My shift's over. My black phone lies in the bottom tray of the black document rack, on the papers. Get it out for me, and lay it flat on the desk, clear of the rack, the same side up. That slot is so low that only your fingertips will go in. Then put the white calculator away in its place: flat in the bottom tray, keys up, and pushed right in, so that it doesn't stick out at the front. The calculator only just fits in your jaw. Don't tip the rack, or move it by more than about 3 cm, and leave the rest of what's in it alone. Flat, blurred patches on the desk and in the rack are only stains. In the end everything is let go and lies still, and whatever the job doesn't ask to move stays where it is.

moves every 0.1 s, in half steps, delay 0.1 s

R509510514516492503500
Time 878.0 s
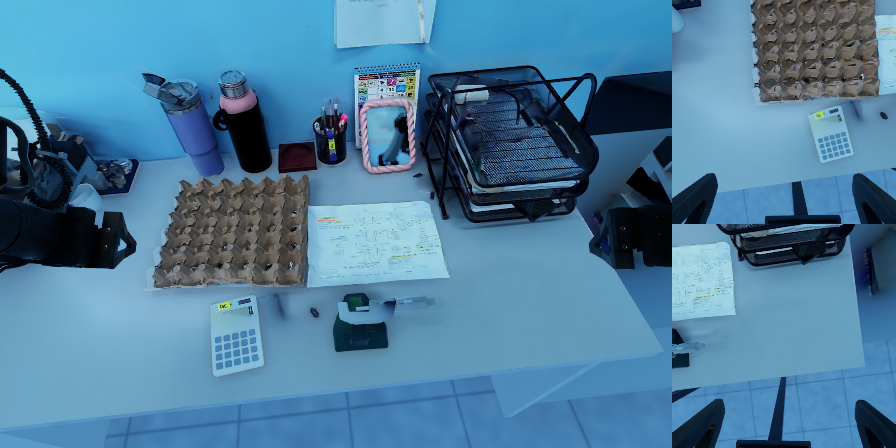C552 R591599318499589546600503496094 L415599323502589546600501494094

R519518529530484506500
R530530546540480508500
R531520564550474507500
R526510573552472503500
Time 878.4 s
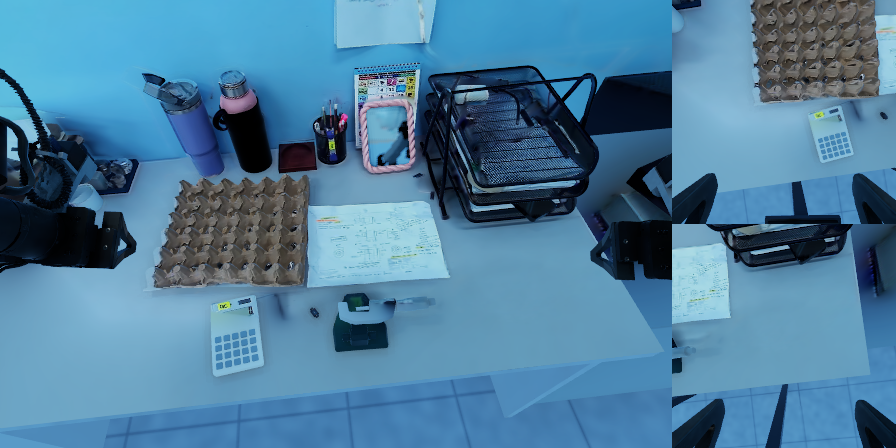C552 R596607320495586550600507497094 L415599323502589546600501494094

R526510579552470503500
R528510582552472501500
R532516582550472503500
R534524584550472503500
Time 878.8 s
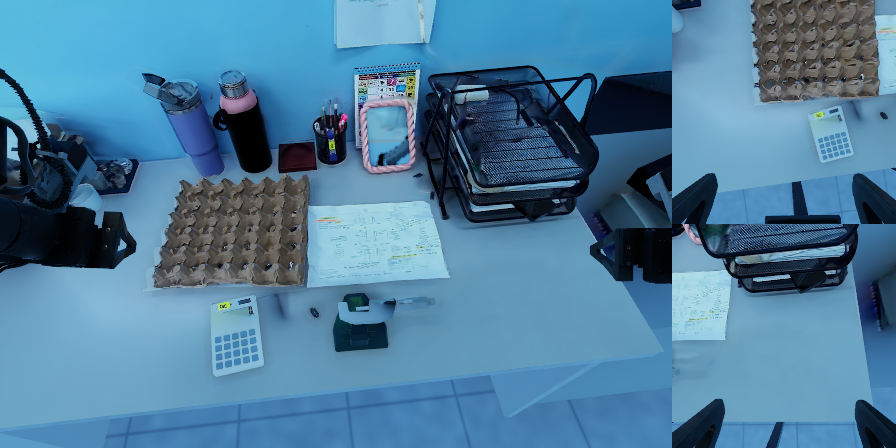C552 R602614329488576564599510507094 L415599323502589546600501494094

R534526584548472502500
R532526582550472503500
R532522582550472501500
R530524580552472501500
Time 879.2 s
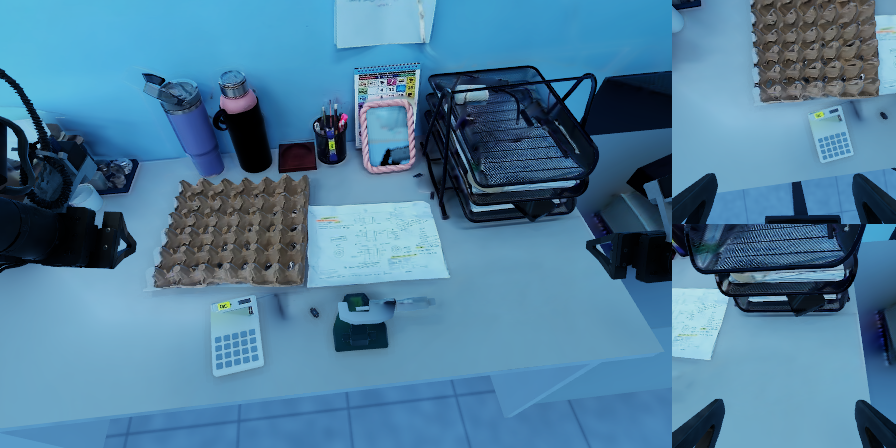C552 R609624339480564574598512516094 L415599323502589546600501494094

R528524578550474501500
R526524575552474501500
R526522575552474499500
R524522571552474499500
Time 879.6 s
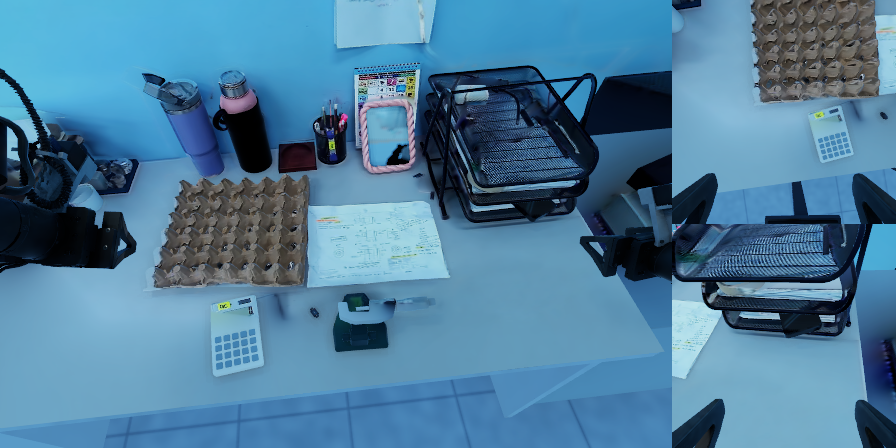C552 R614634349472550582596511526094 L415599323502589546600501494094

R518524569552474501500
R515526565552474503500
R511526559548476504500
R504506538538482502500
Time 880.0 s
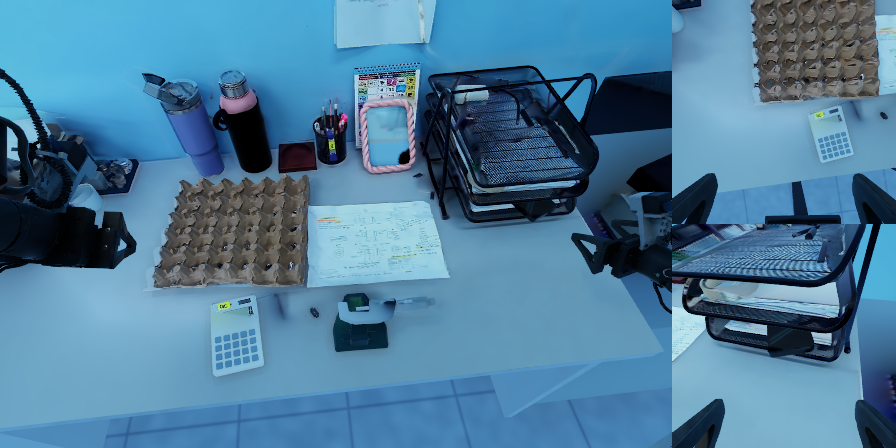C552 R618645360463533587593507537094 L415599323502589546600501494094

R500498530532484500500
R497490528526486499500
R495506528520488501500
R493512526514490503500
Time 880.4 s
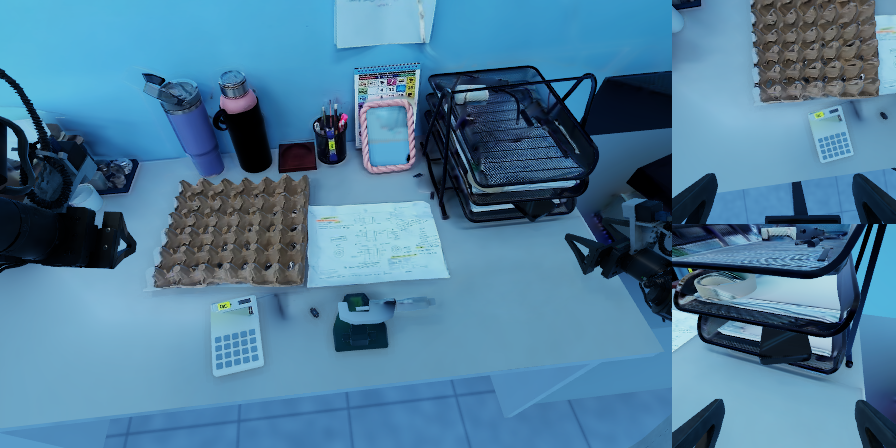C552 R619649364460523588591503541094 L415599323502589546600501494094

R495506524514490503500
R493498522514490501500
R491496522512490501500
R489498517510490503500
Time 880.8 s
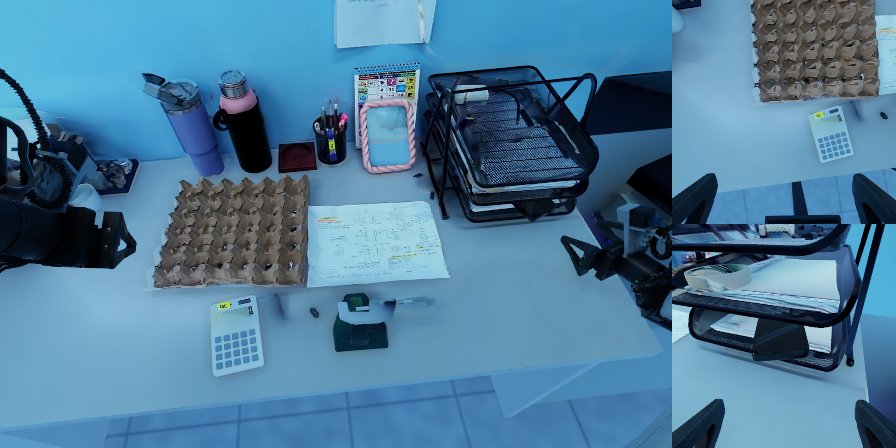C552 R620654366459520589591503541094 L415599323502589546600501494094

R489500517510490503500
R489504517508490502500
R491502516508490502500
R491496512506490502500
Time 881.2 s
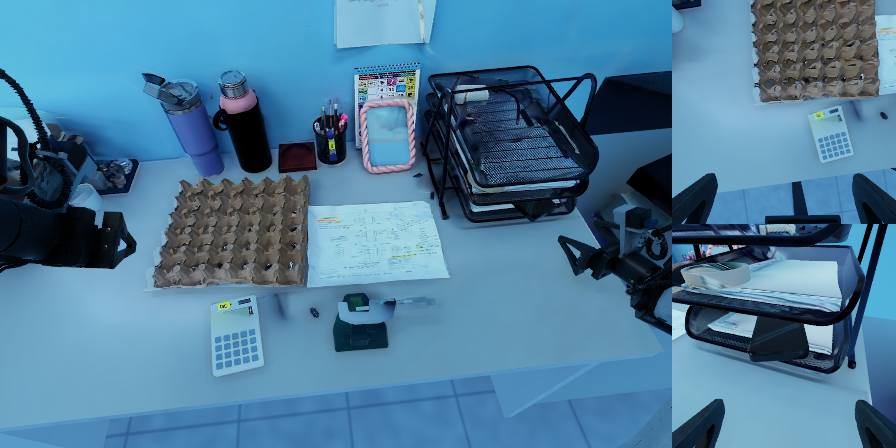C552 R620655367458518589591502542094 L415599323502589546600501494094

R491492510506492502500
R490492507506492502500
R490492507506492502500
R490494507504492502500
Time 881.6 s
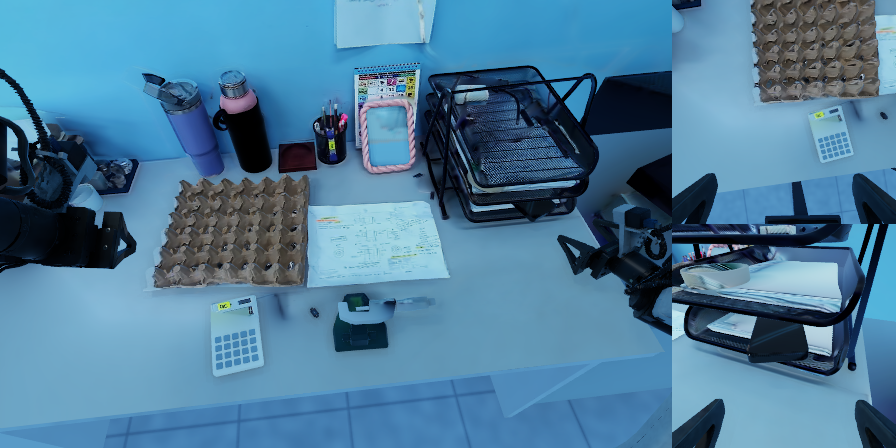C552 R620655368457517589590502543094 L415599323502589546600501494094

R492496506502494502500
R494498504
hold
hold
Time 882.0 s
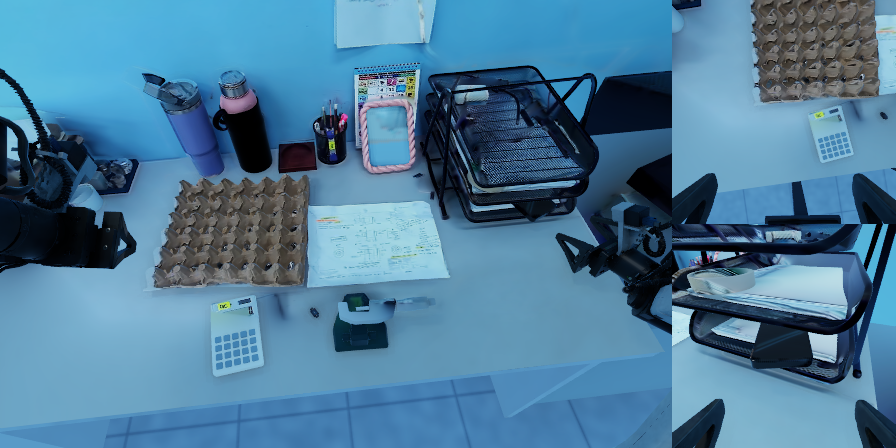C552 R618654369455515588589502545094 L415599323502589546600501494094

hold
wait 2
R493500520502502500494
R484500537506504500494
R471506555506504502500
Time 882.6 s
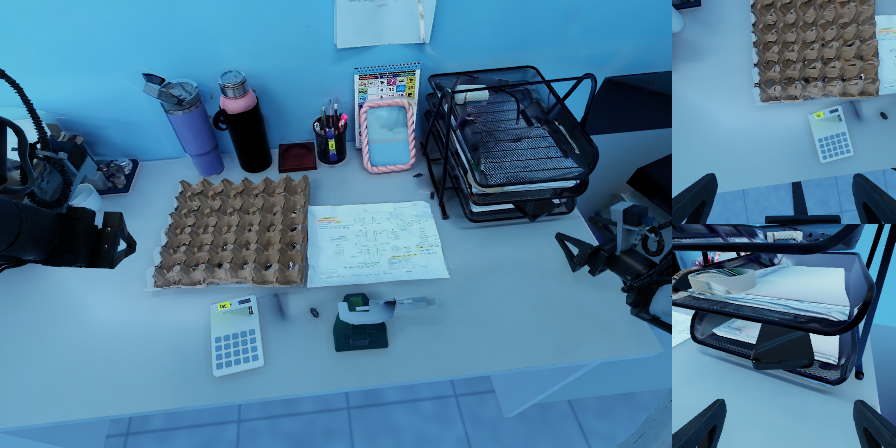C552 R617655370454514587588502547090 L415599323502589546600501494094

R471510557504506502500
R481508551502508500500
R500502536502510500500
R506500530502512498500
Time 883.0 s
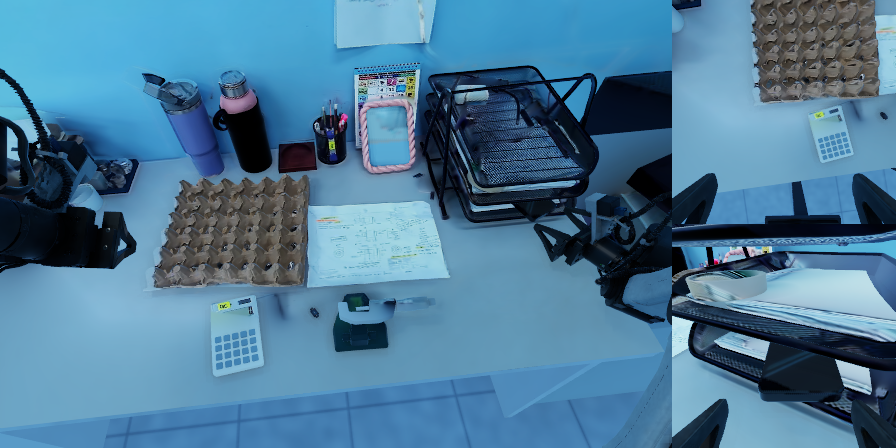C552 R609656378449512585586503551089 L415599323502589546600501494094

R509502528500512498500
R503506528500510498500
R501506526500510500500
R503510522498510500500
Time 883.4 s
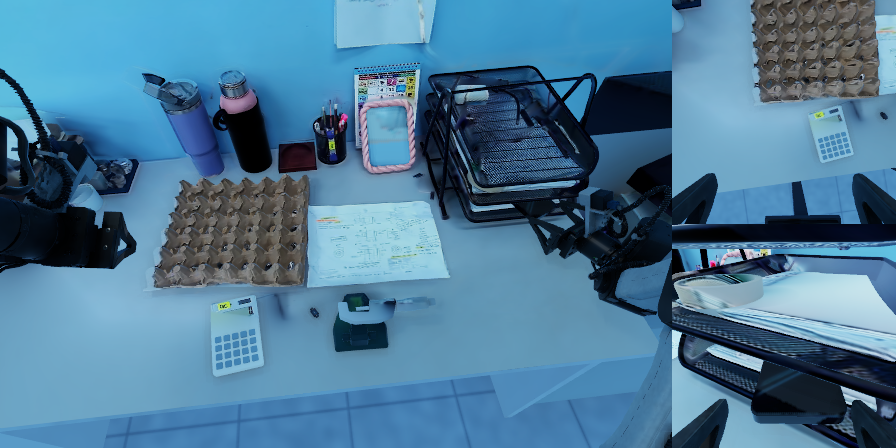C552 R608656381450511586586502550089 L415599323502589546600501494094

R507508522498510500500
R505508522498510500500
R505510522498510500500
R505510516498510500500
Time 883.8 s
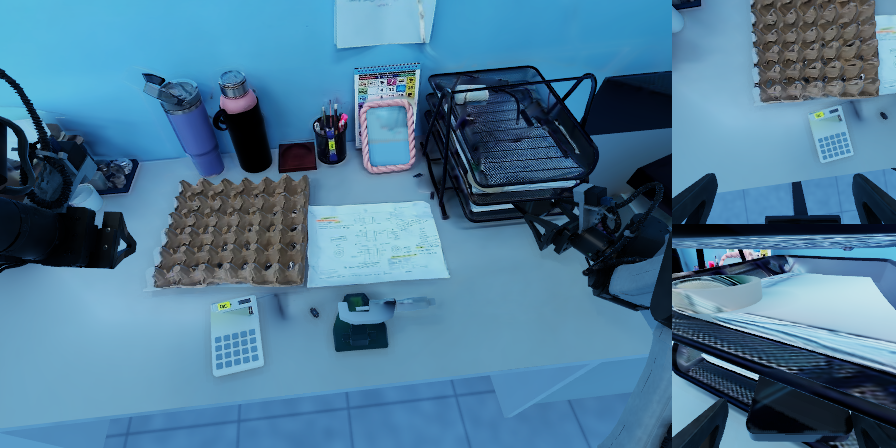C552 R606656384450510586586501551089 L415599323502589546600501494094

R509510511498510500500
R512508507498510500500
R512506507498508500500
R512504507498508500500
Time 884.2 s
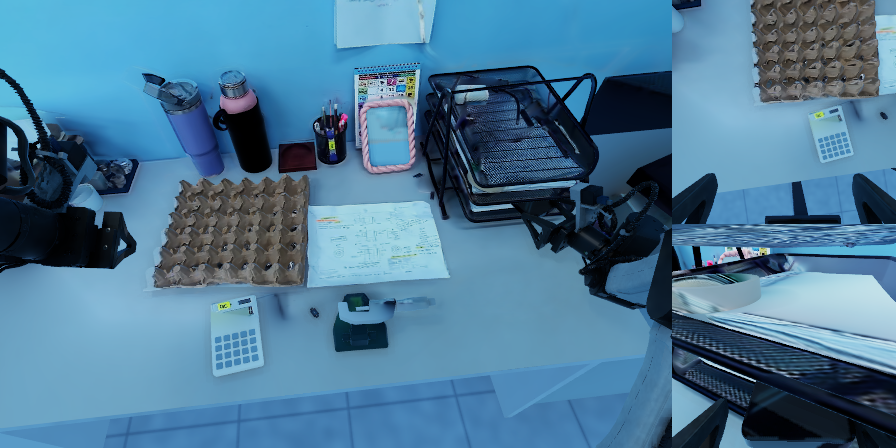C552 R606657385450510586586502550089 L415599323502589546600501494094

R512504507498508498500
R512504505498508500500
R510504505498508500500
R508504502498506500500
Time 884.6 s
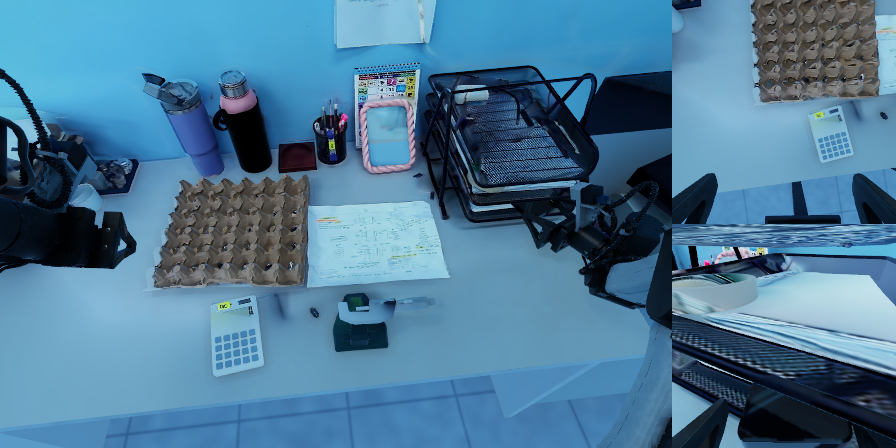C552 R606657386451510587587501549089 L415599323502589546600501494094

R506504502
R504506500
R504506500
R502506498
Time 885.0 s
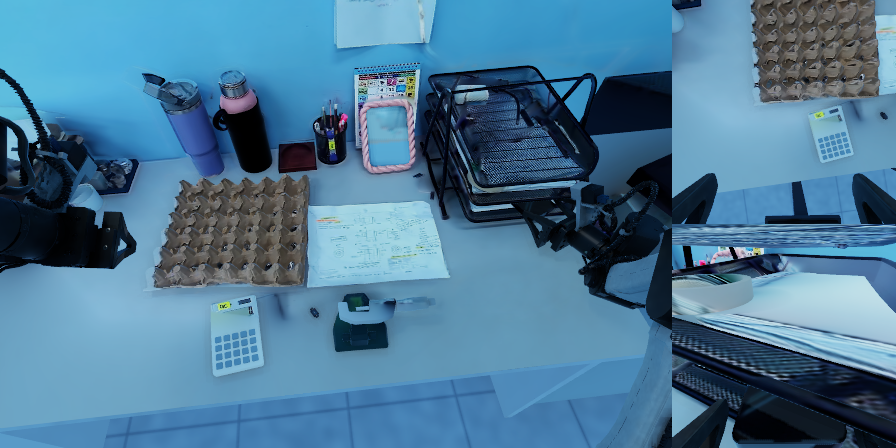C552 R607657386453510587588501548088 L415599323502589546600501494094

R502506498
R502506498
R502506498
R502506498
R502506498
R502504500
R502506500
R500504500
R500504500
R500506500
R502504500498500500476
R502504500498500500476
R496500498500498500488
R494500498500498500490
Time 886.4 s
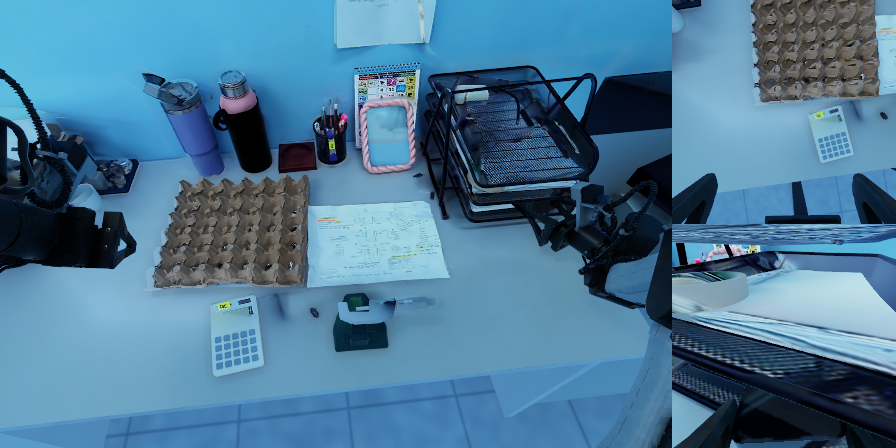C552 R608657386454511588589502546075 L415599323502589546600501494094

R496500498500498500490
R498500498500498500490
R509462488508512496490
R519424479518526493490
R518422465518538493490
R514418461522542493490
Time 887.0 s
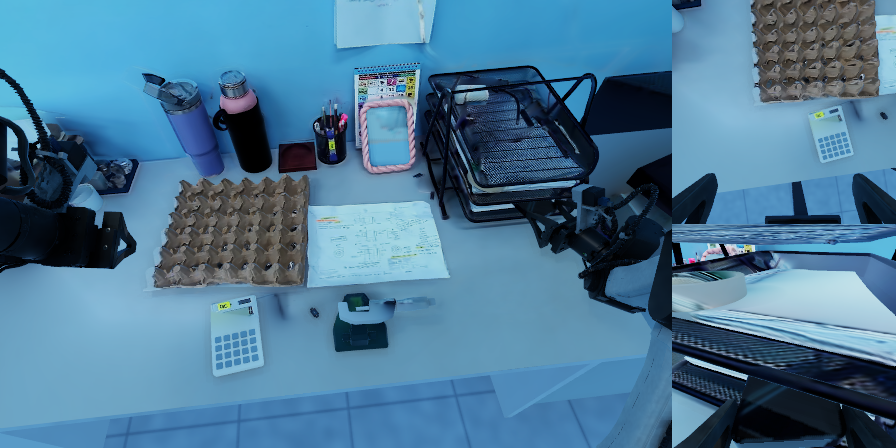C552 R608657384460512591591502540075 L415599323502589546600501494094

R494432462518532495490
R472444462516518495490
R473444477516508495490
R483442489516502495490
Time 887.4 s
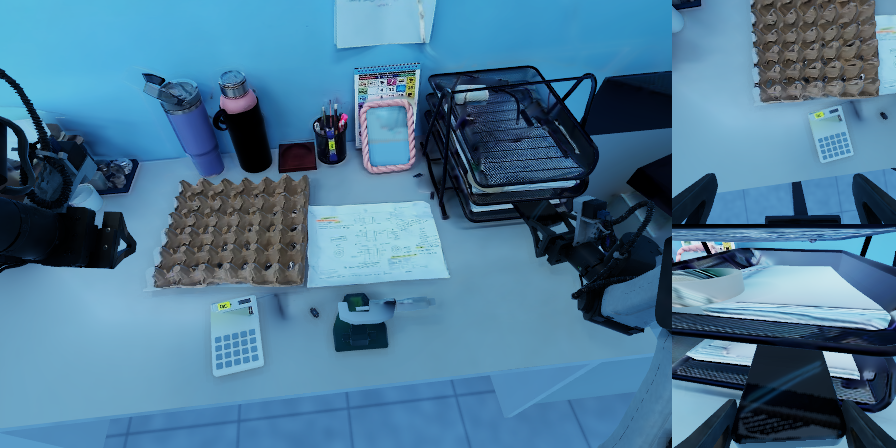C552 R607657377474514596597501526075 L415599323502589546600501494094

R492442498516500495490
R494442498516500495519
R494442498516500495519
R492442498518498495514
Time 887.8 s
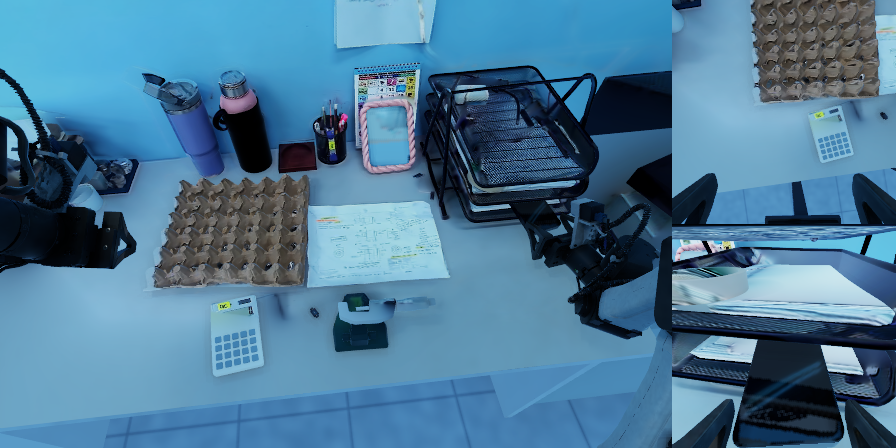C552 R606657376475514596597502525080 L415599323502589546600501494094

R492442502518498495500
R494450504516498495500
R494468502510498497500
R496500504490498495500
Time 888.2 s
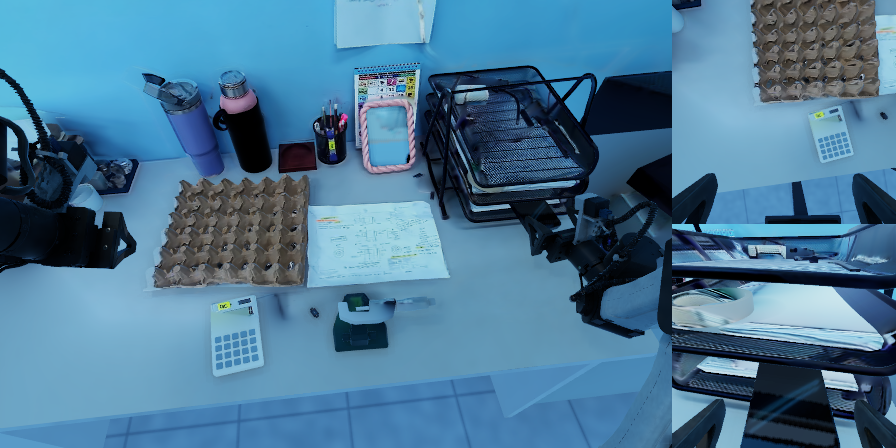C552 R606651376476509597597499525093 L415599323502589546600501494094

R498526508472500495500
R495528516464500492500
R497522524464500490500
R501530520470500490500
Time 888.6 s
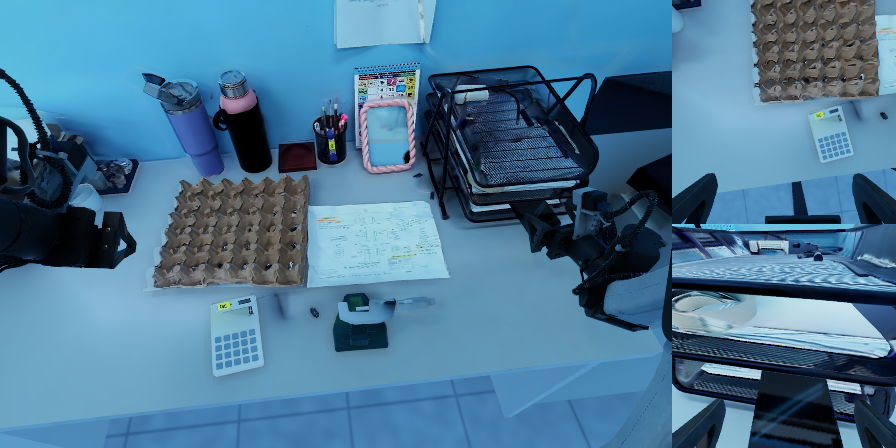C552 R604650377475516596597499525093 L415599323502589546600501494094

R504542508476502495500
R506552500480500497500
R504548500484500497500
R502546502486500497500
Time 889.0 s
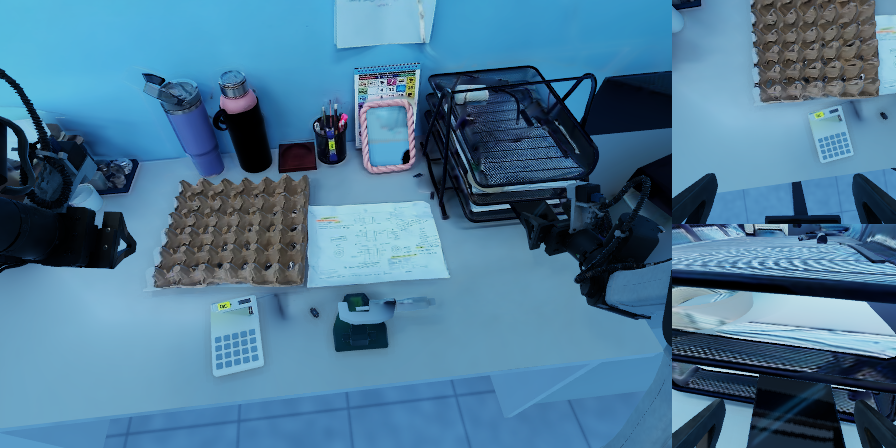C552 R604652378476524594597500525093 L415599323502589546600501494094

R504548502486500499500
R502552502486498499500
R502556502486498499500
R502554502486498499500
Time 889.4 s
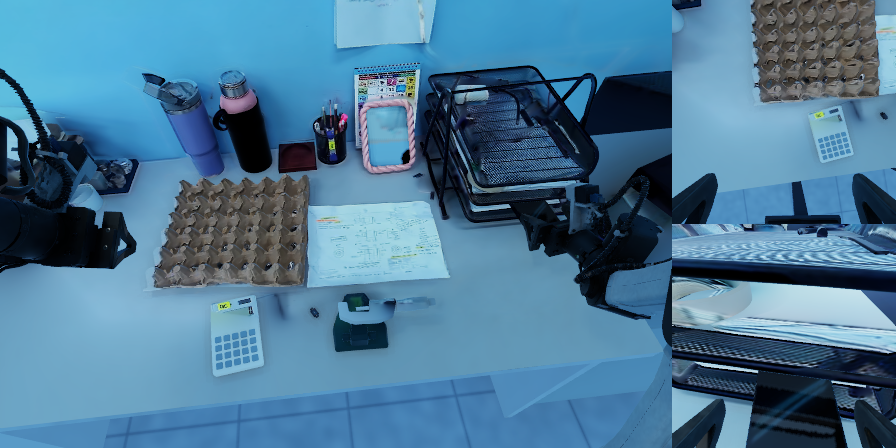C552 R604653378476525594597500524093 L415599323502589546600501494094

R502552502486498499500
R502552502486498499500
R502550502488498499500
R502548502488498499500
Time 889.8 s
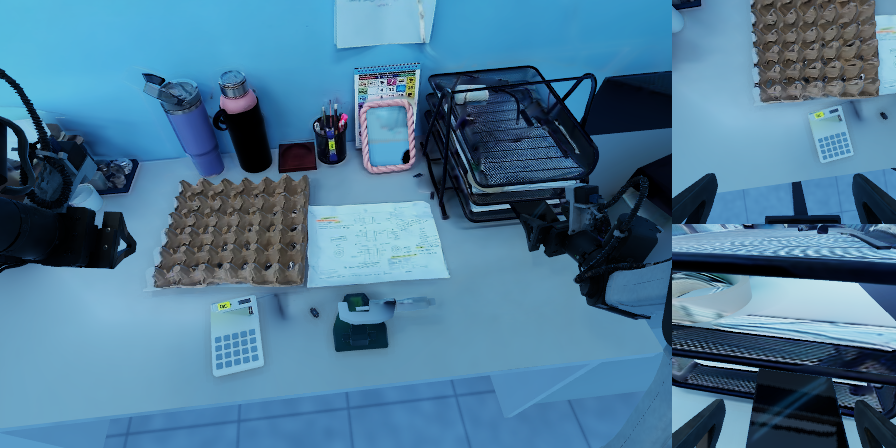C552 R604653378476526594597501524093 L415599323502589546600501494094

R502548502488498499500
R502542502490498499500
R502524500494498500500
R502508502
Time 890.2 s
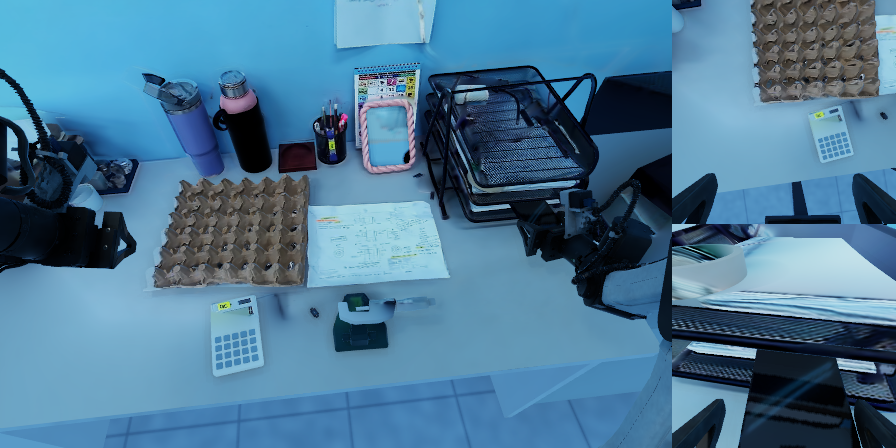C552 R604659378476530592597502525093 L415599323502589546600501494094

hold
hold
hold
hold
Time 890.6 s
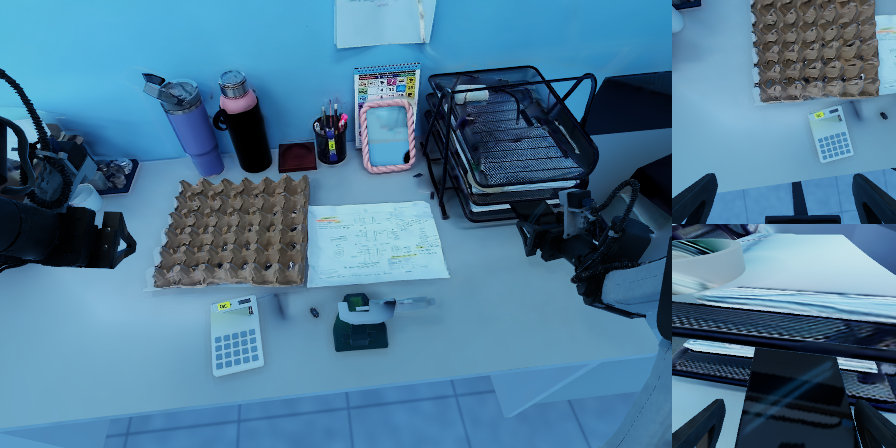C552 R604659379476531592597501525093 L415599323502589546600501494094

hold
R500500500500500500472
R500500500500500500472
R498500500500500500485
R498500500500500500490
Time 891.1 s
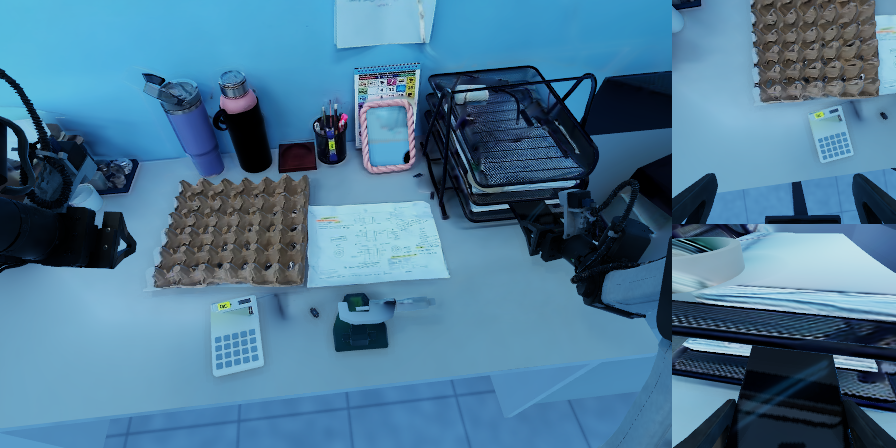C552 R605659378476531592597501525076 L415599323502589546600501494094

R500498500500500500490
R500498498500500500490
R501470486502498498490
R501442474502496494490
R500434452502496494490
R502428432506496492490
R498428420510496493490
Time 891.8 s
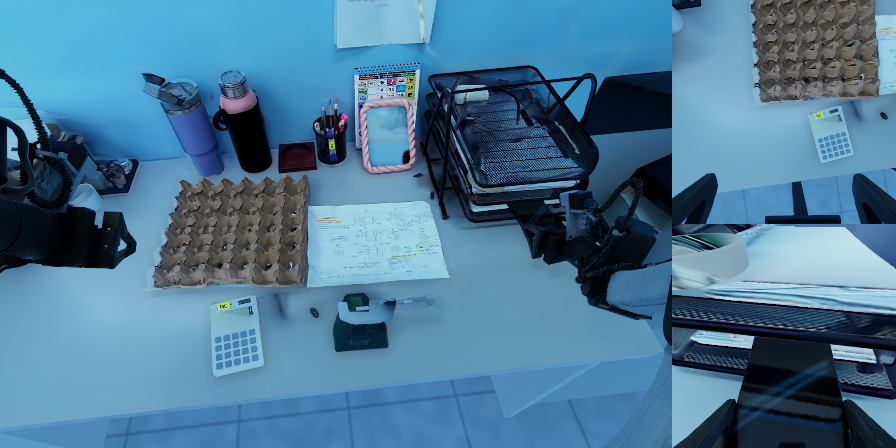C552 R605659374476535591597502525076 L415599323502589546600501494094

R488428415514494491490
R481432435516492493490
R473434439518494491490
R469436434518496491490
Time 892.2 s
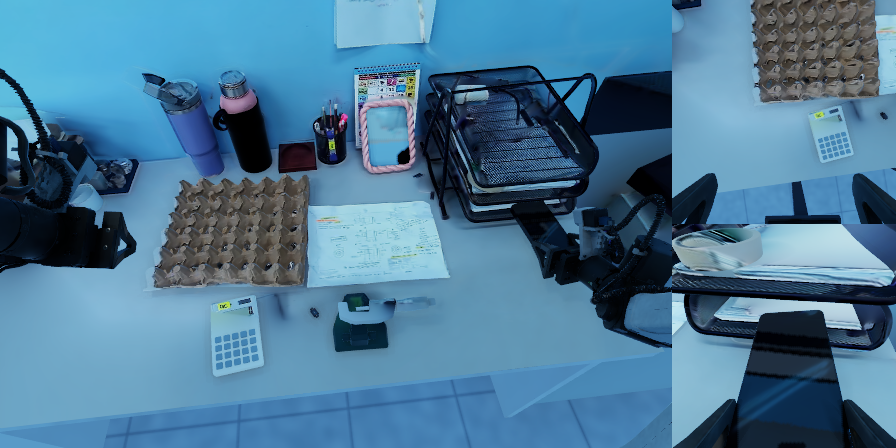C552 R605656362479538590597502522076 L415599323502589546600501494094

R473440445518496491490
R471434448523498489490
R467434450527500489490
R466440454525500489490
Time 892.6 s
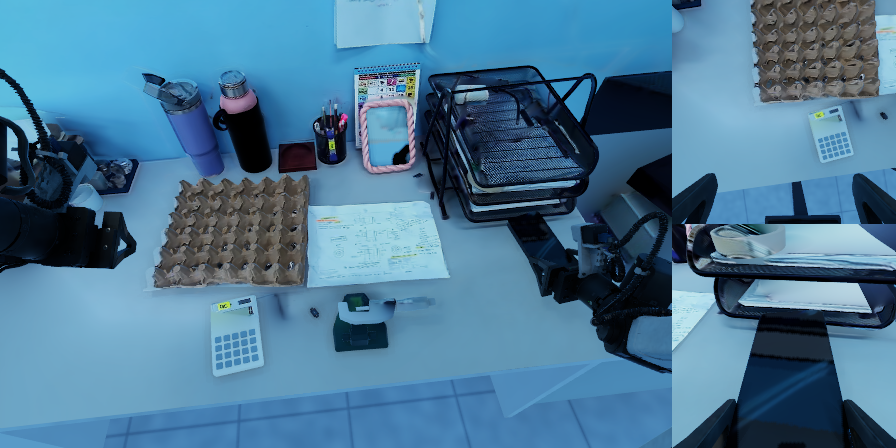C552 R599656351478539589597503522076 L415599323502589546600501494094

R462454462522498491490
R455464472520496491490
R442480463516494495490
R455474474516496495490
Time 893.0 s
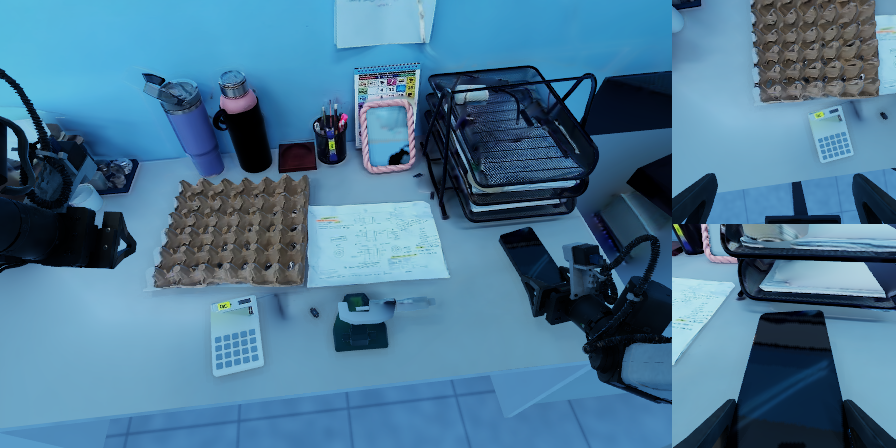C552 R593659342478541588597502523076 L415599323502589546600501494094

R469476488518500495490
R482478501522502495490
R484484503522502497490
R484496499516502499490
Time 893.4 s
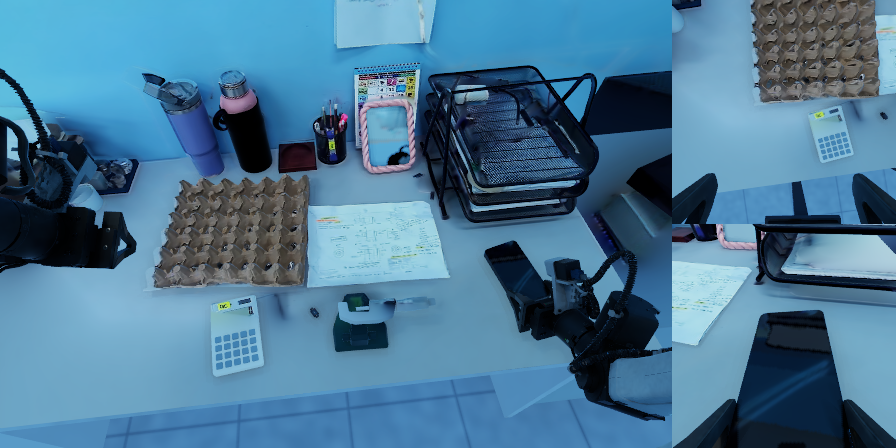C552 R587663338476543587597502525076 L415599323502589546600501494094

R486490501516502499490
R490478505518502499490
R490482503516502499490
R490484499514502501490
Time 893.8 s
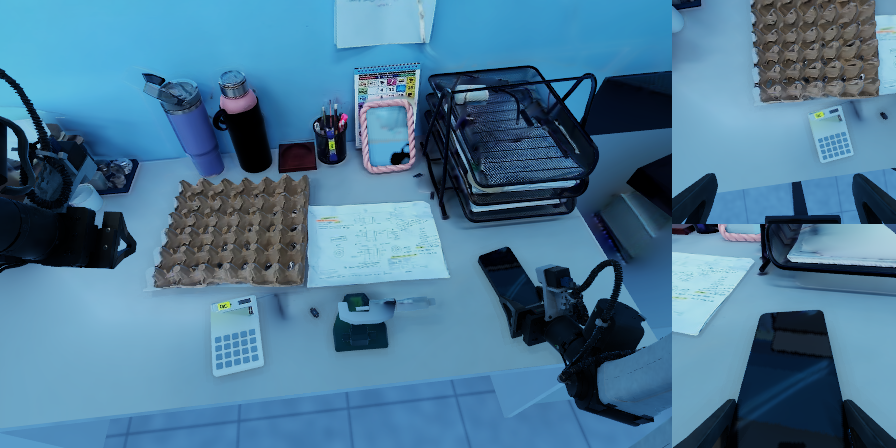C552 R585667337476542587597501525076 L415599323502589546600501494094

R492490498510502501490
R494494496506502500490
R496498496502502500490
R494500494
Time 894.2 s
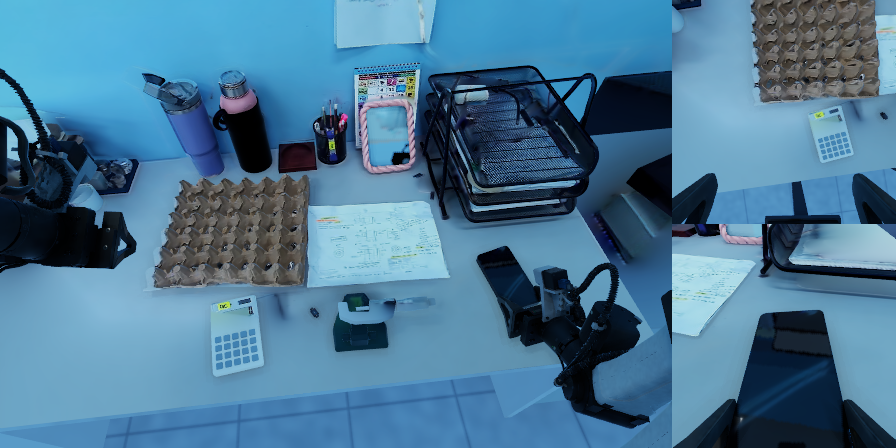C552 R584667338476541588597500526076 L415599323502589546600501494094

R494500494
R494498494
R494498494
R494498494
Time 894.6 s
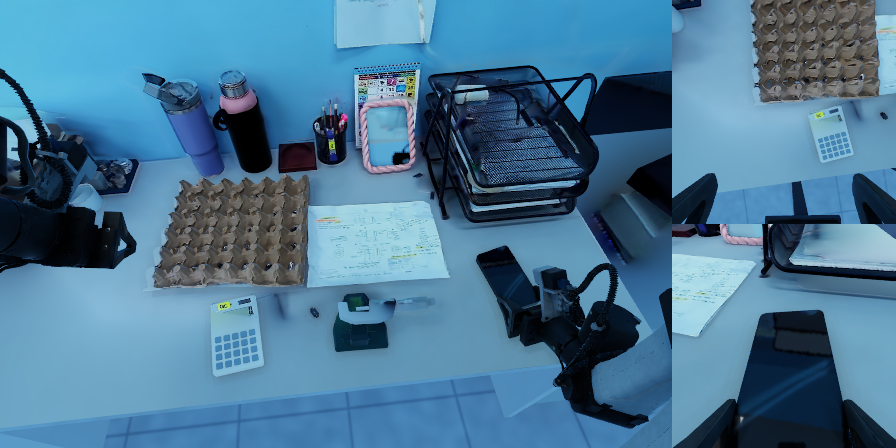C552 R584667338476540588597500526076 L415599323502589546600501494094

R494498494
R496498492
R498498494
R498498496
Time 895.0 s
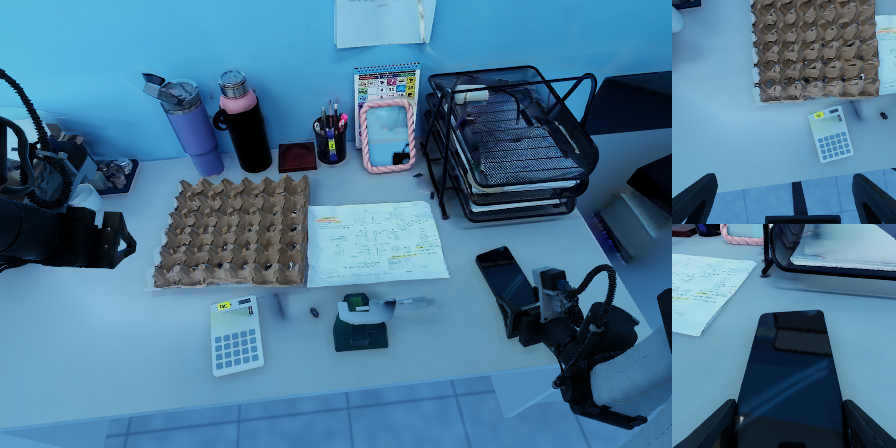C552 R584667337477540589597500525076 L415599323502589546600501494094

hold
hold
hold
hold
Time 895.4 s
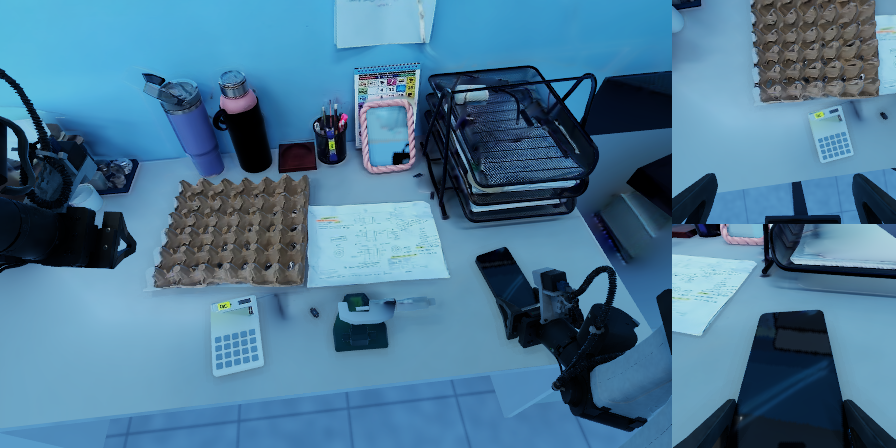C552 R583667337477540589597501525076 L415599323502589546600501494094

R500498500498500500519
R500498500498500500519
R500498500500500500513
hold
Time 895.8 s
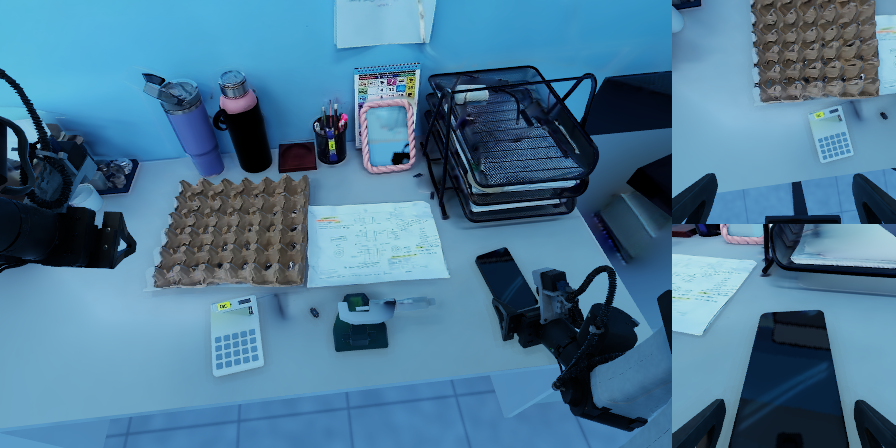C552 R583667337477540588597501525093 L415599323502589546600501494094

hold
hold
R501474486490500501500
R501450472478500503500
R495406476486504499500
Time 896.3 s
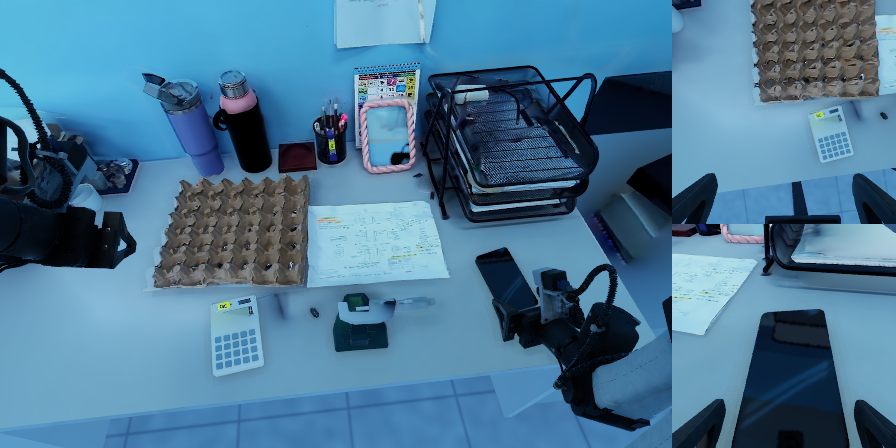C552 R583664336477541588597501525093 L415599323502589546600501494094

R489398485490506499500
R463422488486508501500
R437438487484510505500
R427458486484512505500
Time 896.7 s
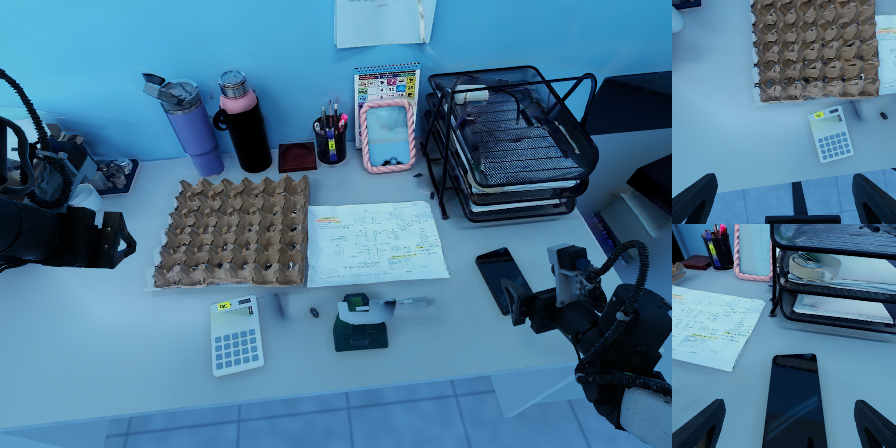C552 R578643335478537590597497525093 L415599323502589546600501494094

R435468489488516505500
R446474495492520506500
R474480501494520504500
R472472503500518504500
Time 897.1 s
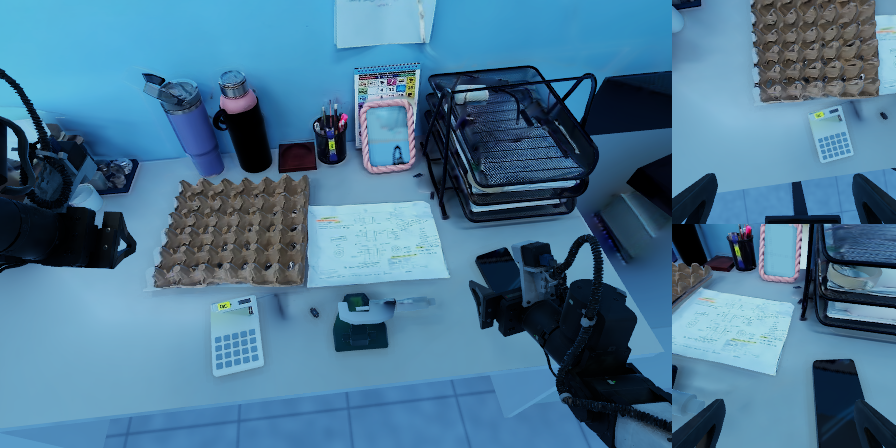C552 R562639331476542588596500527093 L415599323502589546600501494094

R462464504504516504500
R438458501508510504500
R452456506508510504500
R458468506506514502500
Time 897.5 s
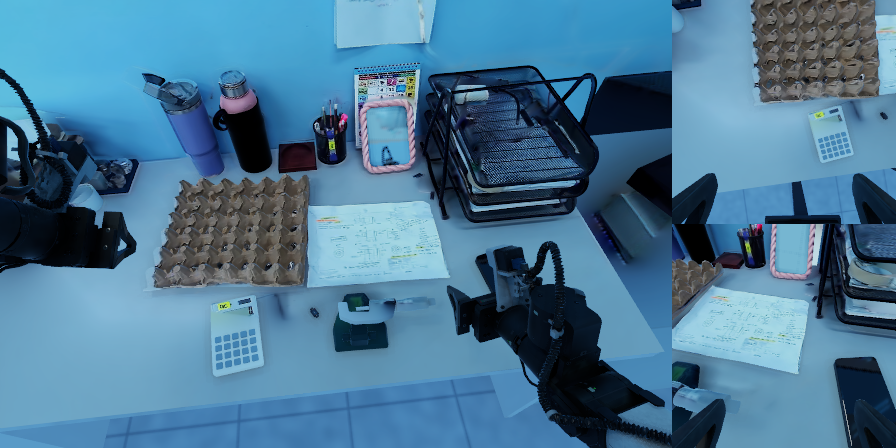C552 R552638329476543587596500527093 L415599323502589546600501494094

R452482506502516502500
R434494503496514500500
R452496506496514500500
R456486506500516502500
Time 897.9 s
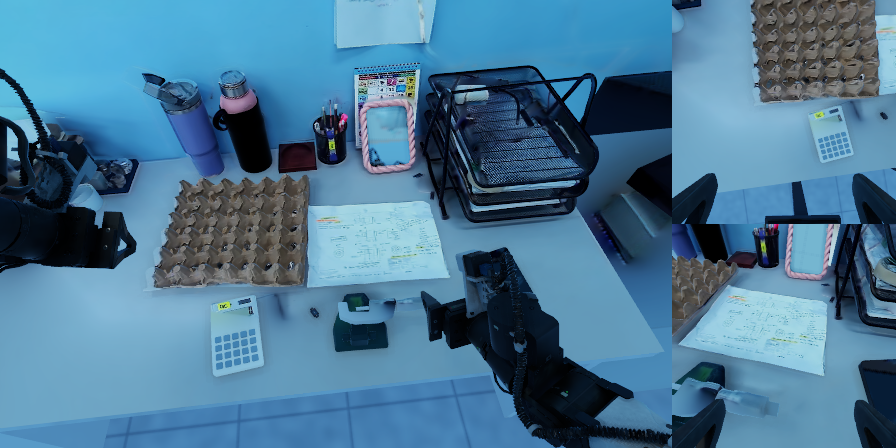C552 R541638326476544586596499527093 L415599323502589546600501494094

R450482501504514502500
R430482496504510502500
R444482499504510502500
R448482499504514504500
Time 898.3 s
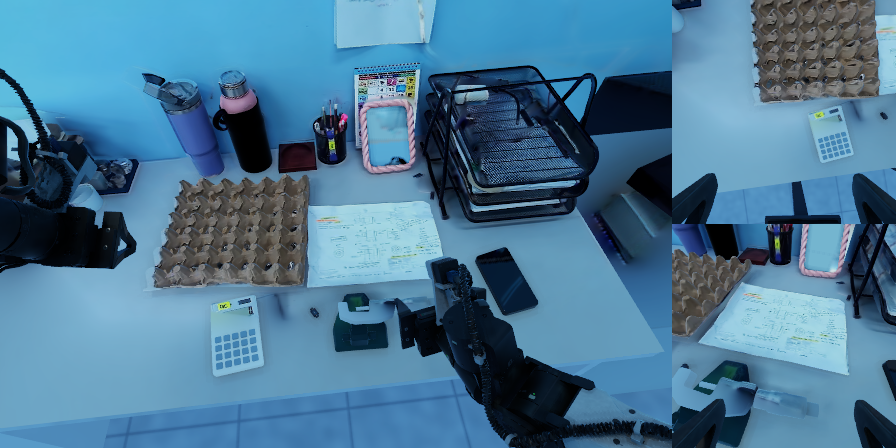C552 R530638323476545586596499528093 L415599323502589546600501494094

R444482497504516502500
R428486490504514502500
R450488497504514502500
R456492496504516502500
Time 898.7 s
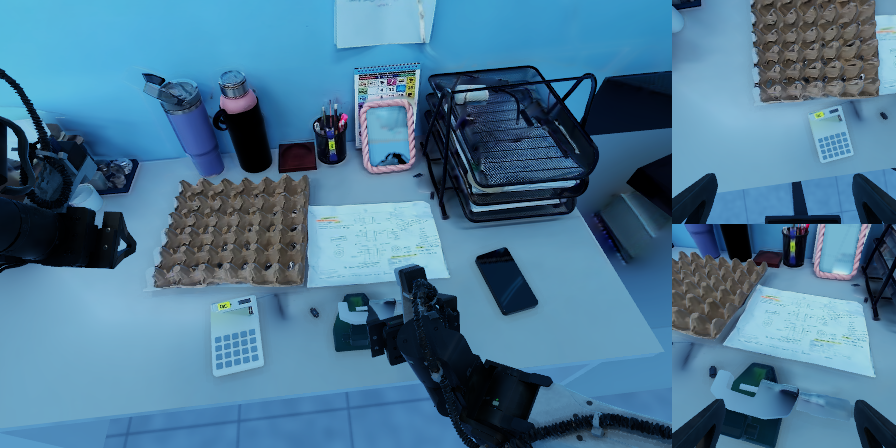C552 R519638320475545586596499528093 L415599323502589546600501494094

R450494491502516500500
R431496484502514500500
R448496491502512500500
R454502492502514500500
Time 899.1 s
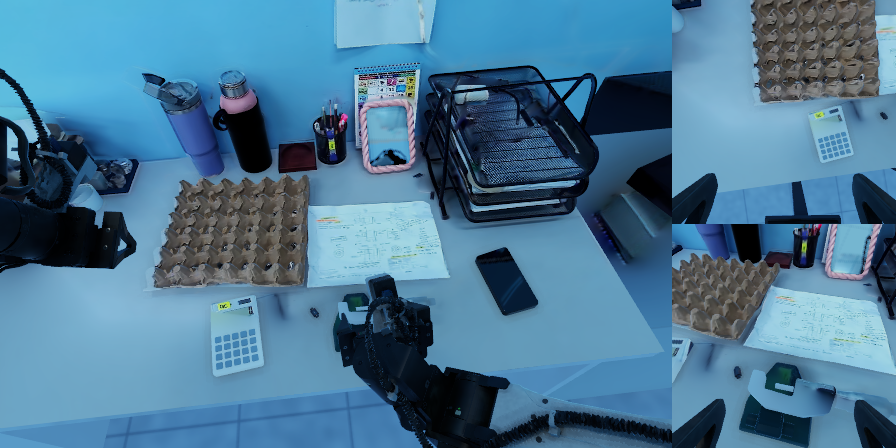C552 R508637316476544586596500527093 L415599323502589546600501494094

R451504487502514498500
R431506480502512498500
R449504483502510496500
R457508486502512496500
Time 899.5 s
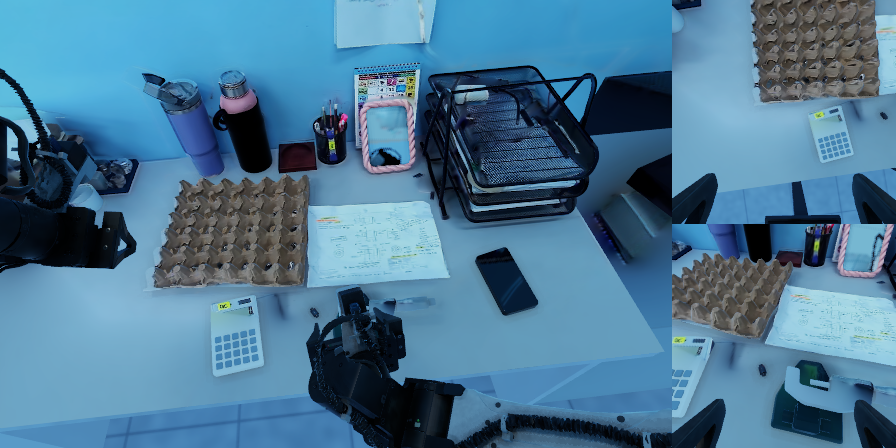C552 R497638312477544587597500526093 L415599323502589546600501494094

R455512484502514494500
R435516475504514494500
R455514482502510494500
R461518482504512494500
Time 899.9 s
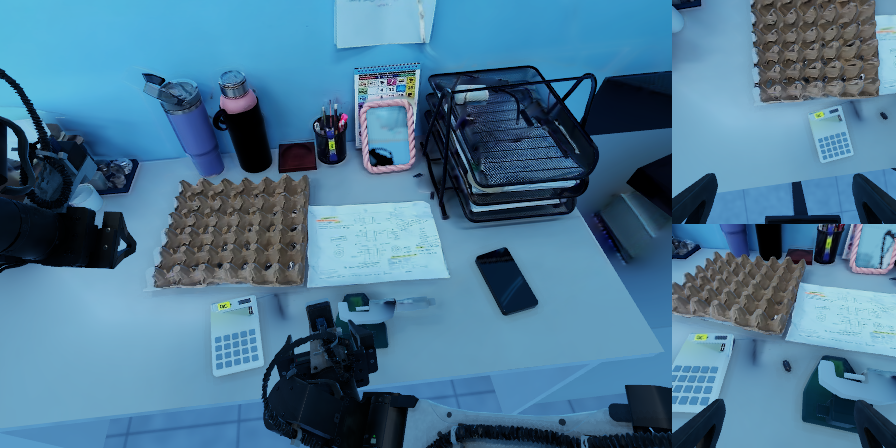C552 R487639307477544587597501525093 L415599323502589546600501494094

R459518482504512494500
R437520477504510494500
R453520478504508492500
R457524478504508492500
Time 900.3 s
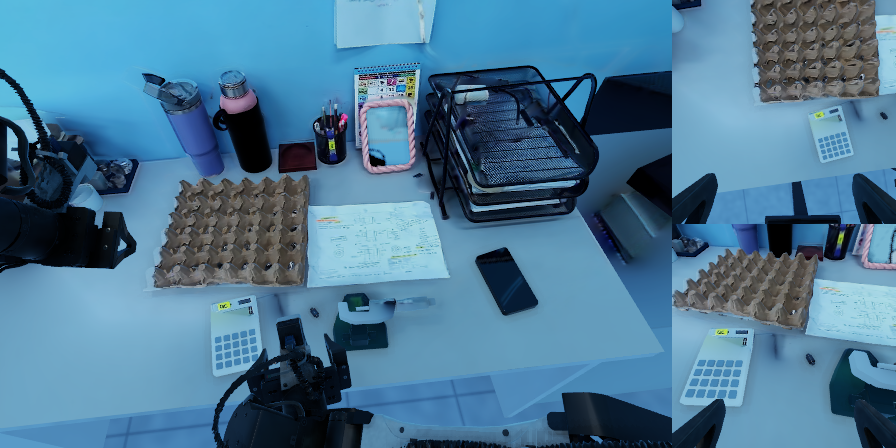C552 R477641303478544587597502524093 L415599323502589546600501494094

R457528480504508492500
R441534473504508492500
R453532476504506492500
R457538478506506492500
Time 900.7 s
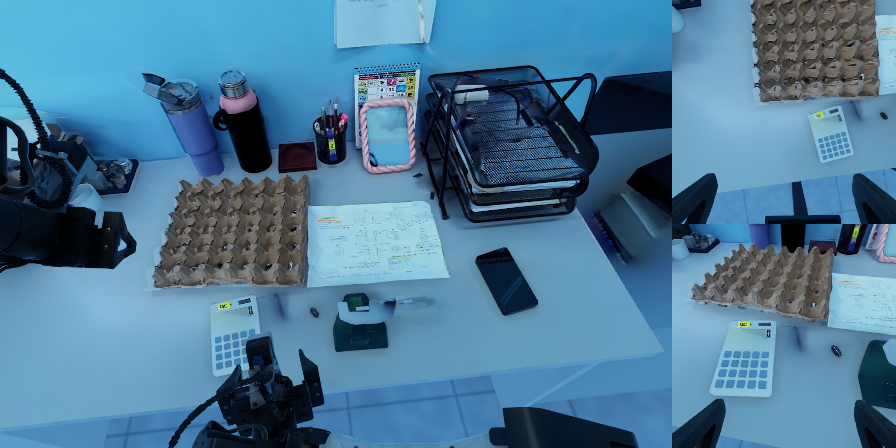C552 R467644297477545586597503525093 L415599323502589546600501494094

R459544482506506492500
R447552479506506492500
R457550482506506492500
R470558494506506492500
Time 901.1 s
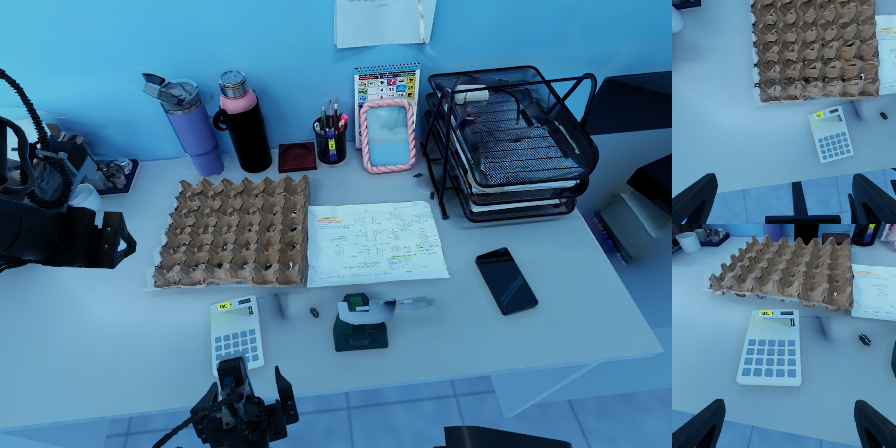C552 R458650293476545586597504525093 L415599323502589546600501494094

R484560509506506492500
R485560517508506492500
R483556517508506496500
R481544517508506498500
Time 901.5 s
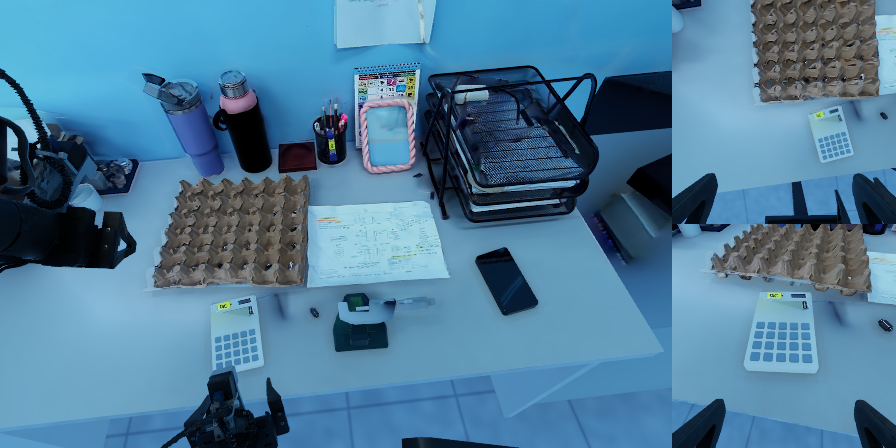C552 R455657291476546586597501526093 L415599323502589546600501494094

R483530517508504500500
R487522521508504498500
R493520526508504496500
R497524528508504492500
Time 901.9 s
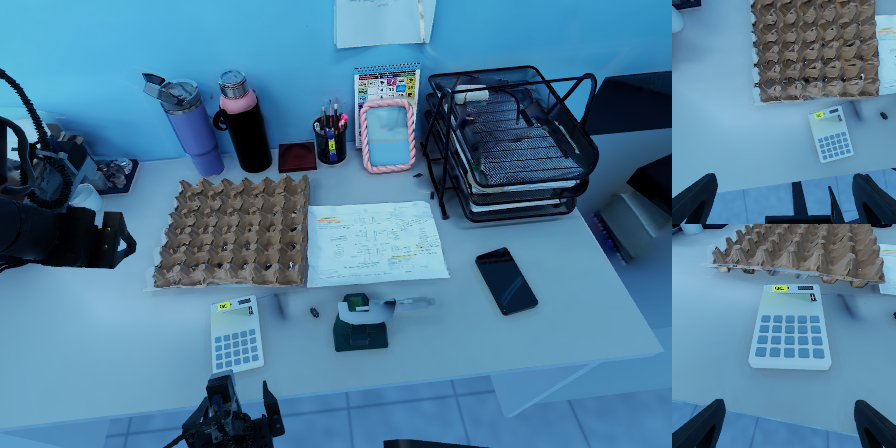C552 R452661291475545586597504526093 L415599323502589546600501494094

R500526532507504490500
R502528534507506490500
R502530534507506490500
R501528528507504490500
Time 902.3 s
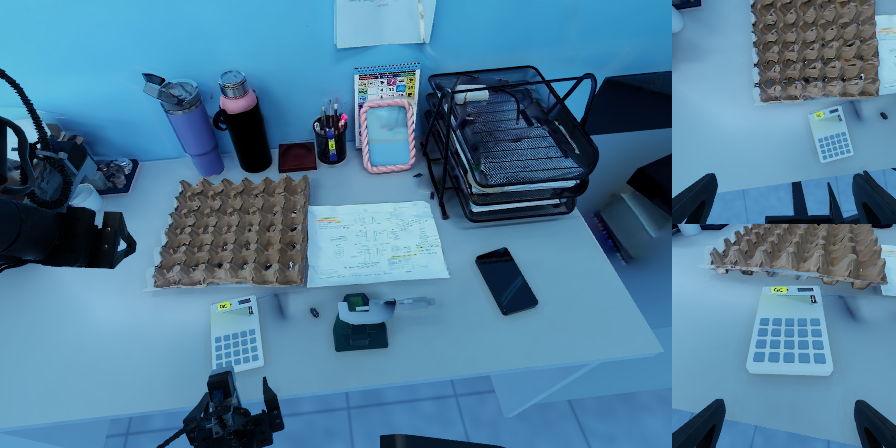C552 R452662293476544586597503525093 L415599323502589546600501494094

R501524522507504490500
R501518518504504492500
R501518516504504492500
R501518516504504492500
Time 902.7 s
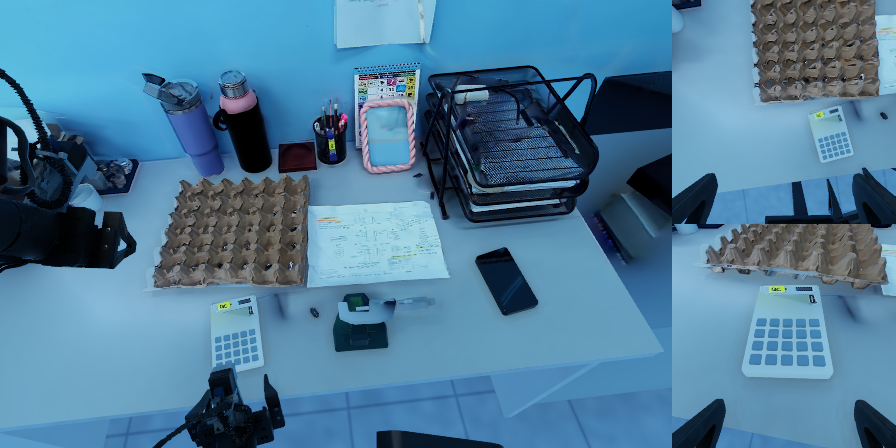C552 R452663294476544587597503525093 L415599323502589546600501494094

R501520516504504492500
R505518514505504490500
R507512512504502492500
R506502506504502494500
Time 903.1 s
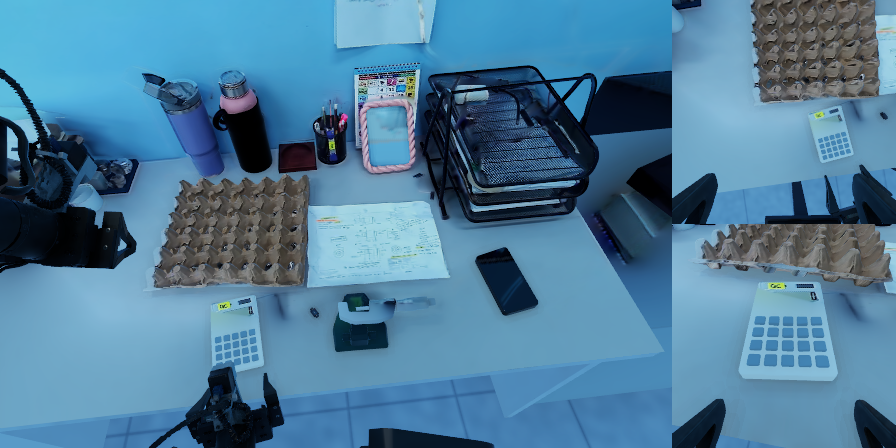C552 R451666296478544587597501524093 L415599323502589546600501494094

R504496502
hold
hold
hold
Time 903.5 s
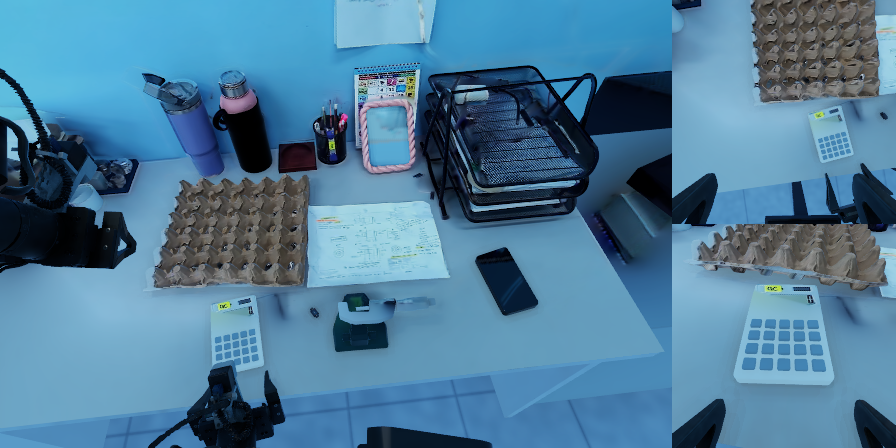C552 R452665297479543588597499523093 L415599323502589546600501494094

hold
hold
hold
hold
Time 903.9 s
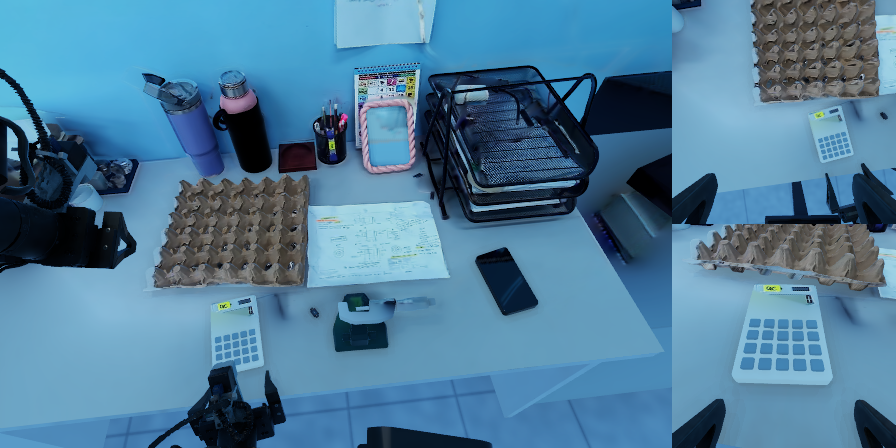C552 R452666297480543588597499523093 L415599323502589546600501494094

hold
R492500504504500504500
R485498511506500508500
R483498511505500510500
R483500513505500512500
R485500517507502512500
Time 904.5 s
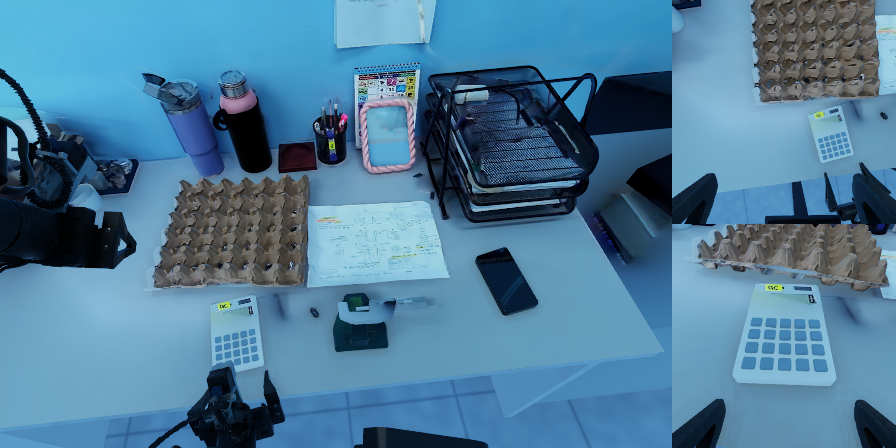C552 R451666297479542589597498524093 L415599323502589546600501494094

R487500517505502510500
R491504518506502508500
R493504518504502508500
R495504518504504508500
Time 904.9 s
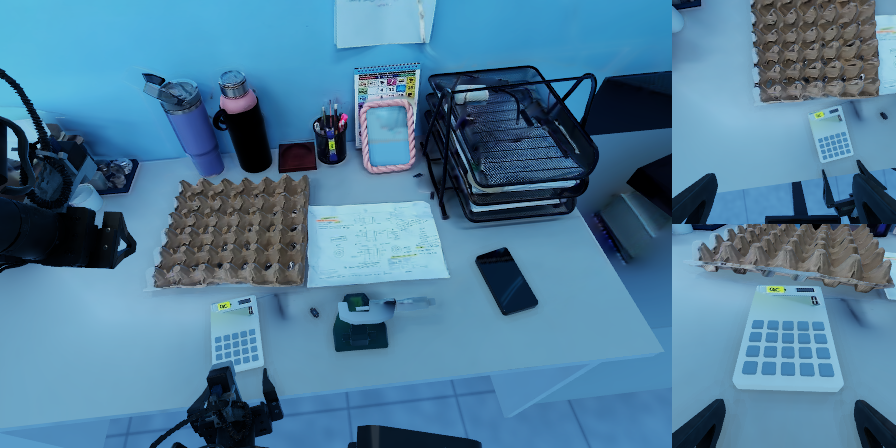C552 R450668299479539590597499523093 L415599323502589546600501494094

R495504514502502508500
R495502512502502506500
R494496508502502508500
R494496508502502508500
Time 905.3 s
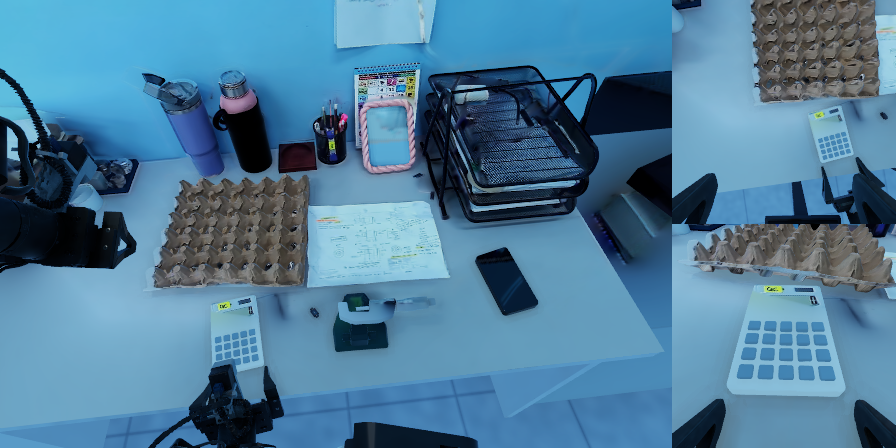C552 R450669300480539590597499523093 L415599323502589546600501494094

R494496506502500508500
R494496506502500508500
R496496506
R500500504
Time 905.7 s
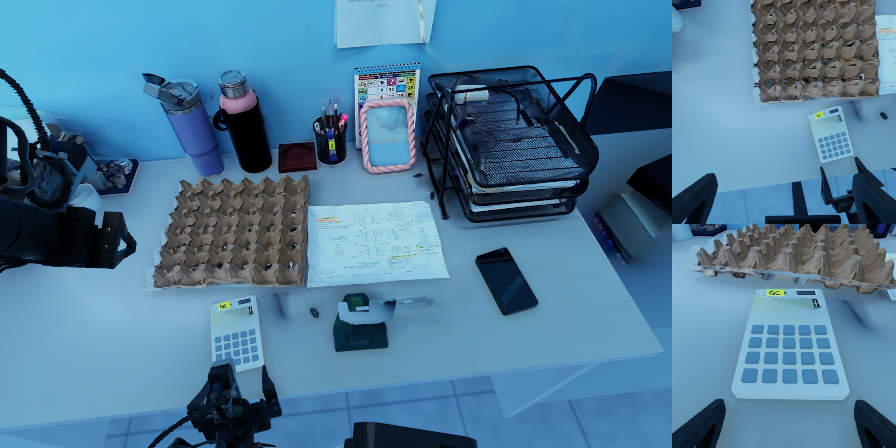C552 R449668300479537590597501523093 L415599323502589546600501494094

R504502502
R504504500
R506506498
R506506498
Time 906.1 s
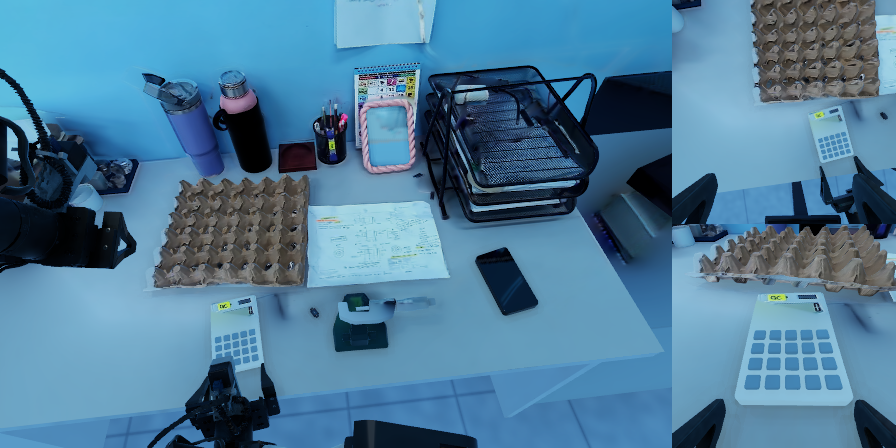C552 R449668301478537590597503522093 L415599323502589546600501494094

R506506498
R504504498
hold
hold
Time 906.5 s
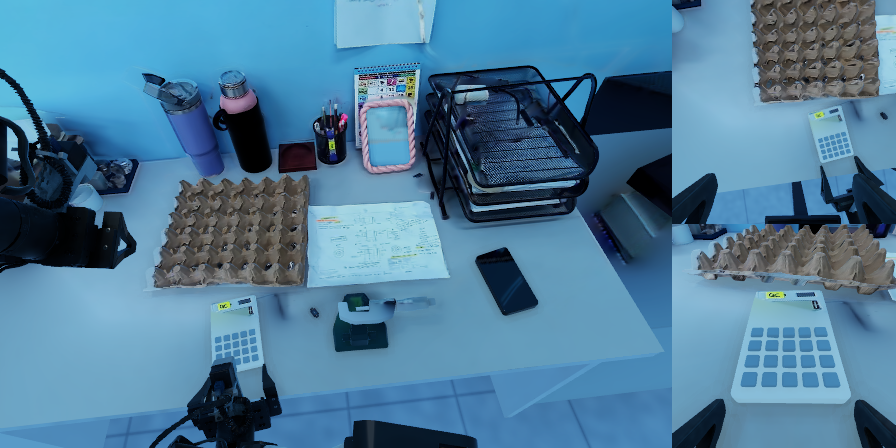C552 R449668301478537590597502522093 L415599323502589546600501494094

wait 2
R496500506498498498500
R491500514
R491500520
R489500523
R483500523
R481502523496496504500
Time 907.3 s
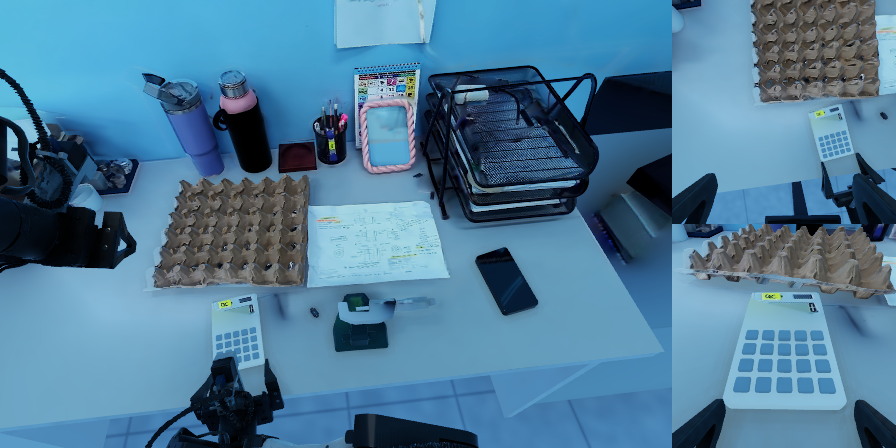C552 R450668303480537591598499522093 L415599323502589546600501494094

R477500523494494504500
R475500523494494506500
R475500519494494506500
R475500517494494506500
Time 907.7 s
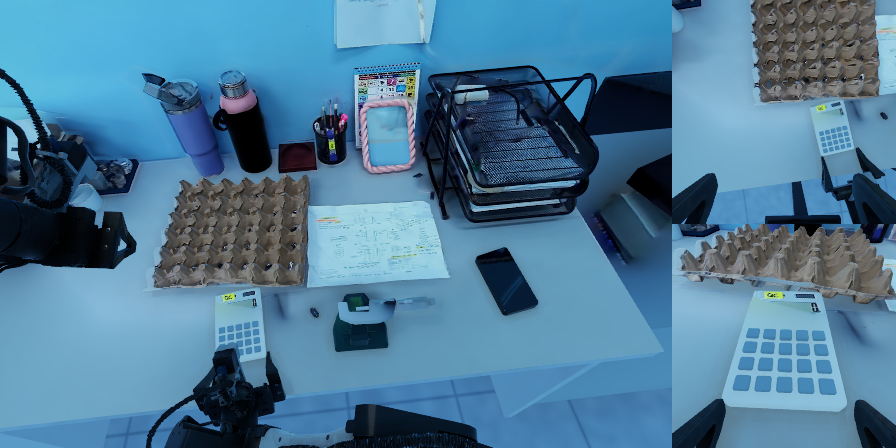C552 R451669307481537591598498521093 L415599323502589546600501494094

R475500517494496506500
R477500517494496506500
R479500515494496506500
R483500511496496506500
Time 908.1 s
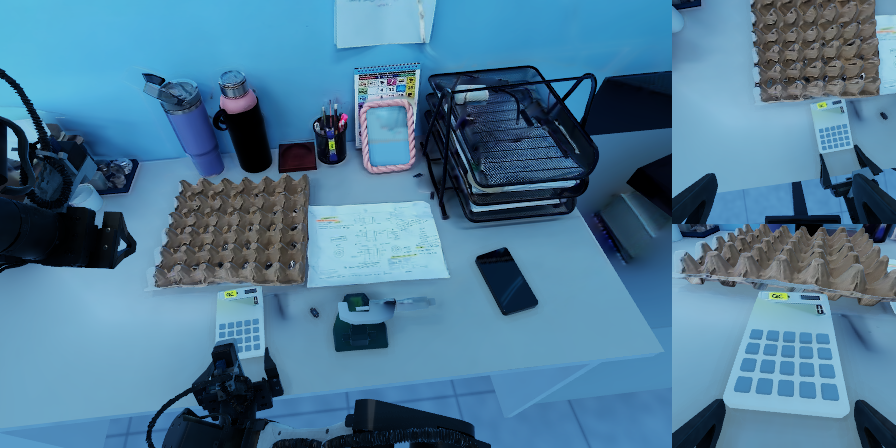C552 R450669309481537591598499521093 L415599323502589546600501494094

R482500507496496506500
R484500507496496506500
R484502507496496506500
R484502507496496506500
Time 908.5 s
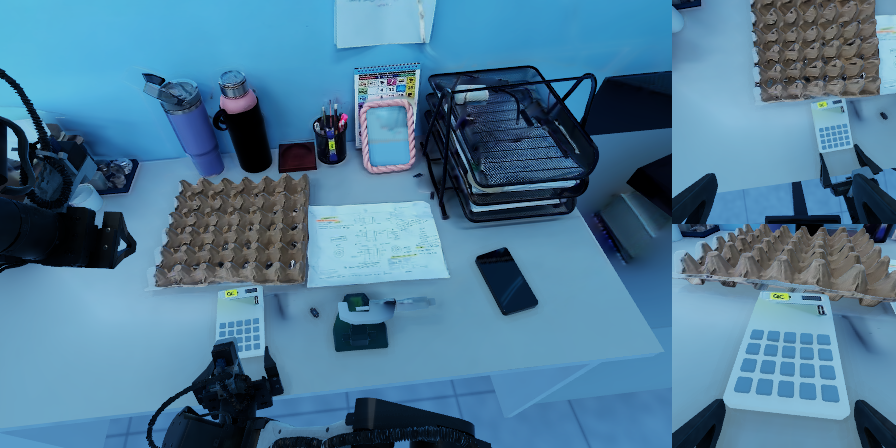C552 R449669309480537591598499522093 L415599323502589546600501494094

R484502505496498504500
R488500501
R492496498
R496498494
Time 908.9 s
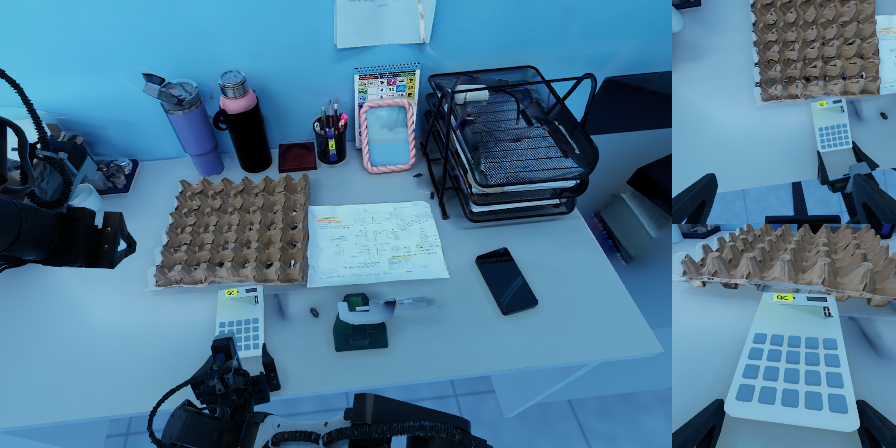C552 R448669311479538590598501522093 L415599323502589546600501494094

R496498492
R496498492
R498498494
hold
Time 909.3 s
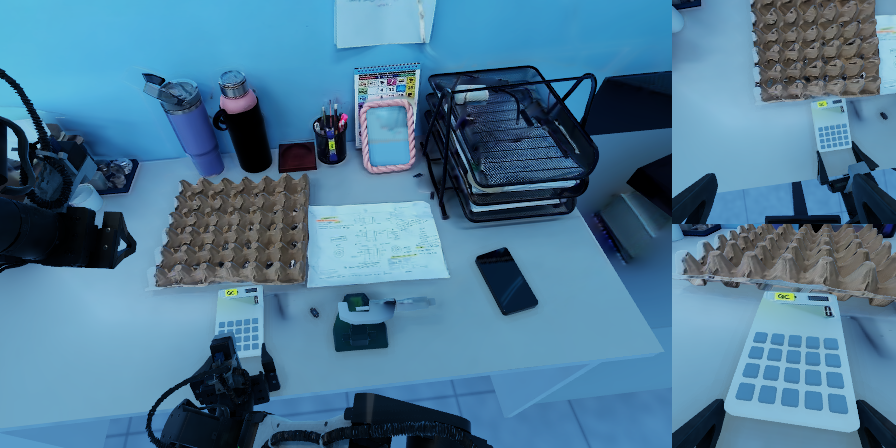C552 R448669311479539590597501522093 L415599323502589546600501494094

hold
hold
hold
hold
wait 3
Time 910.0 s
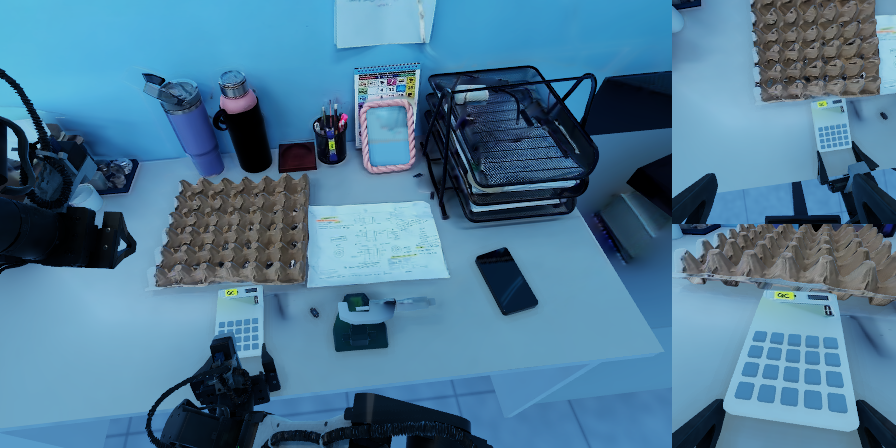C552 R448669311479539590597501522093 L415599323502589546600501494094

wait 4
R504498502500502500500
R506500506500506498500
R506500508500508498500
R503500510500510498500
R507508510502510496500
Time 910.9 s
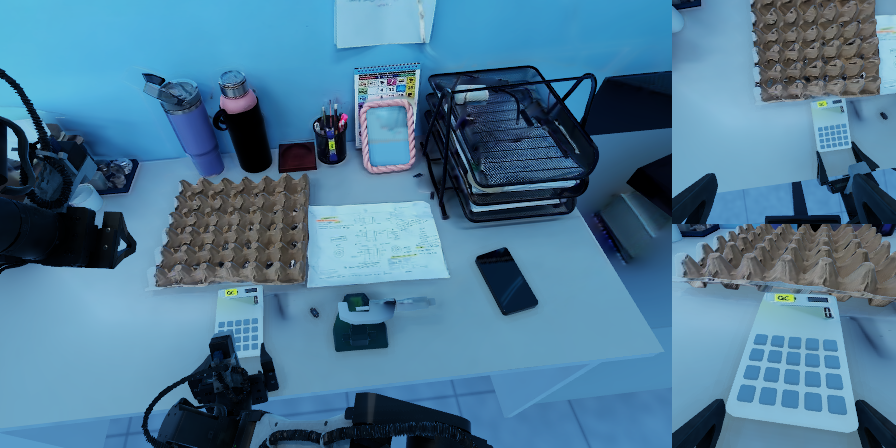C552 R447668311480540590598502521093 L415599323502589546600501494094

R511516513502512494500
R515520513502512492500
R515518513502514492500
R511514513504512494500
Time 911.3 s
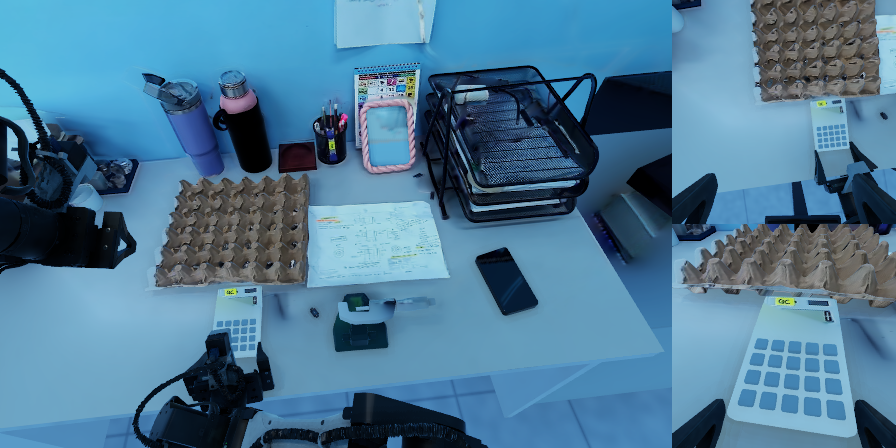C552 R446667311482540590598503518093 L415599323502589546600501494094

R507512514504512496500
R509512513504508496500
R511512513504508494500
R515514511504506494500
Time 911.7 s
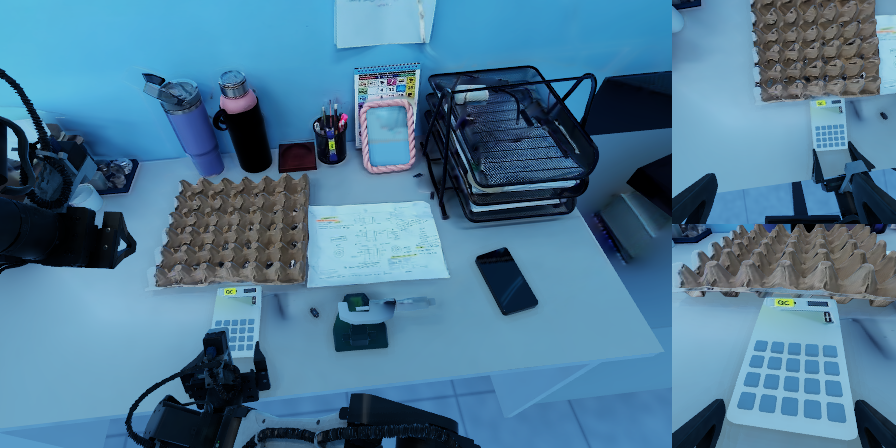C552 R445667312484540590599504515093 L415599323502589546600501494094

R515514511504506494500
R515514511504506494500
R515514511504506494500
R513514511504506494500
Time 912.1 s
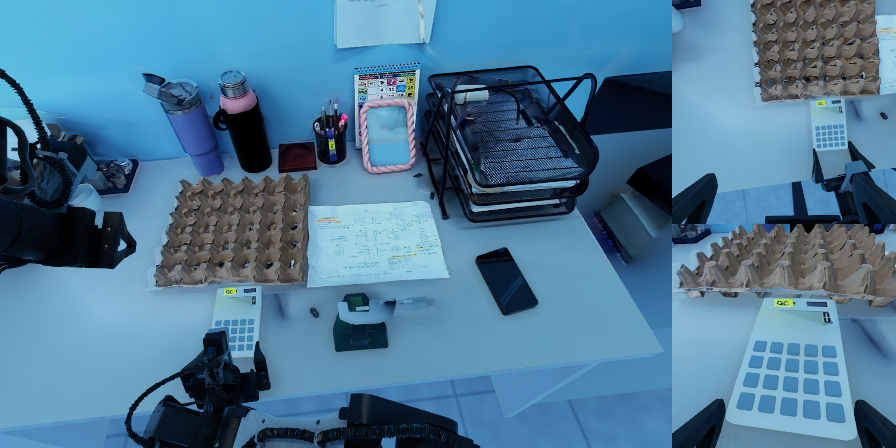C552 R445667312485540591599504515093 L415599323502589546600501494094

R512512509502504494500
R508508506
R504498504
R500494502
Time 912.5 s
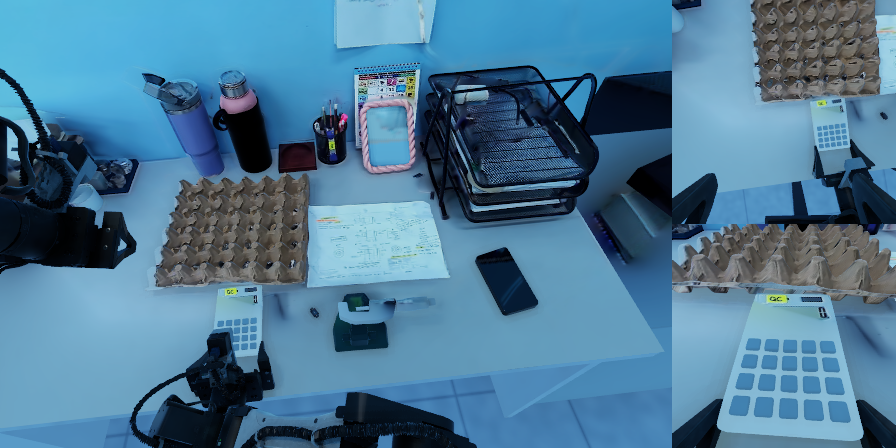C552 R447670313487539591599501513093 L415599323502589546600501494094

R500494500
R500494500
R498496500
R500496500
R500496500
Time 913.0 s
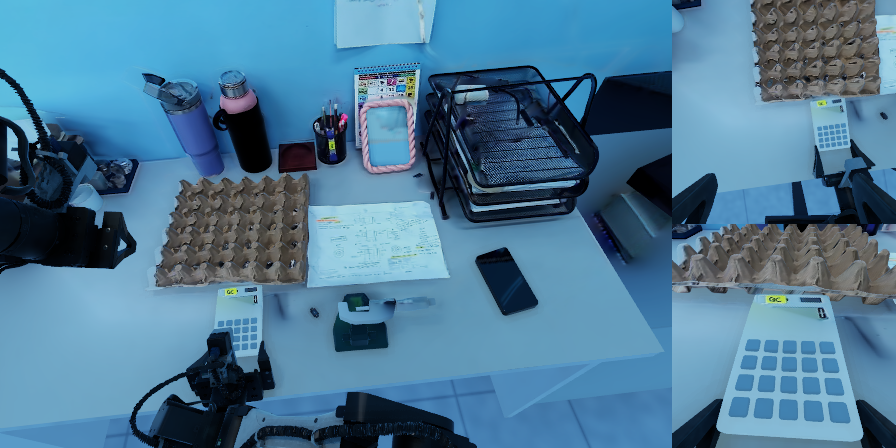C552 R447669313488539591599501513093 L415599323502589546600501494094

R498496500
R498496500
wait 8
R502500502
R504502504500502498500
R500500508500504500500
R497498512
R499504510500504502488
R504518504498502498488
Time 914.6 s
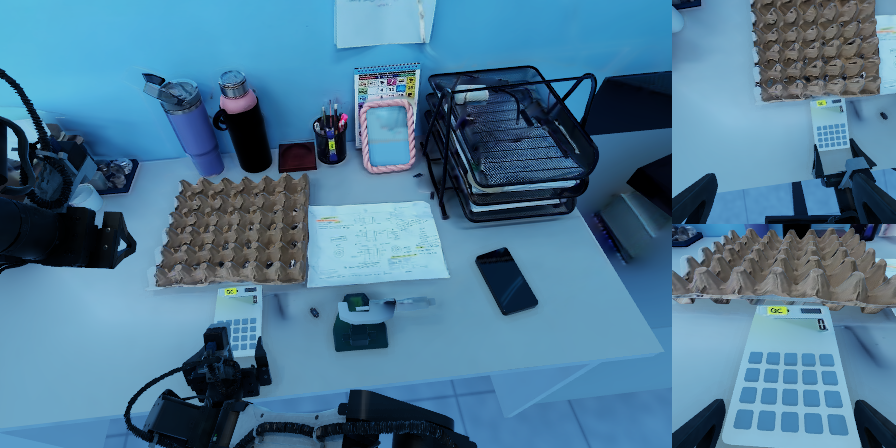C552 R446666315489538592599502511091 L415599323502589546600501494094

R506526498498502496493
R504524496
R504522496
R504522496
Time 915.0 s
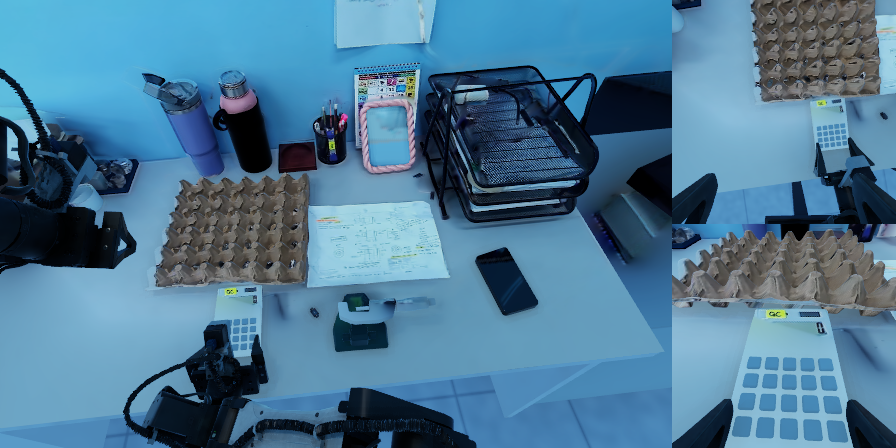C552 R446666315489538592599502511082 L415599323502589546600501494094

R502478494504498506500
R501436490507498514500
R511430483507496512500
R519426477504494508500
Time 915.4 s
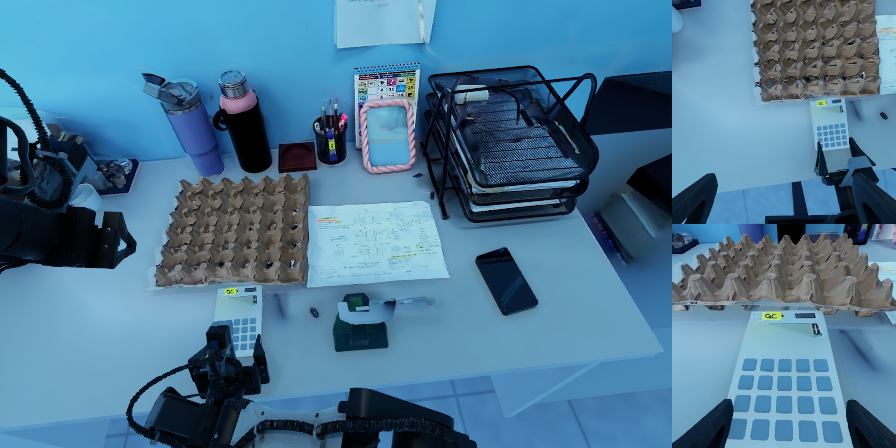C552 R448666315491536593600502509082 L415599323502589546600501494094

R523400477504494508500
R523382477504494508500
R537358480503492512500
R557346483503492512500
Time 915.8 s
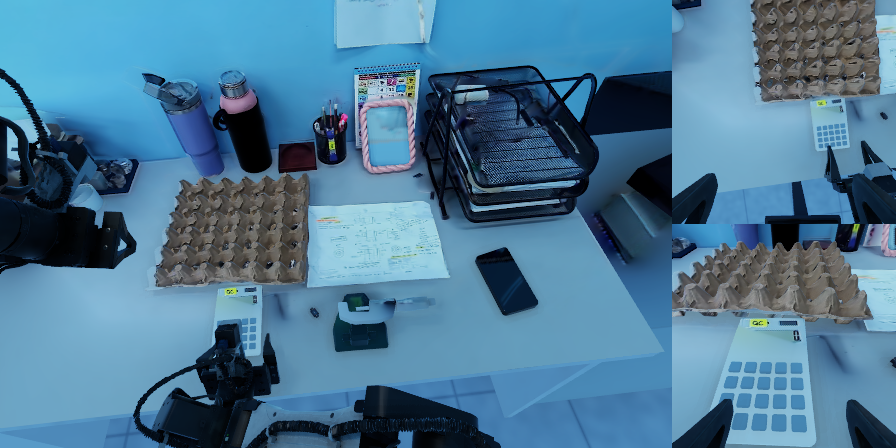C552 R452661314490536593600502510082 L415599323502589546600501494094

R571364490503492510500
R570384500503492510500
R570410504501492510500
R548440506500492508500
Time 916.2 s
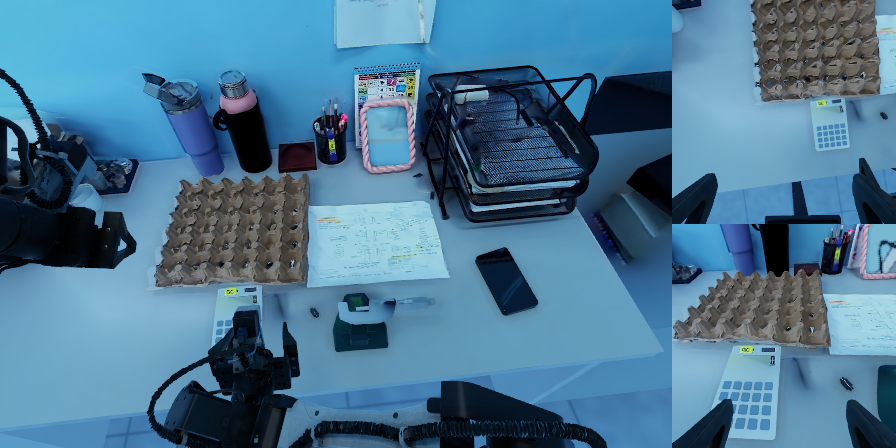C552 R464643312488534593599504511082 L415599323502589546600501494094

R550448509500494508500
R556452507500492508500
R574452506500492508500
R558448507499492510500
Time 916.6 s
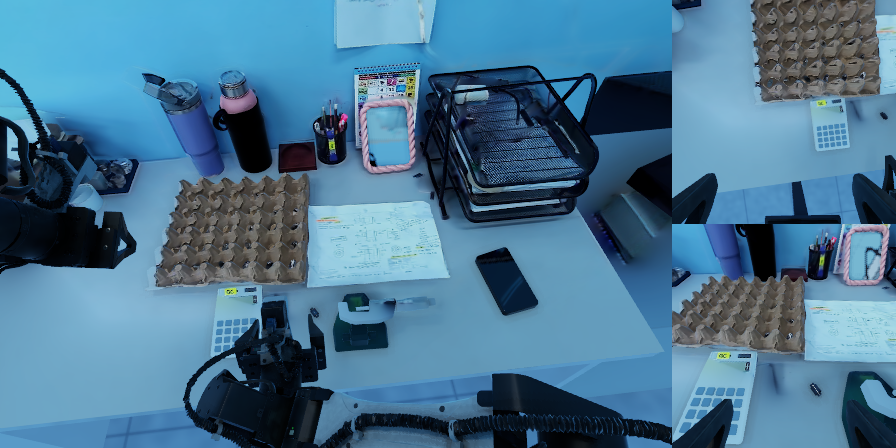C552 R475640314490534593599502510082 L415599323502589546600501494094

R556448511499492512500
R558456509499490512500
R576464508500490508500
R558464507499490510500
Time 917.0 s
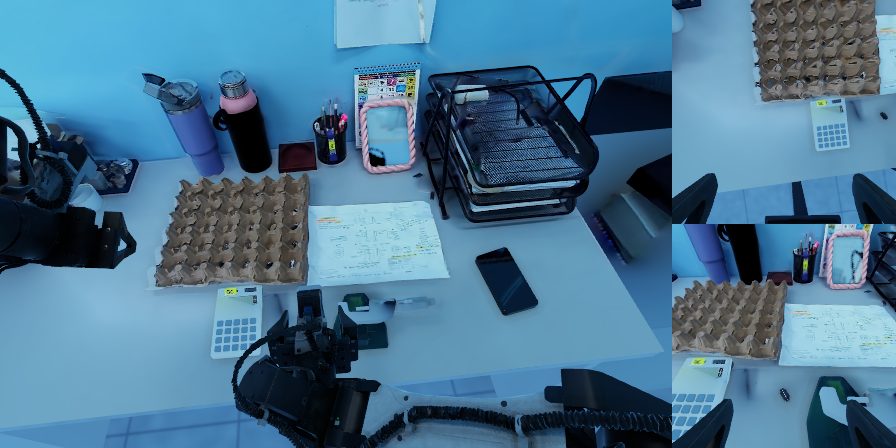C552 R488637316491535593600502509082 L415599323502589546600501494094

R554462507501490512500
R556466509501488512500
R572472510502488508500
R550468507501488510500
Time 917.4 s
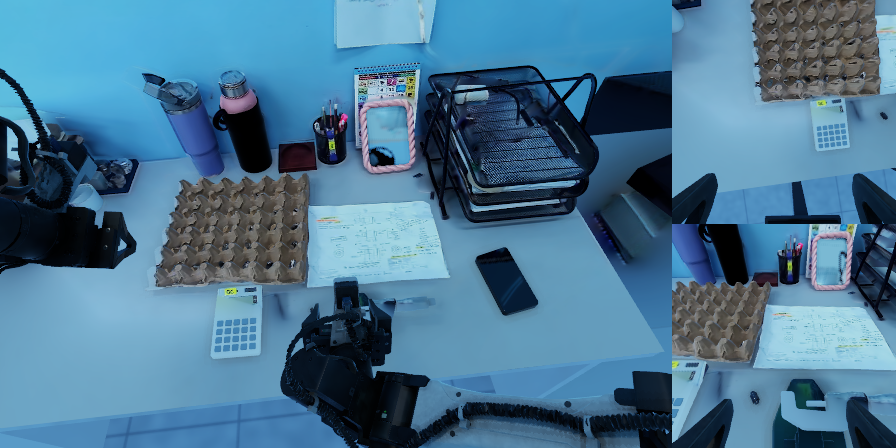C552 R500635318493535593600501508082 L415599323502589546600501494094

R546466506501486512500
R550472507501484510500
R570478510502486508500
R548474506503486510500
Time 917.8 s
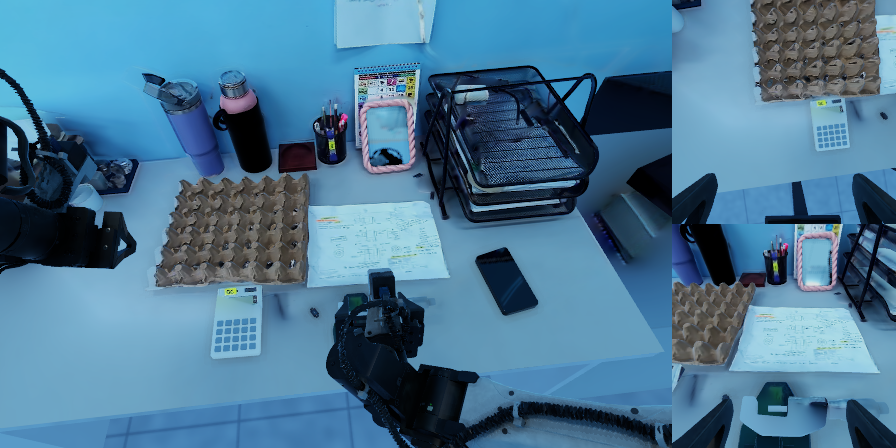C552 R512635321493536593600501507082 L415599323502589546600501494094

R542474504505484510500
R546478504506482508500
R566482507506482508500
R542476504505482510500
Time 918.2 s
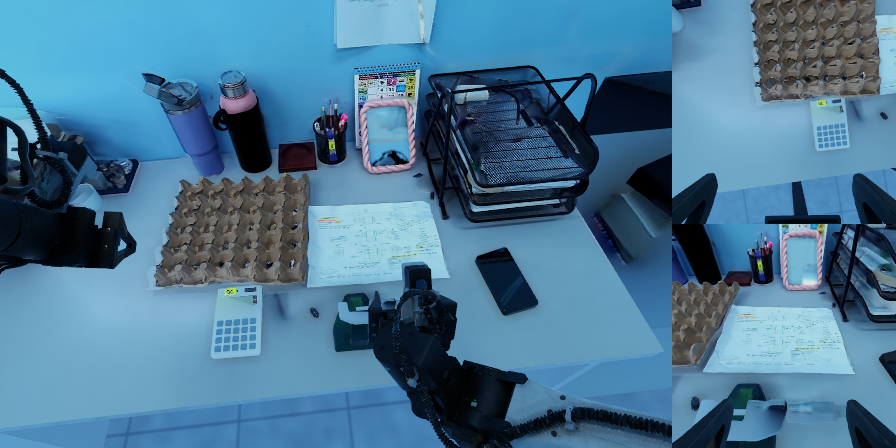C552 R524635323494537593600500506082 L415599323502589546600501494094

R536474504507482510500
R538478506508480508500
R558484507508482506500
R540478504510482507500
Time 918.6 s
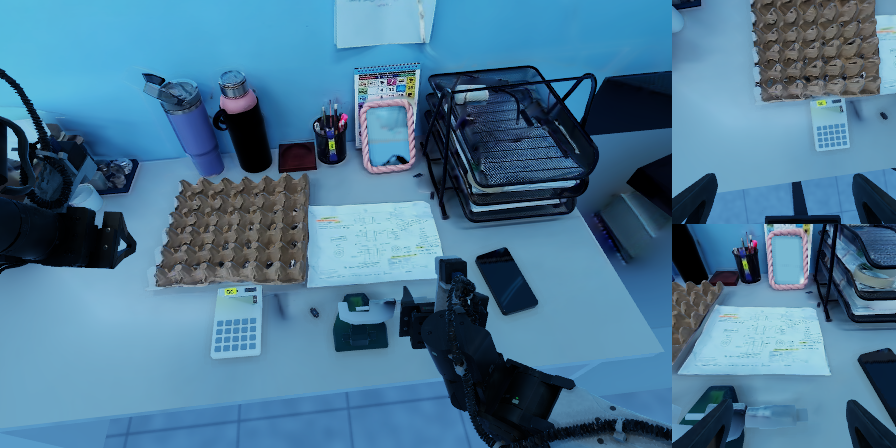C552 R536635325495538592600501506082 L415599323502589546600501494094

R532476504512480509500
R536478506512480507500
R556482509512482507500
R538476506514482507500
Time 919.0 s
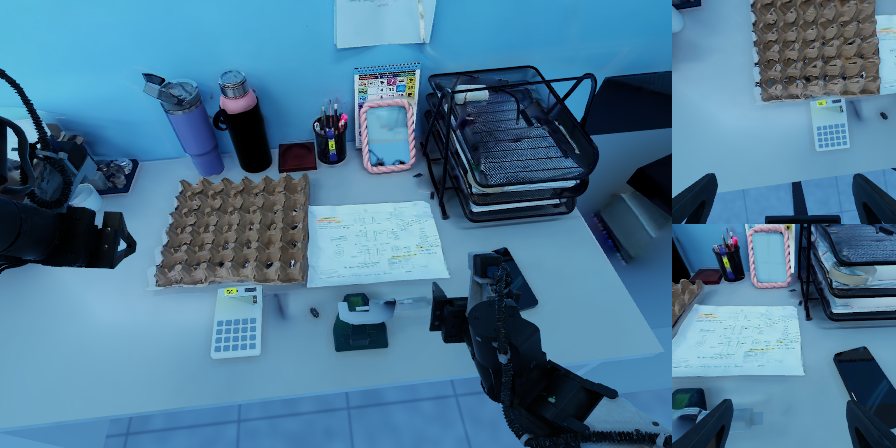C552 R549636327497539592600501503082 L415599323502589546600501494094

R530476506514478505500
R532478508514476505500
R548480510516478503500
R528476507518476503500
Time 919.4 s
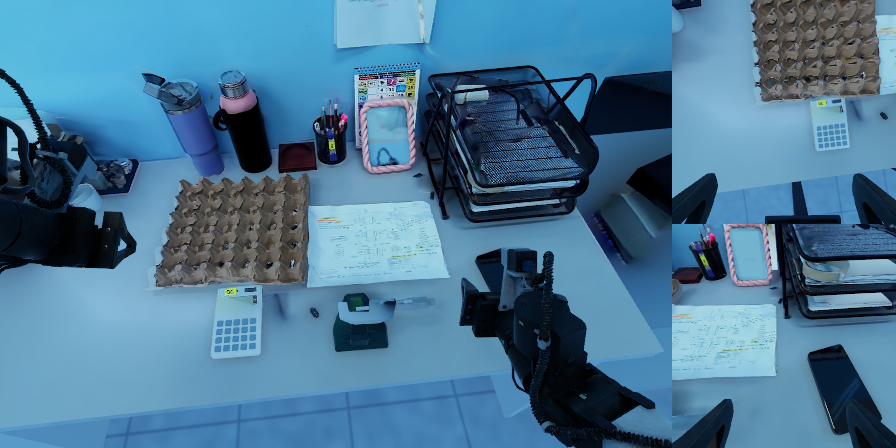C552 R562638329499541591600501500082 L415599323502589546600501494094

R520478509518472501500
R521480513516472501500
R539486518516474501500
R523486515516474499500
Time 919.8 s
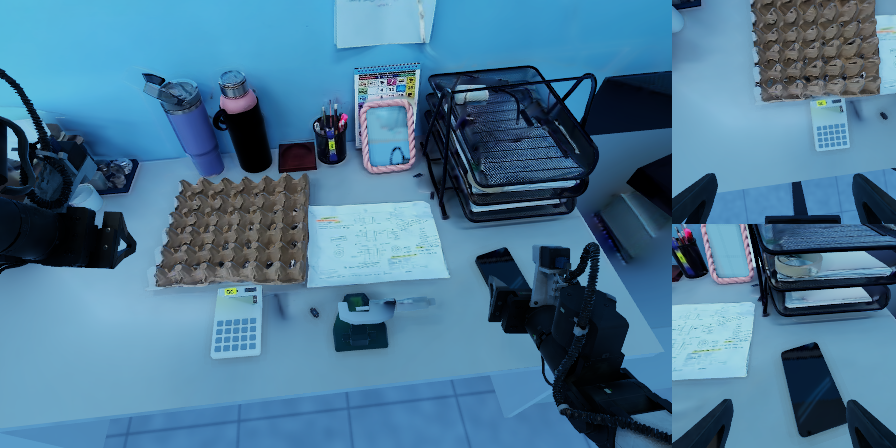C552 R574640331500542591600502499082 L415599323502589546600501494094

R515492515516470499500
R519490517518470497500
R535496522518472497500
R523486519520474497500
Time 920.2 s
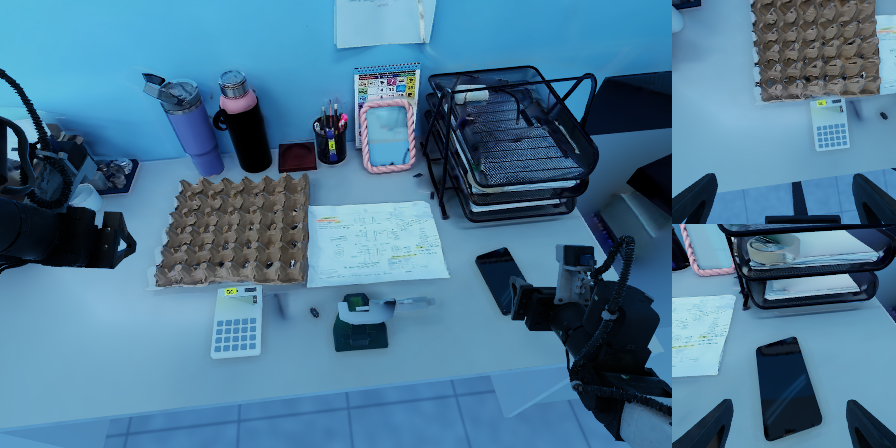C552 R583644333499545589600503499082 L415599323502589546600501494094

R517480525524472495500
R522472531526472493500
R536476536526474491500
R528462538529476489500
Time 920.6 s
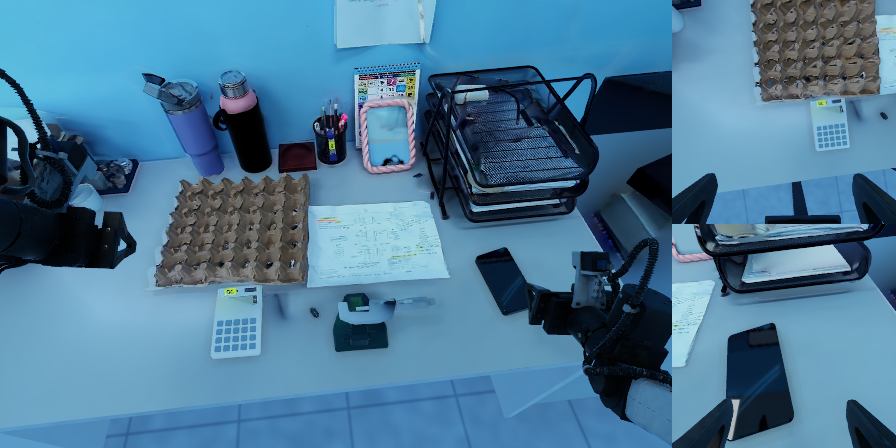C552 R594654333498551586600507499082 L415599323502589546600501494094

R514454545533474488500
R504456546533474488500
R502462544531476490500
R500462538531478490500
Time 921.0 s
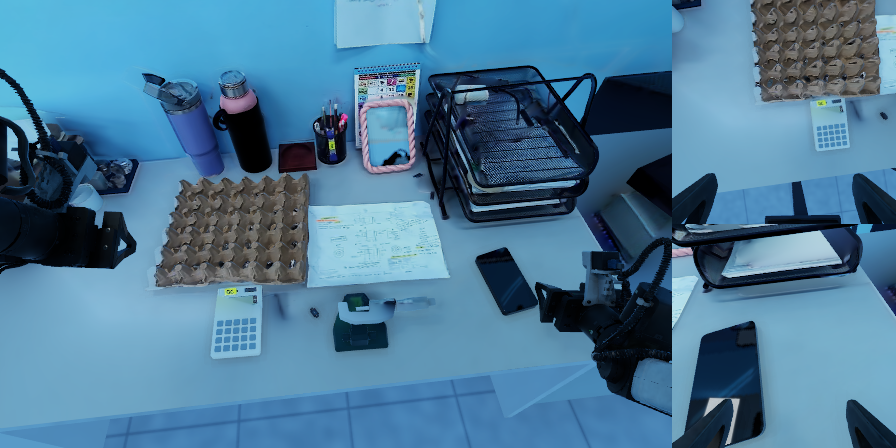C552 R601658337496550586600508500082 L415599323502589546600501494094

R498454536531480488500
R496452534531480488500
R494450532529482487500
R494452530527482489500
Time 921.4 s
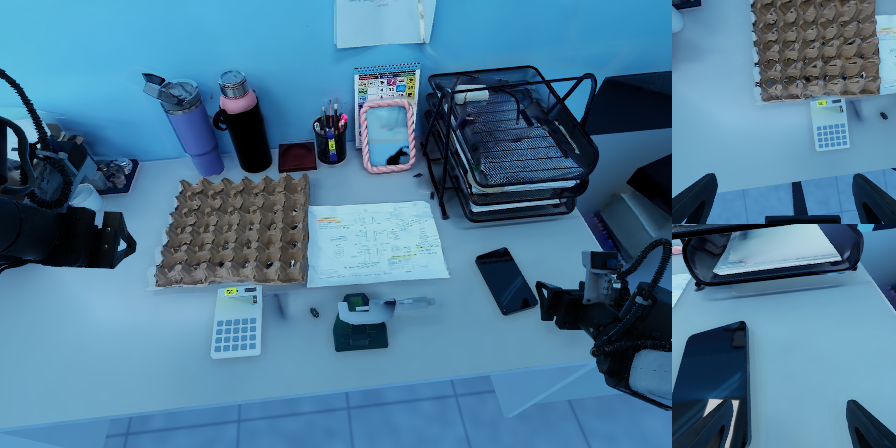C552 R603661339495549587600508502082 L415599323502589546600501494094

R495454528525482489500
R497458528525482489500
R493458524525482489500
R489454519525482489500
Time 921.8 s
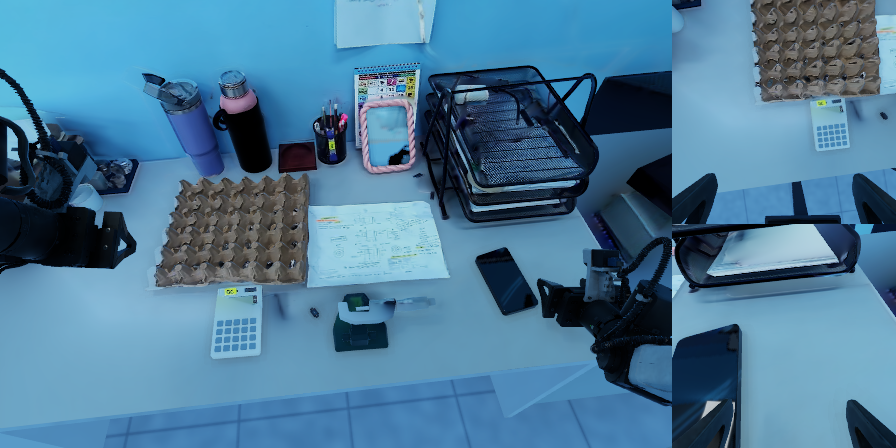C552 R604662341495548587600507502082 L415599323502589546600501494094

R485448517525482489500
R485448517524482491500
R485448517522484491500
R485450517522484491500
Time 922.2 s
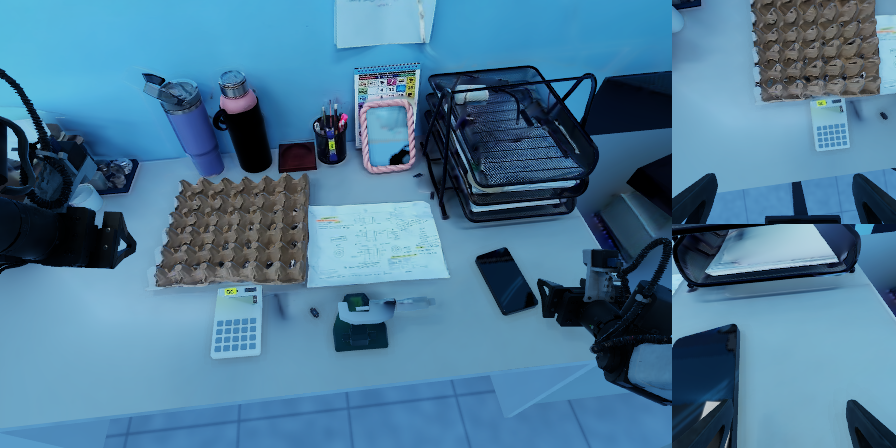C552 R604662341494548588600507503082 L415599323502589546600501494094

R487454515520486491500
R487460511518488493500
R492468508514492495500
R496478504508496496500
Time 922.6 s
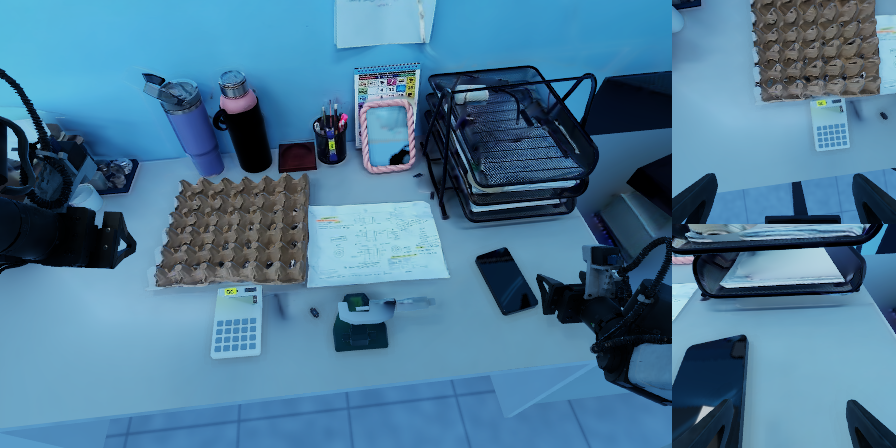C552 R603658343491542590600504508082 L415599323502589546600501494094

R498486502
hold
R500504498
R500508498
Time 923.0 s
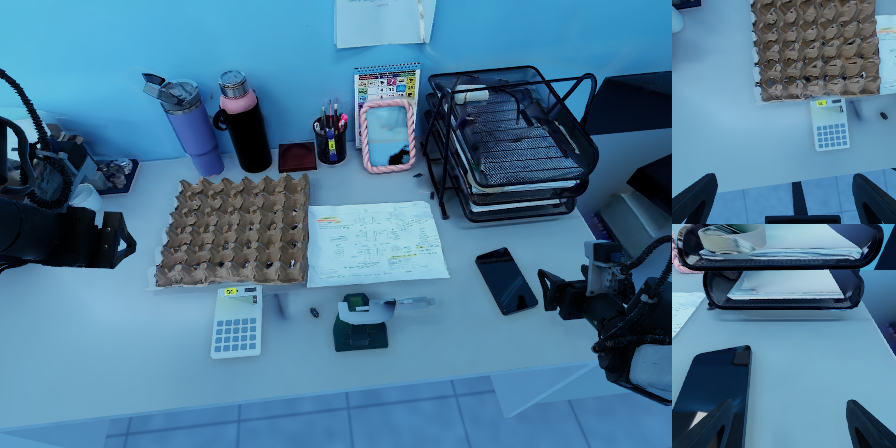C552 R603655344490538592599501510082 L415599323502589546600501494094

R500508498
R500508498
R500506498
R500508498
R500506498
R500508498
R500506498
R500506496
R502506496
R502506498
R500504498
hold
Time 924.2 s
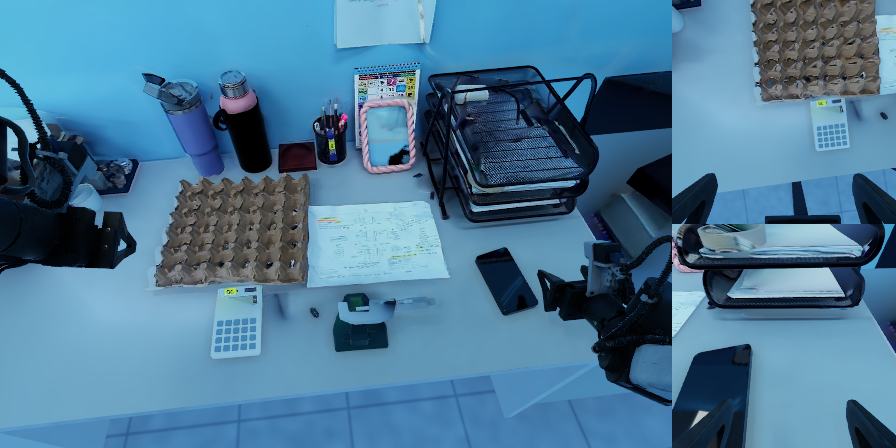C552 R603656344490539592599502510082 L415599323502589546600501494094

hold
hold
hold
R499488488496502504512
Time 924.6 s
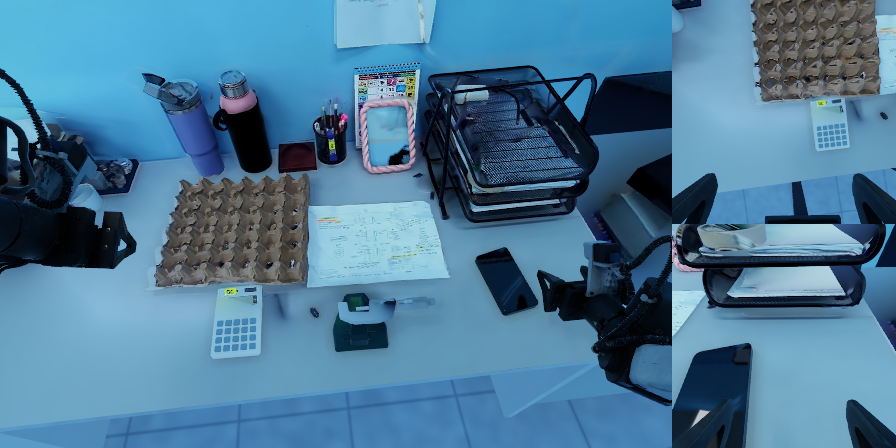C552 R603656344490539591599502510082 L415599323502589546600501494094

R495474478490506505512
R479448471492510504507
R468434468492512504500
R432436468496510504500
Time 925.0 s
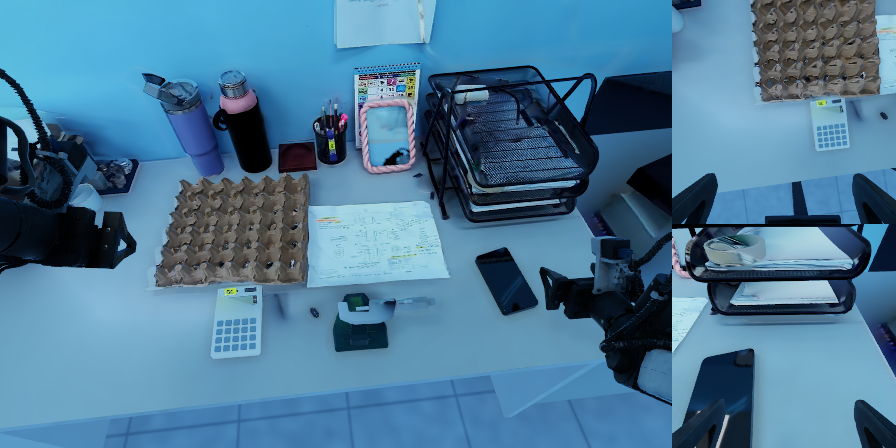C552 R602648341493539592600501507093 L415599323502589546600501494094

R404446467496508506500
R401474469496506508500
R417494470492508508500
R435508475490512507500
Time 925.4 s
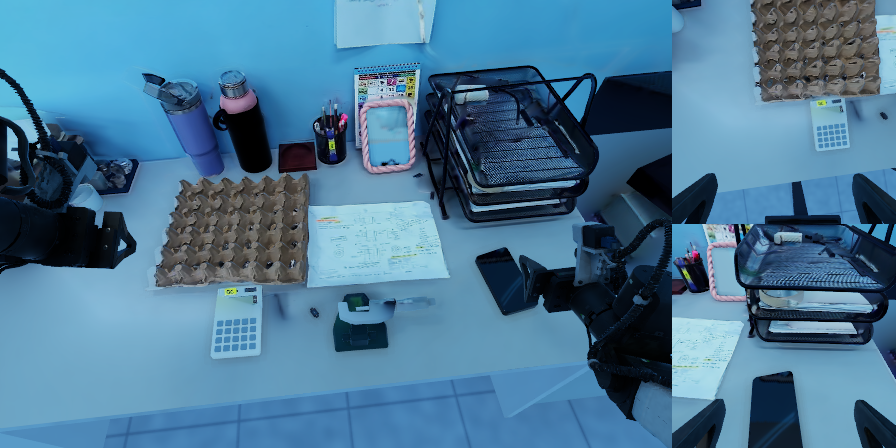C552 R585633338490533594599499511093 L415599323502589546600501494094

R455514480490512505500
R457508482494516506500
R451506479494520506500
R443504479496520506500
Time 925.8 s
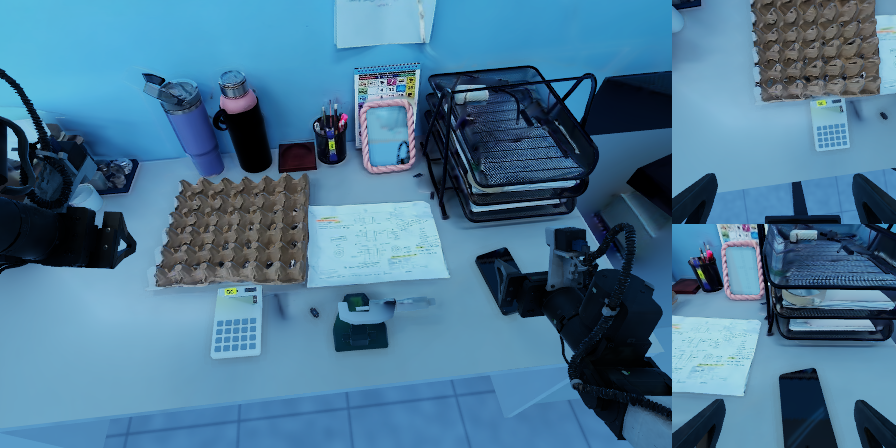C552 R573633335490535593599500510093 L415599323502589546600501494094

R445514481492520506500
R453522488490524503500
R446528491488524501500
R470518498492522502500
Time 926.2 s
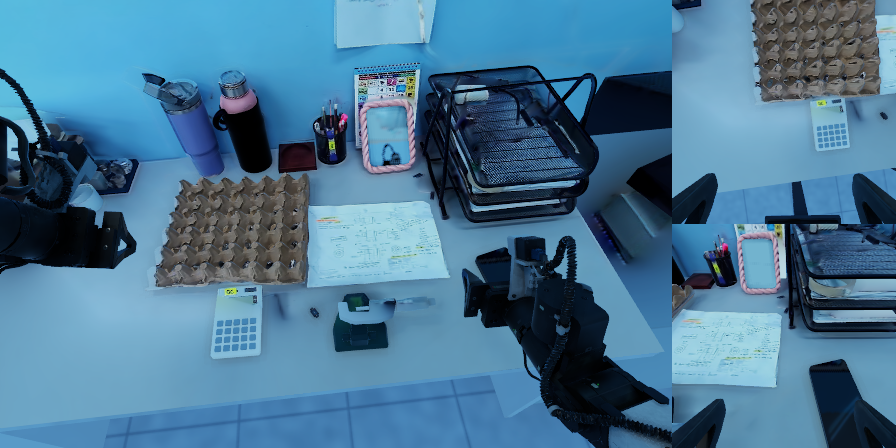C552 R559635332491539591600501509093 L415599323502589546600501494094

R468498502498520502500
R458482504504518504500
R430478500504512504500
R444484501504510504500
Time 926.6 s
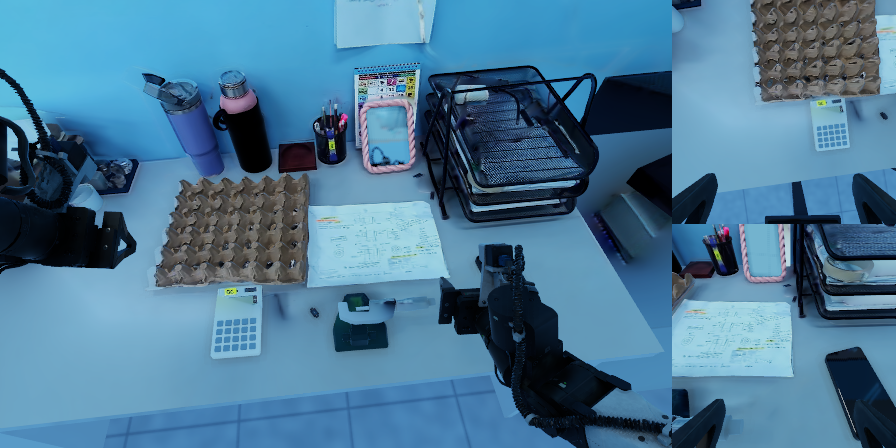C552 R550637330494543590600500506093 L415599323502589546600501494094

R450488499504512504500
R446492497502512504500
R428492496502510502500
R442490499502510502500
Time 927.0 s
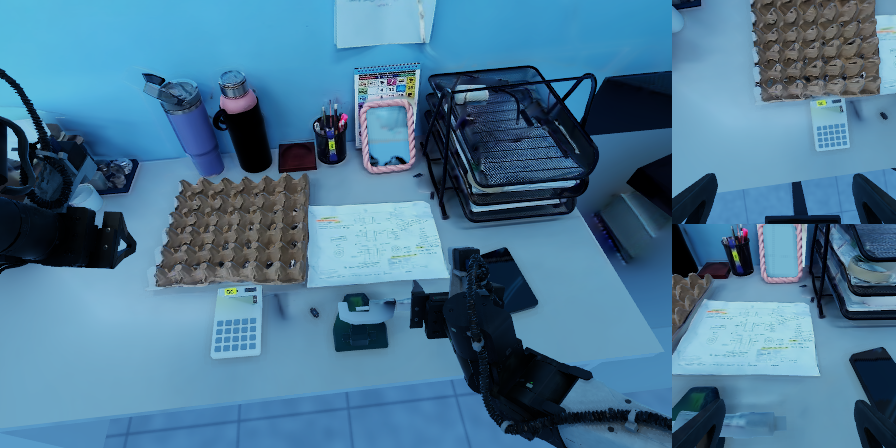C552 R538637328493543590600501507093 L415599323502589546600501494094

R446494499502512502500
R442496497500512502500
R426500492498508500500
R444500495500508500500
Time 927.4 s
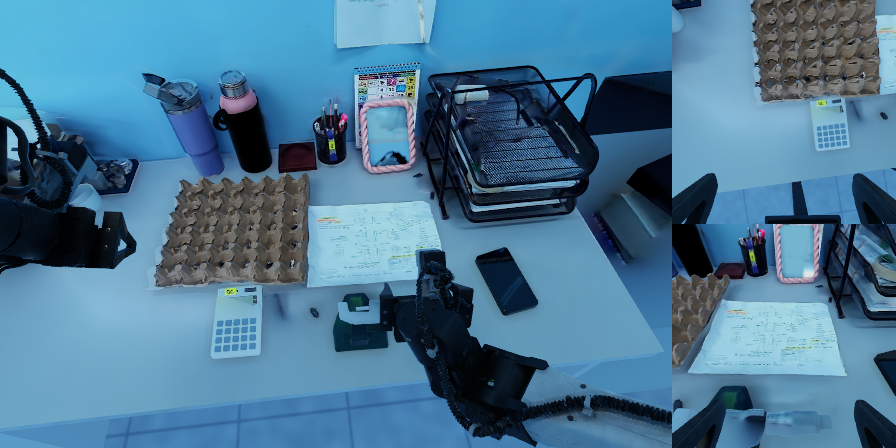C552 R526636327492543590600501508093 L415599323502589546600501494094

R446502495500508500500
R442506493500508498500
R424506492498506498500
R440506493500506498500
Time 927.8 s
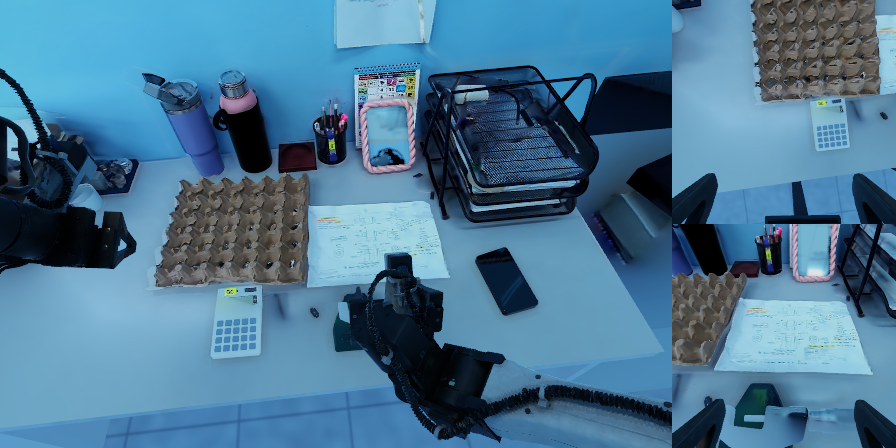C552 R516636325491543590600502509093 L415599323502589546600501494094

R442508493500510498500
R440512493500512496500
R424514490498510494500
R452514492498510494500
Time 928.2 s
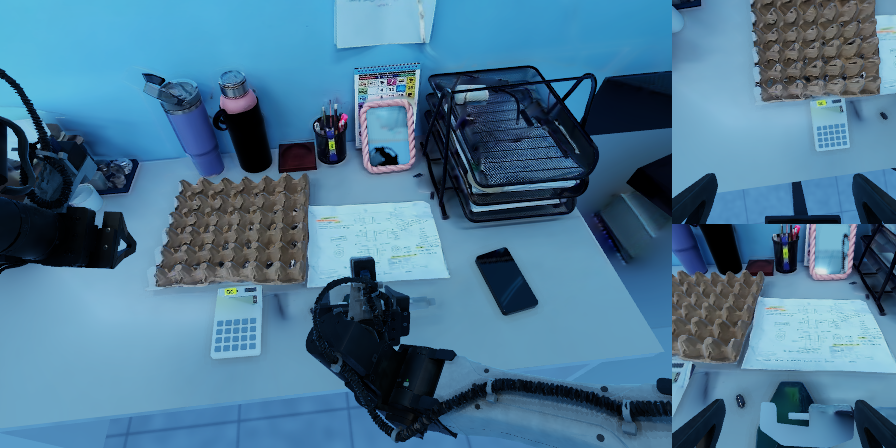C552 R502636323490544589599503510093 L415599323502589546600501494094

R456516492498510494500
R450518491500510492500
R428520490500508492500
R446520489500506492500
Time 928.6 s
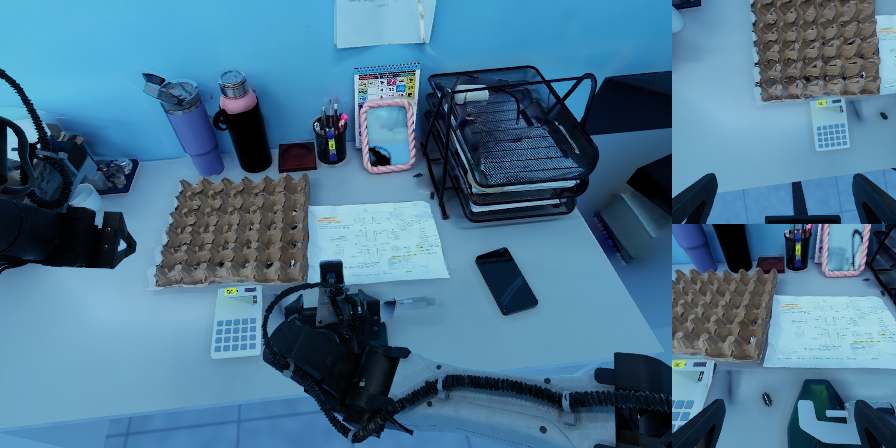C552 R491636322491545589600503509093 L415599323502589546600501494094

R452522492500508492500
R448522493501508490500
R428524490503508490500
R450528489501506490500
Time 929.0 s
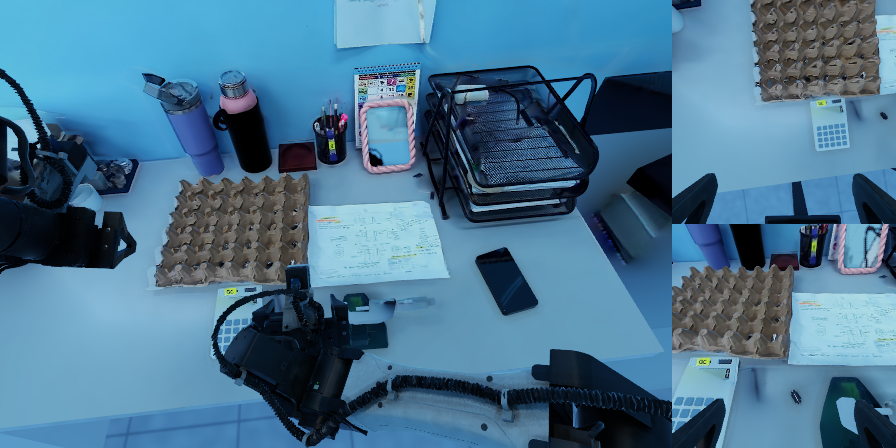C552 R479637321490546588600504509093 L415599323502589546600501494094

R454532490503506490500
R450532493503506490500
R430530494504506492500
R442532489503506490500
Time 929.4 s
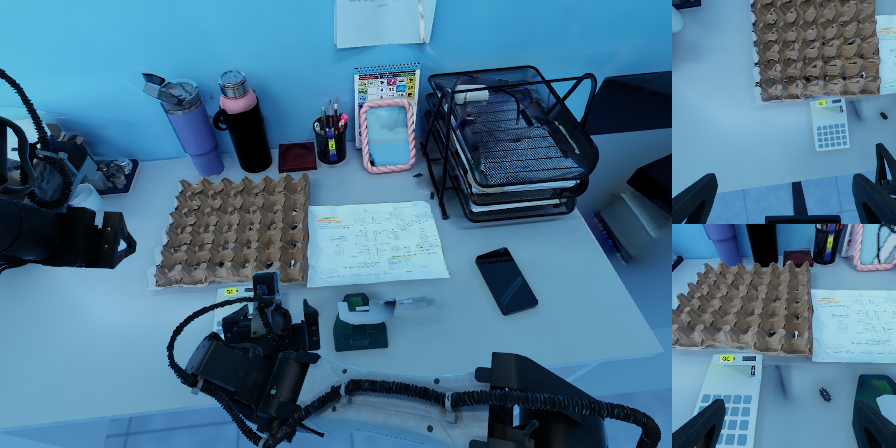C552 R468639319490546588599504509093 L415599323502589546600501494094

R449540487503506490500
R448548491505506490500
R438554493504506492500
R454552494505506490500
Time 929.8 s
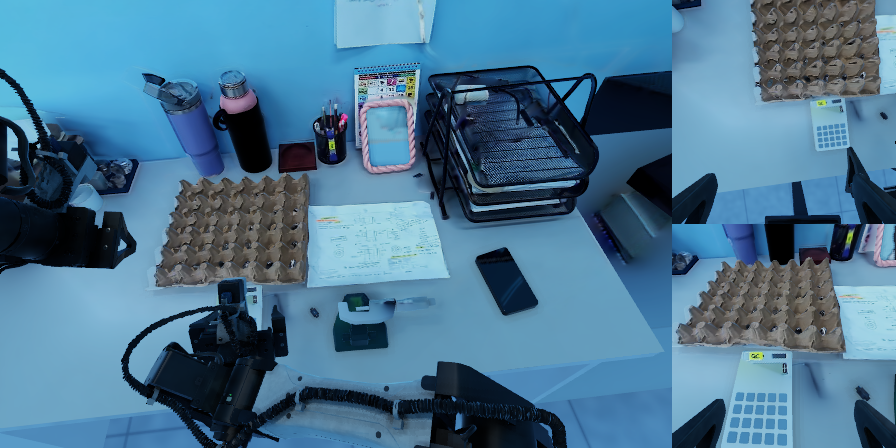C552 R455641318488546588599506510093 L415599323502589546600501494094

R464568492505506490500
R476576495505506490500
R476582499504506492500
R480580497504506492500
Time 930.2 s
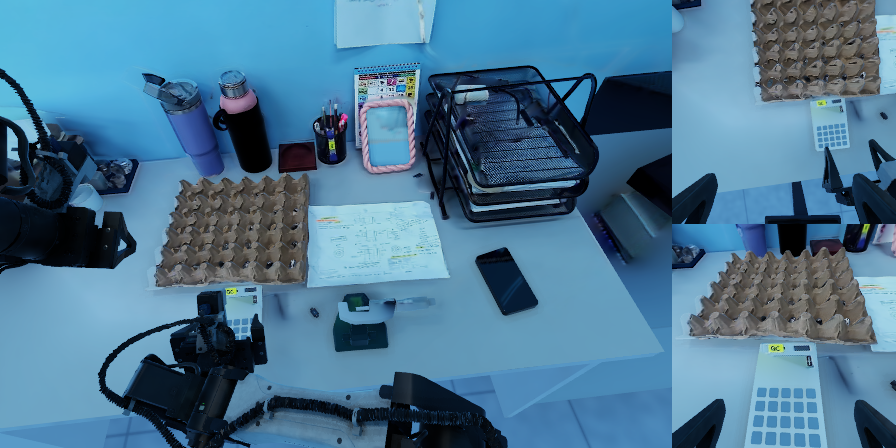C552 R447648317488546588599506510093 L415599323502589546600501494094

R490570497504506494500
R496558498506504496500
R500544498506504496500
R502546500506504496500
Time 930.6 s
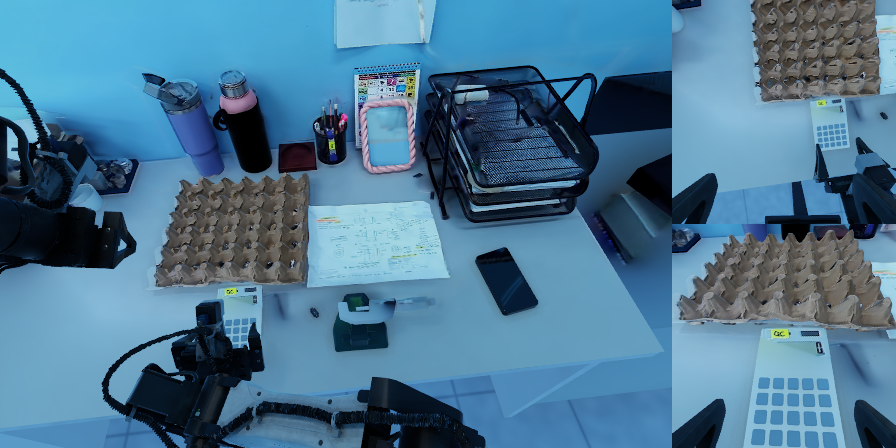C552 R445656317489546588599505510093 L415599323502589546600501494094

R508554498504504492500
R510562499505504490500
R512566499505504488500
R512564497505504488500
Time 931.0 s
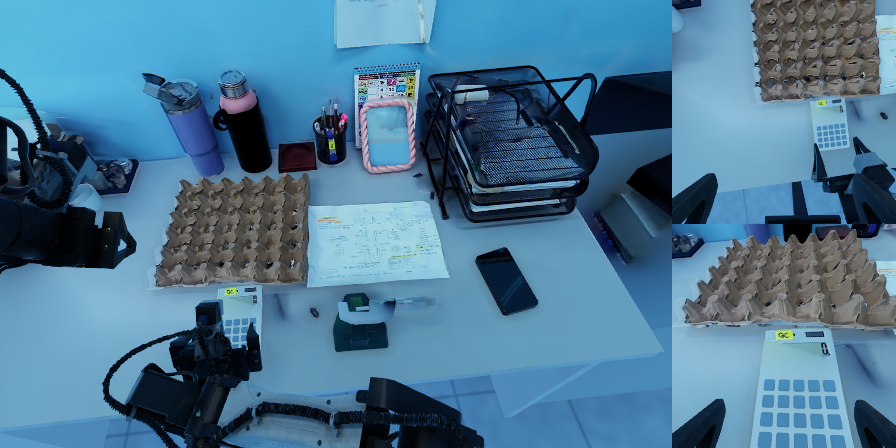C552 R444656317488546588599508510093 L415599323502589546600501494094

R516562497505504488500
R516560497505504486500
R516554497505504486500
R514548497505504488500
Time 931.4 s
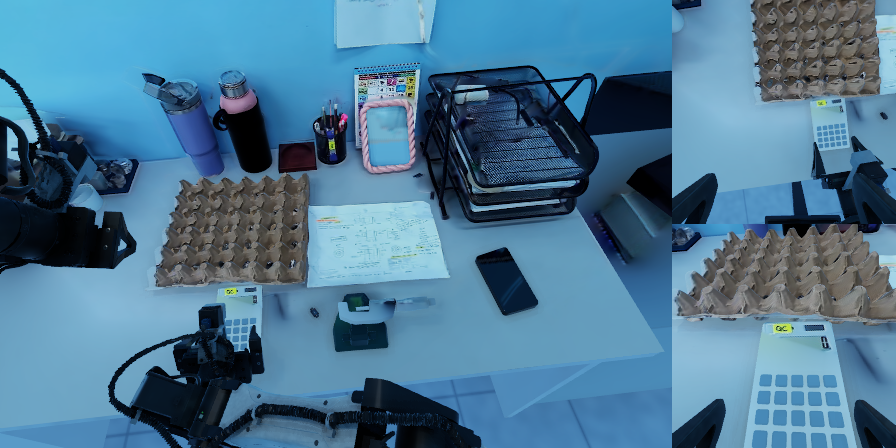C552 R444659317488546588599507510093 L415599323502589546600501494094

R514546497505504488500
R514544497505504488500
R514544497505504488500
R514544497505504488500
R512540497505504490500
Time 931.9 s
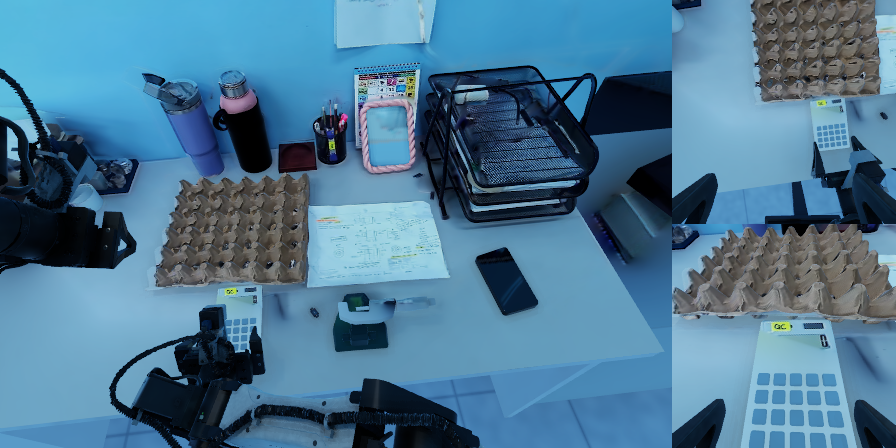C552 R444660317489546588599506510093 L415599323502589546600501494094

R508526498502502494500
R504508500
R500494502
R498492502
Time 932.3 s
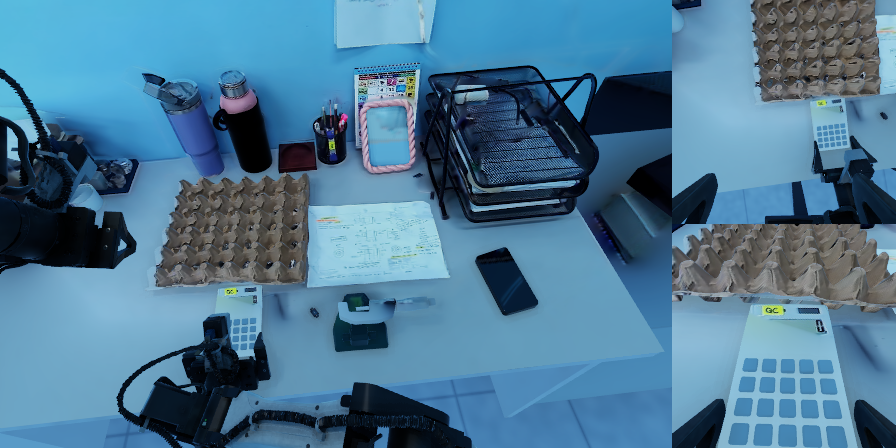C552 R446666316492545589600500509093 L415599323502589546600501494094

R498492502
R500494502
R500494502
R500494500
R500494500
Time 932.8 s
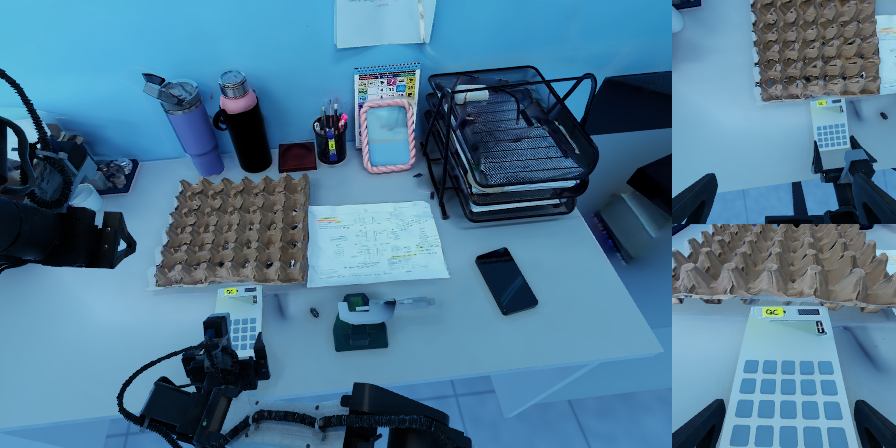C552 R446666316492545589600501509093 L415599323502589546600501494094

R500494500
R500494500
R500494502
R500494500
R500494502
R500494500
R498494502
R498494500
R498494500
R496496500
R496500502
R496504502
R494506500
R494510500
R496516500
R496516500
R496516500
R498516500
R498516500
R498516500
R498516498
R500516500
R500516500
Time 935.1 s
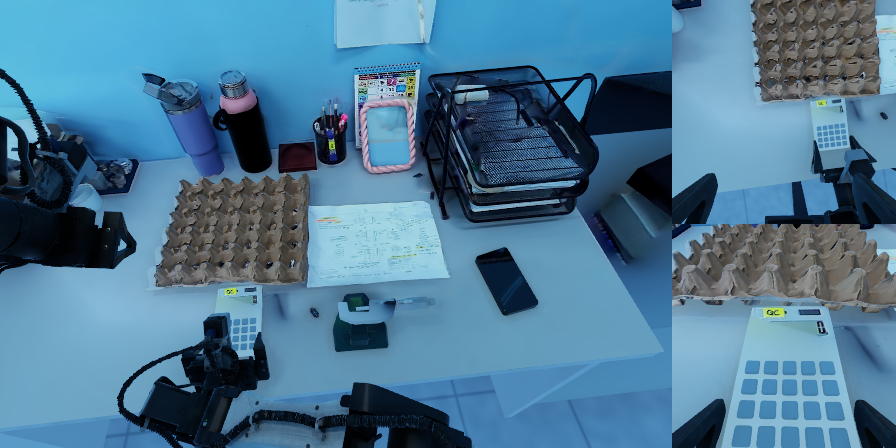C552 R446666317491544589600502509093 L415599323502589546600501494094

R500516500
R500516498
R502516498
R502516498
R502516500
R502516500
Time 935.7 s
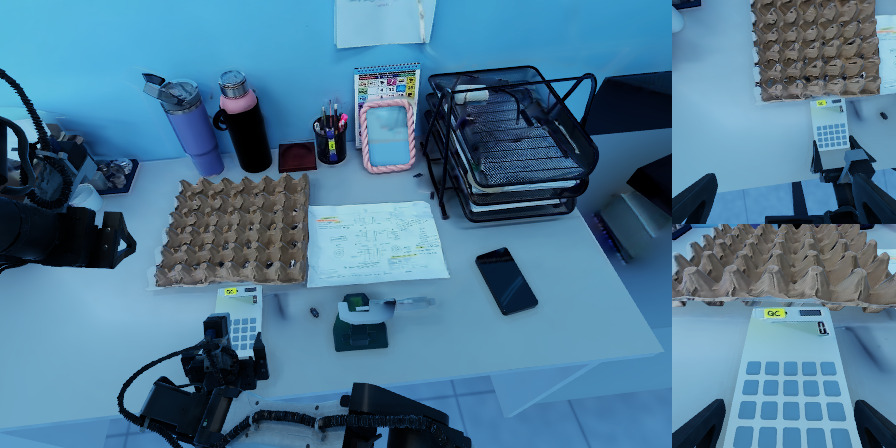C552 R445666317491544590600503508093 L415599323502589546600501494094

R502514498
R500514496
R500514496
R500514498
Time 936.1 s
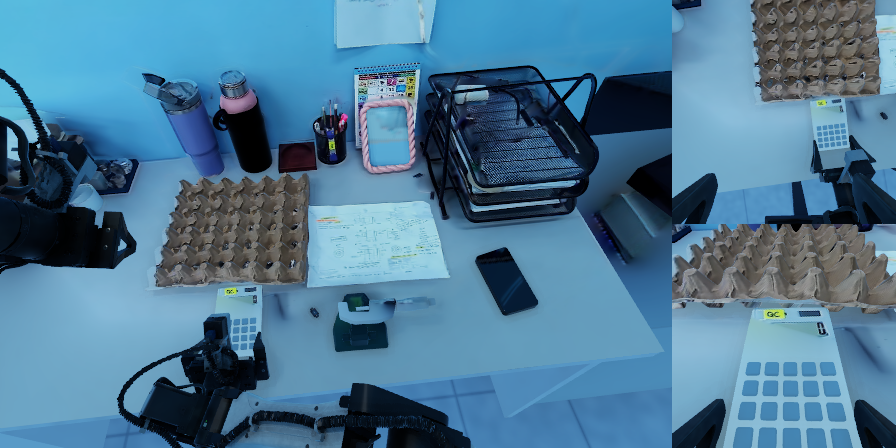C552 R446666317492543590600503508093 L415599323502589546600501494094

R500514498
R500514496
R500514496
R500514496
R500506496497494488500
R500498496497490480500
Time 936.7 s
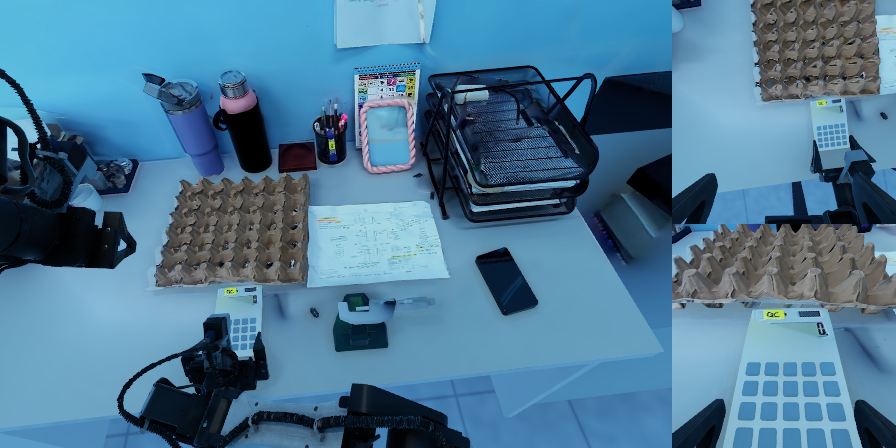C552 R446666317492542590600503508093 L415599323502589546600501494094

R502498496497490480500
R504496498497492484500
R502488498499494490500
R502474500502496494500
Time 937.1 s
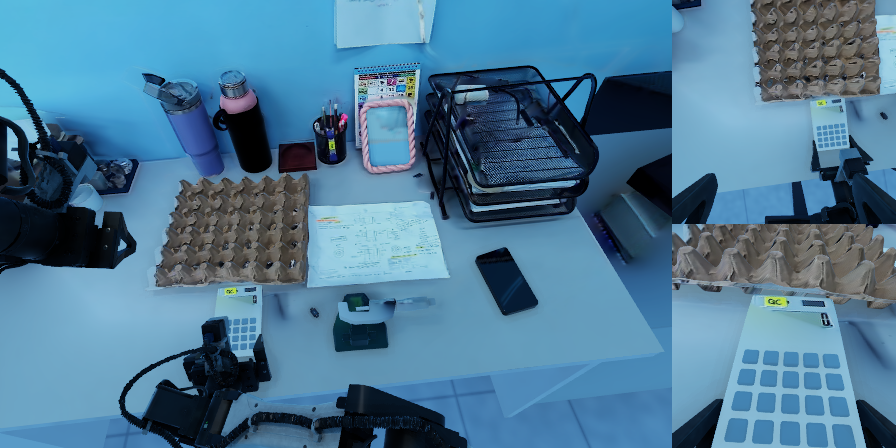C552 R446669316492545589599497511093 L415599323502589546600501494094

R502474500502496494500
R502474500502496494500
R504474500502496494500
R504476500
R504476500
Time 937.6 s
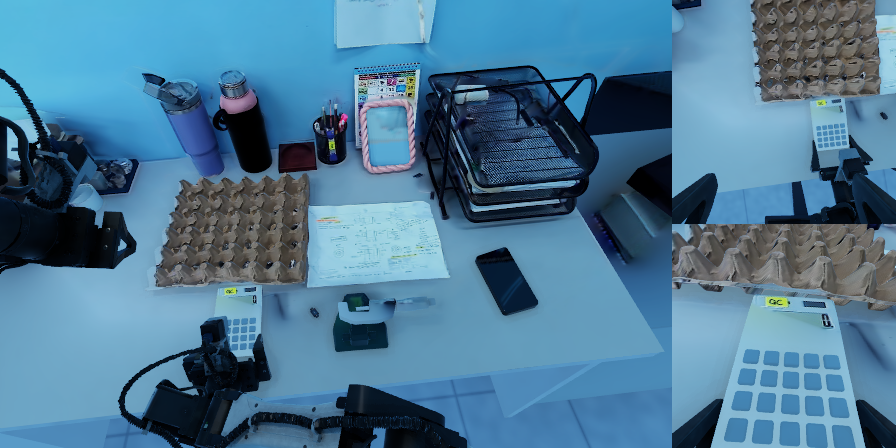C552 R446669316492545589599496512093 L415599323502589546600501494094

R502476500
R500478500
R500478500
R500480500
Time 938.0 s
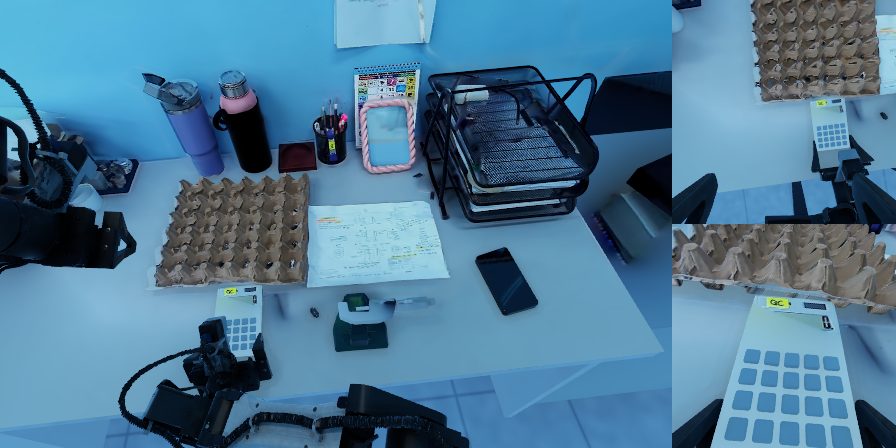C552 R446669316491545589599493513093 L415599323502589546600501494094

R498480500
R498482502502502506500
R496484504502504506500
R496486504502504506500
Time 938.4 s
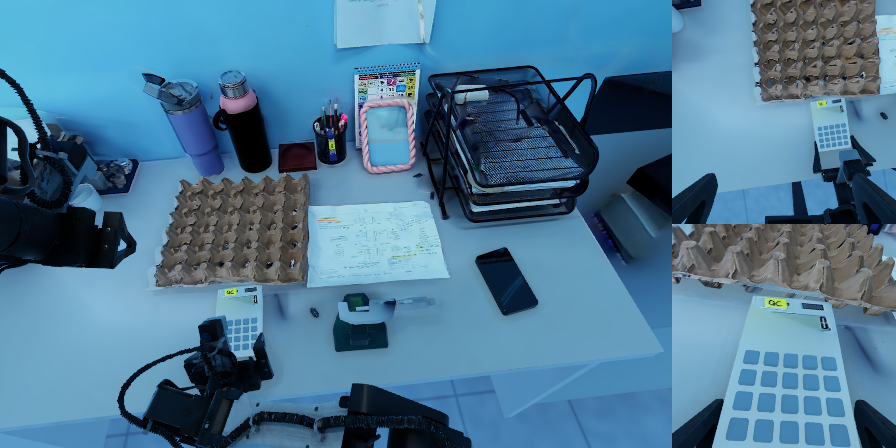C552 R447668316492546589599491514093 L415599323502589546600501494094

R494488502502502506500
R494488502502502508500
R494488504502502508500
R494490504502502506500
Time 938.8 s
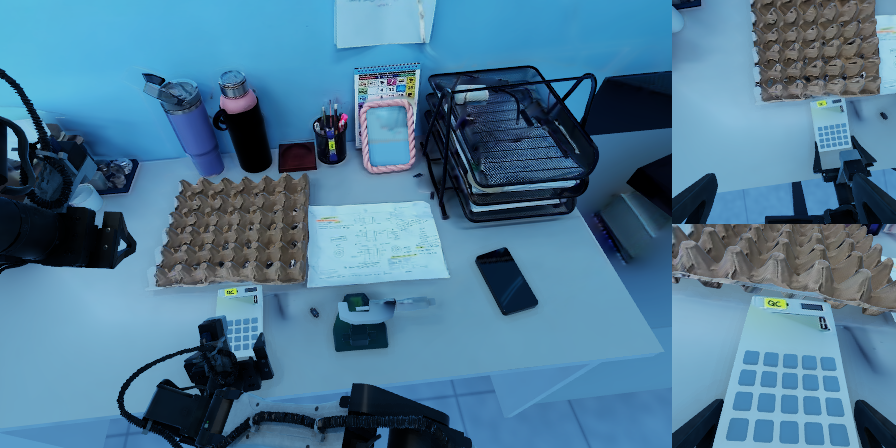C552 R447668316492546589599491514093 L415599323502589546600501494094

R494490502502502506500
R494492502
hold
hold
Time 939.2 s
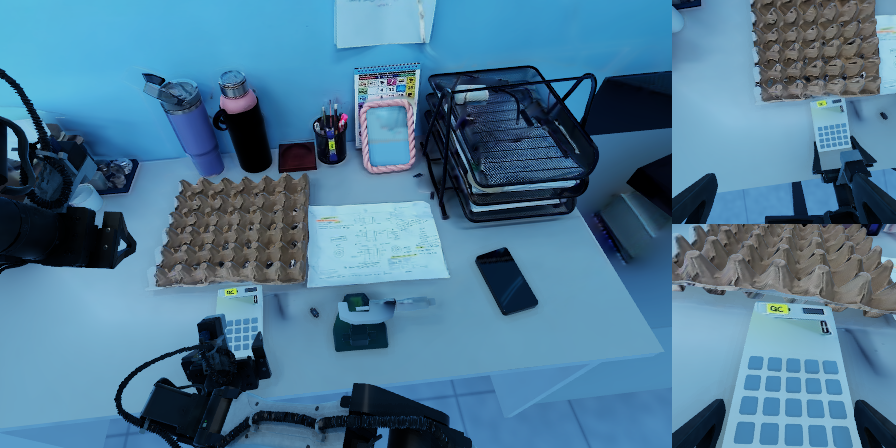C552 R446667316491545589599493513093 L415599323502589546600501494094

hold
R500500500502498496500
R500500500502496492500
R504502500502496492500
R506504502502498492500
R508506502502498494500
R510508501502498494500
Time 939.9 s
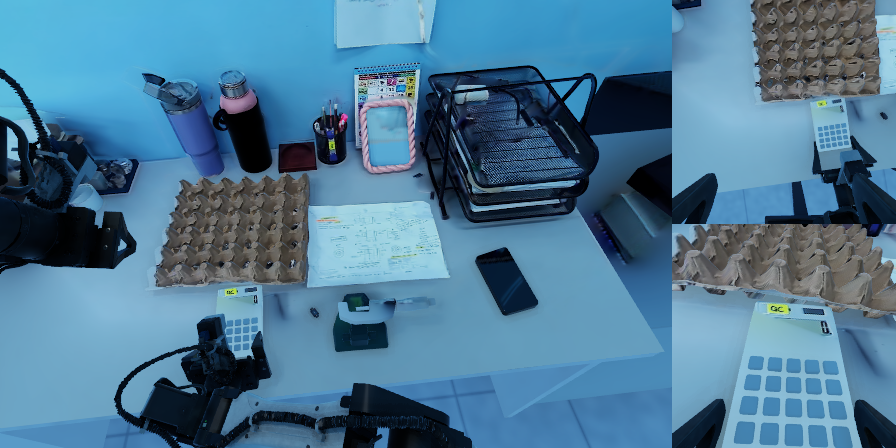C552 R446667316491545589599493513093 L415599323502589546600501494094

R510508501502498494500
R510510501502498494500
R508508500502498494500
R508508500500498492500
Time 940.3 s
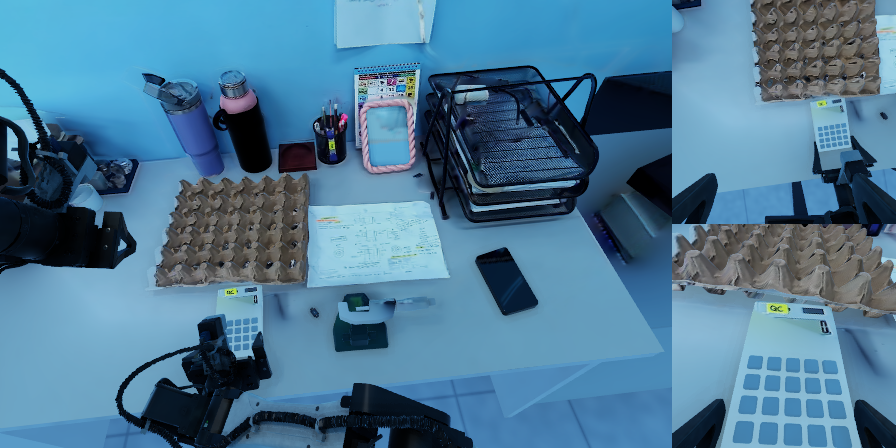C552 R446667316491545589599493513093 L415599323502589546600501494094

R508506500500498492500
R508506500500498492500
R508506500500498494500
R506506500
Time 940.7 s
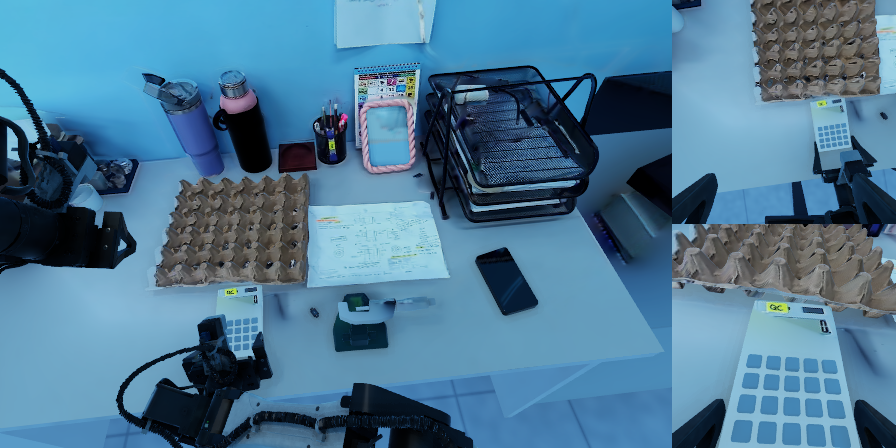C552 R446667316491545589599492514093 L415599323502589546600501494094

R504502500
R500500500
hold
R500502502500502504500
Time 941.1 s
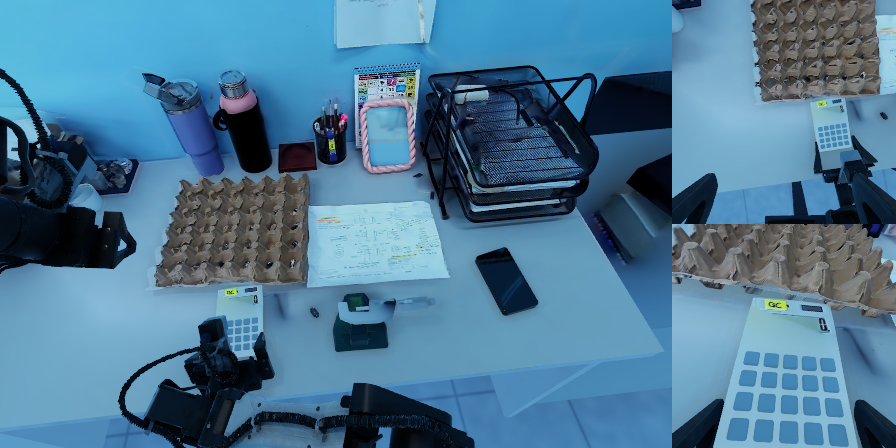C552 R447668316491545589598490515093 L415599323502589546600501494094

R500504502500502508500
R500506500499504510500
R500506500499504514500
R500506502499506516500
R500506502499506518500
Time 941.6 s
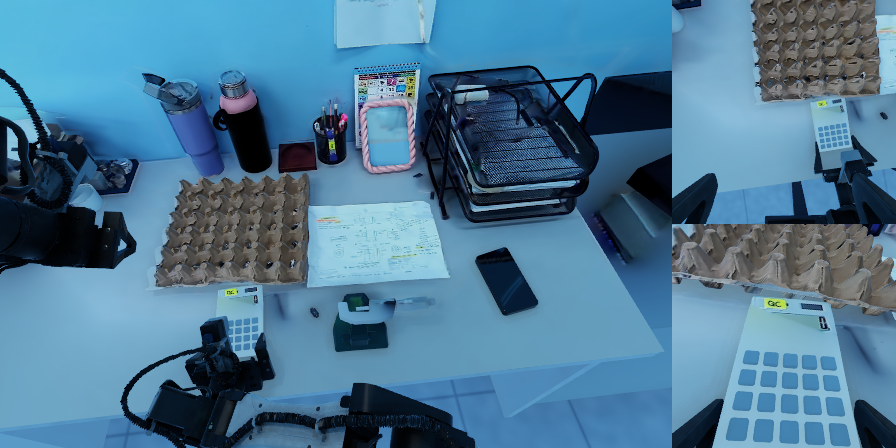C552 R447668316491545589599492514093 L415599323502589546600501494094

R498504502497506516500
R498502502497504514500
R498500502497504510500
R498500502497504510500
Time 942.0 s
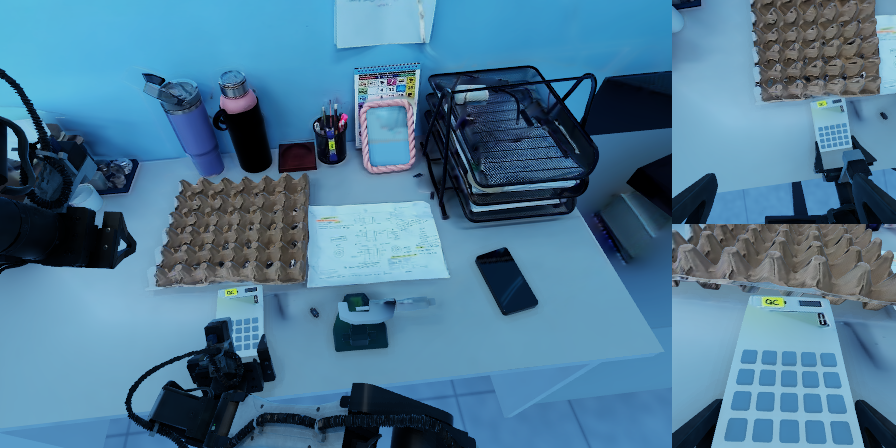C552 R447669316490545589599495513093 L415599323502589546600501494094

R498500502498502508500
R498500502498502506500
hold
hold
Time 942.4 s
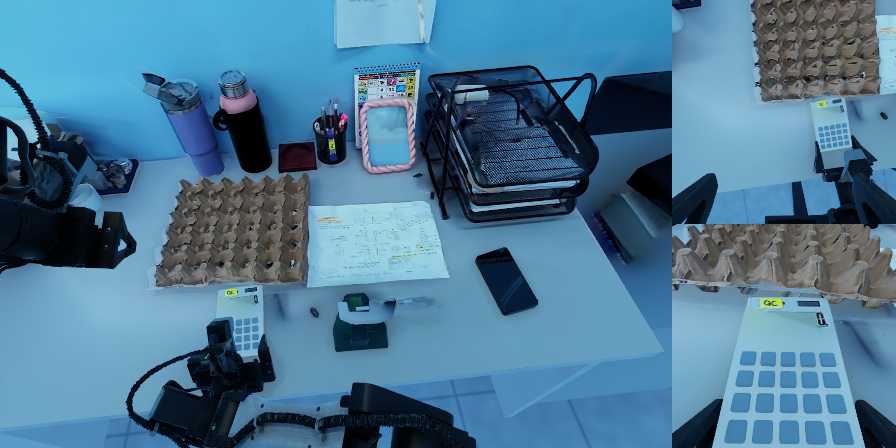C552 R447669316490544589599498512093 L415599323502589546600501494094

hold
hold
R496500498500498500488
R496500498500498500488
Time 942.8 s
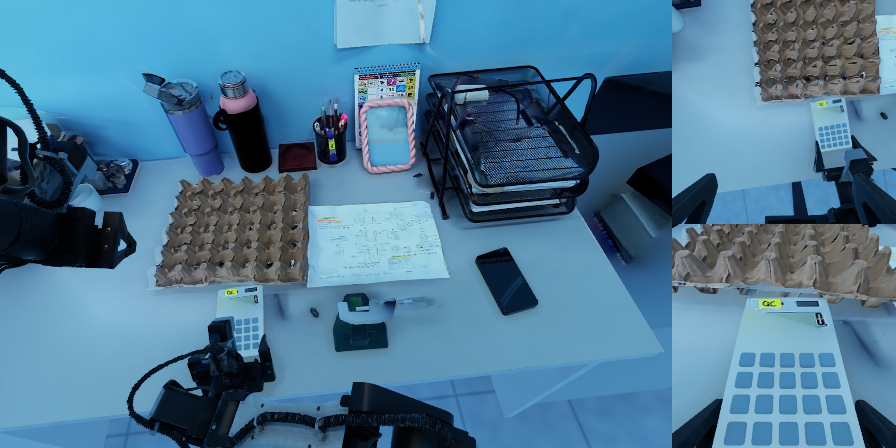C552 R448669316490545589599499511092 L415599323502589546600501494094

R496500500500498500490
R496500500500498500490
R496500500500498500490
R500454492502498506490
R505410484505496510490
R515388483507494510490
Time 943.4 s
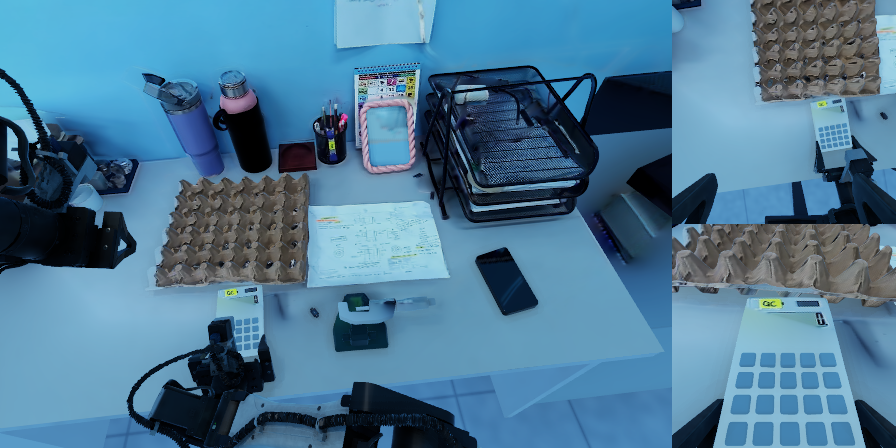C552 R448668316490545588599500512091 L415599323502589546600501494094

R521376485512496509490
R513412491510496505490
R506462492508498498490
R504502494506500492490
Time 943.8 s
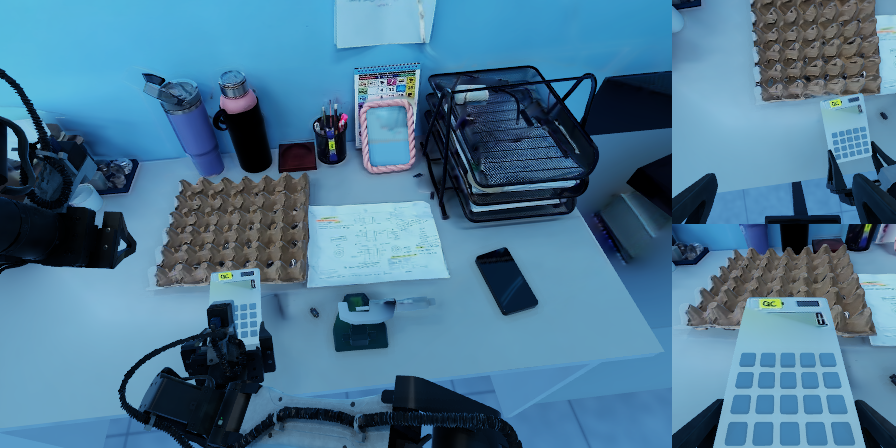C552 R450650315485543589599507514091 L415599323502589546600501494094

R506518494505500490490
R506516492505500490490
R506516492505500490490
R504514494504500492490
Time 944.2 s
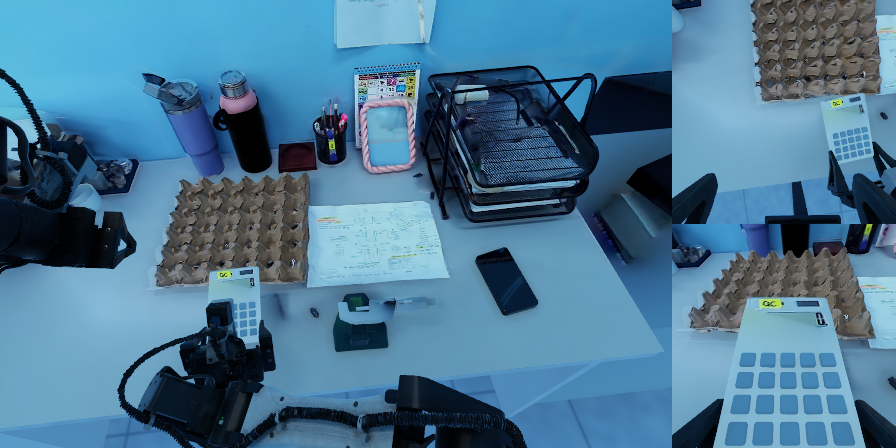C552 R450650315484543589599506514091 L415599323502589546600501494094

R502508496504502494490
R502506498504502496490
R504506502
R502508502
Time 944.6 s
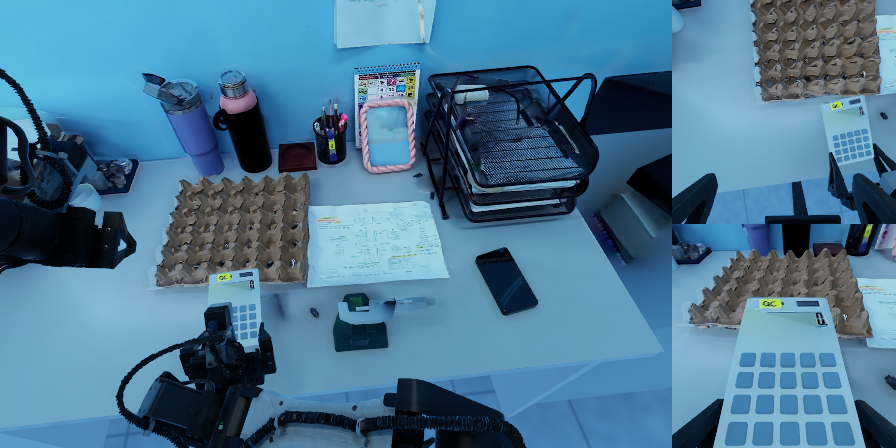C552 R451650314485542590599504515091 L415599323502589546600501494094

R502510502
R500510502
R500512502
R500512500
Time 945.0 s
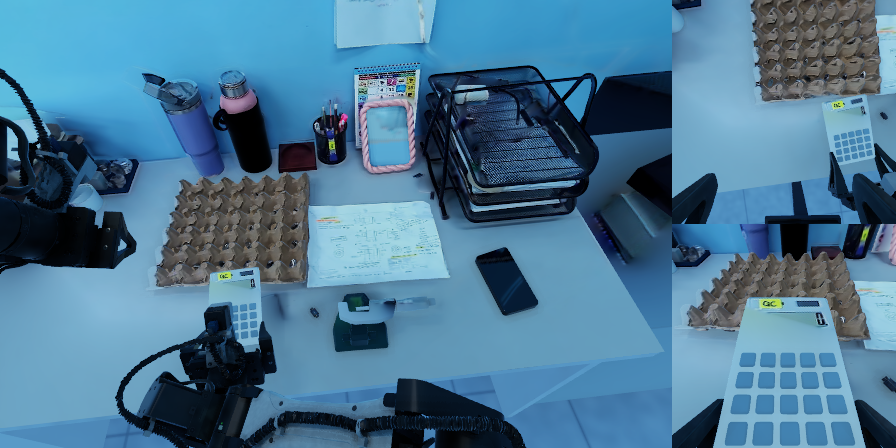C552 R451650314486541590599504514091 L415599323502589546600501494094

R500508500
hold
hold
hold
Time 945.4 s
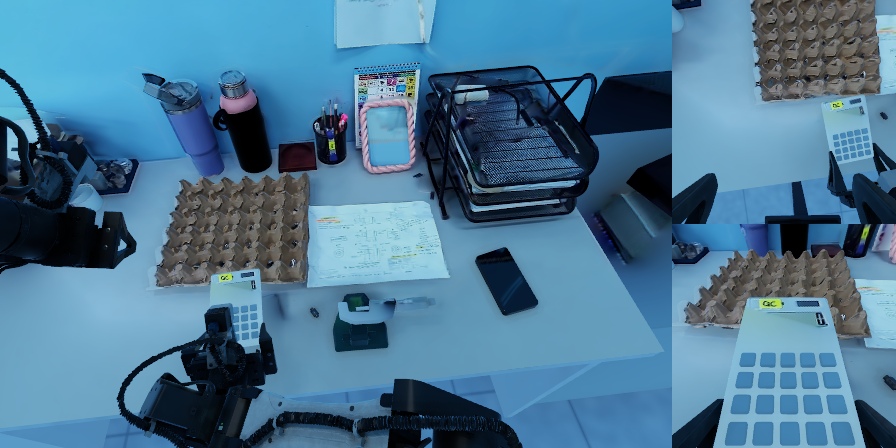C552 R451651314486541590599503514091 L415599323502589546600501494094

R508478500500498504490
R516456501502498506490
R544432504502496506490
R564392509501496512490
R573370514503496518490
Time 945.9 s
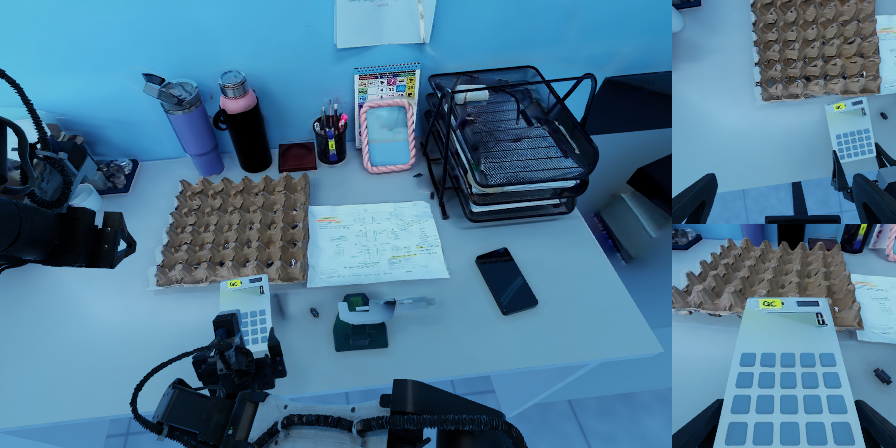C552 R456654313488542590599497515091 L415599323502589546600501494094

R569372520503496524490
R573400524501498520490
R549438515499496514490
R550456511497494510490
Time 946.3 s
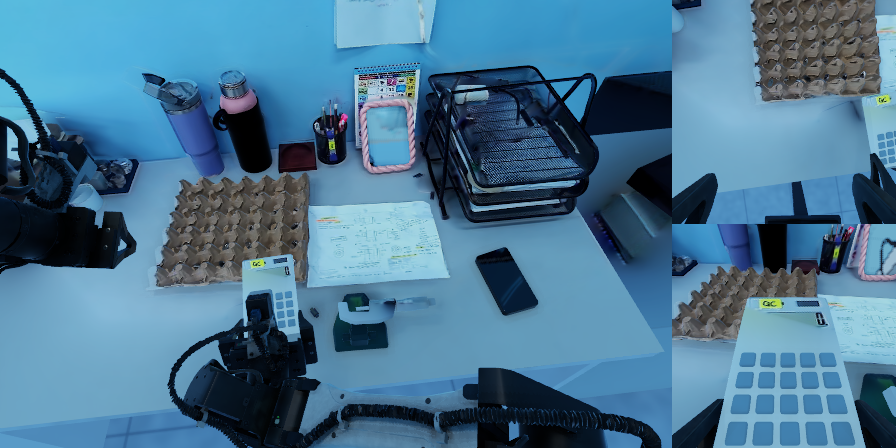C552 R469640315487539591599501514091 L415599323502589546600501494094

R556460509496494508490
R573454512495494510490
R559444515497496514490
R557444517499496516490
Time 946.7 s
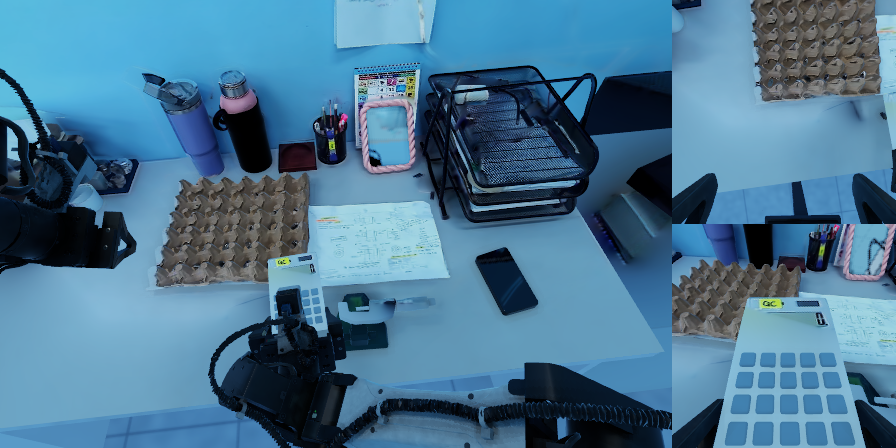C552 R481641317489541591599497513091 L415599323502589546600501494094

R559452513499494514490
R573462512497494510490
R554462511497494512490
R549458513499492514490
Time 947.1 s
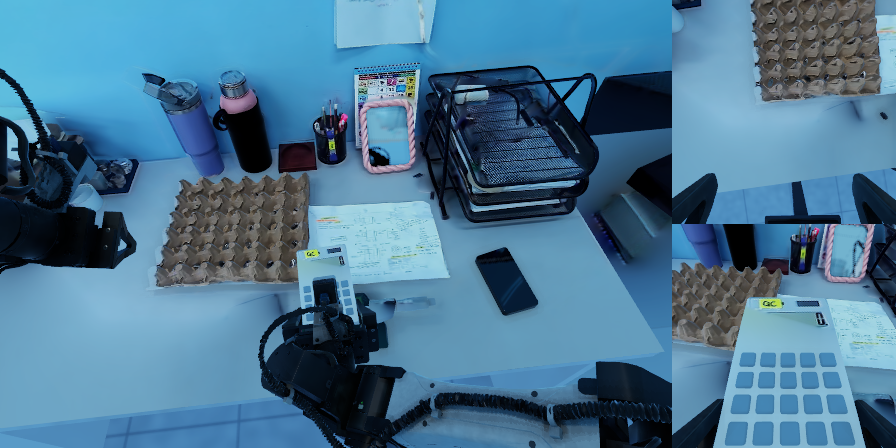C552 R494638319491541591599497512091 L415599323502589546600501494094

R553464513499490514490
R571468512499490512490
R549466513499492512490
R544464510501490514490
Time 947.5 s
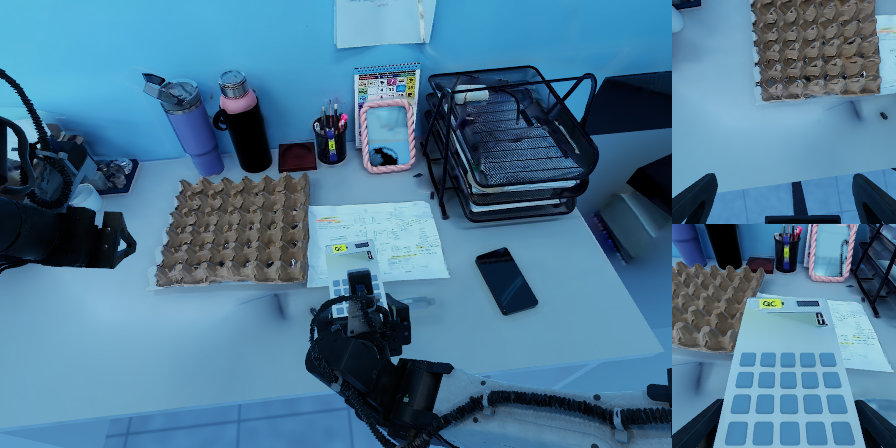C552 R506638321492542590599496511091 L415599323502589546600501494094

R546468510501488514490
R567474511499488512490
R546470510501490514490
R540468510503488514490
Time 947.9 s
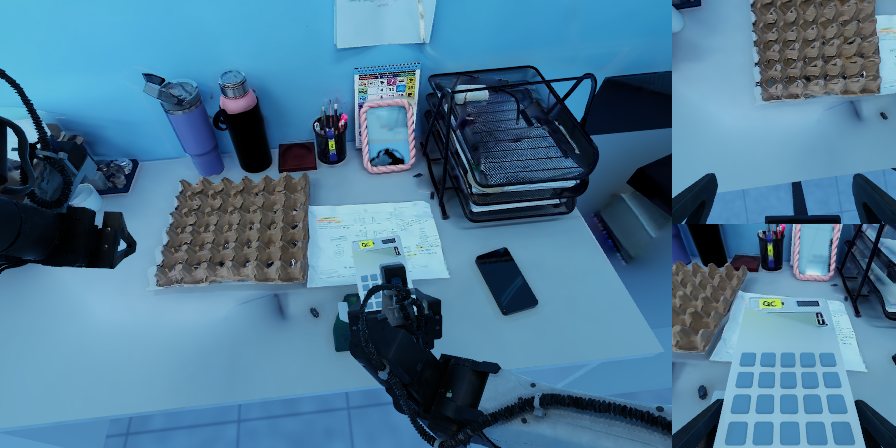C552 R518638323493543590599495510091 L415599323502589546600501494094

R542472508503484514490
R558478509501484512490
R540470510503486514490
R532468510505486514490
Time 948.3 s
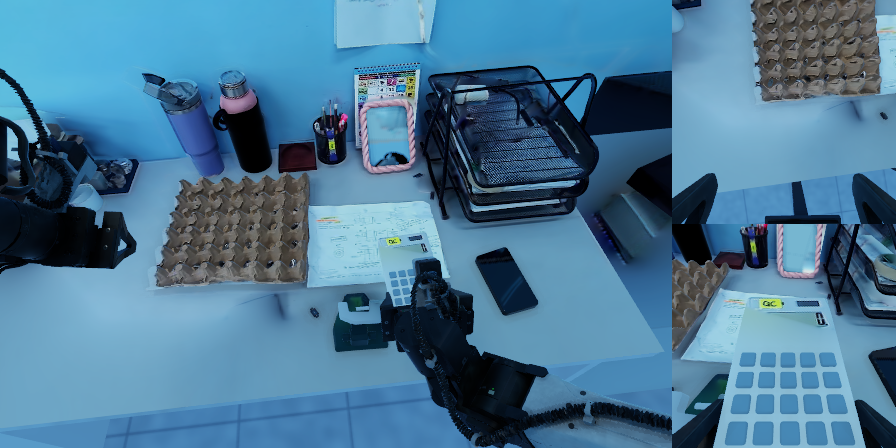C552 R530638325494544590599495509091 L415599323502589546600501494094

R536474510505484514490
R554478511505484512490
R540472510505486514490
R530468510507482514490
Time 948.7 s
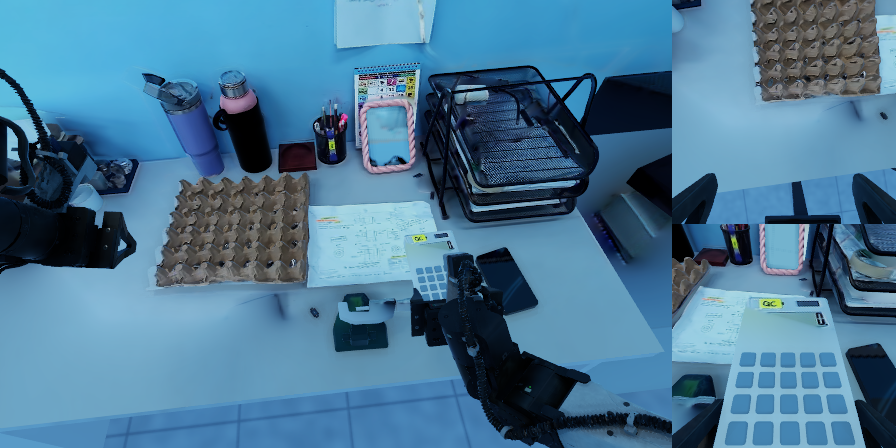C552 R542639327496545589600495508091 L415599323502589546600501494094

R531472512509480514490
R549478513509482513490
R532472510511484513490
R523466513513480513490
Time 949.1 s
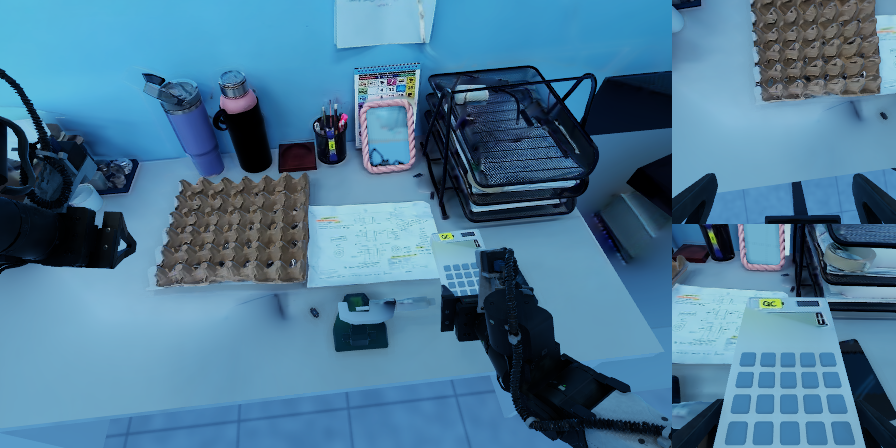C552 R555641328498547588600495505091 L415599323502589546600501494094

R527464515515478513490
R545468518515478513490
R527464515515480511490
R517464517518476509490
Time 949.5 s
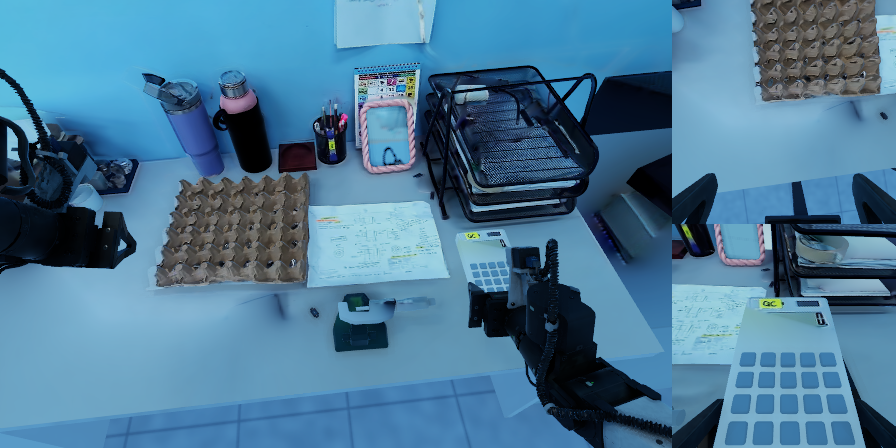C552 R567643330500549587600496502091 L415599323502589546600501494094

R519468521518474509490
R539476524518478509490
R527476521516478507490
R521478523518474507490
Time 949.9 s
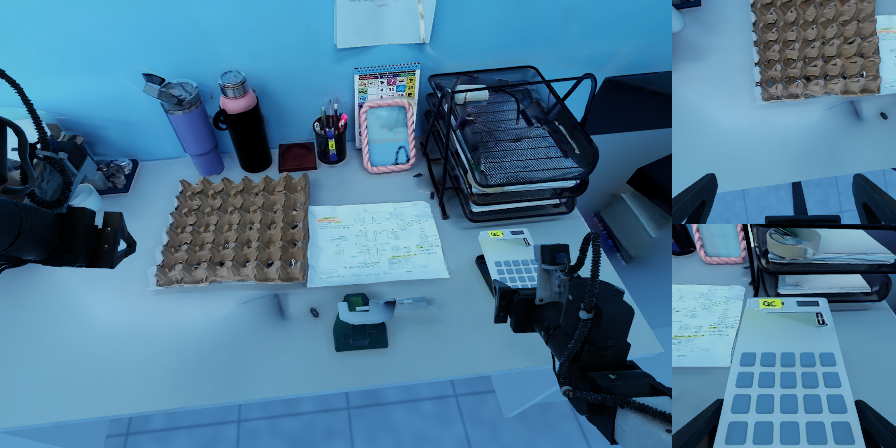C552 R578645332501550587600496501091 L415599323502589546600501494094

R525472527520472505490
R540474532522474505490
R523464529522476503490
R516460537526474503490
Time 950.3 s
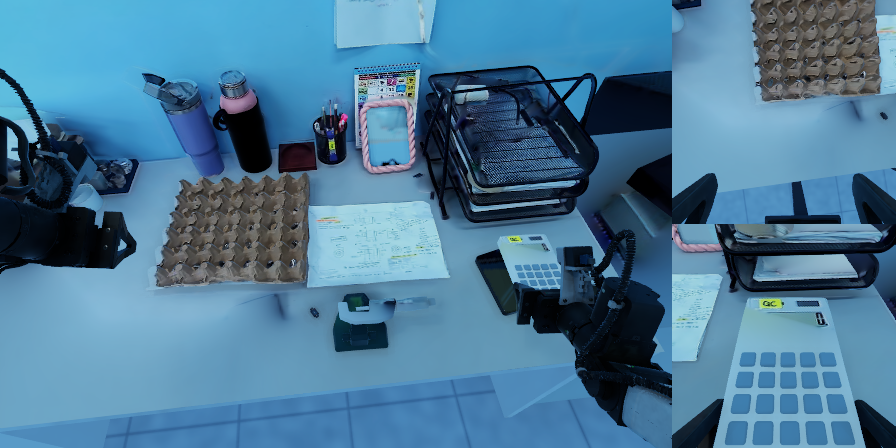C552 R589650333501553585600498500091 L415599323502589546600501494094

R524454545530474502490
R539458550528476501490
R536448548530480500490
R517444555532476498490
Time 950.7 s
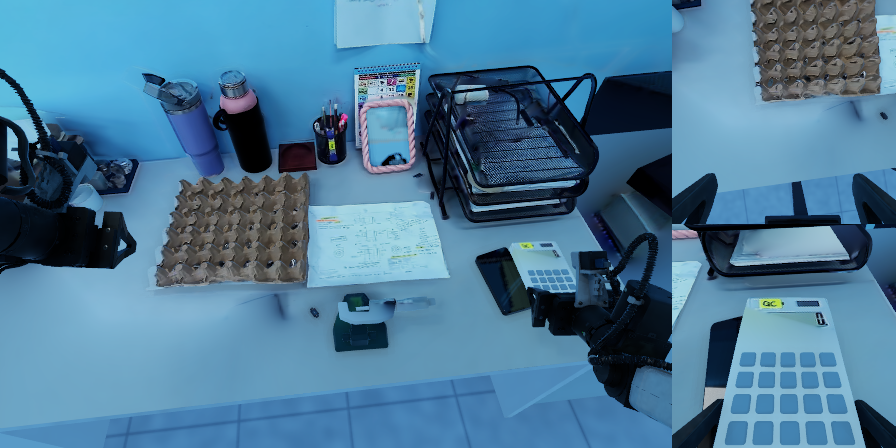C552 R598656334499555583600501501091 L415599323502589546600501494094

R503448556532476498490
R501456554530478498490
R502456548528480499490
R502448546528482497490
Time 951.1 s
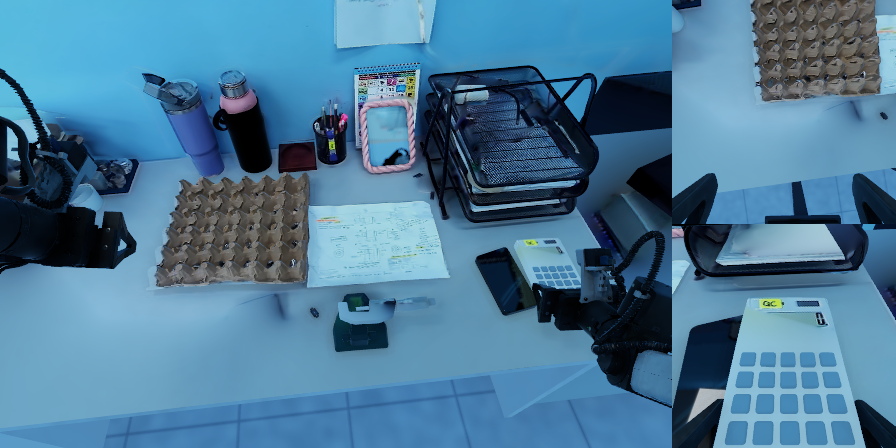C552 R601660338497554584600501503091 L415599323502589546600501494094

R502444546528482497490
R498444542528482497490
R498450540526482499490
R498452538524482501490
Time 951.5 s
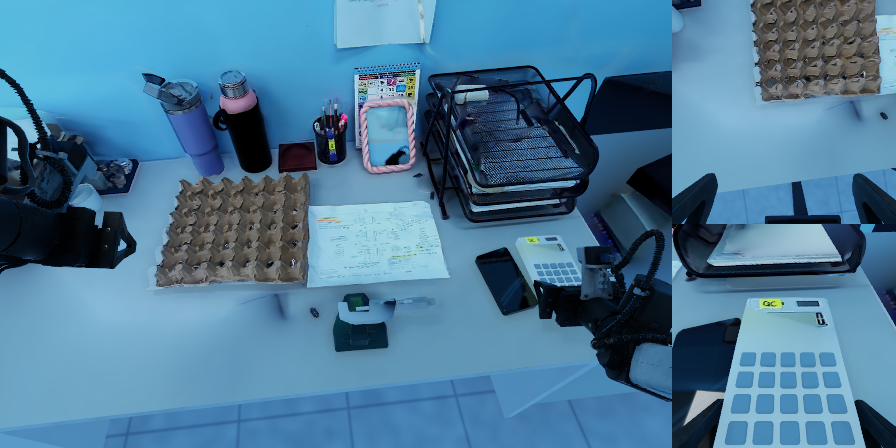C552 R603661340498553585600500503091 L415599323502589546600501494094

R498452538524482501490
R494448536526482499490
R490444532526482499490
R486444529524482499490
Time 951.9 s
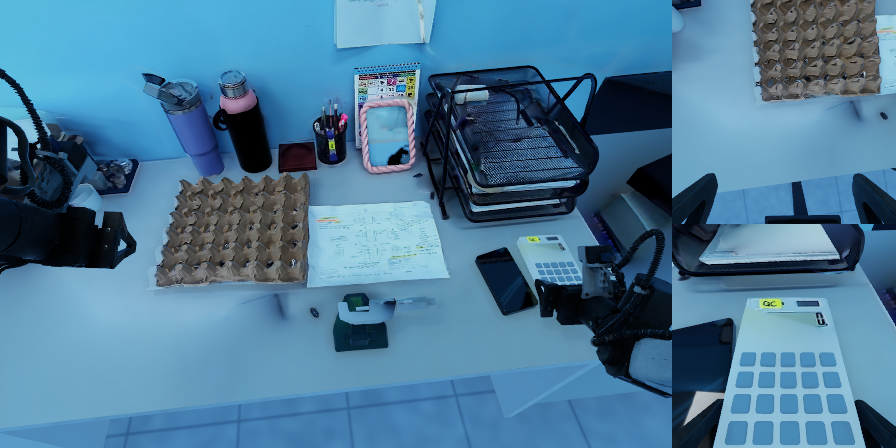C552 R605662342497553585600500503091 L415599323502589546600501494094

R487444527524482501490
R487444525522482501490
R487444525522482501490
R487450523520484501490
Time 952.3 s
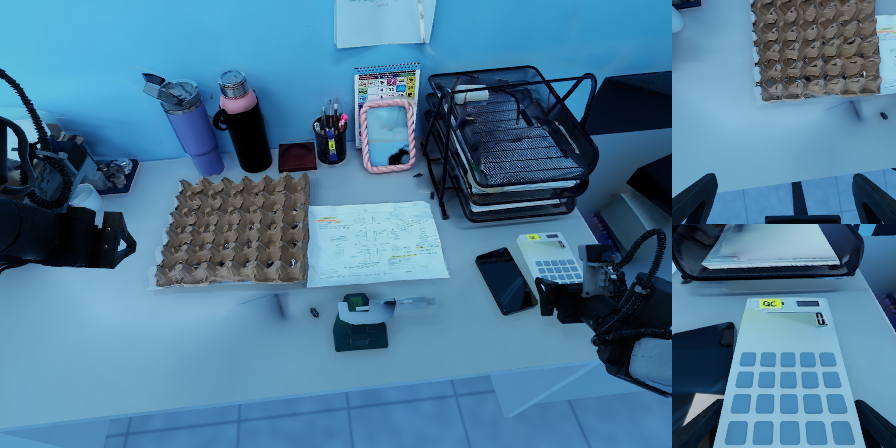C552 R605661343496550586600500504091 L415599323502589546600501494094

R485462515516486501490
R486474507510490503490
R488484503506492502490
R494488502
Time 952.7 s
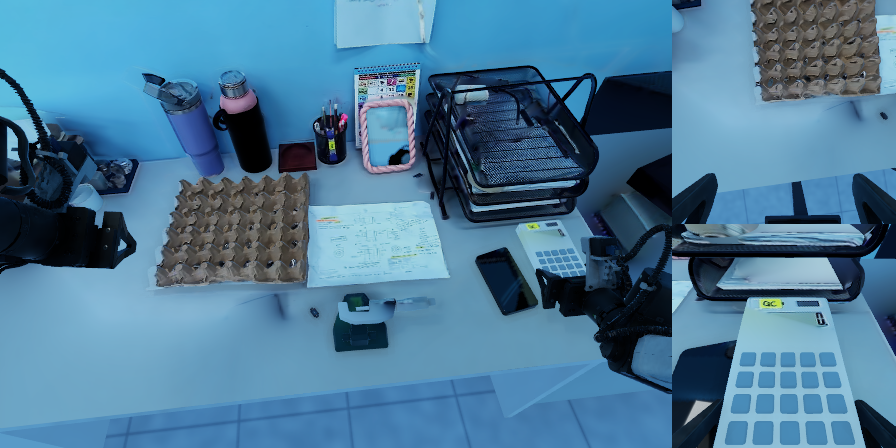C552 R604657345492545589600500509091 L415599323502589546600501494094

R498490500
R500492500
R502496500
hold
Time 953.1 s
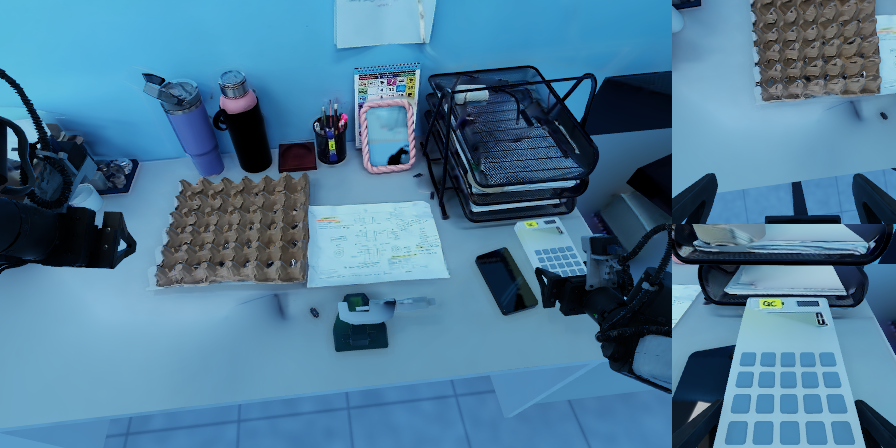C552 R603655345490543590599500511091 L415599323502589546600501494094

hold
hold
R505500522502506500490
R508498544504510500490
R506506570504510500490
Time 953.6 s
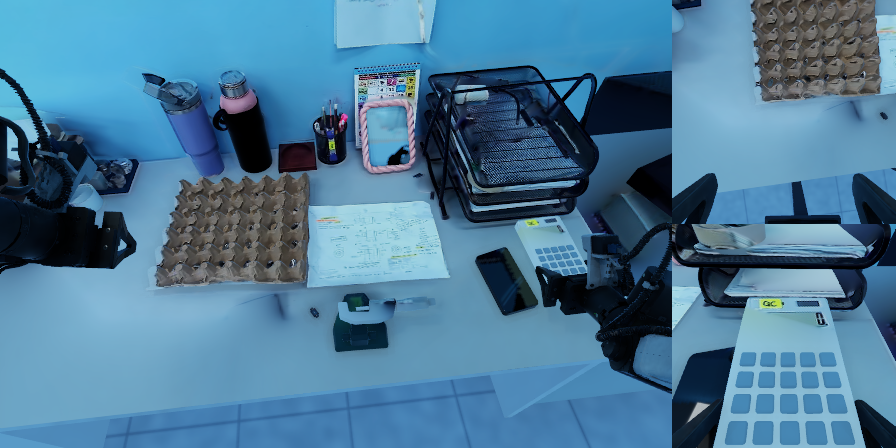C552 R604654347490542590599499511091 L415599323502589546600501494094

R500524584498512504490
R498536568494512506490
R496532568494510506490
R498530572496510506490
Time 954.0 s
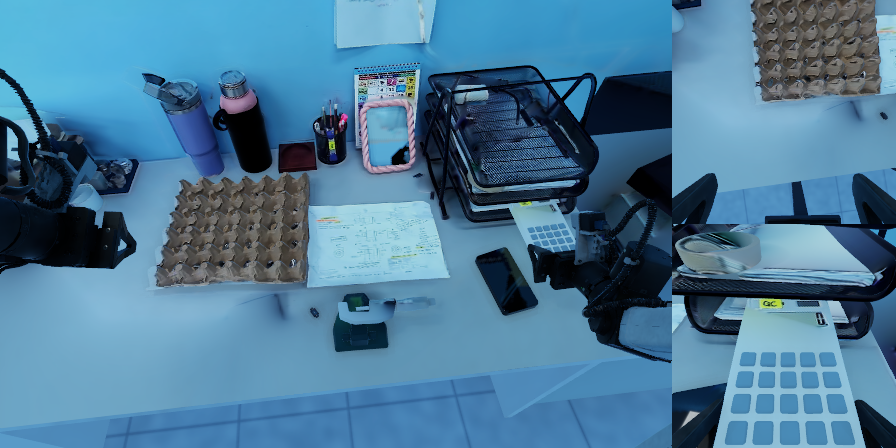C552 R603653359490539591599497512091 L415599323502589546600501494094

R499532566496510506490
R495538566494510506490
R493542566494508506490
R495540560494508504490
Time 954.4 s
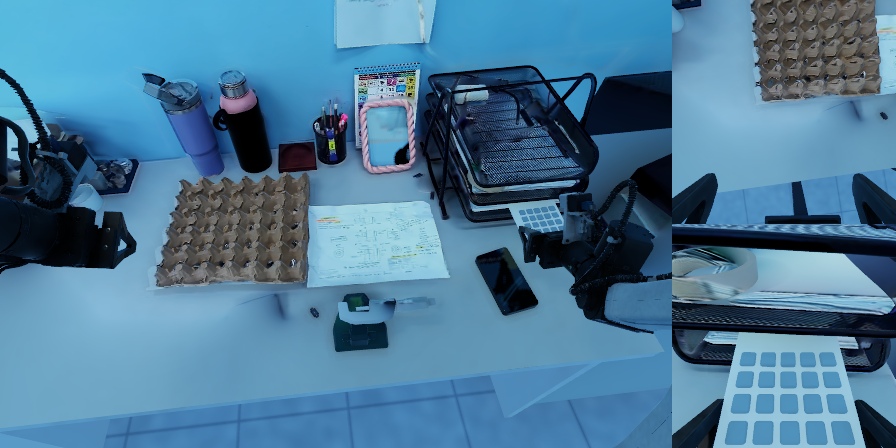C552 R601653371490537592599497512091 L415599323502589546600501494094

R496544544492508504490
R497548528490508505490
R499552522490508505490
R499550514490508505490
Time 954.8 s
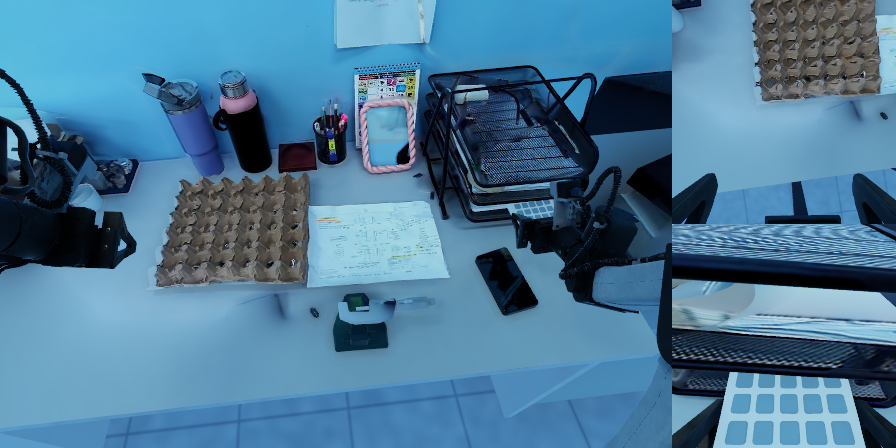C552 R600653378489535593599496513091 L415599323502589546600501494094

R500550506488508505490
R500544500490508505514
R500542500490508505500
R500542500490508505500
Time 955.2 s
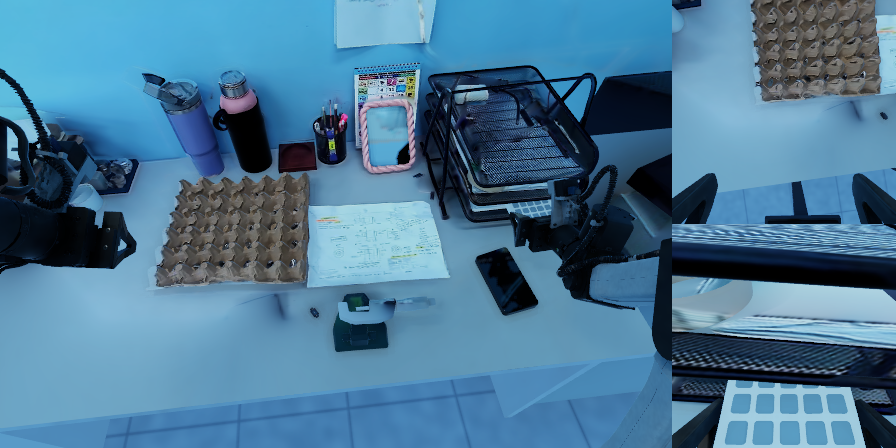C552 R600654380489535593599496513092 L415599323502589546600501494094

R500546498488508505500
R498548494488508505500
R500540492488506505500
R501512484504502502500
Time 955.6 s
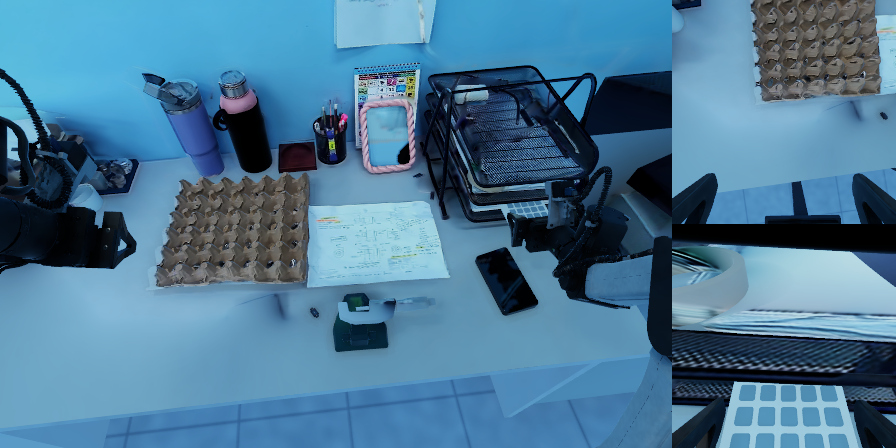C552 R600657381491537593599498511093 L415599323502589546600501494094

R501490476518498501500
R502496460518496501500
R502502454516496501500
R504504456512496503500
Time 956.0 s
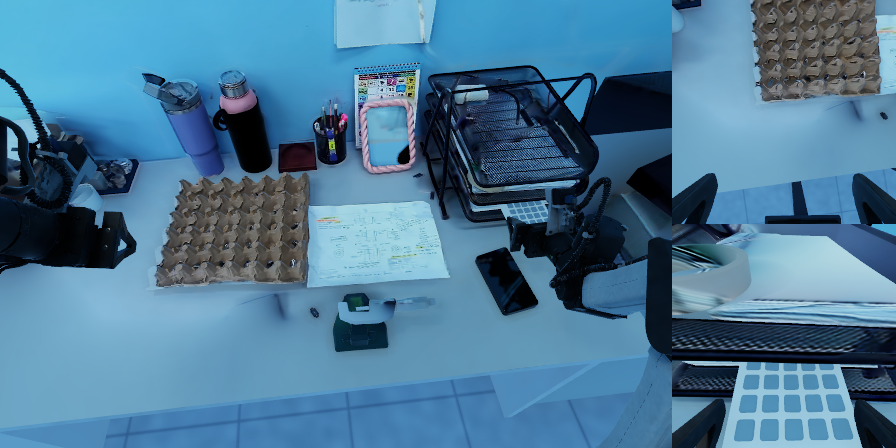C552 R600657378492532594600497509093 L415599323502589546600501494094

R502502468510494503500
R497502474508492502500
R493506474506492502500
R496512470502492502500
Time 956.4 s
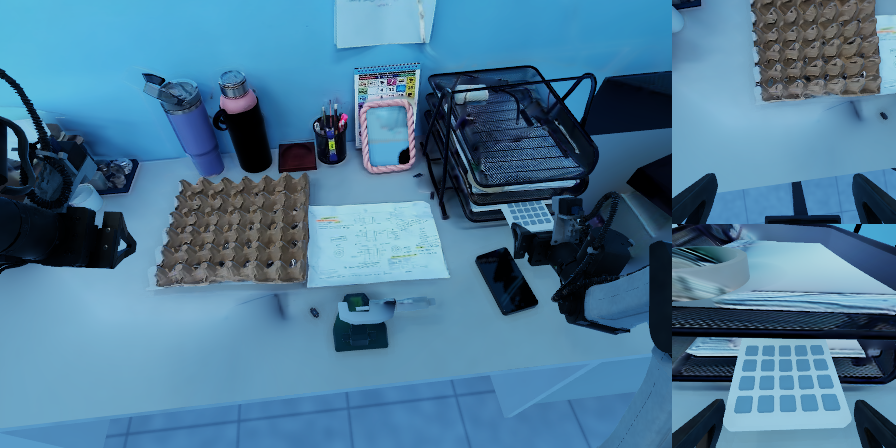C552 R601657374493528596600497508093 L415599323502589546600501494094

R496514468502494502500
R496514470502494504500
R496514470502494504500
R495514474500492504500
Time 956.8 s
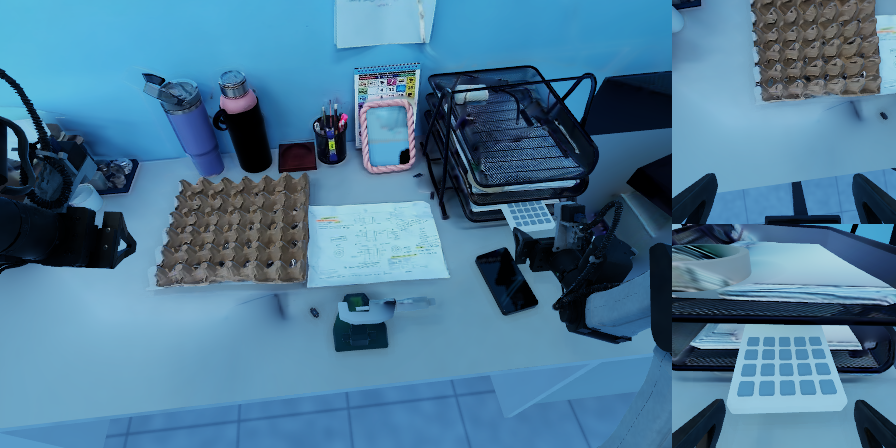C552 R601658371493526596600497508093 L415599323502589546600501494094

R495510478500492502500
R493508482500492502500
R491510482498492502500
R491510484498494502500
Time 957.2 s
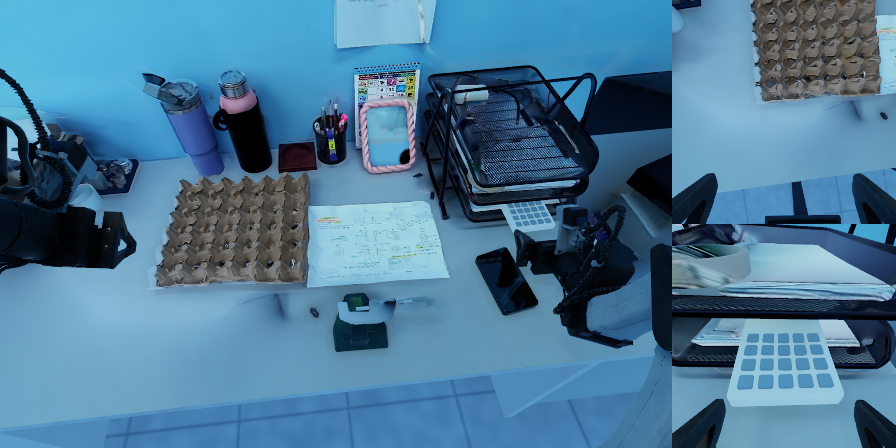C552 R602658370493525596600498508093 L415599323502589546600501494094

R491512484498494502500
R495508488
R496502492
R498500496
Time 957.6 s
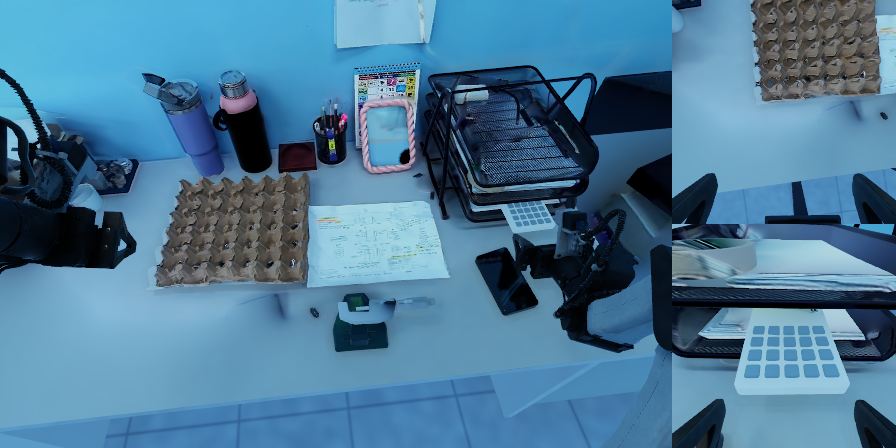C552 R601660369490526596599499510093 L415599323502589546600501494094

hold
hold
hold
hold
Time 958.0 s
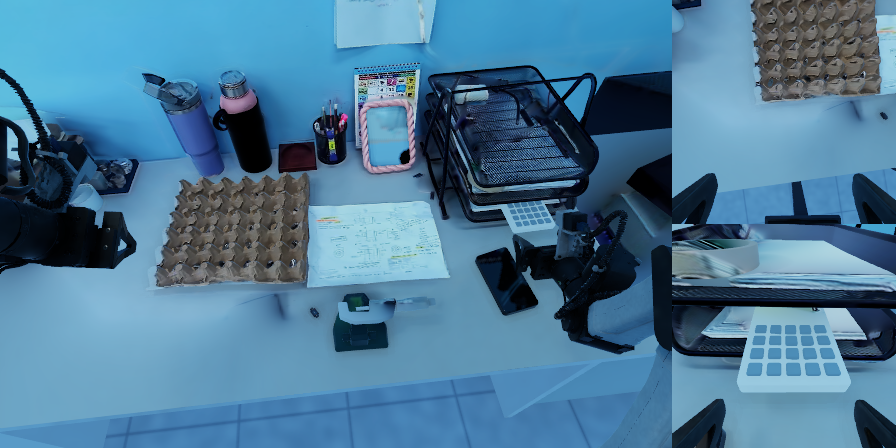C552 R601660368490526596599499511093 L415599323502589546600501494094

R500500500500500498467
R500500500500500500467
R500500500500500500482
hold
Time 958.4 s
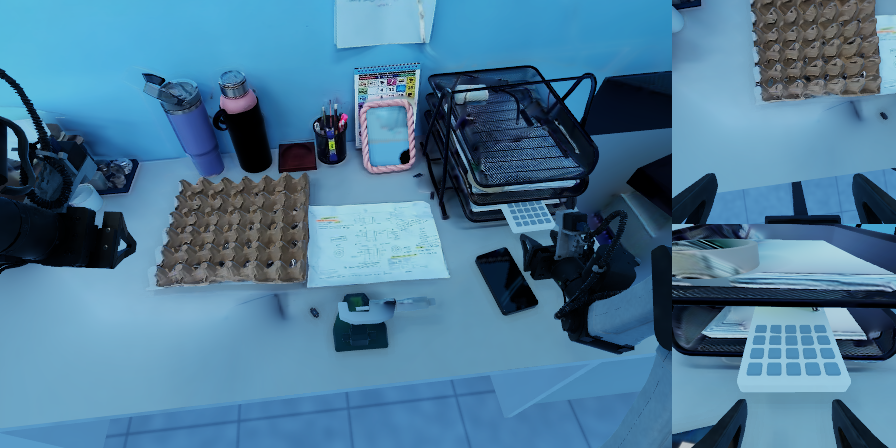C552 R601660368490526596599499511061 L415599323502589546600501494094

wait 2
R501500514
R503500528502502502500
R502500542
R502494548504502502500
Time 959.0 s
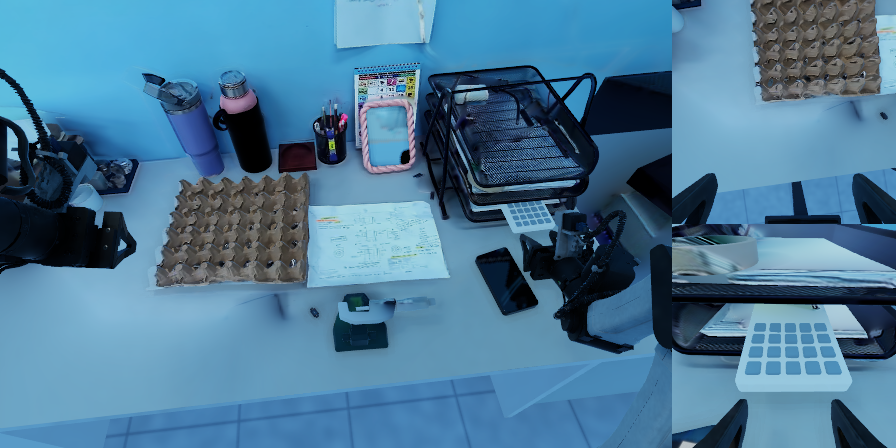C552 R601661369489526596599499511060 L415599323502589546600501494094

R502490546504504504500
R500492534
R498496530
R501498528
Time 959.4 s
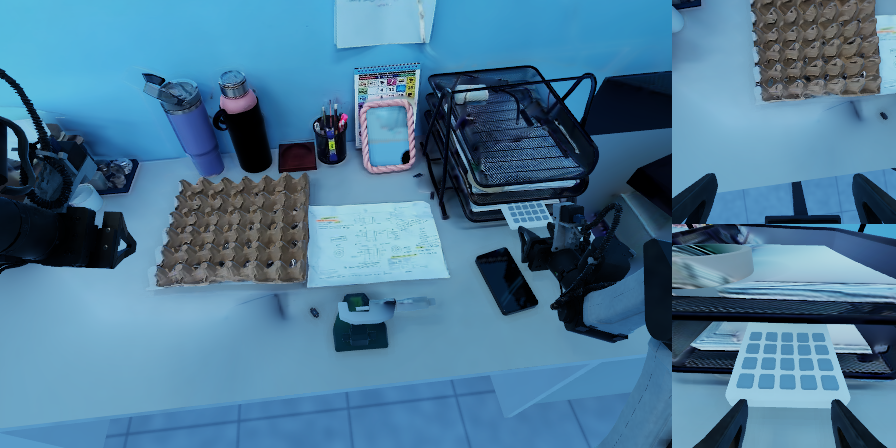C552 R601660374489523597599499512060 L415599323502589546600501494094

R500498532500504504500
R500500532
R502502532498504504500
R503502528498504504500
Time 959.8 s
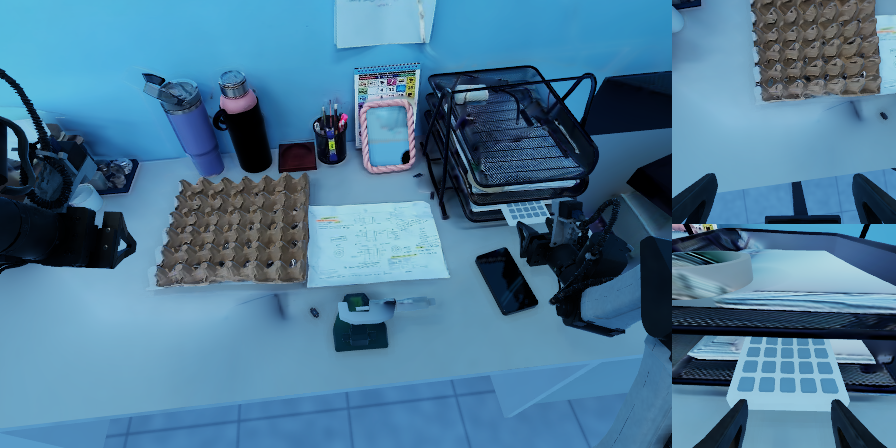C552 R601659377488522597599499513060 L415599323502589546600501494094

R503504522498504504500
R501506516496506504500
R501506514496506504500
R501504514496506504500
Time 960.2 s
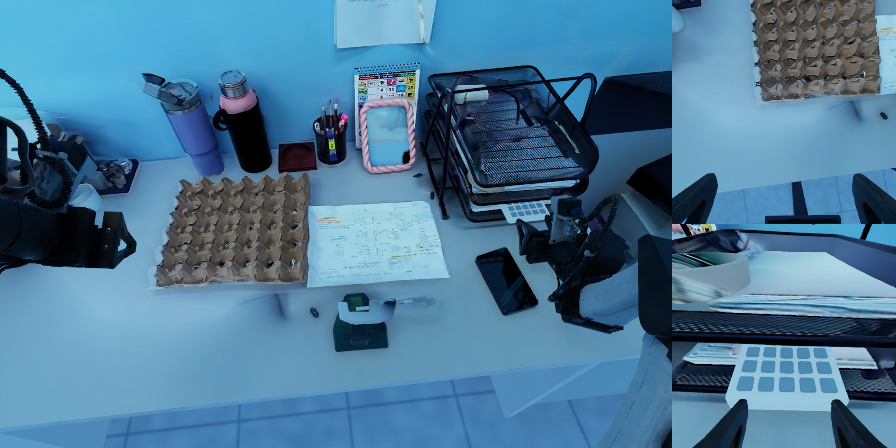C552 R601659378488521597599499513060 L415599323502589546600501494094

R501502514496504504500
R501504510496504504500
R504504506
R504506502
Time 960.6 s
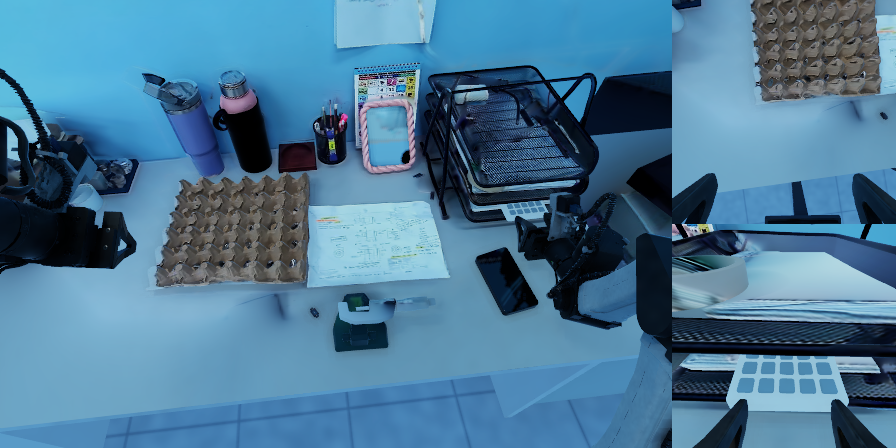C552 R601659380489522597599501512060 L415599323502589546600501494094

R502504500
hold
hold
hold
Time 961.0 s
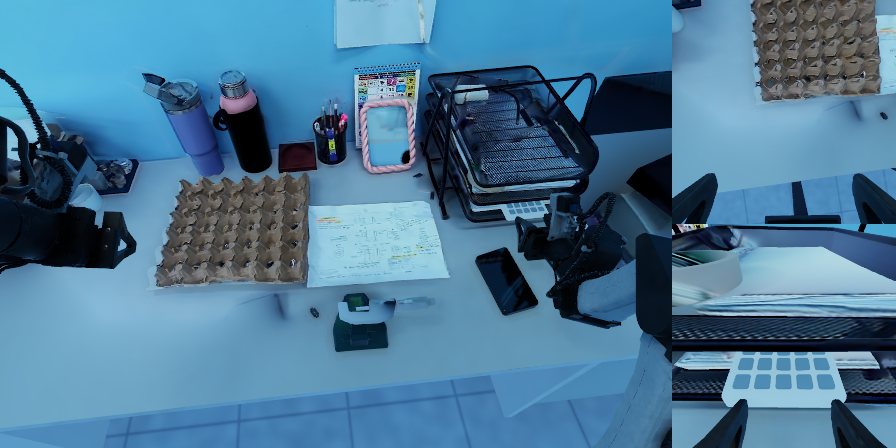C552 R601660380490523597599502510060 L415599323502589546600501494094

hold
R500496508504500500500
R499496516
R499494522506500500500
R497492524508500500500
R497492522508500500500
R497492522508500498500
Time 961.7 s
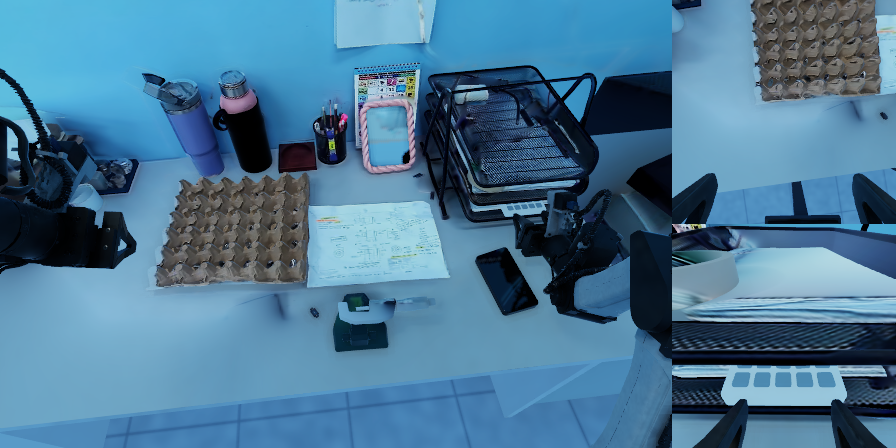C552 R601660383489522597599502510060 L415599323502589546600501494094

R497490516506500498500
R500492508
R501466480506498496500
R504440458506498494500
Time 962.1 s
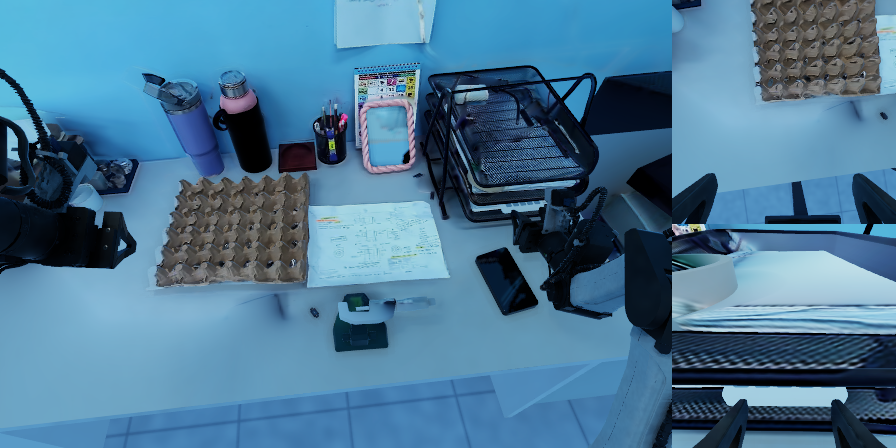C552 R600660385489521597599502510060 L415599323502589546600501494094

R505442434502498494534
R506444430502498494534
R513452439502498492517
R509468446500496494500
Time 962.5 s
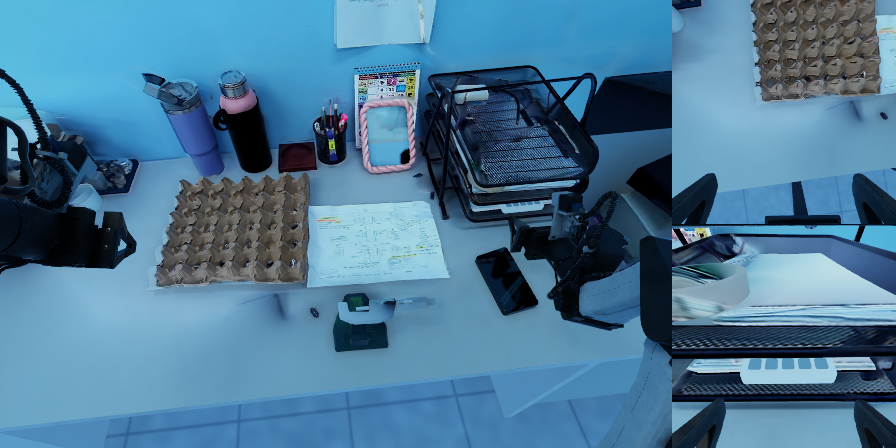C552 R600657378491523597600502509093 L415599323502589546600501494094

R502476452498494494500
R498474458500492494500
R498472464502492492500
R498472466504492492500
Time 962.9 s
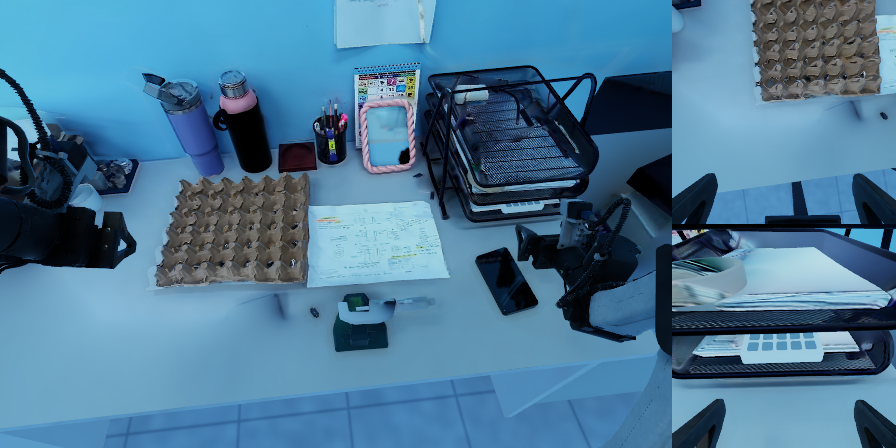C552 R602656371492526596600502507093 L415599323502589546600501494094

R498472468504492494500
R498472468504492494500
R498468470504494494500
R497470474504494492500
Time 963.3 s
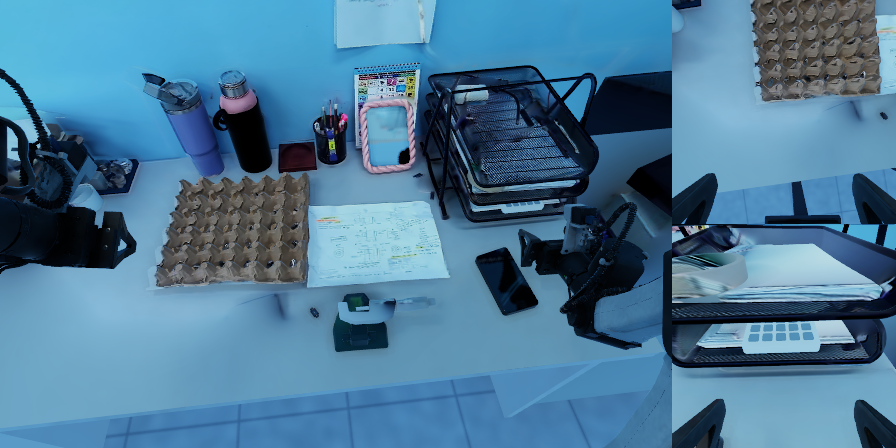C552 R603656368492527596600503507093 L415599323502589546600501494094

R495470480504492492500
R495474484504492494500
R495476484504492494500
R495474486506494494500
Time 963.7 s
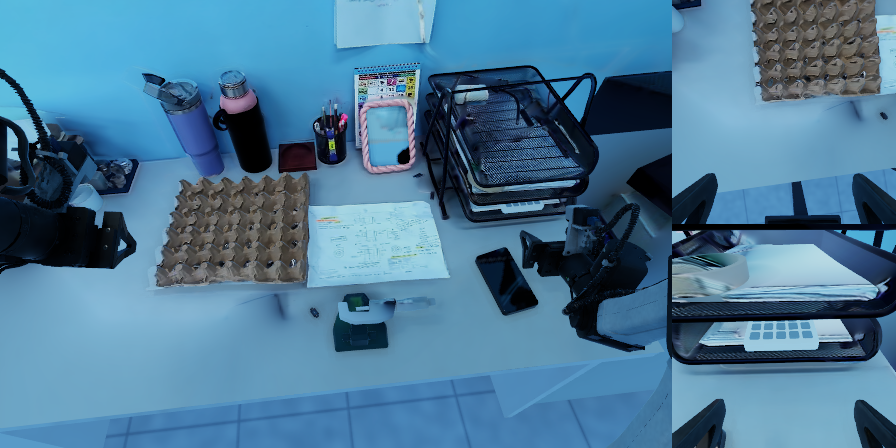C552 R603656367492528596600502507093 L415599323502589546600501494094

R497474486506494494500
R497474490506494494500
R498482496504496496500
R496494496
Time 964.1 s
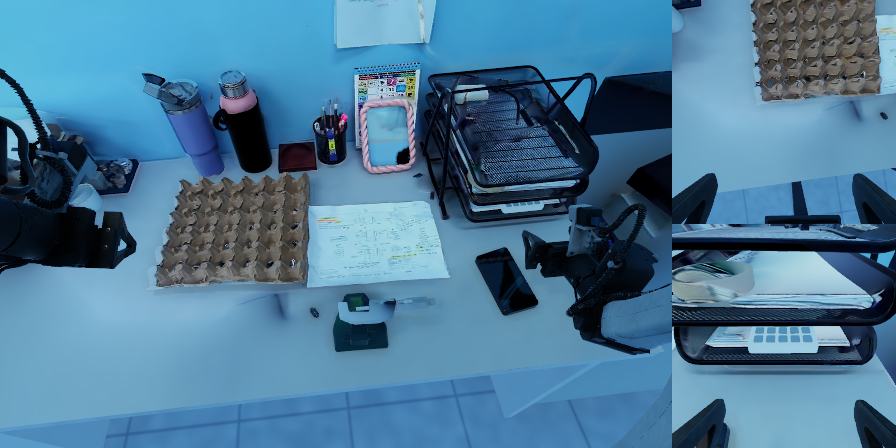C552 R603653366491526596600500509093 L415599323502589546600501494094

R496502498
R498504498
hold
hold
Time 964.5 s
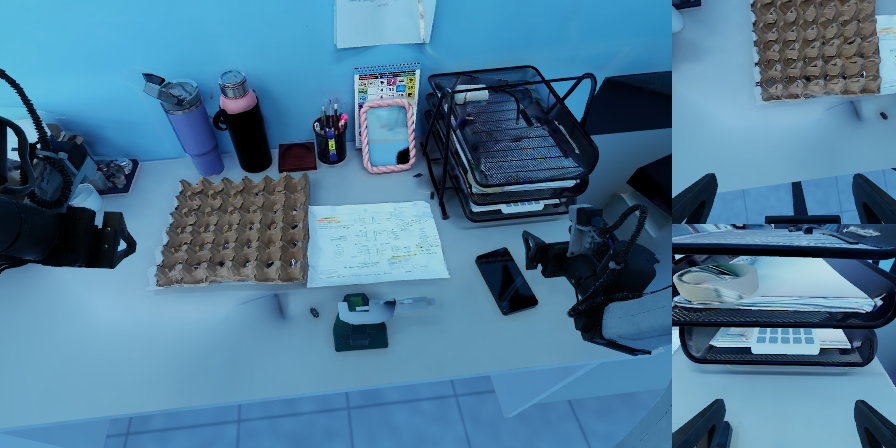C552 R602652365490526596599499510093 L415599323502589546600501494094

hold
hold
hold
hold
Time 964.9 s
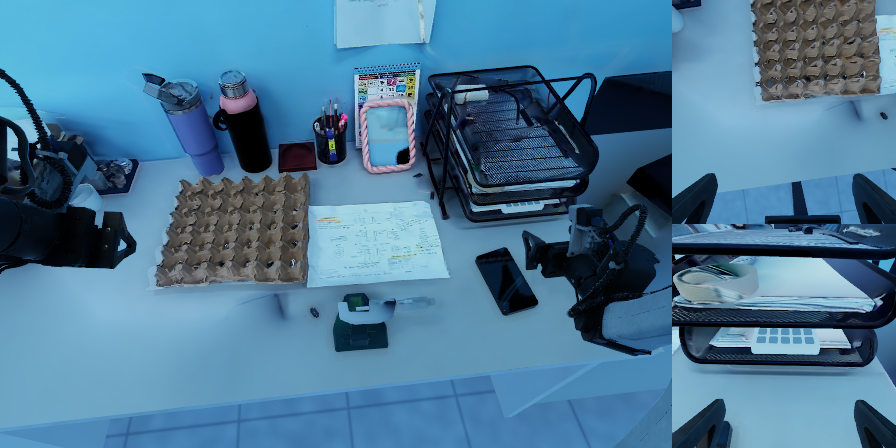C552 R602652365490526596599499510093 L415599323502589546600501494094

hold
hold
hold
hold
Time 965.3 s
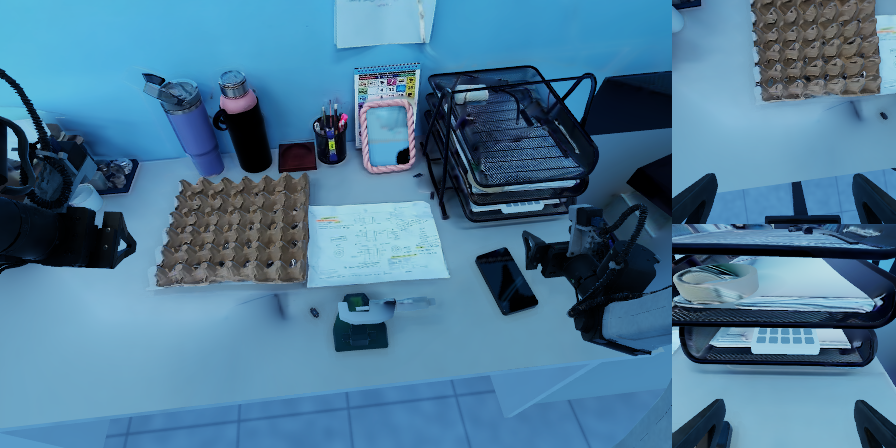C552 R602652365490526596599499510093 L415599323502589546600501494094

hold
hold
hold
hold
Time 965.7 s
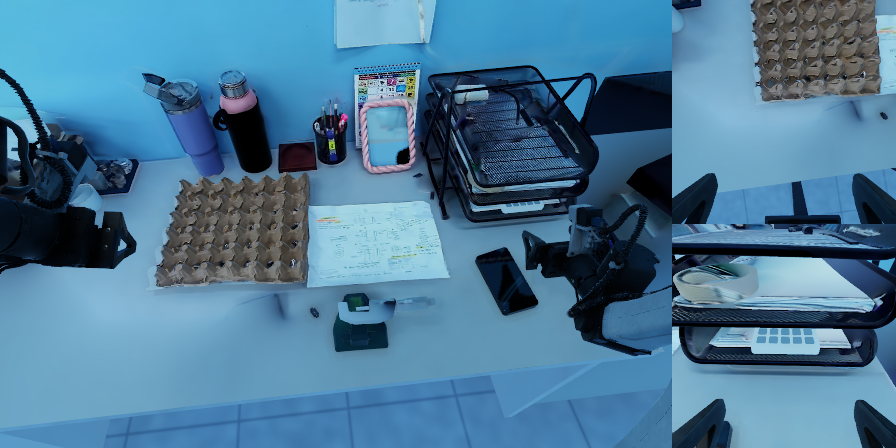C552 R602652365490526596599499510093 L415599323502589546600501494094

done
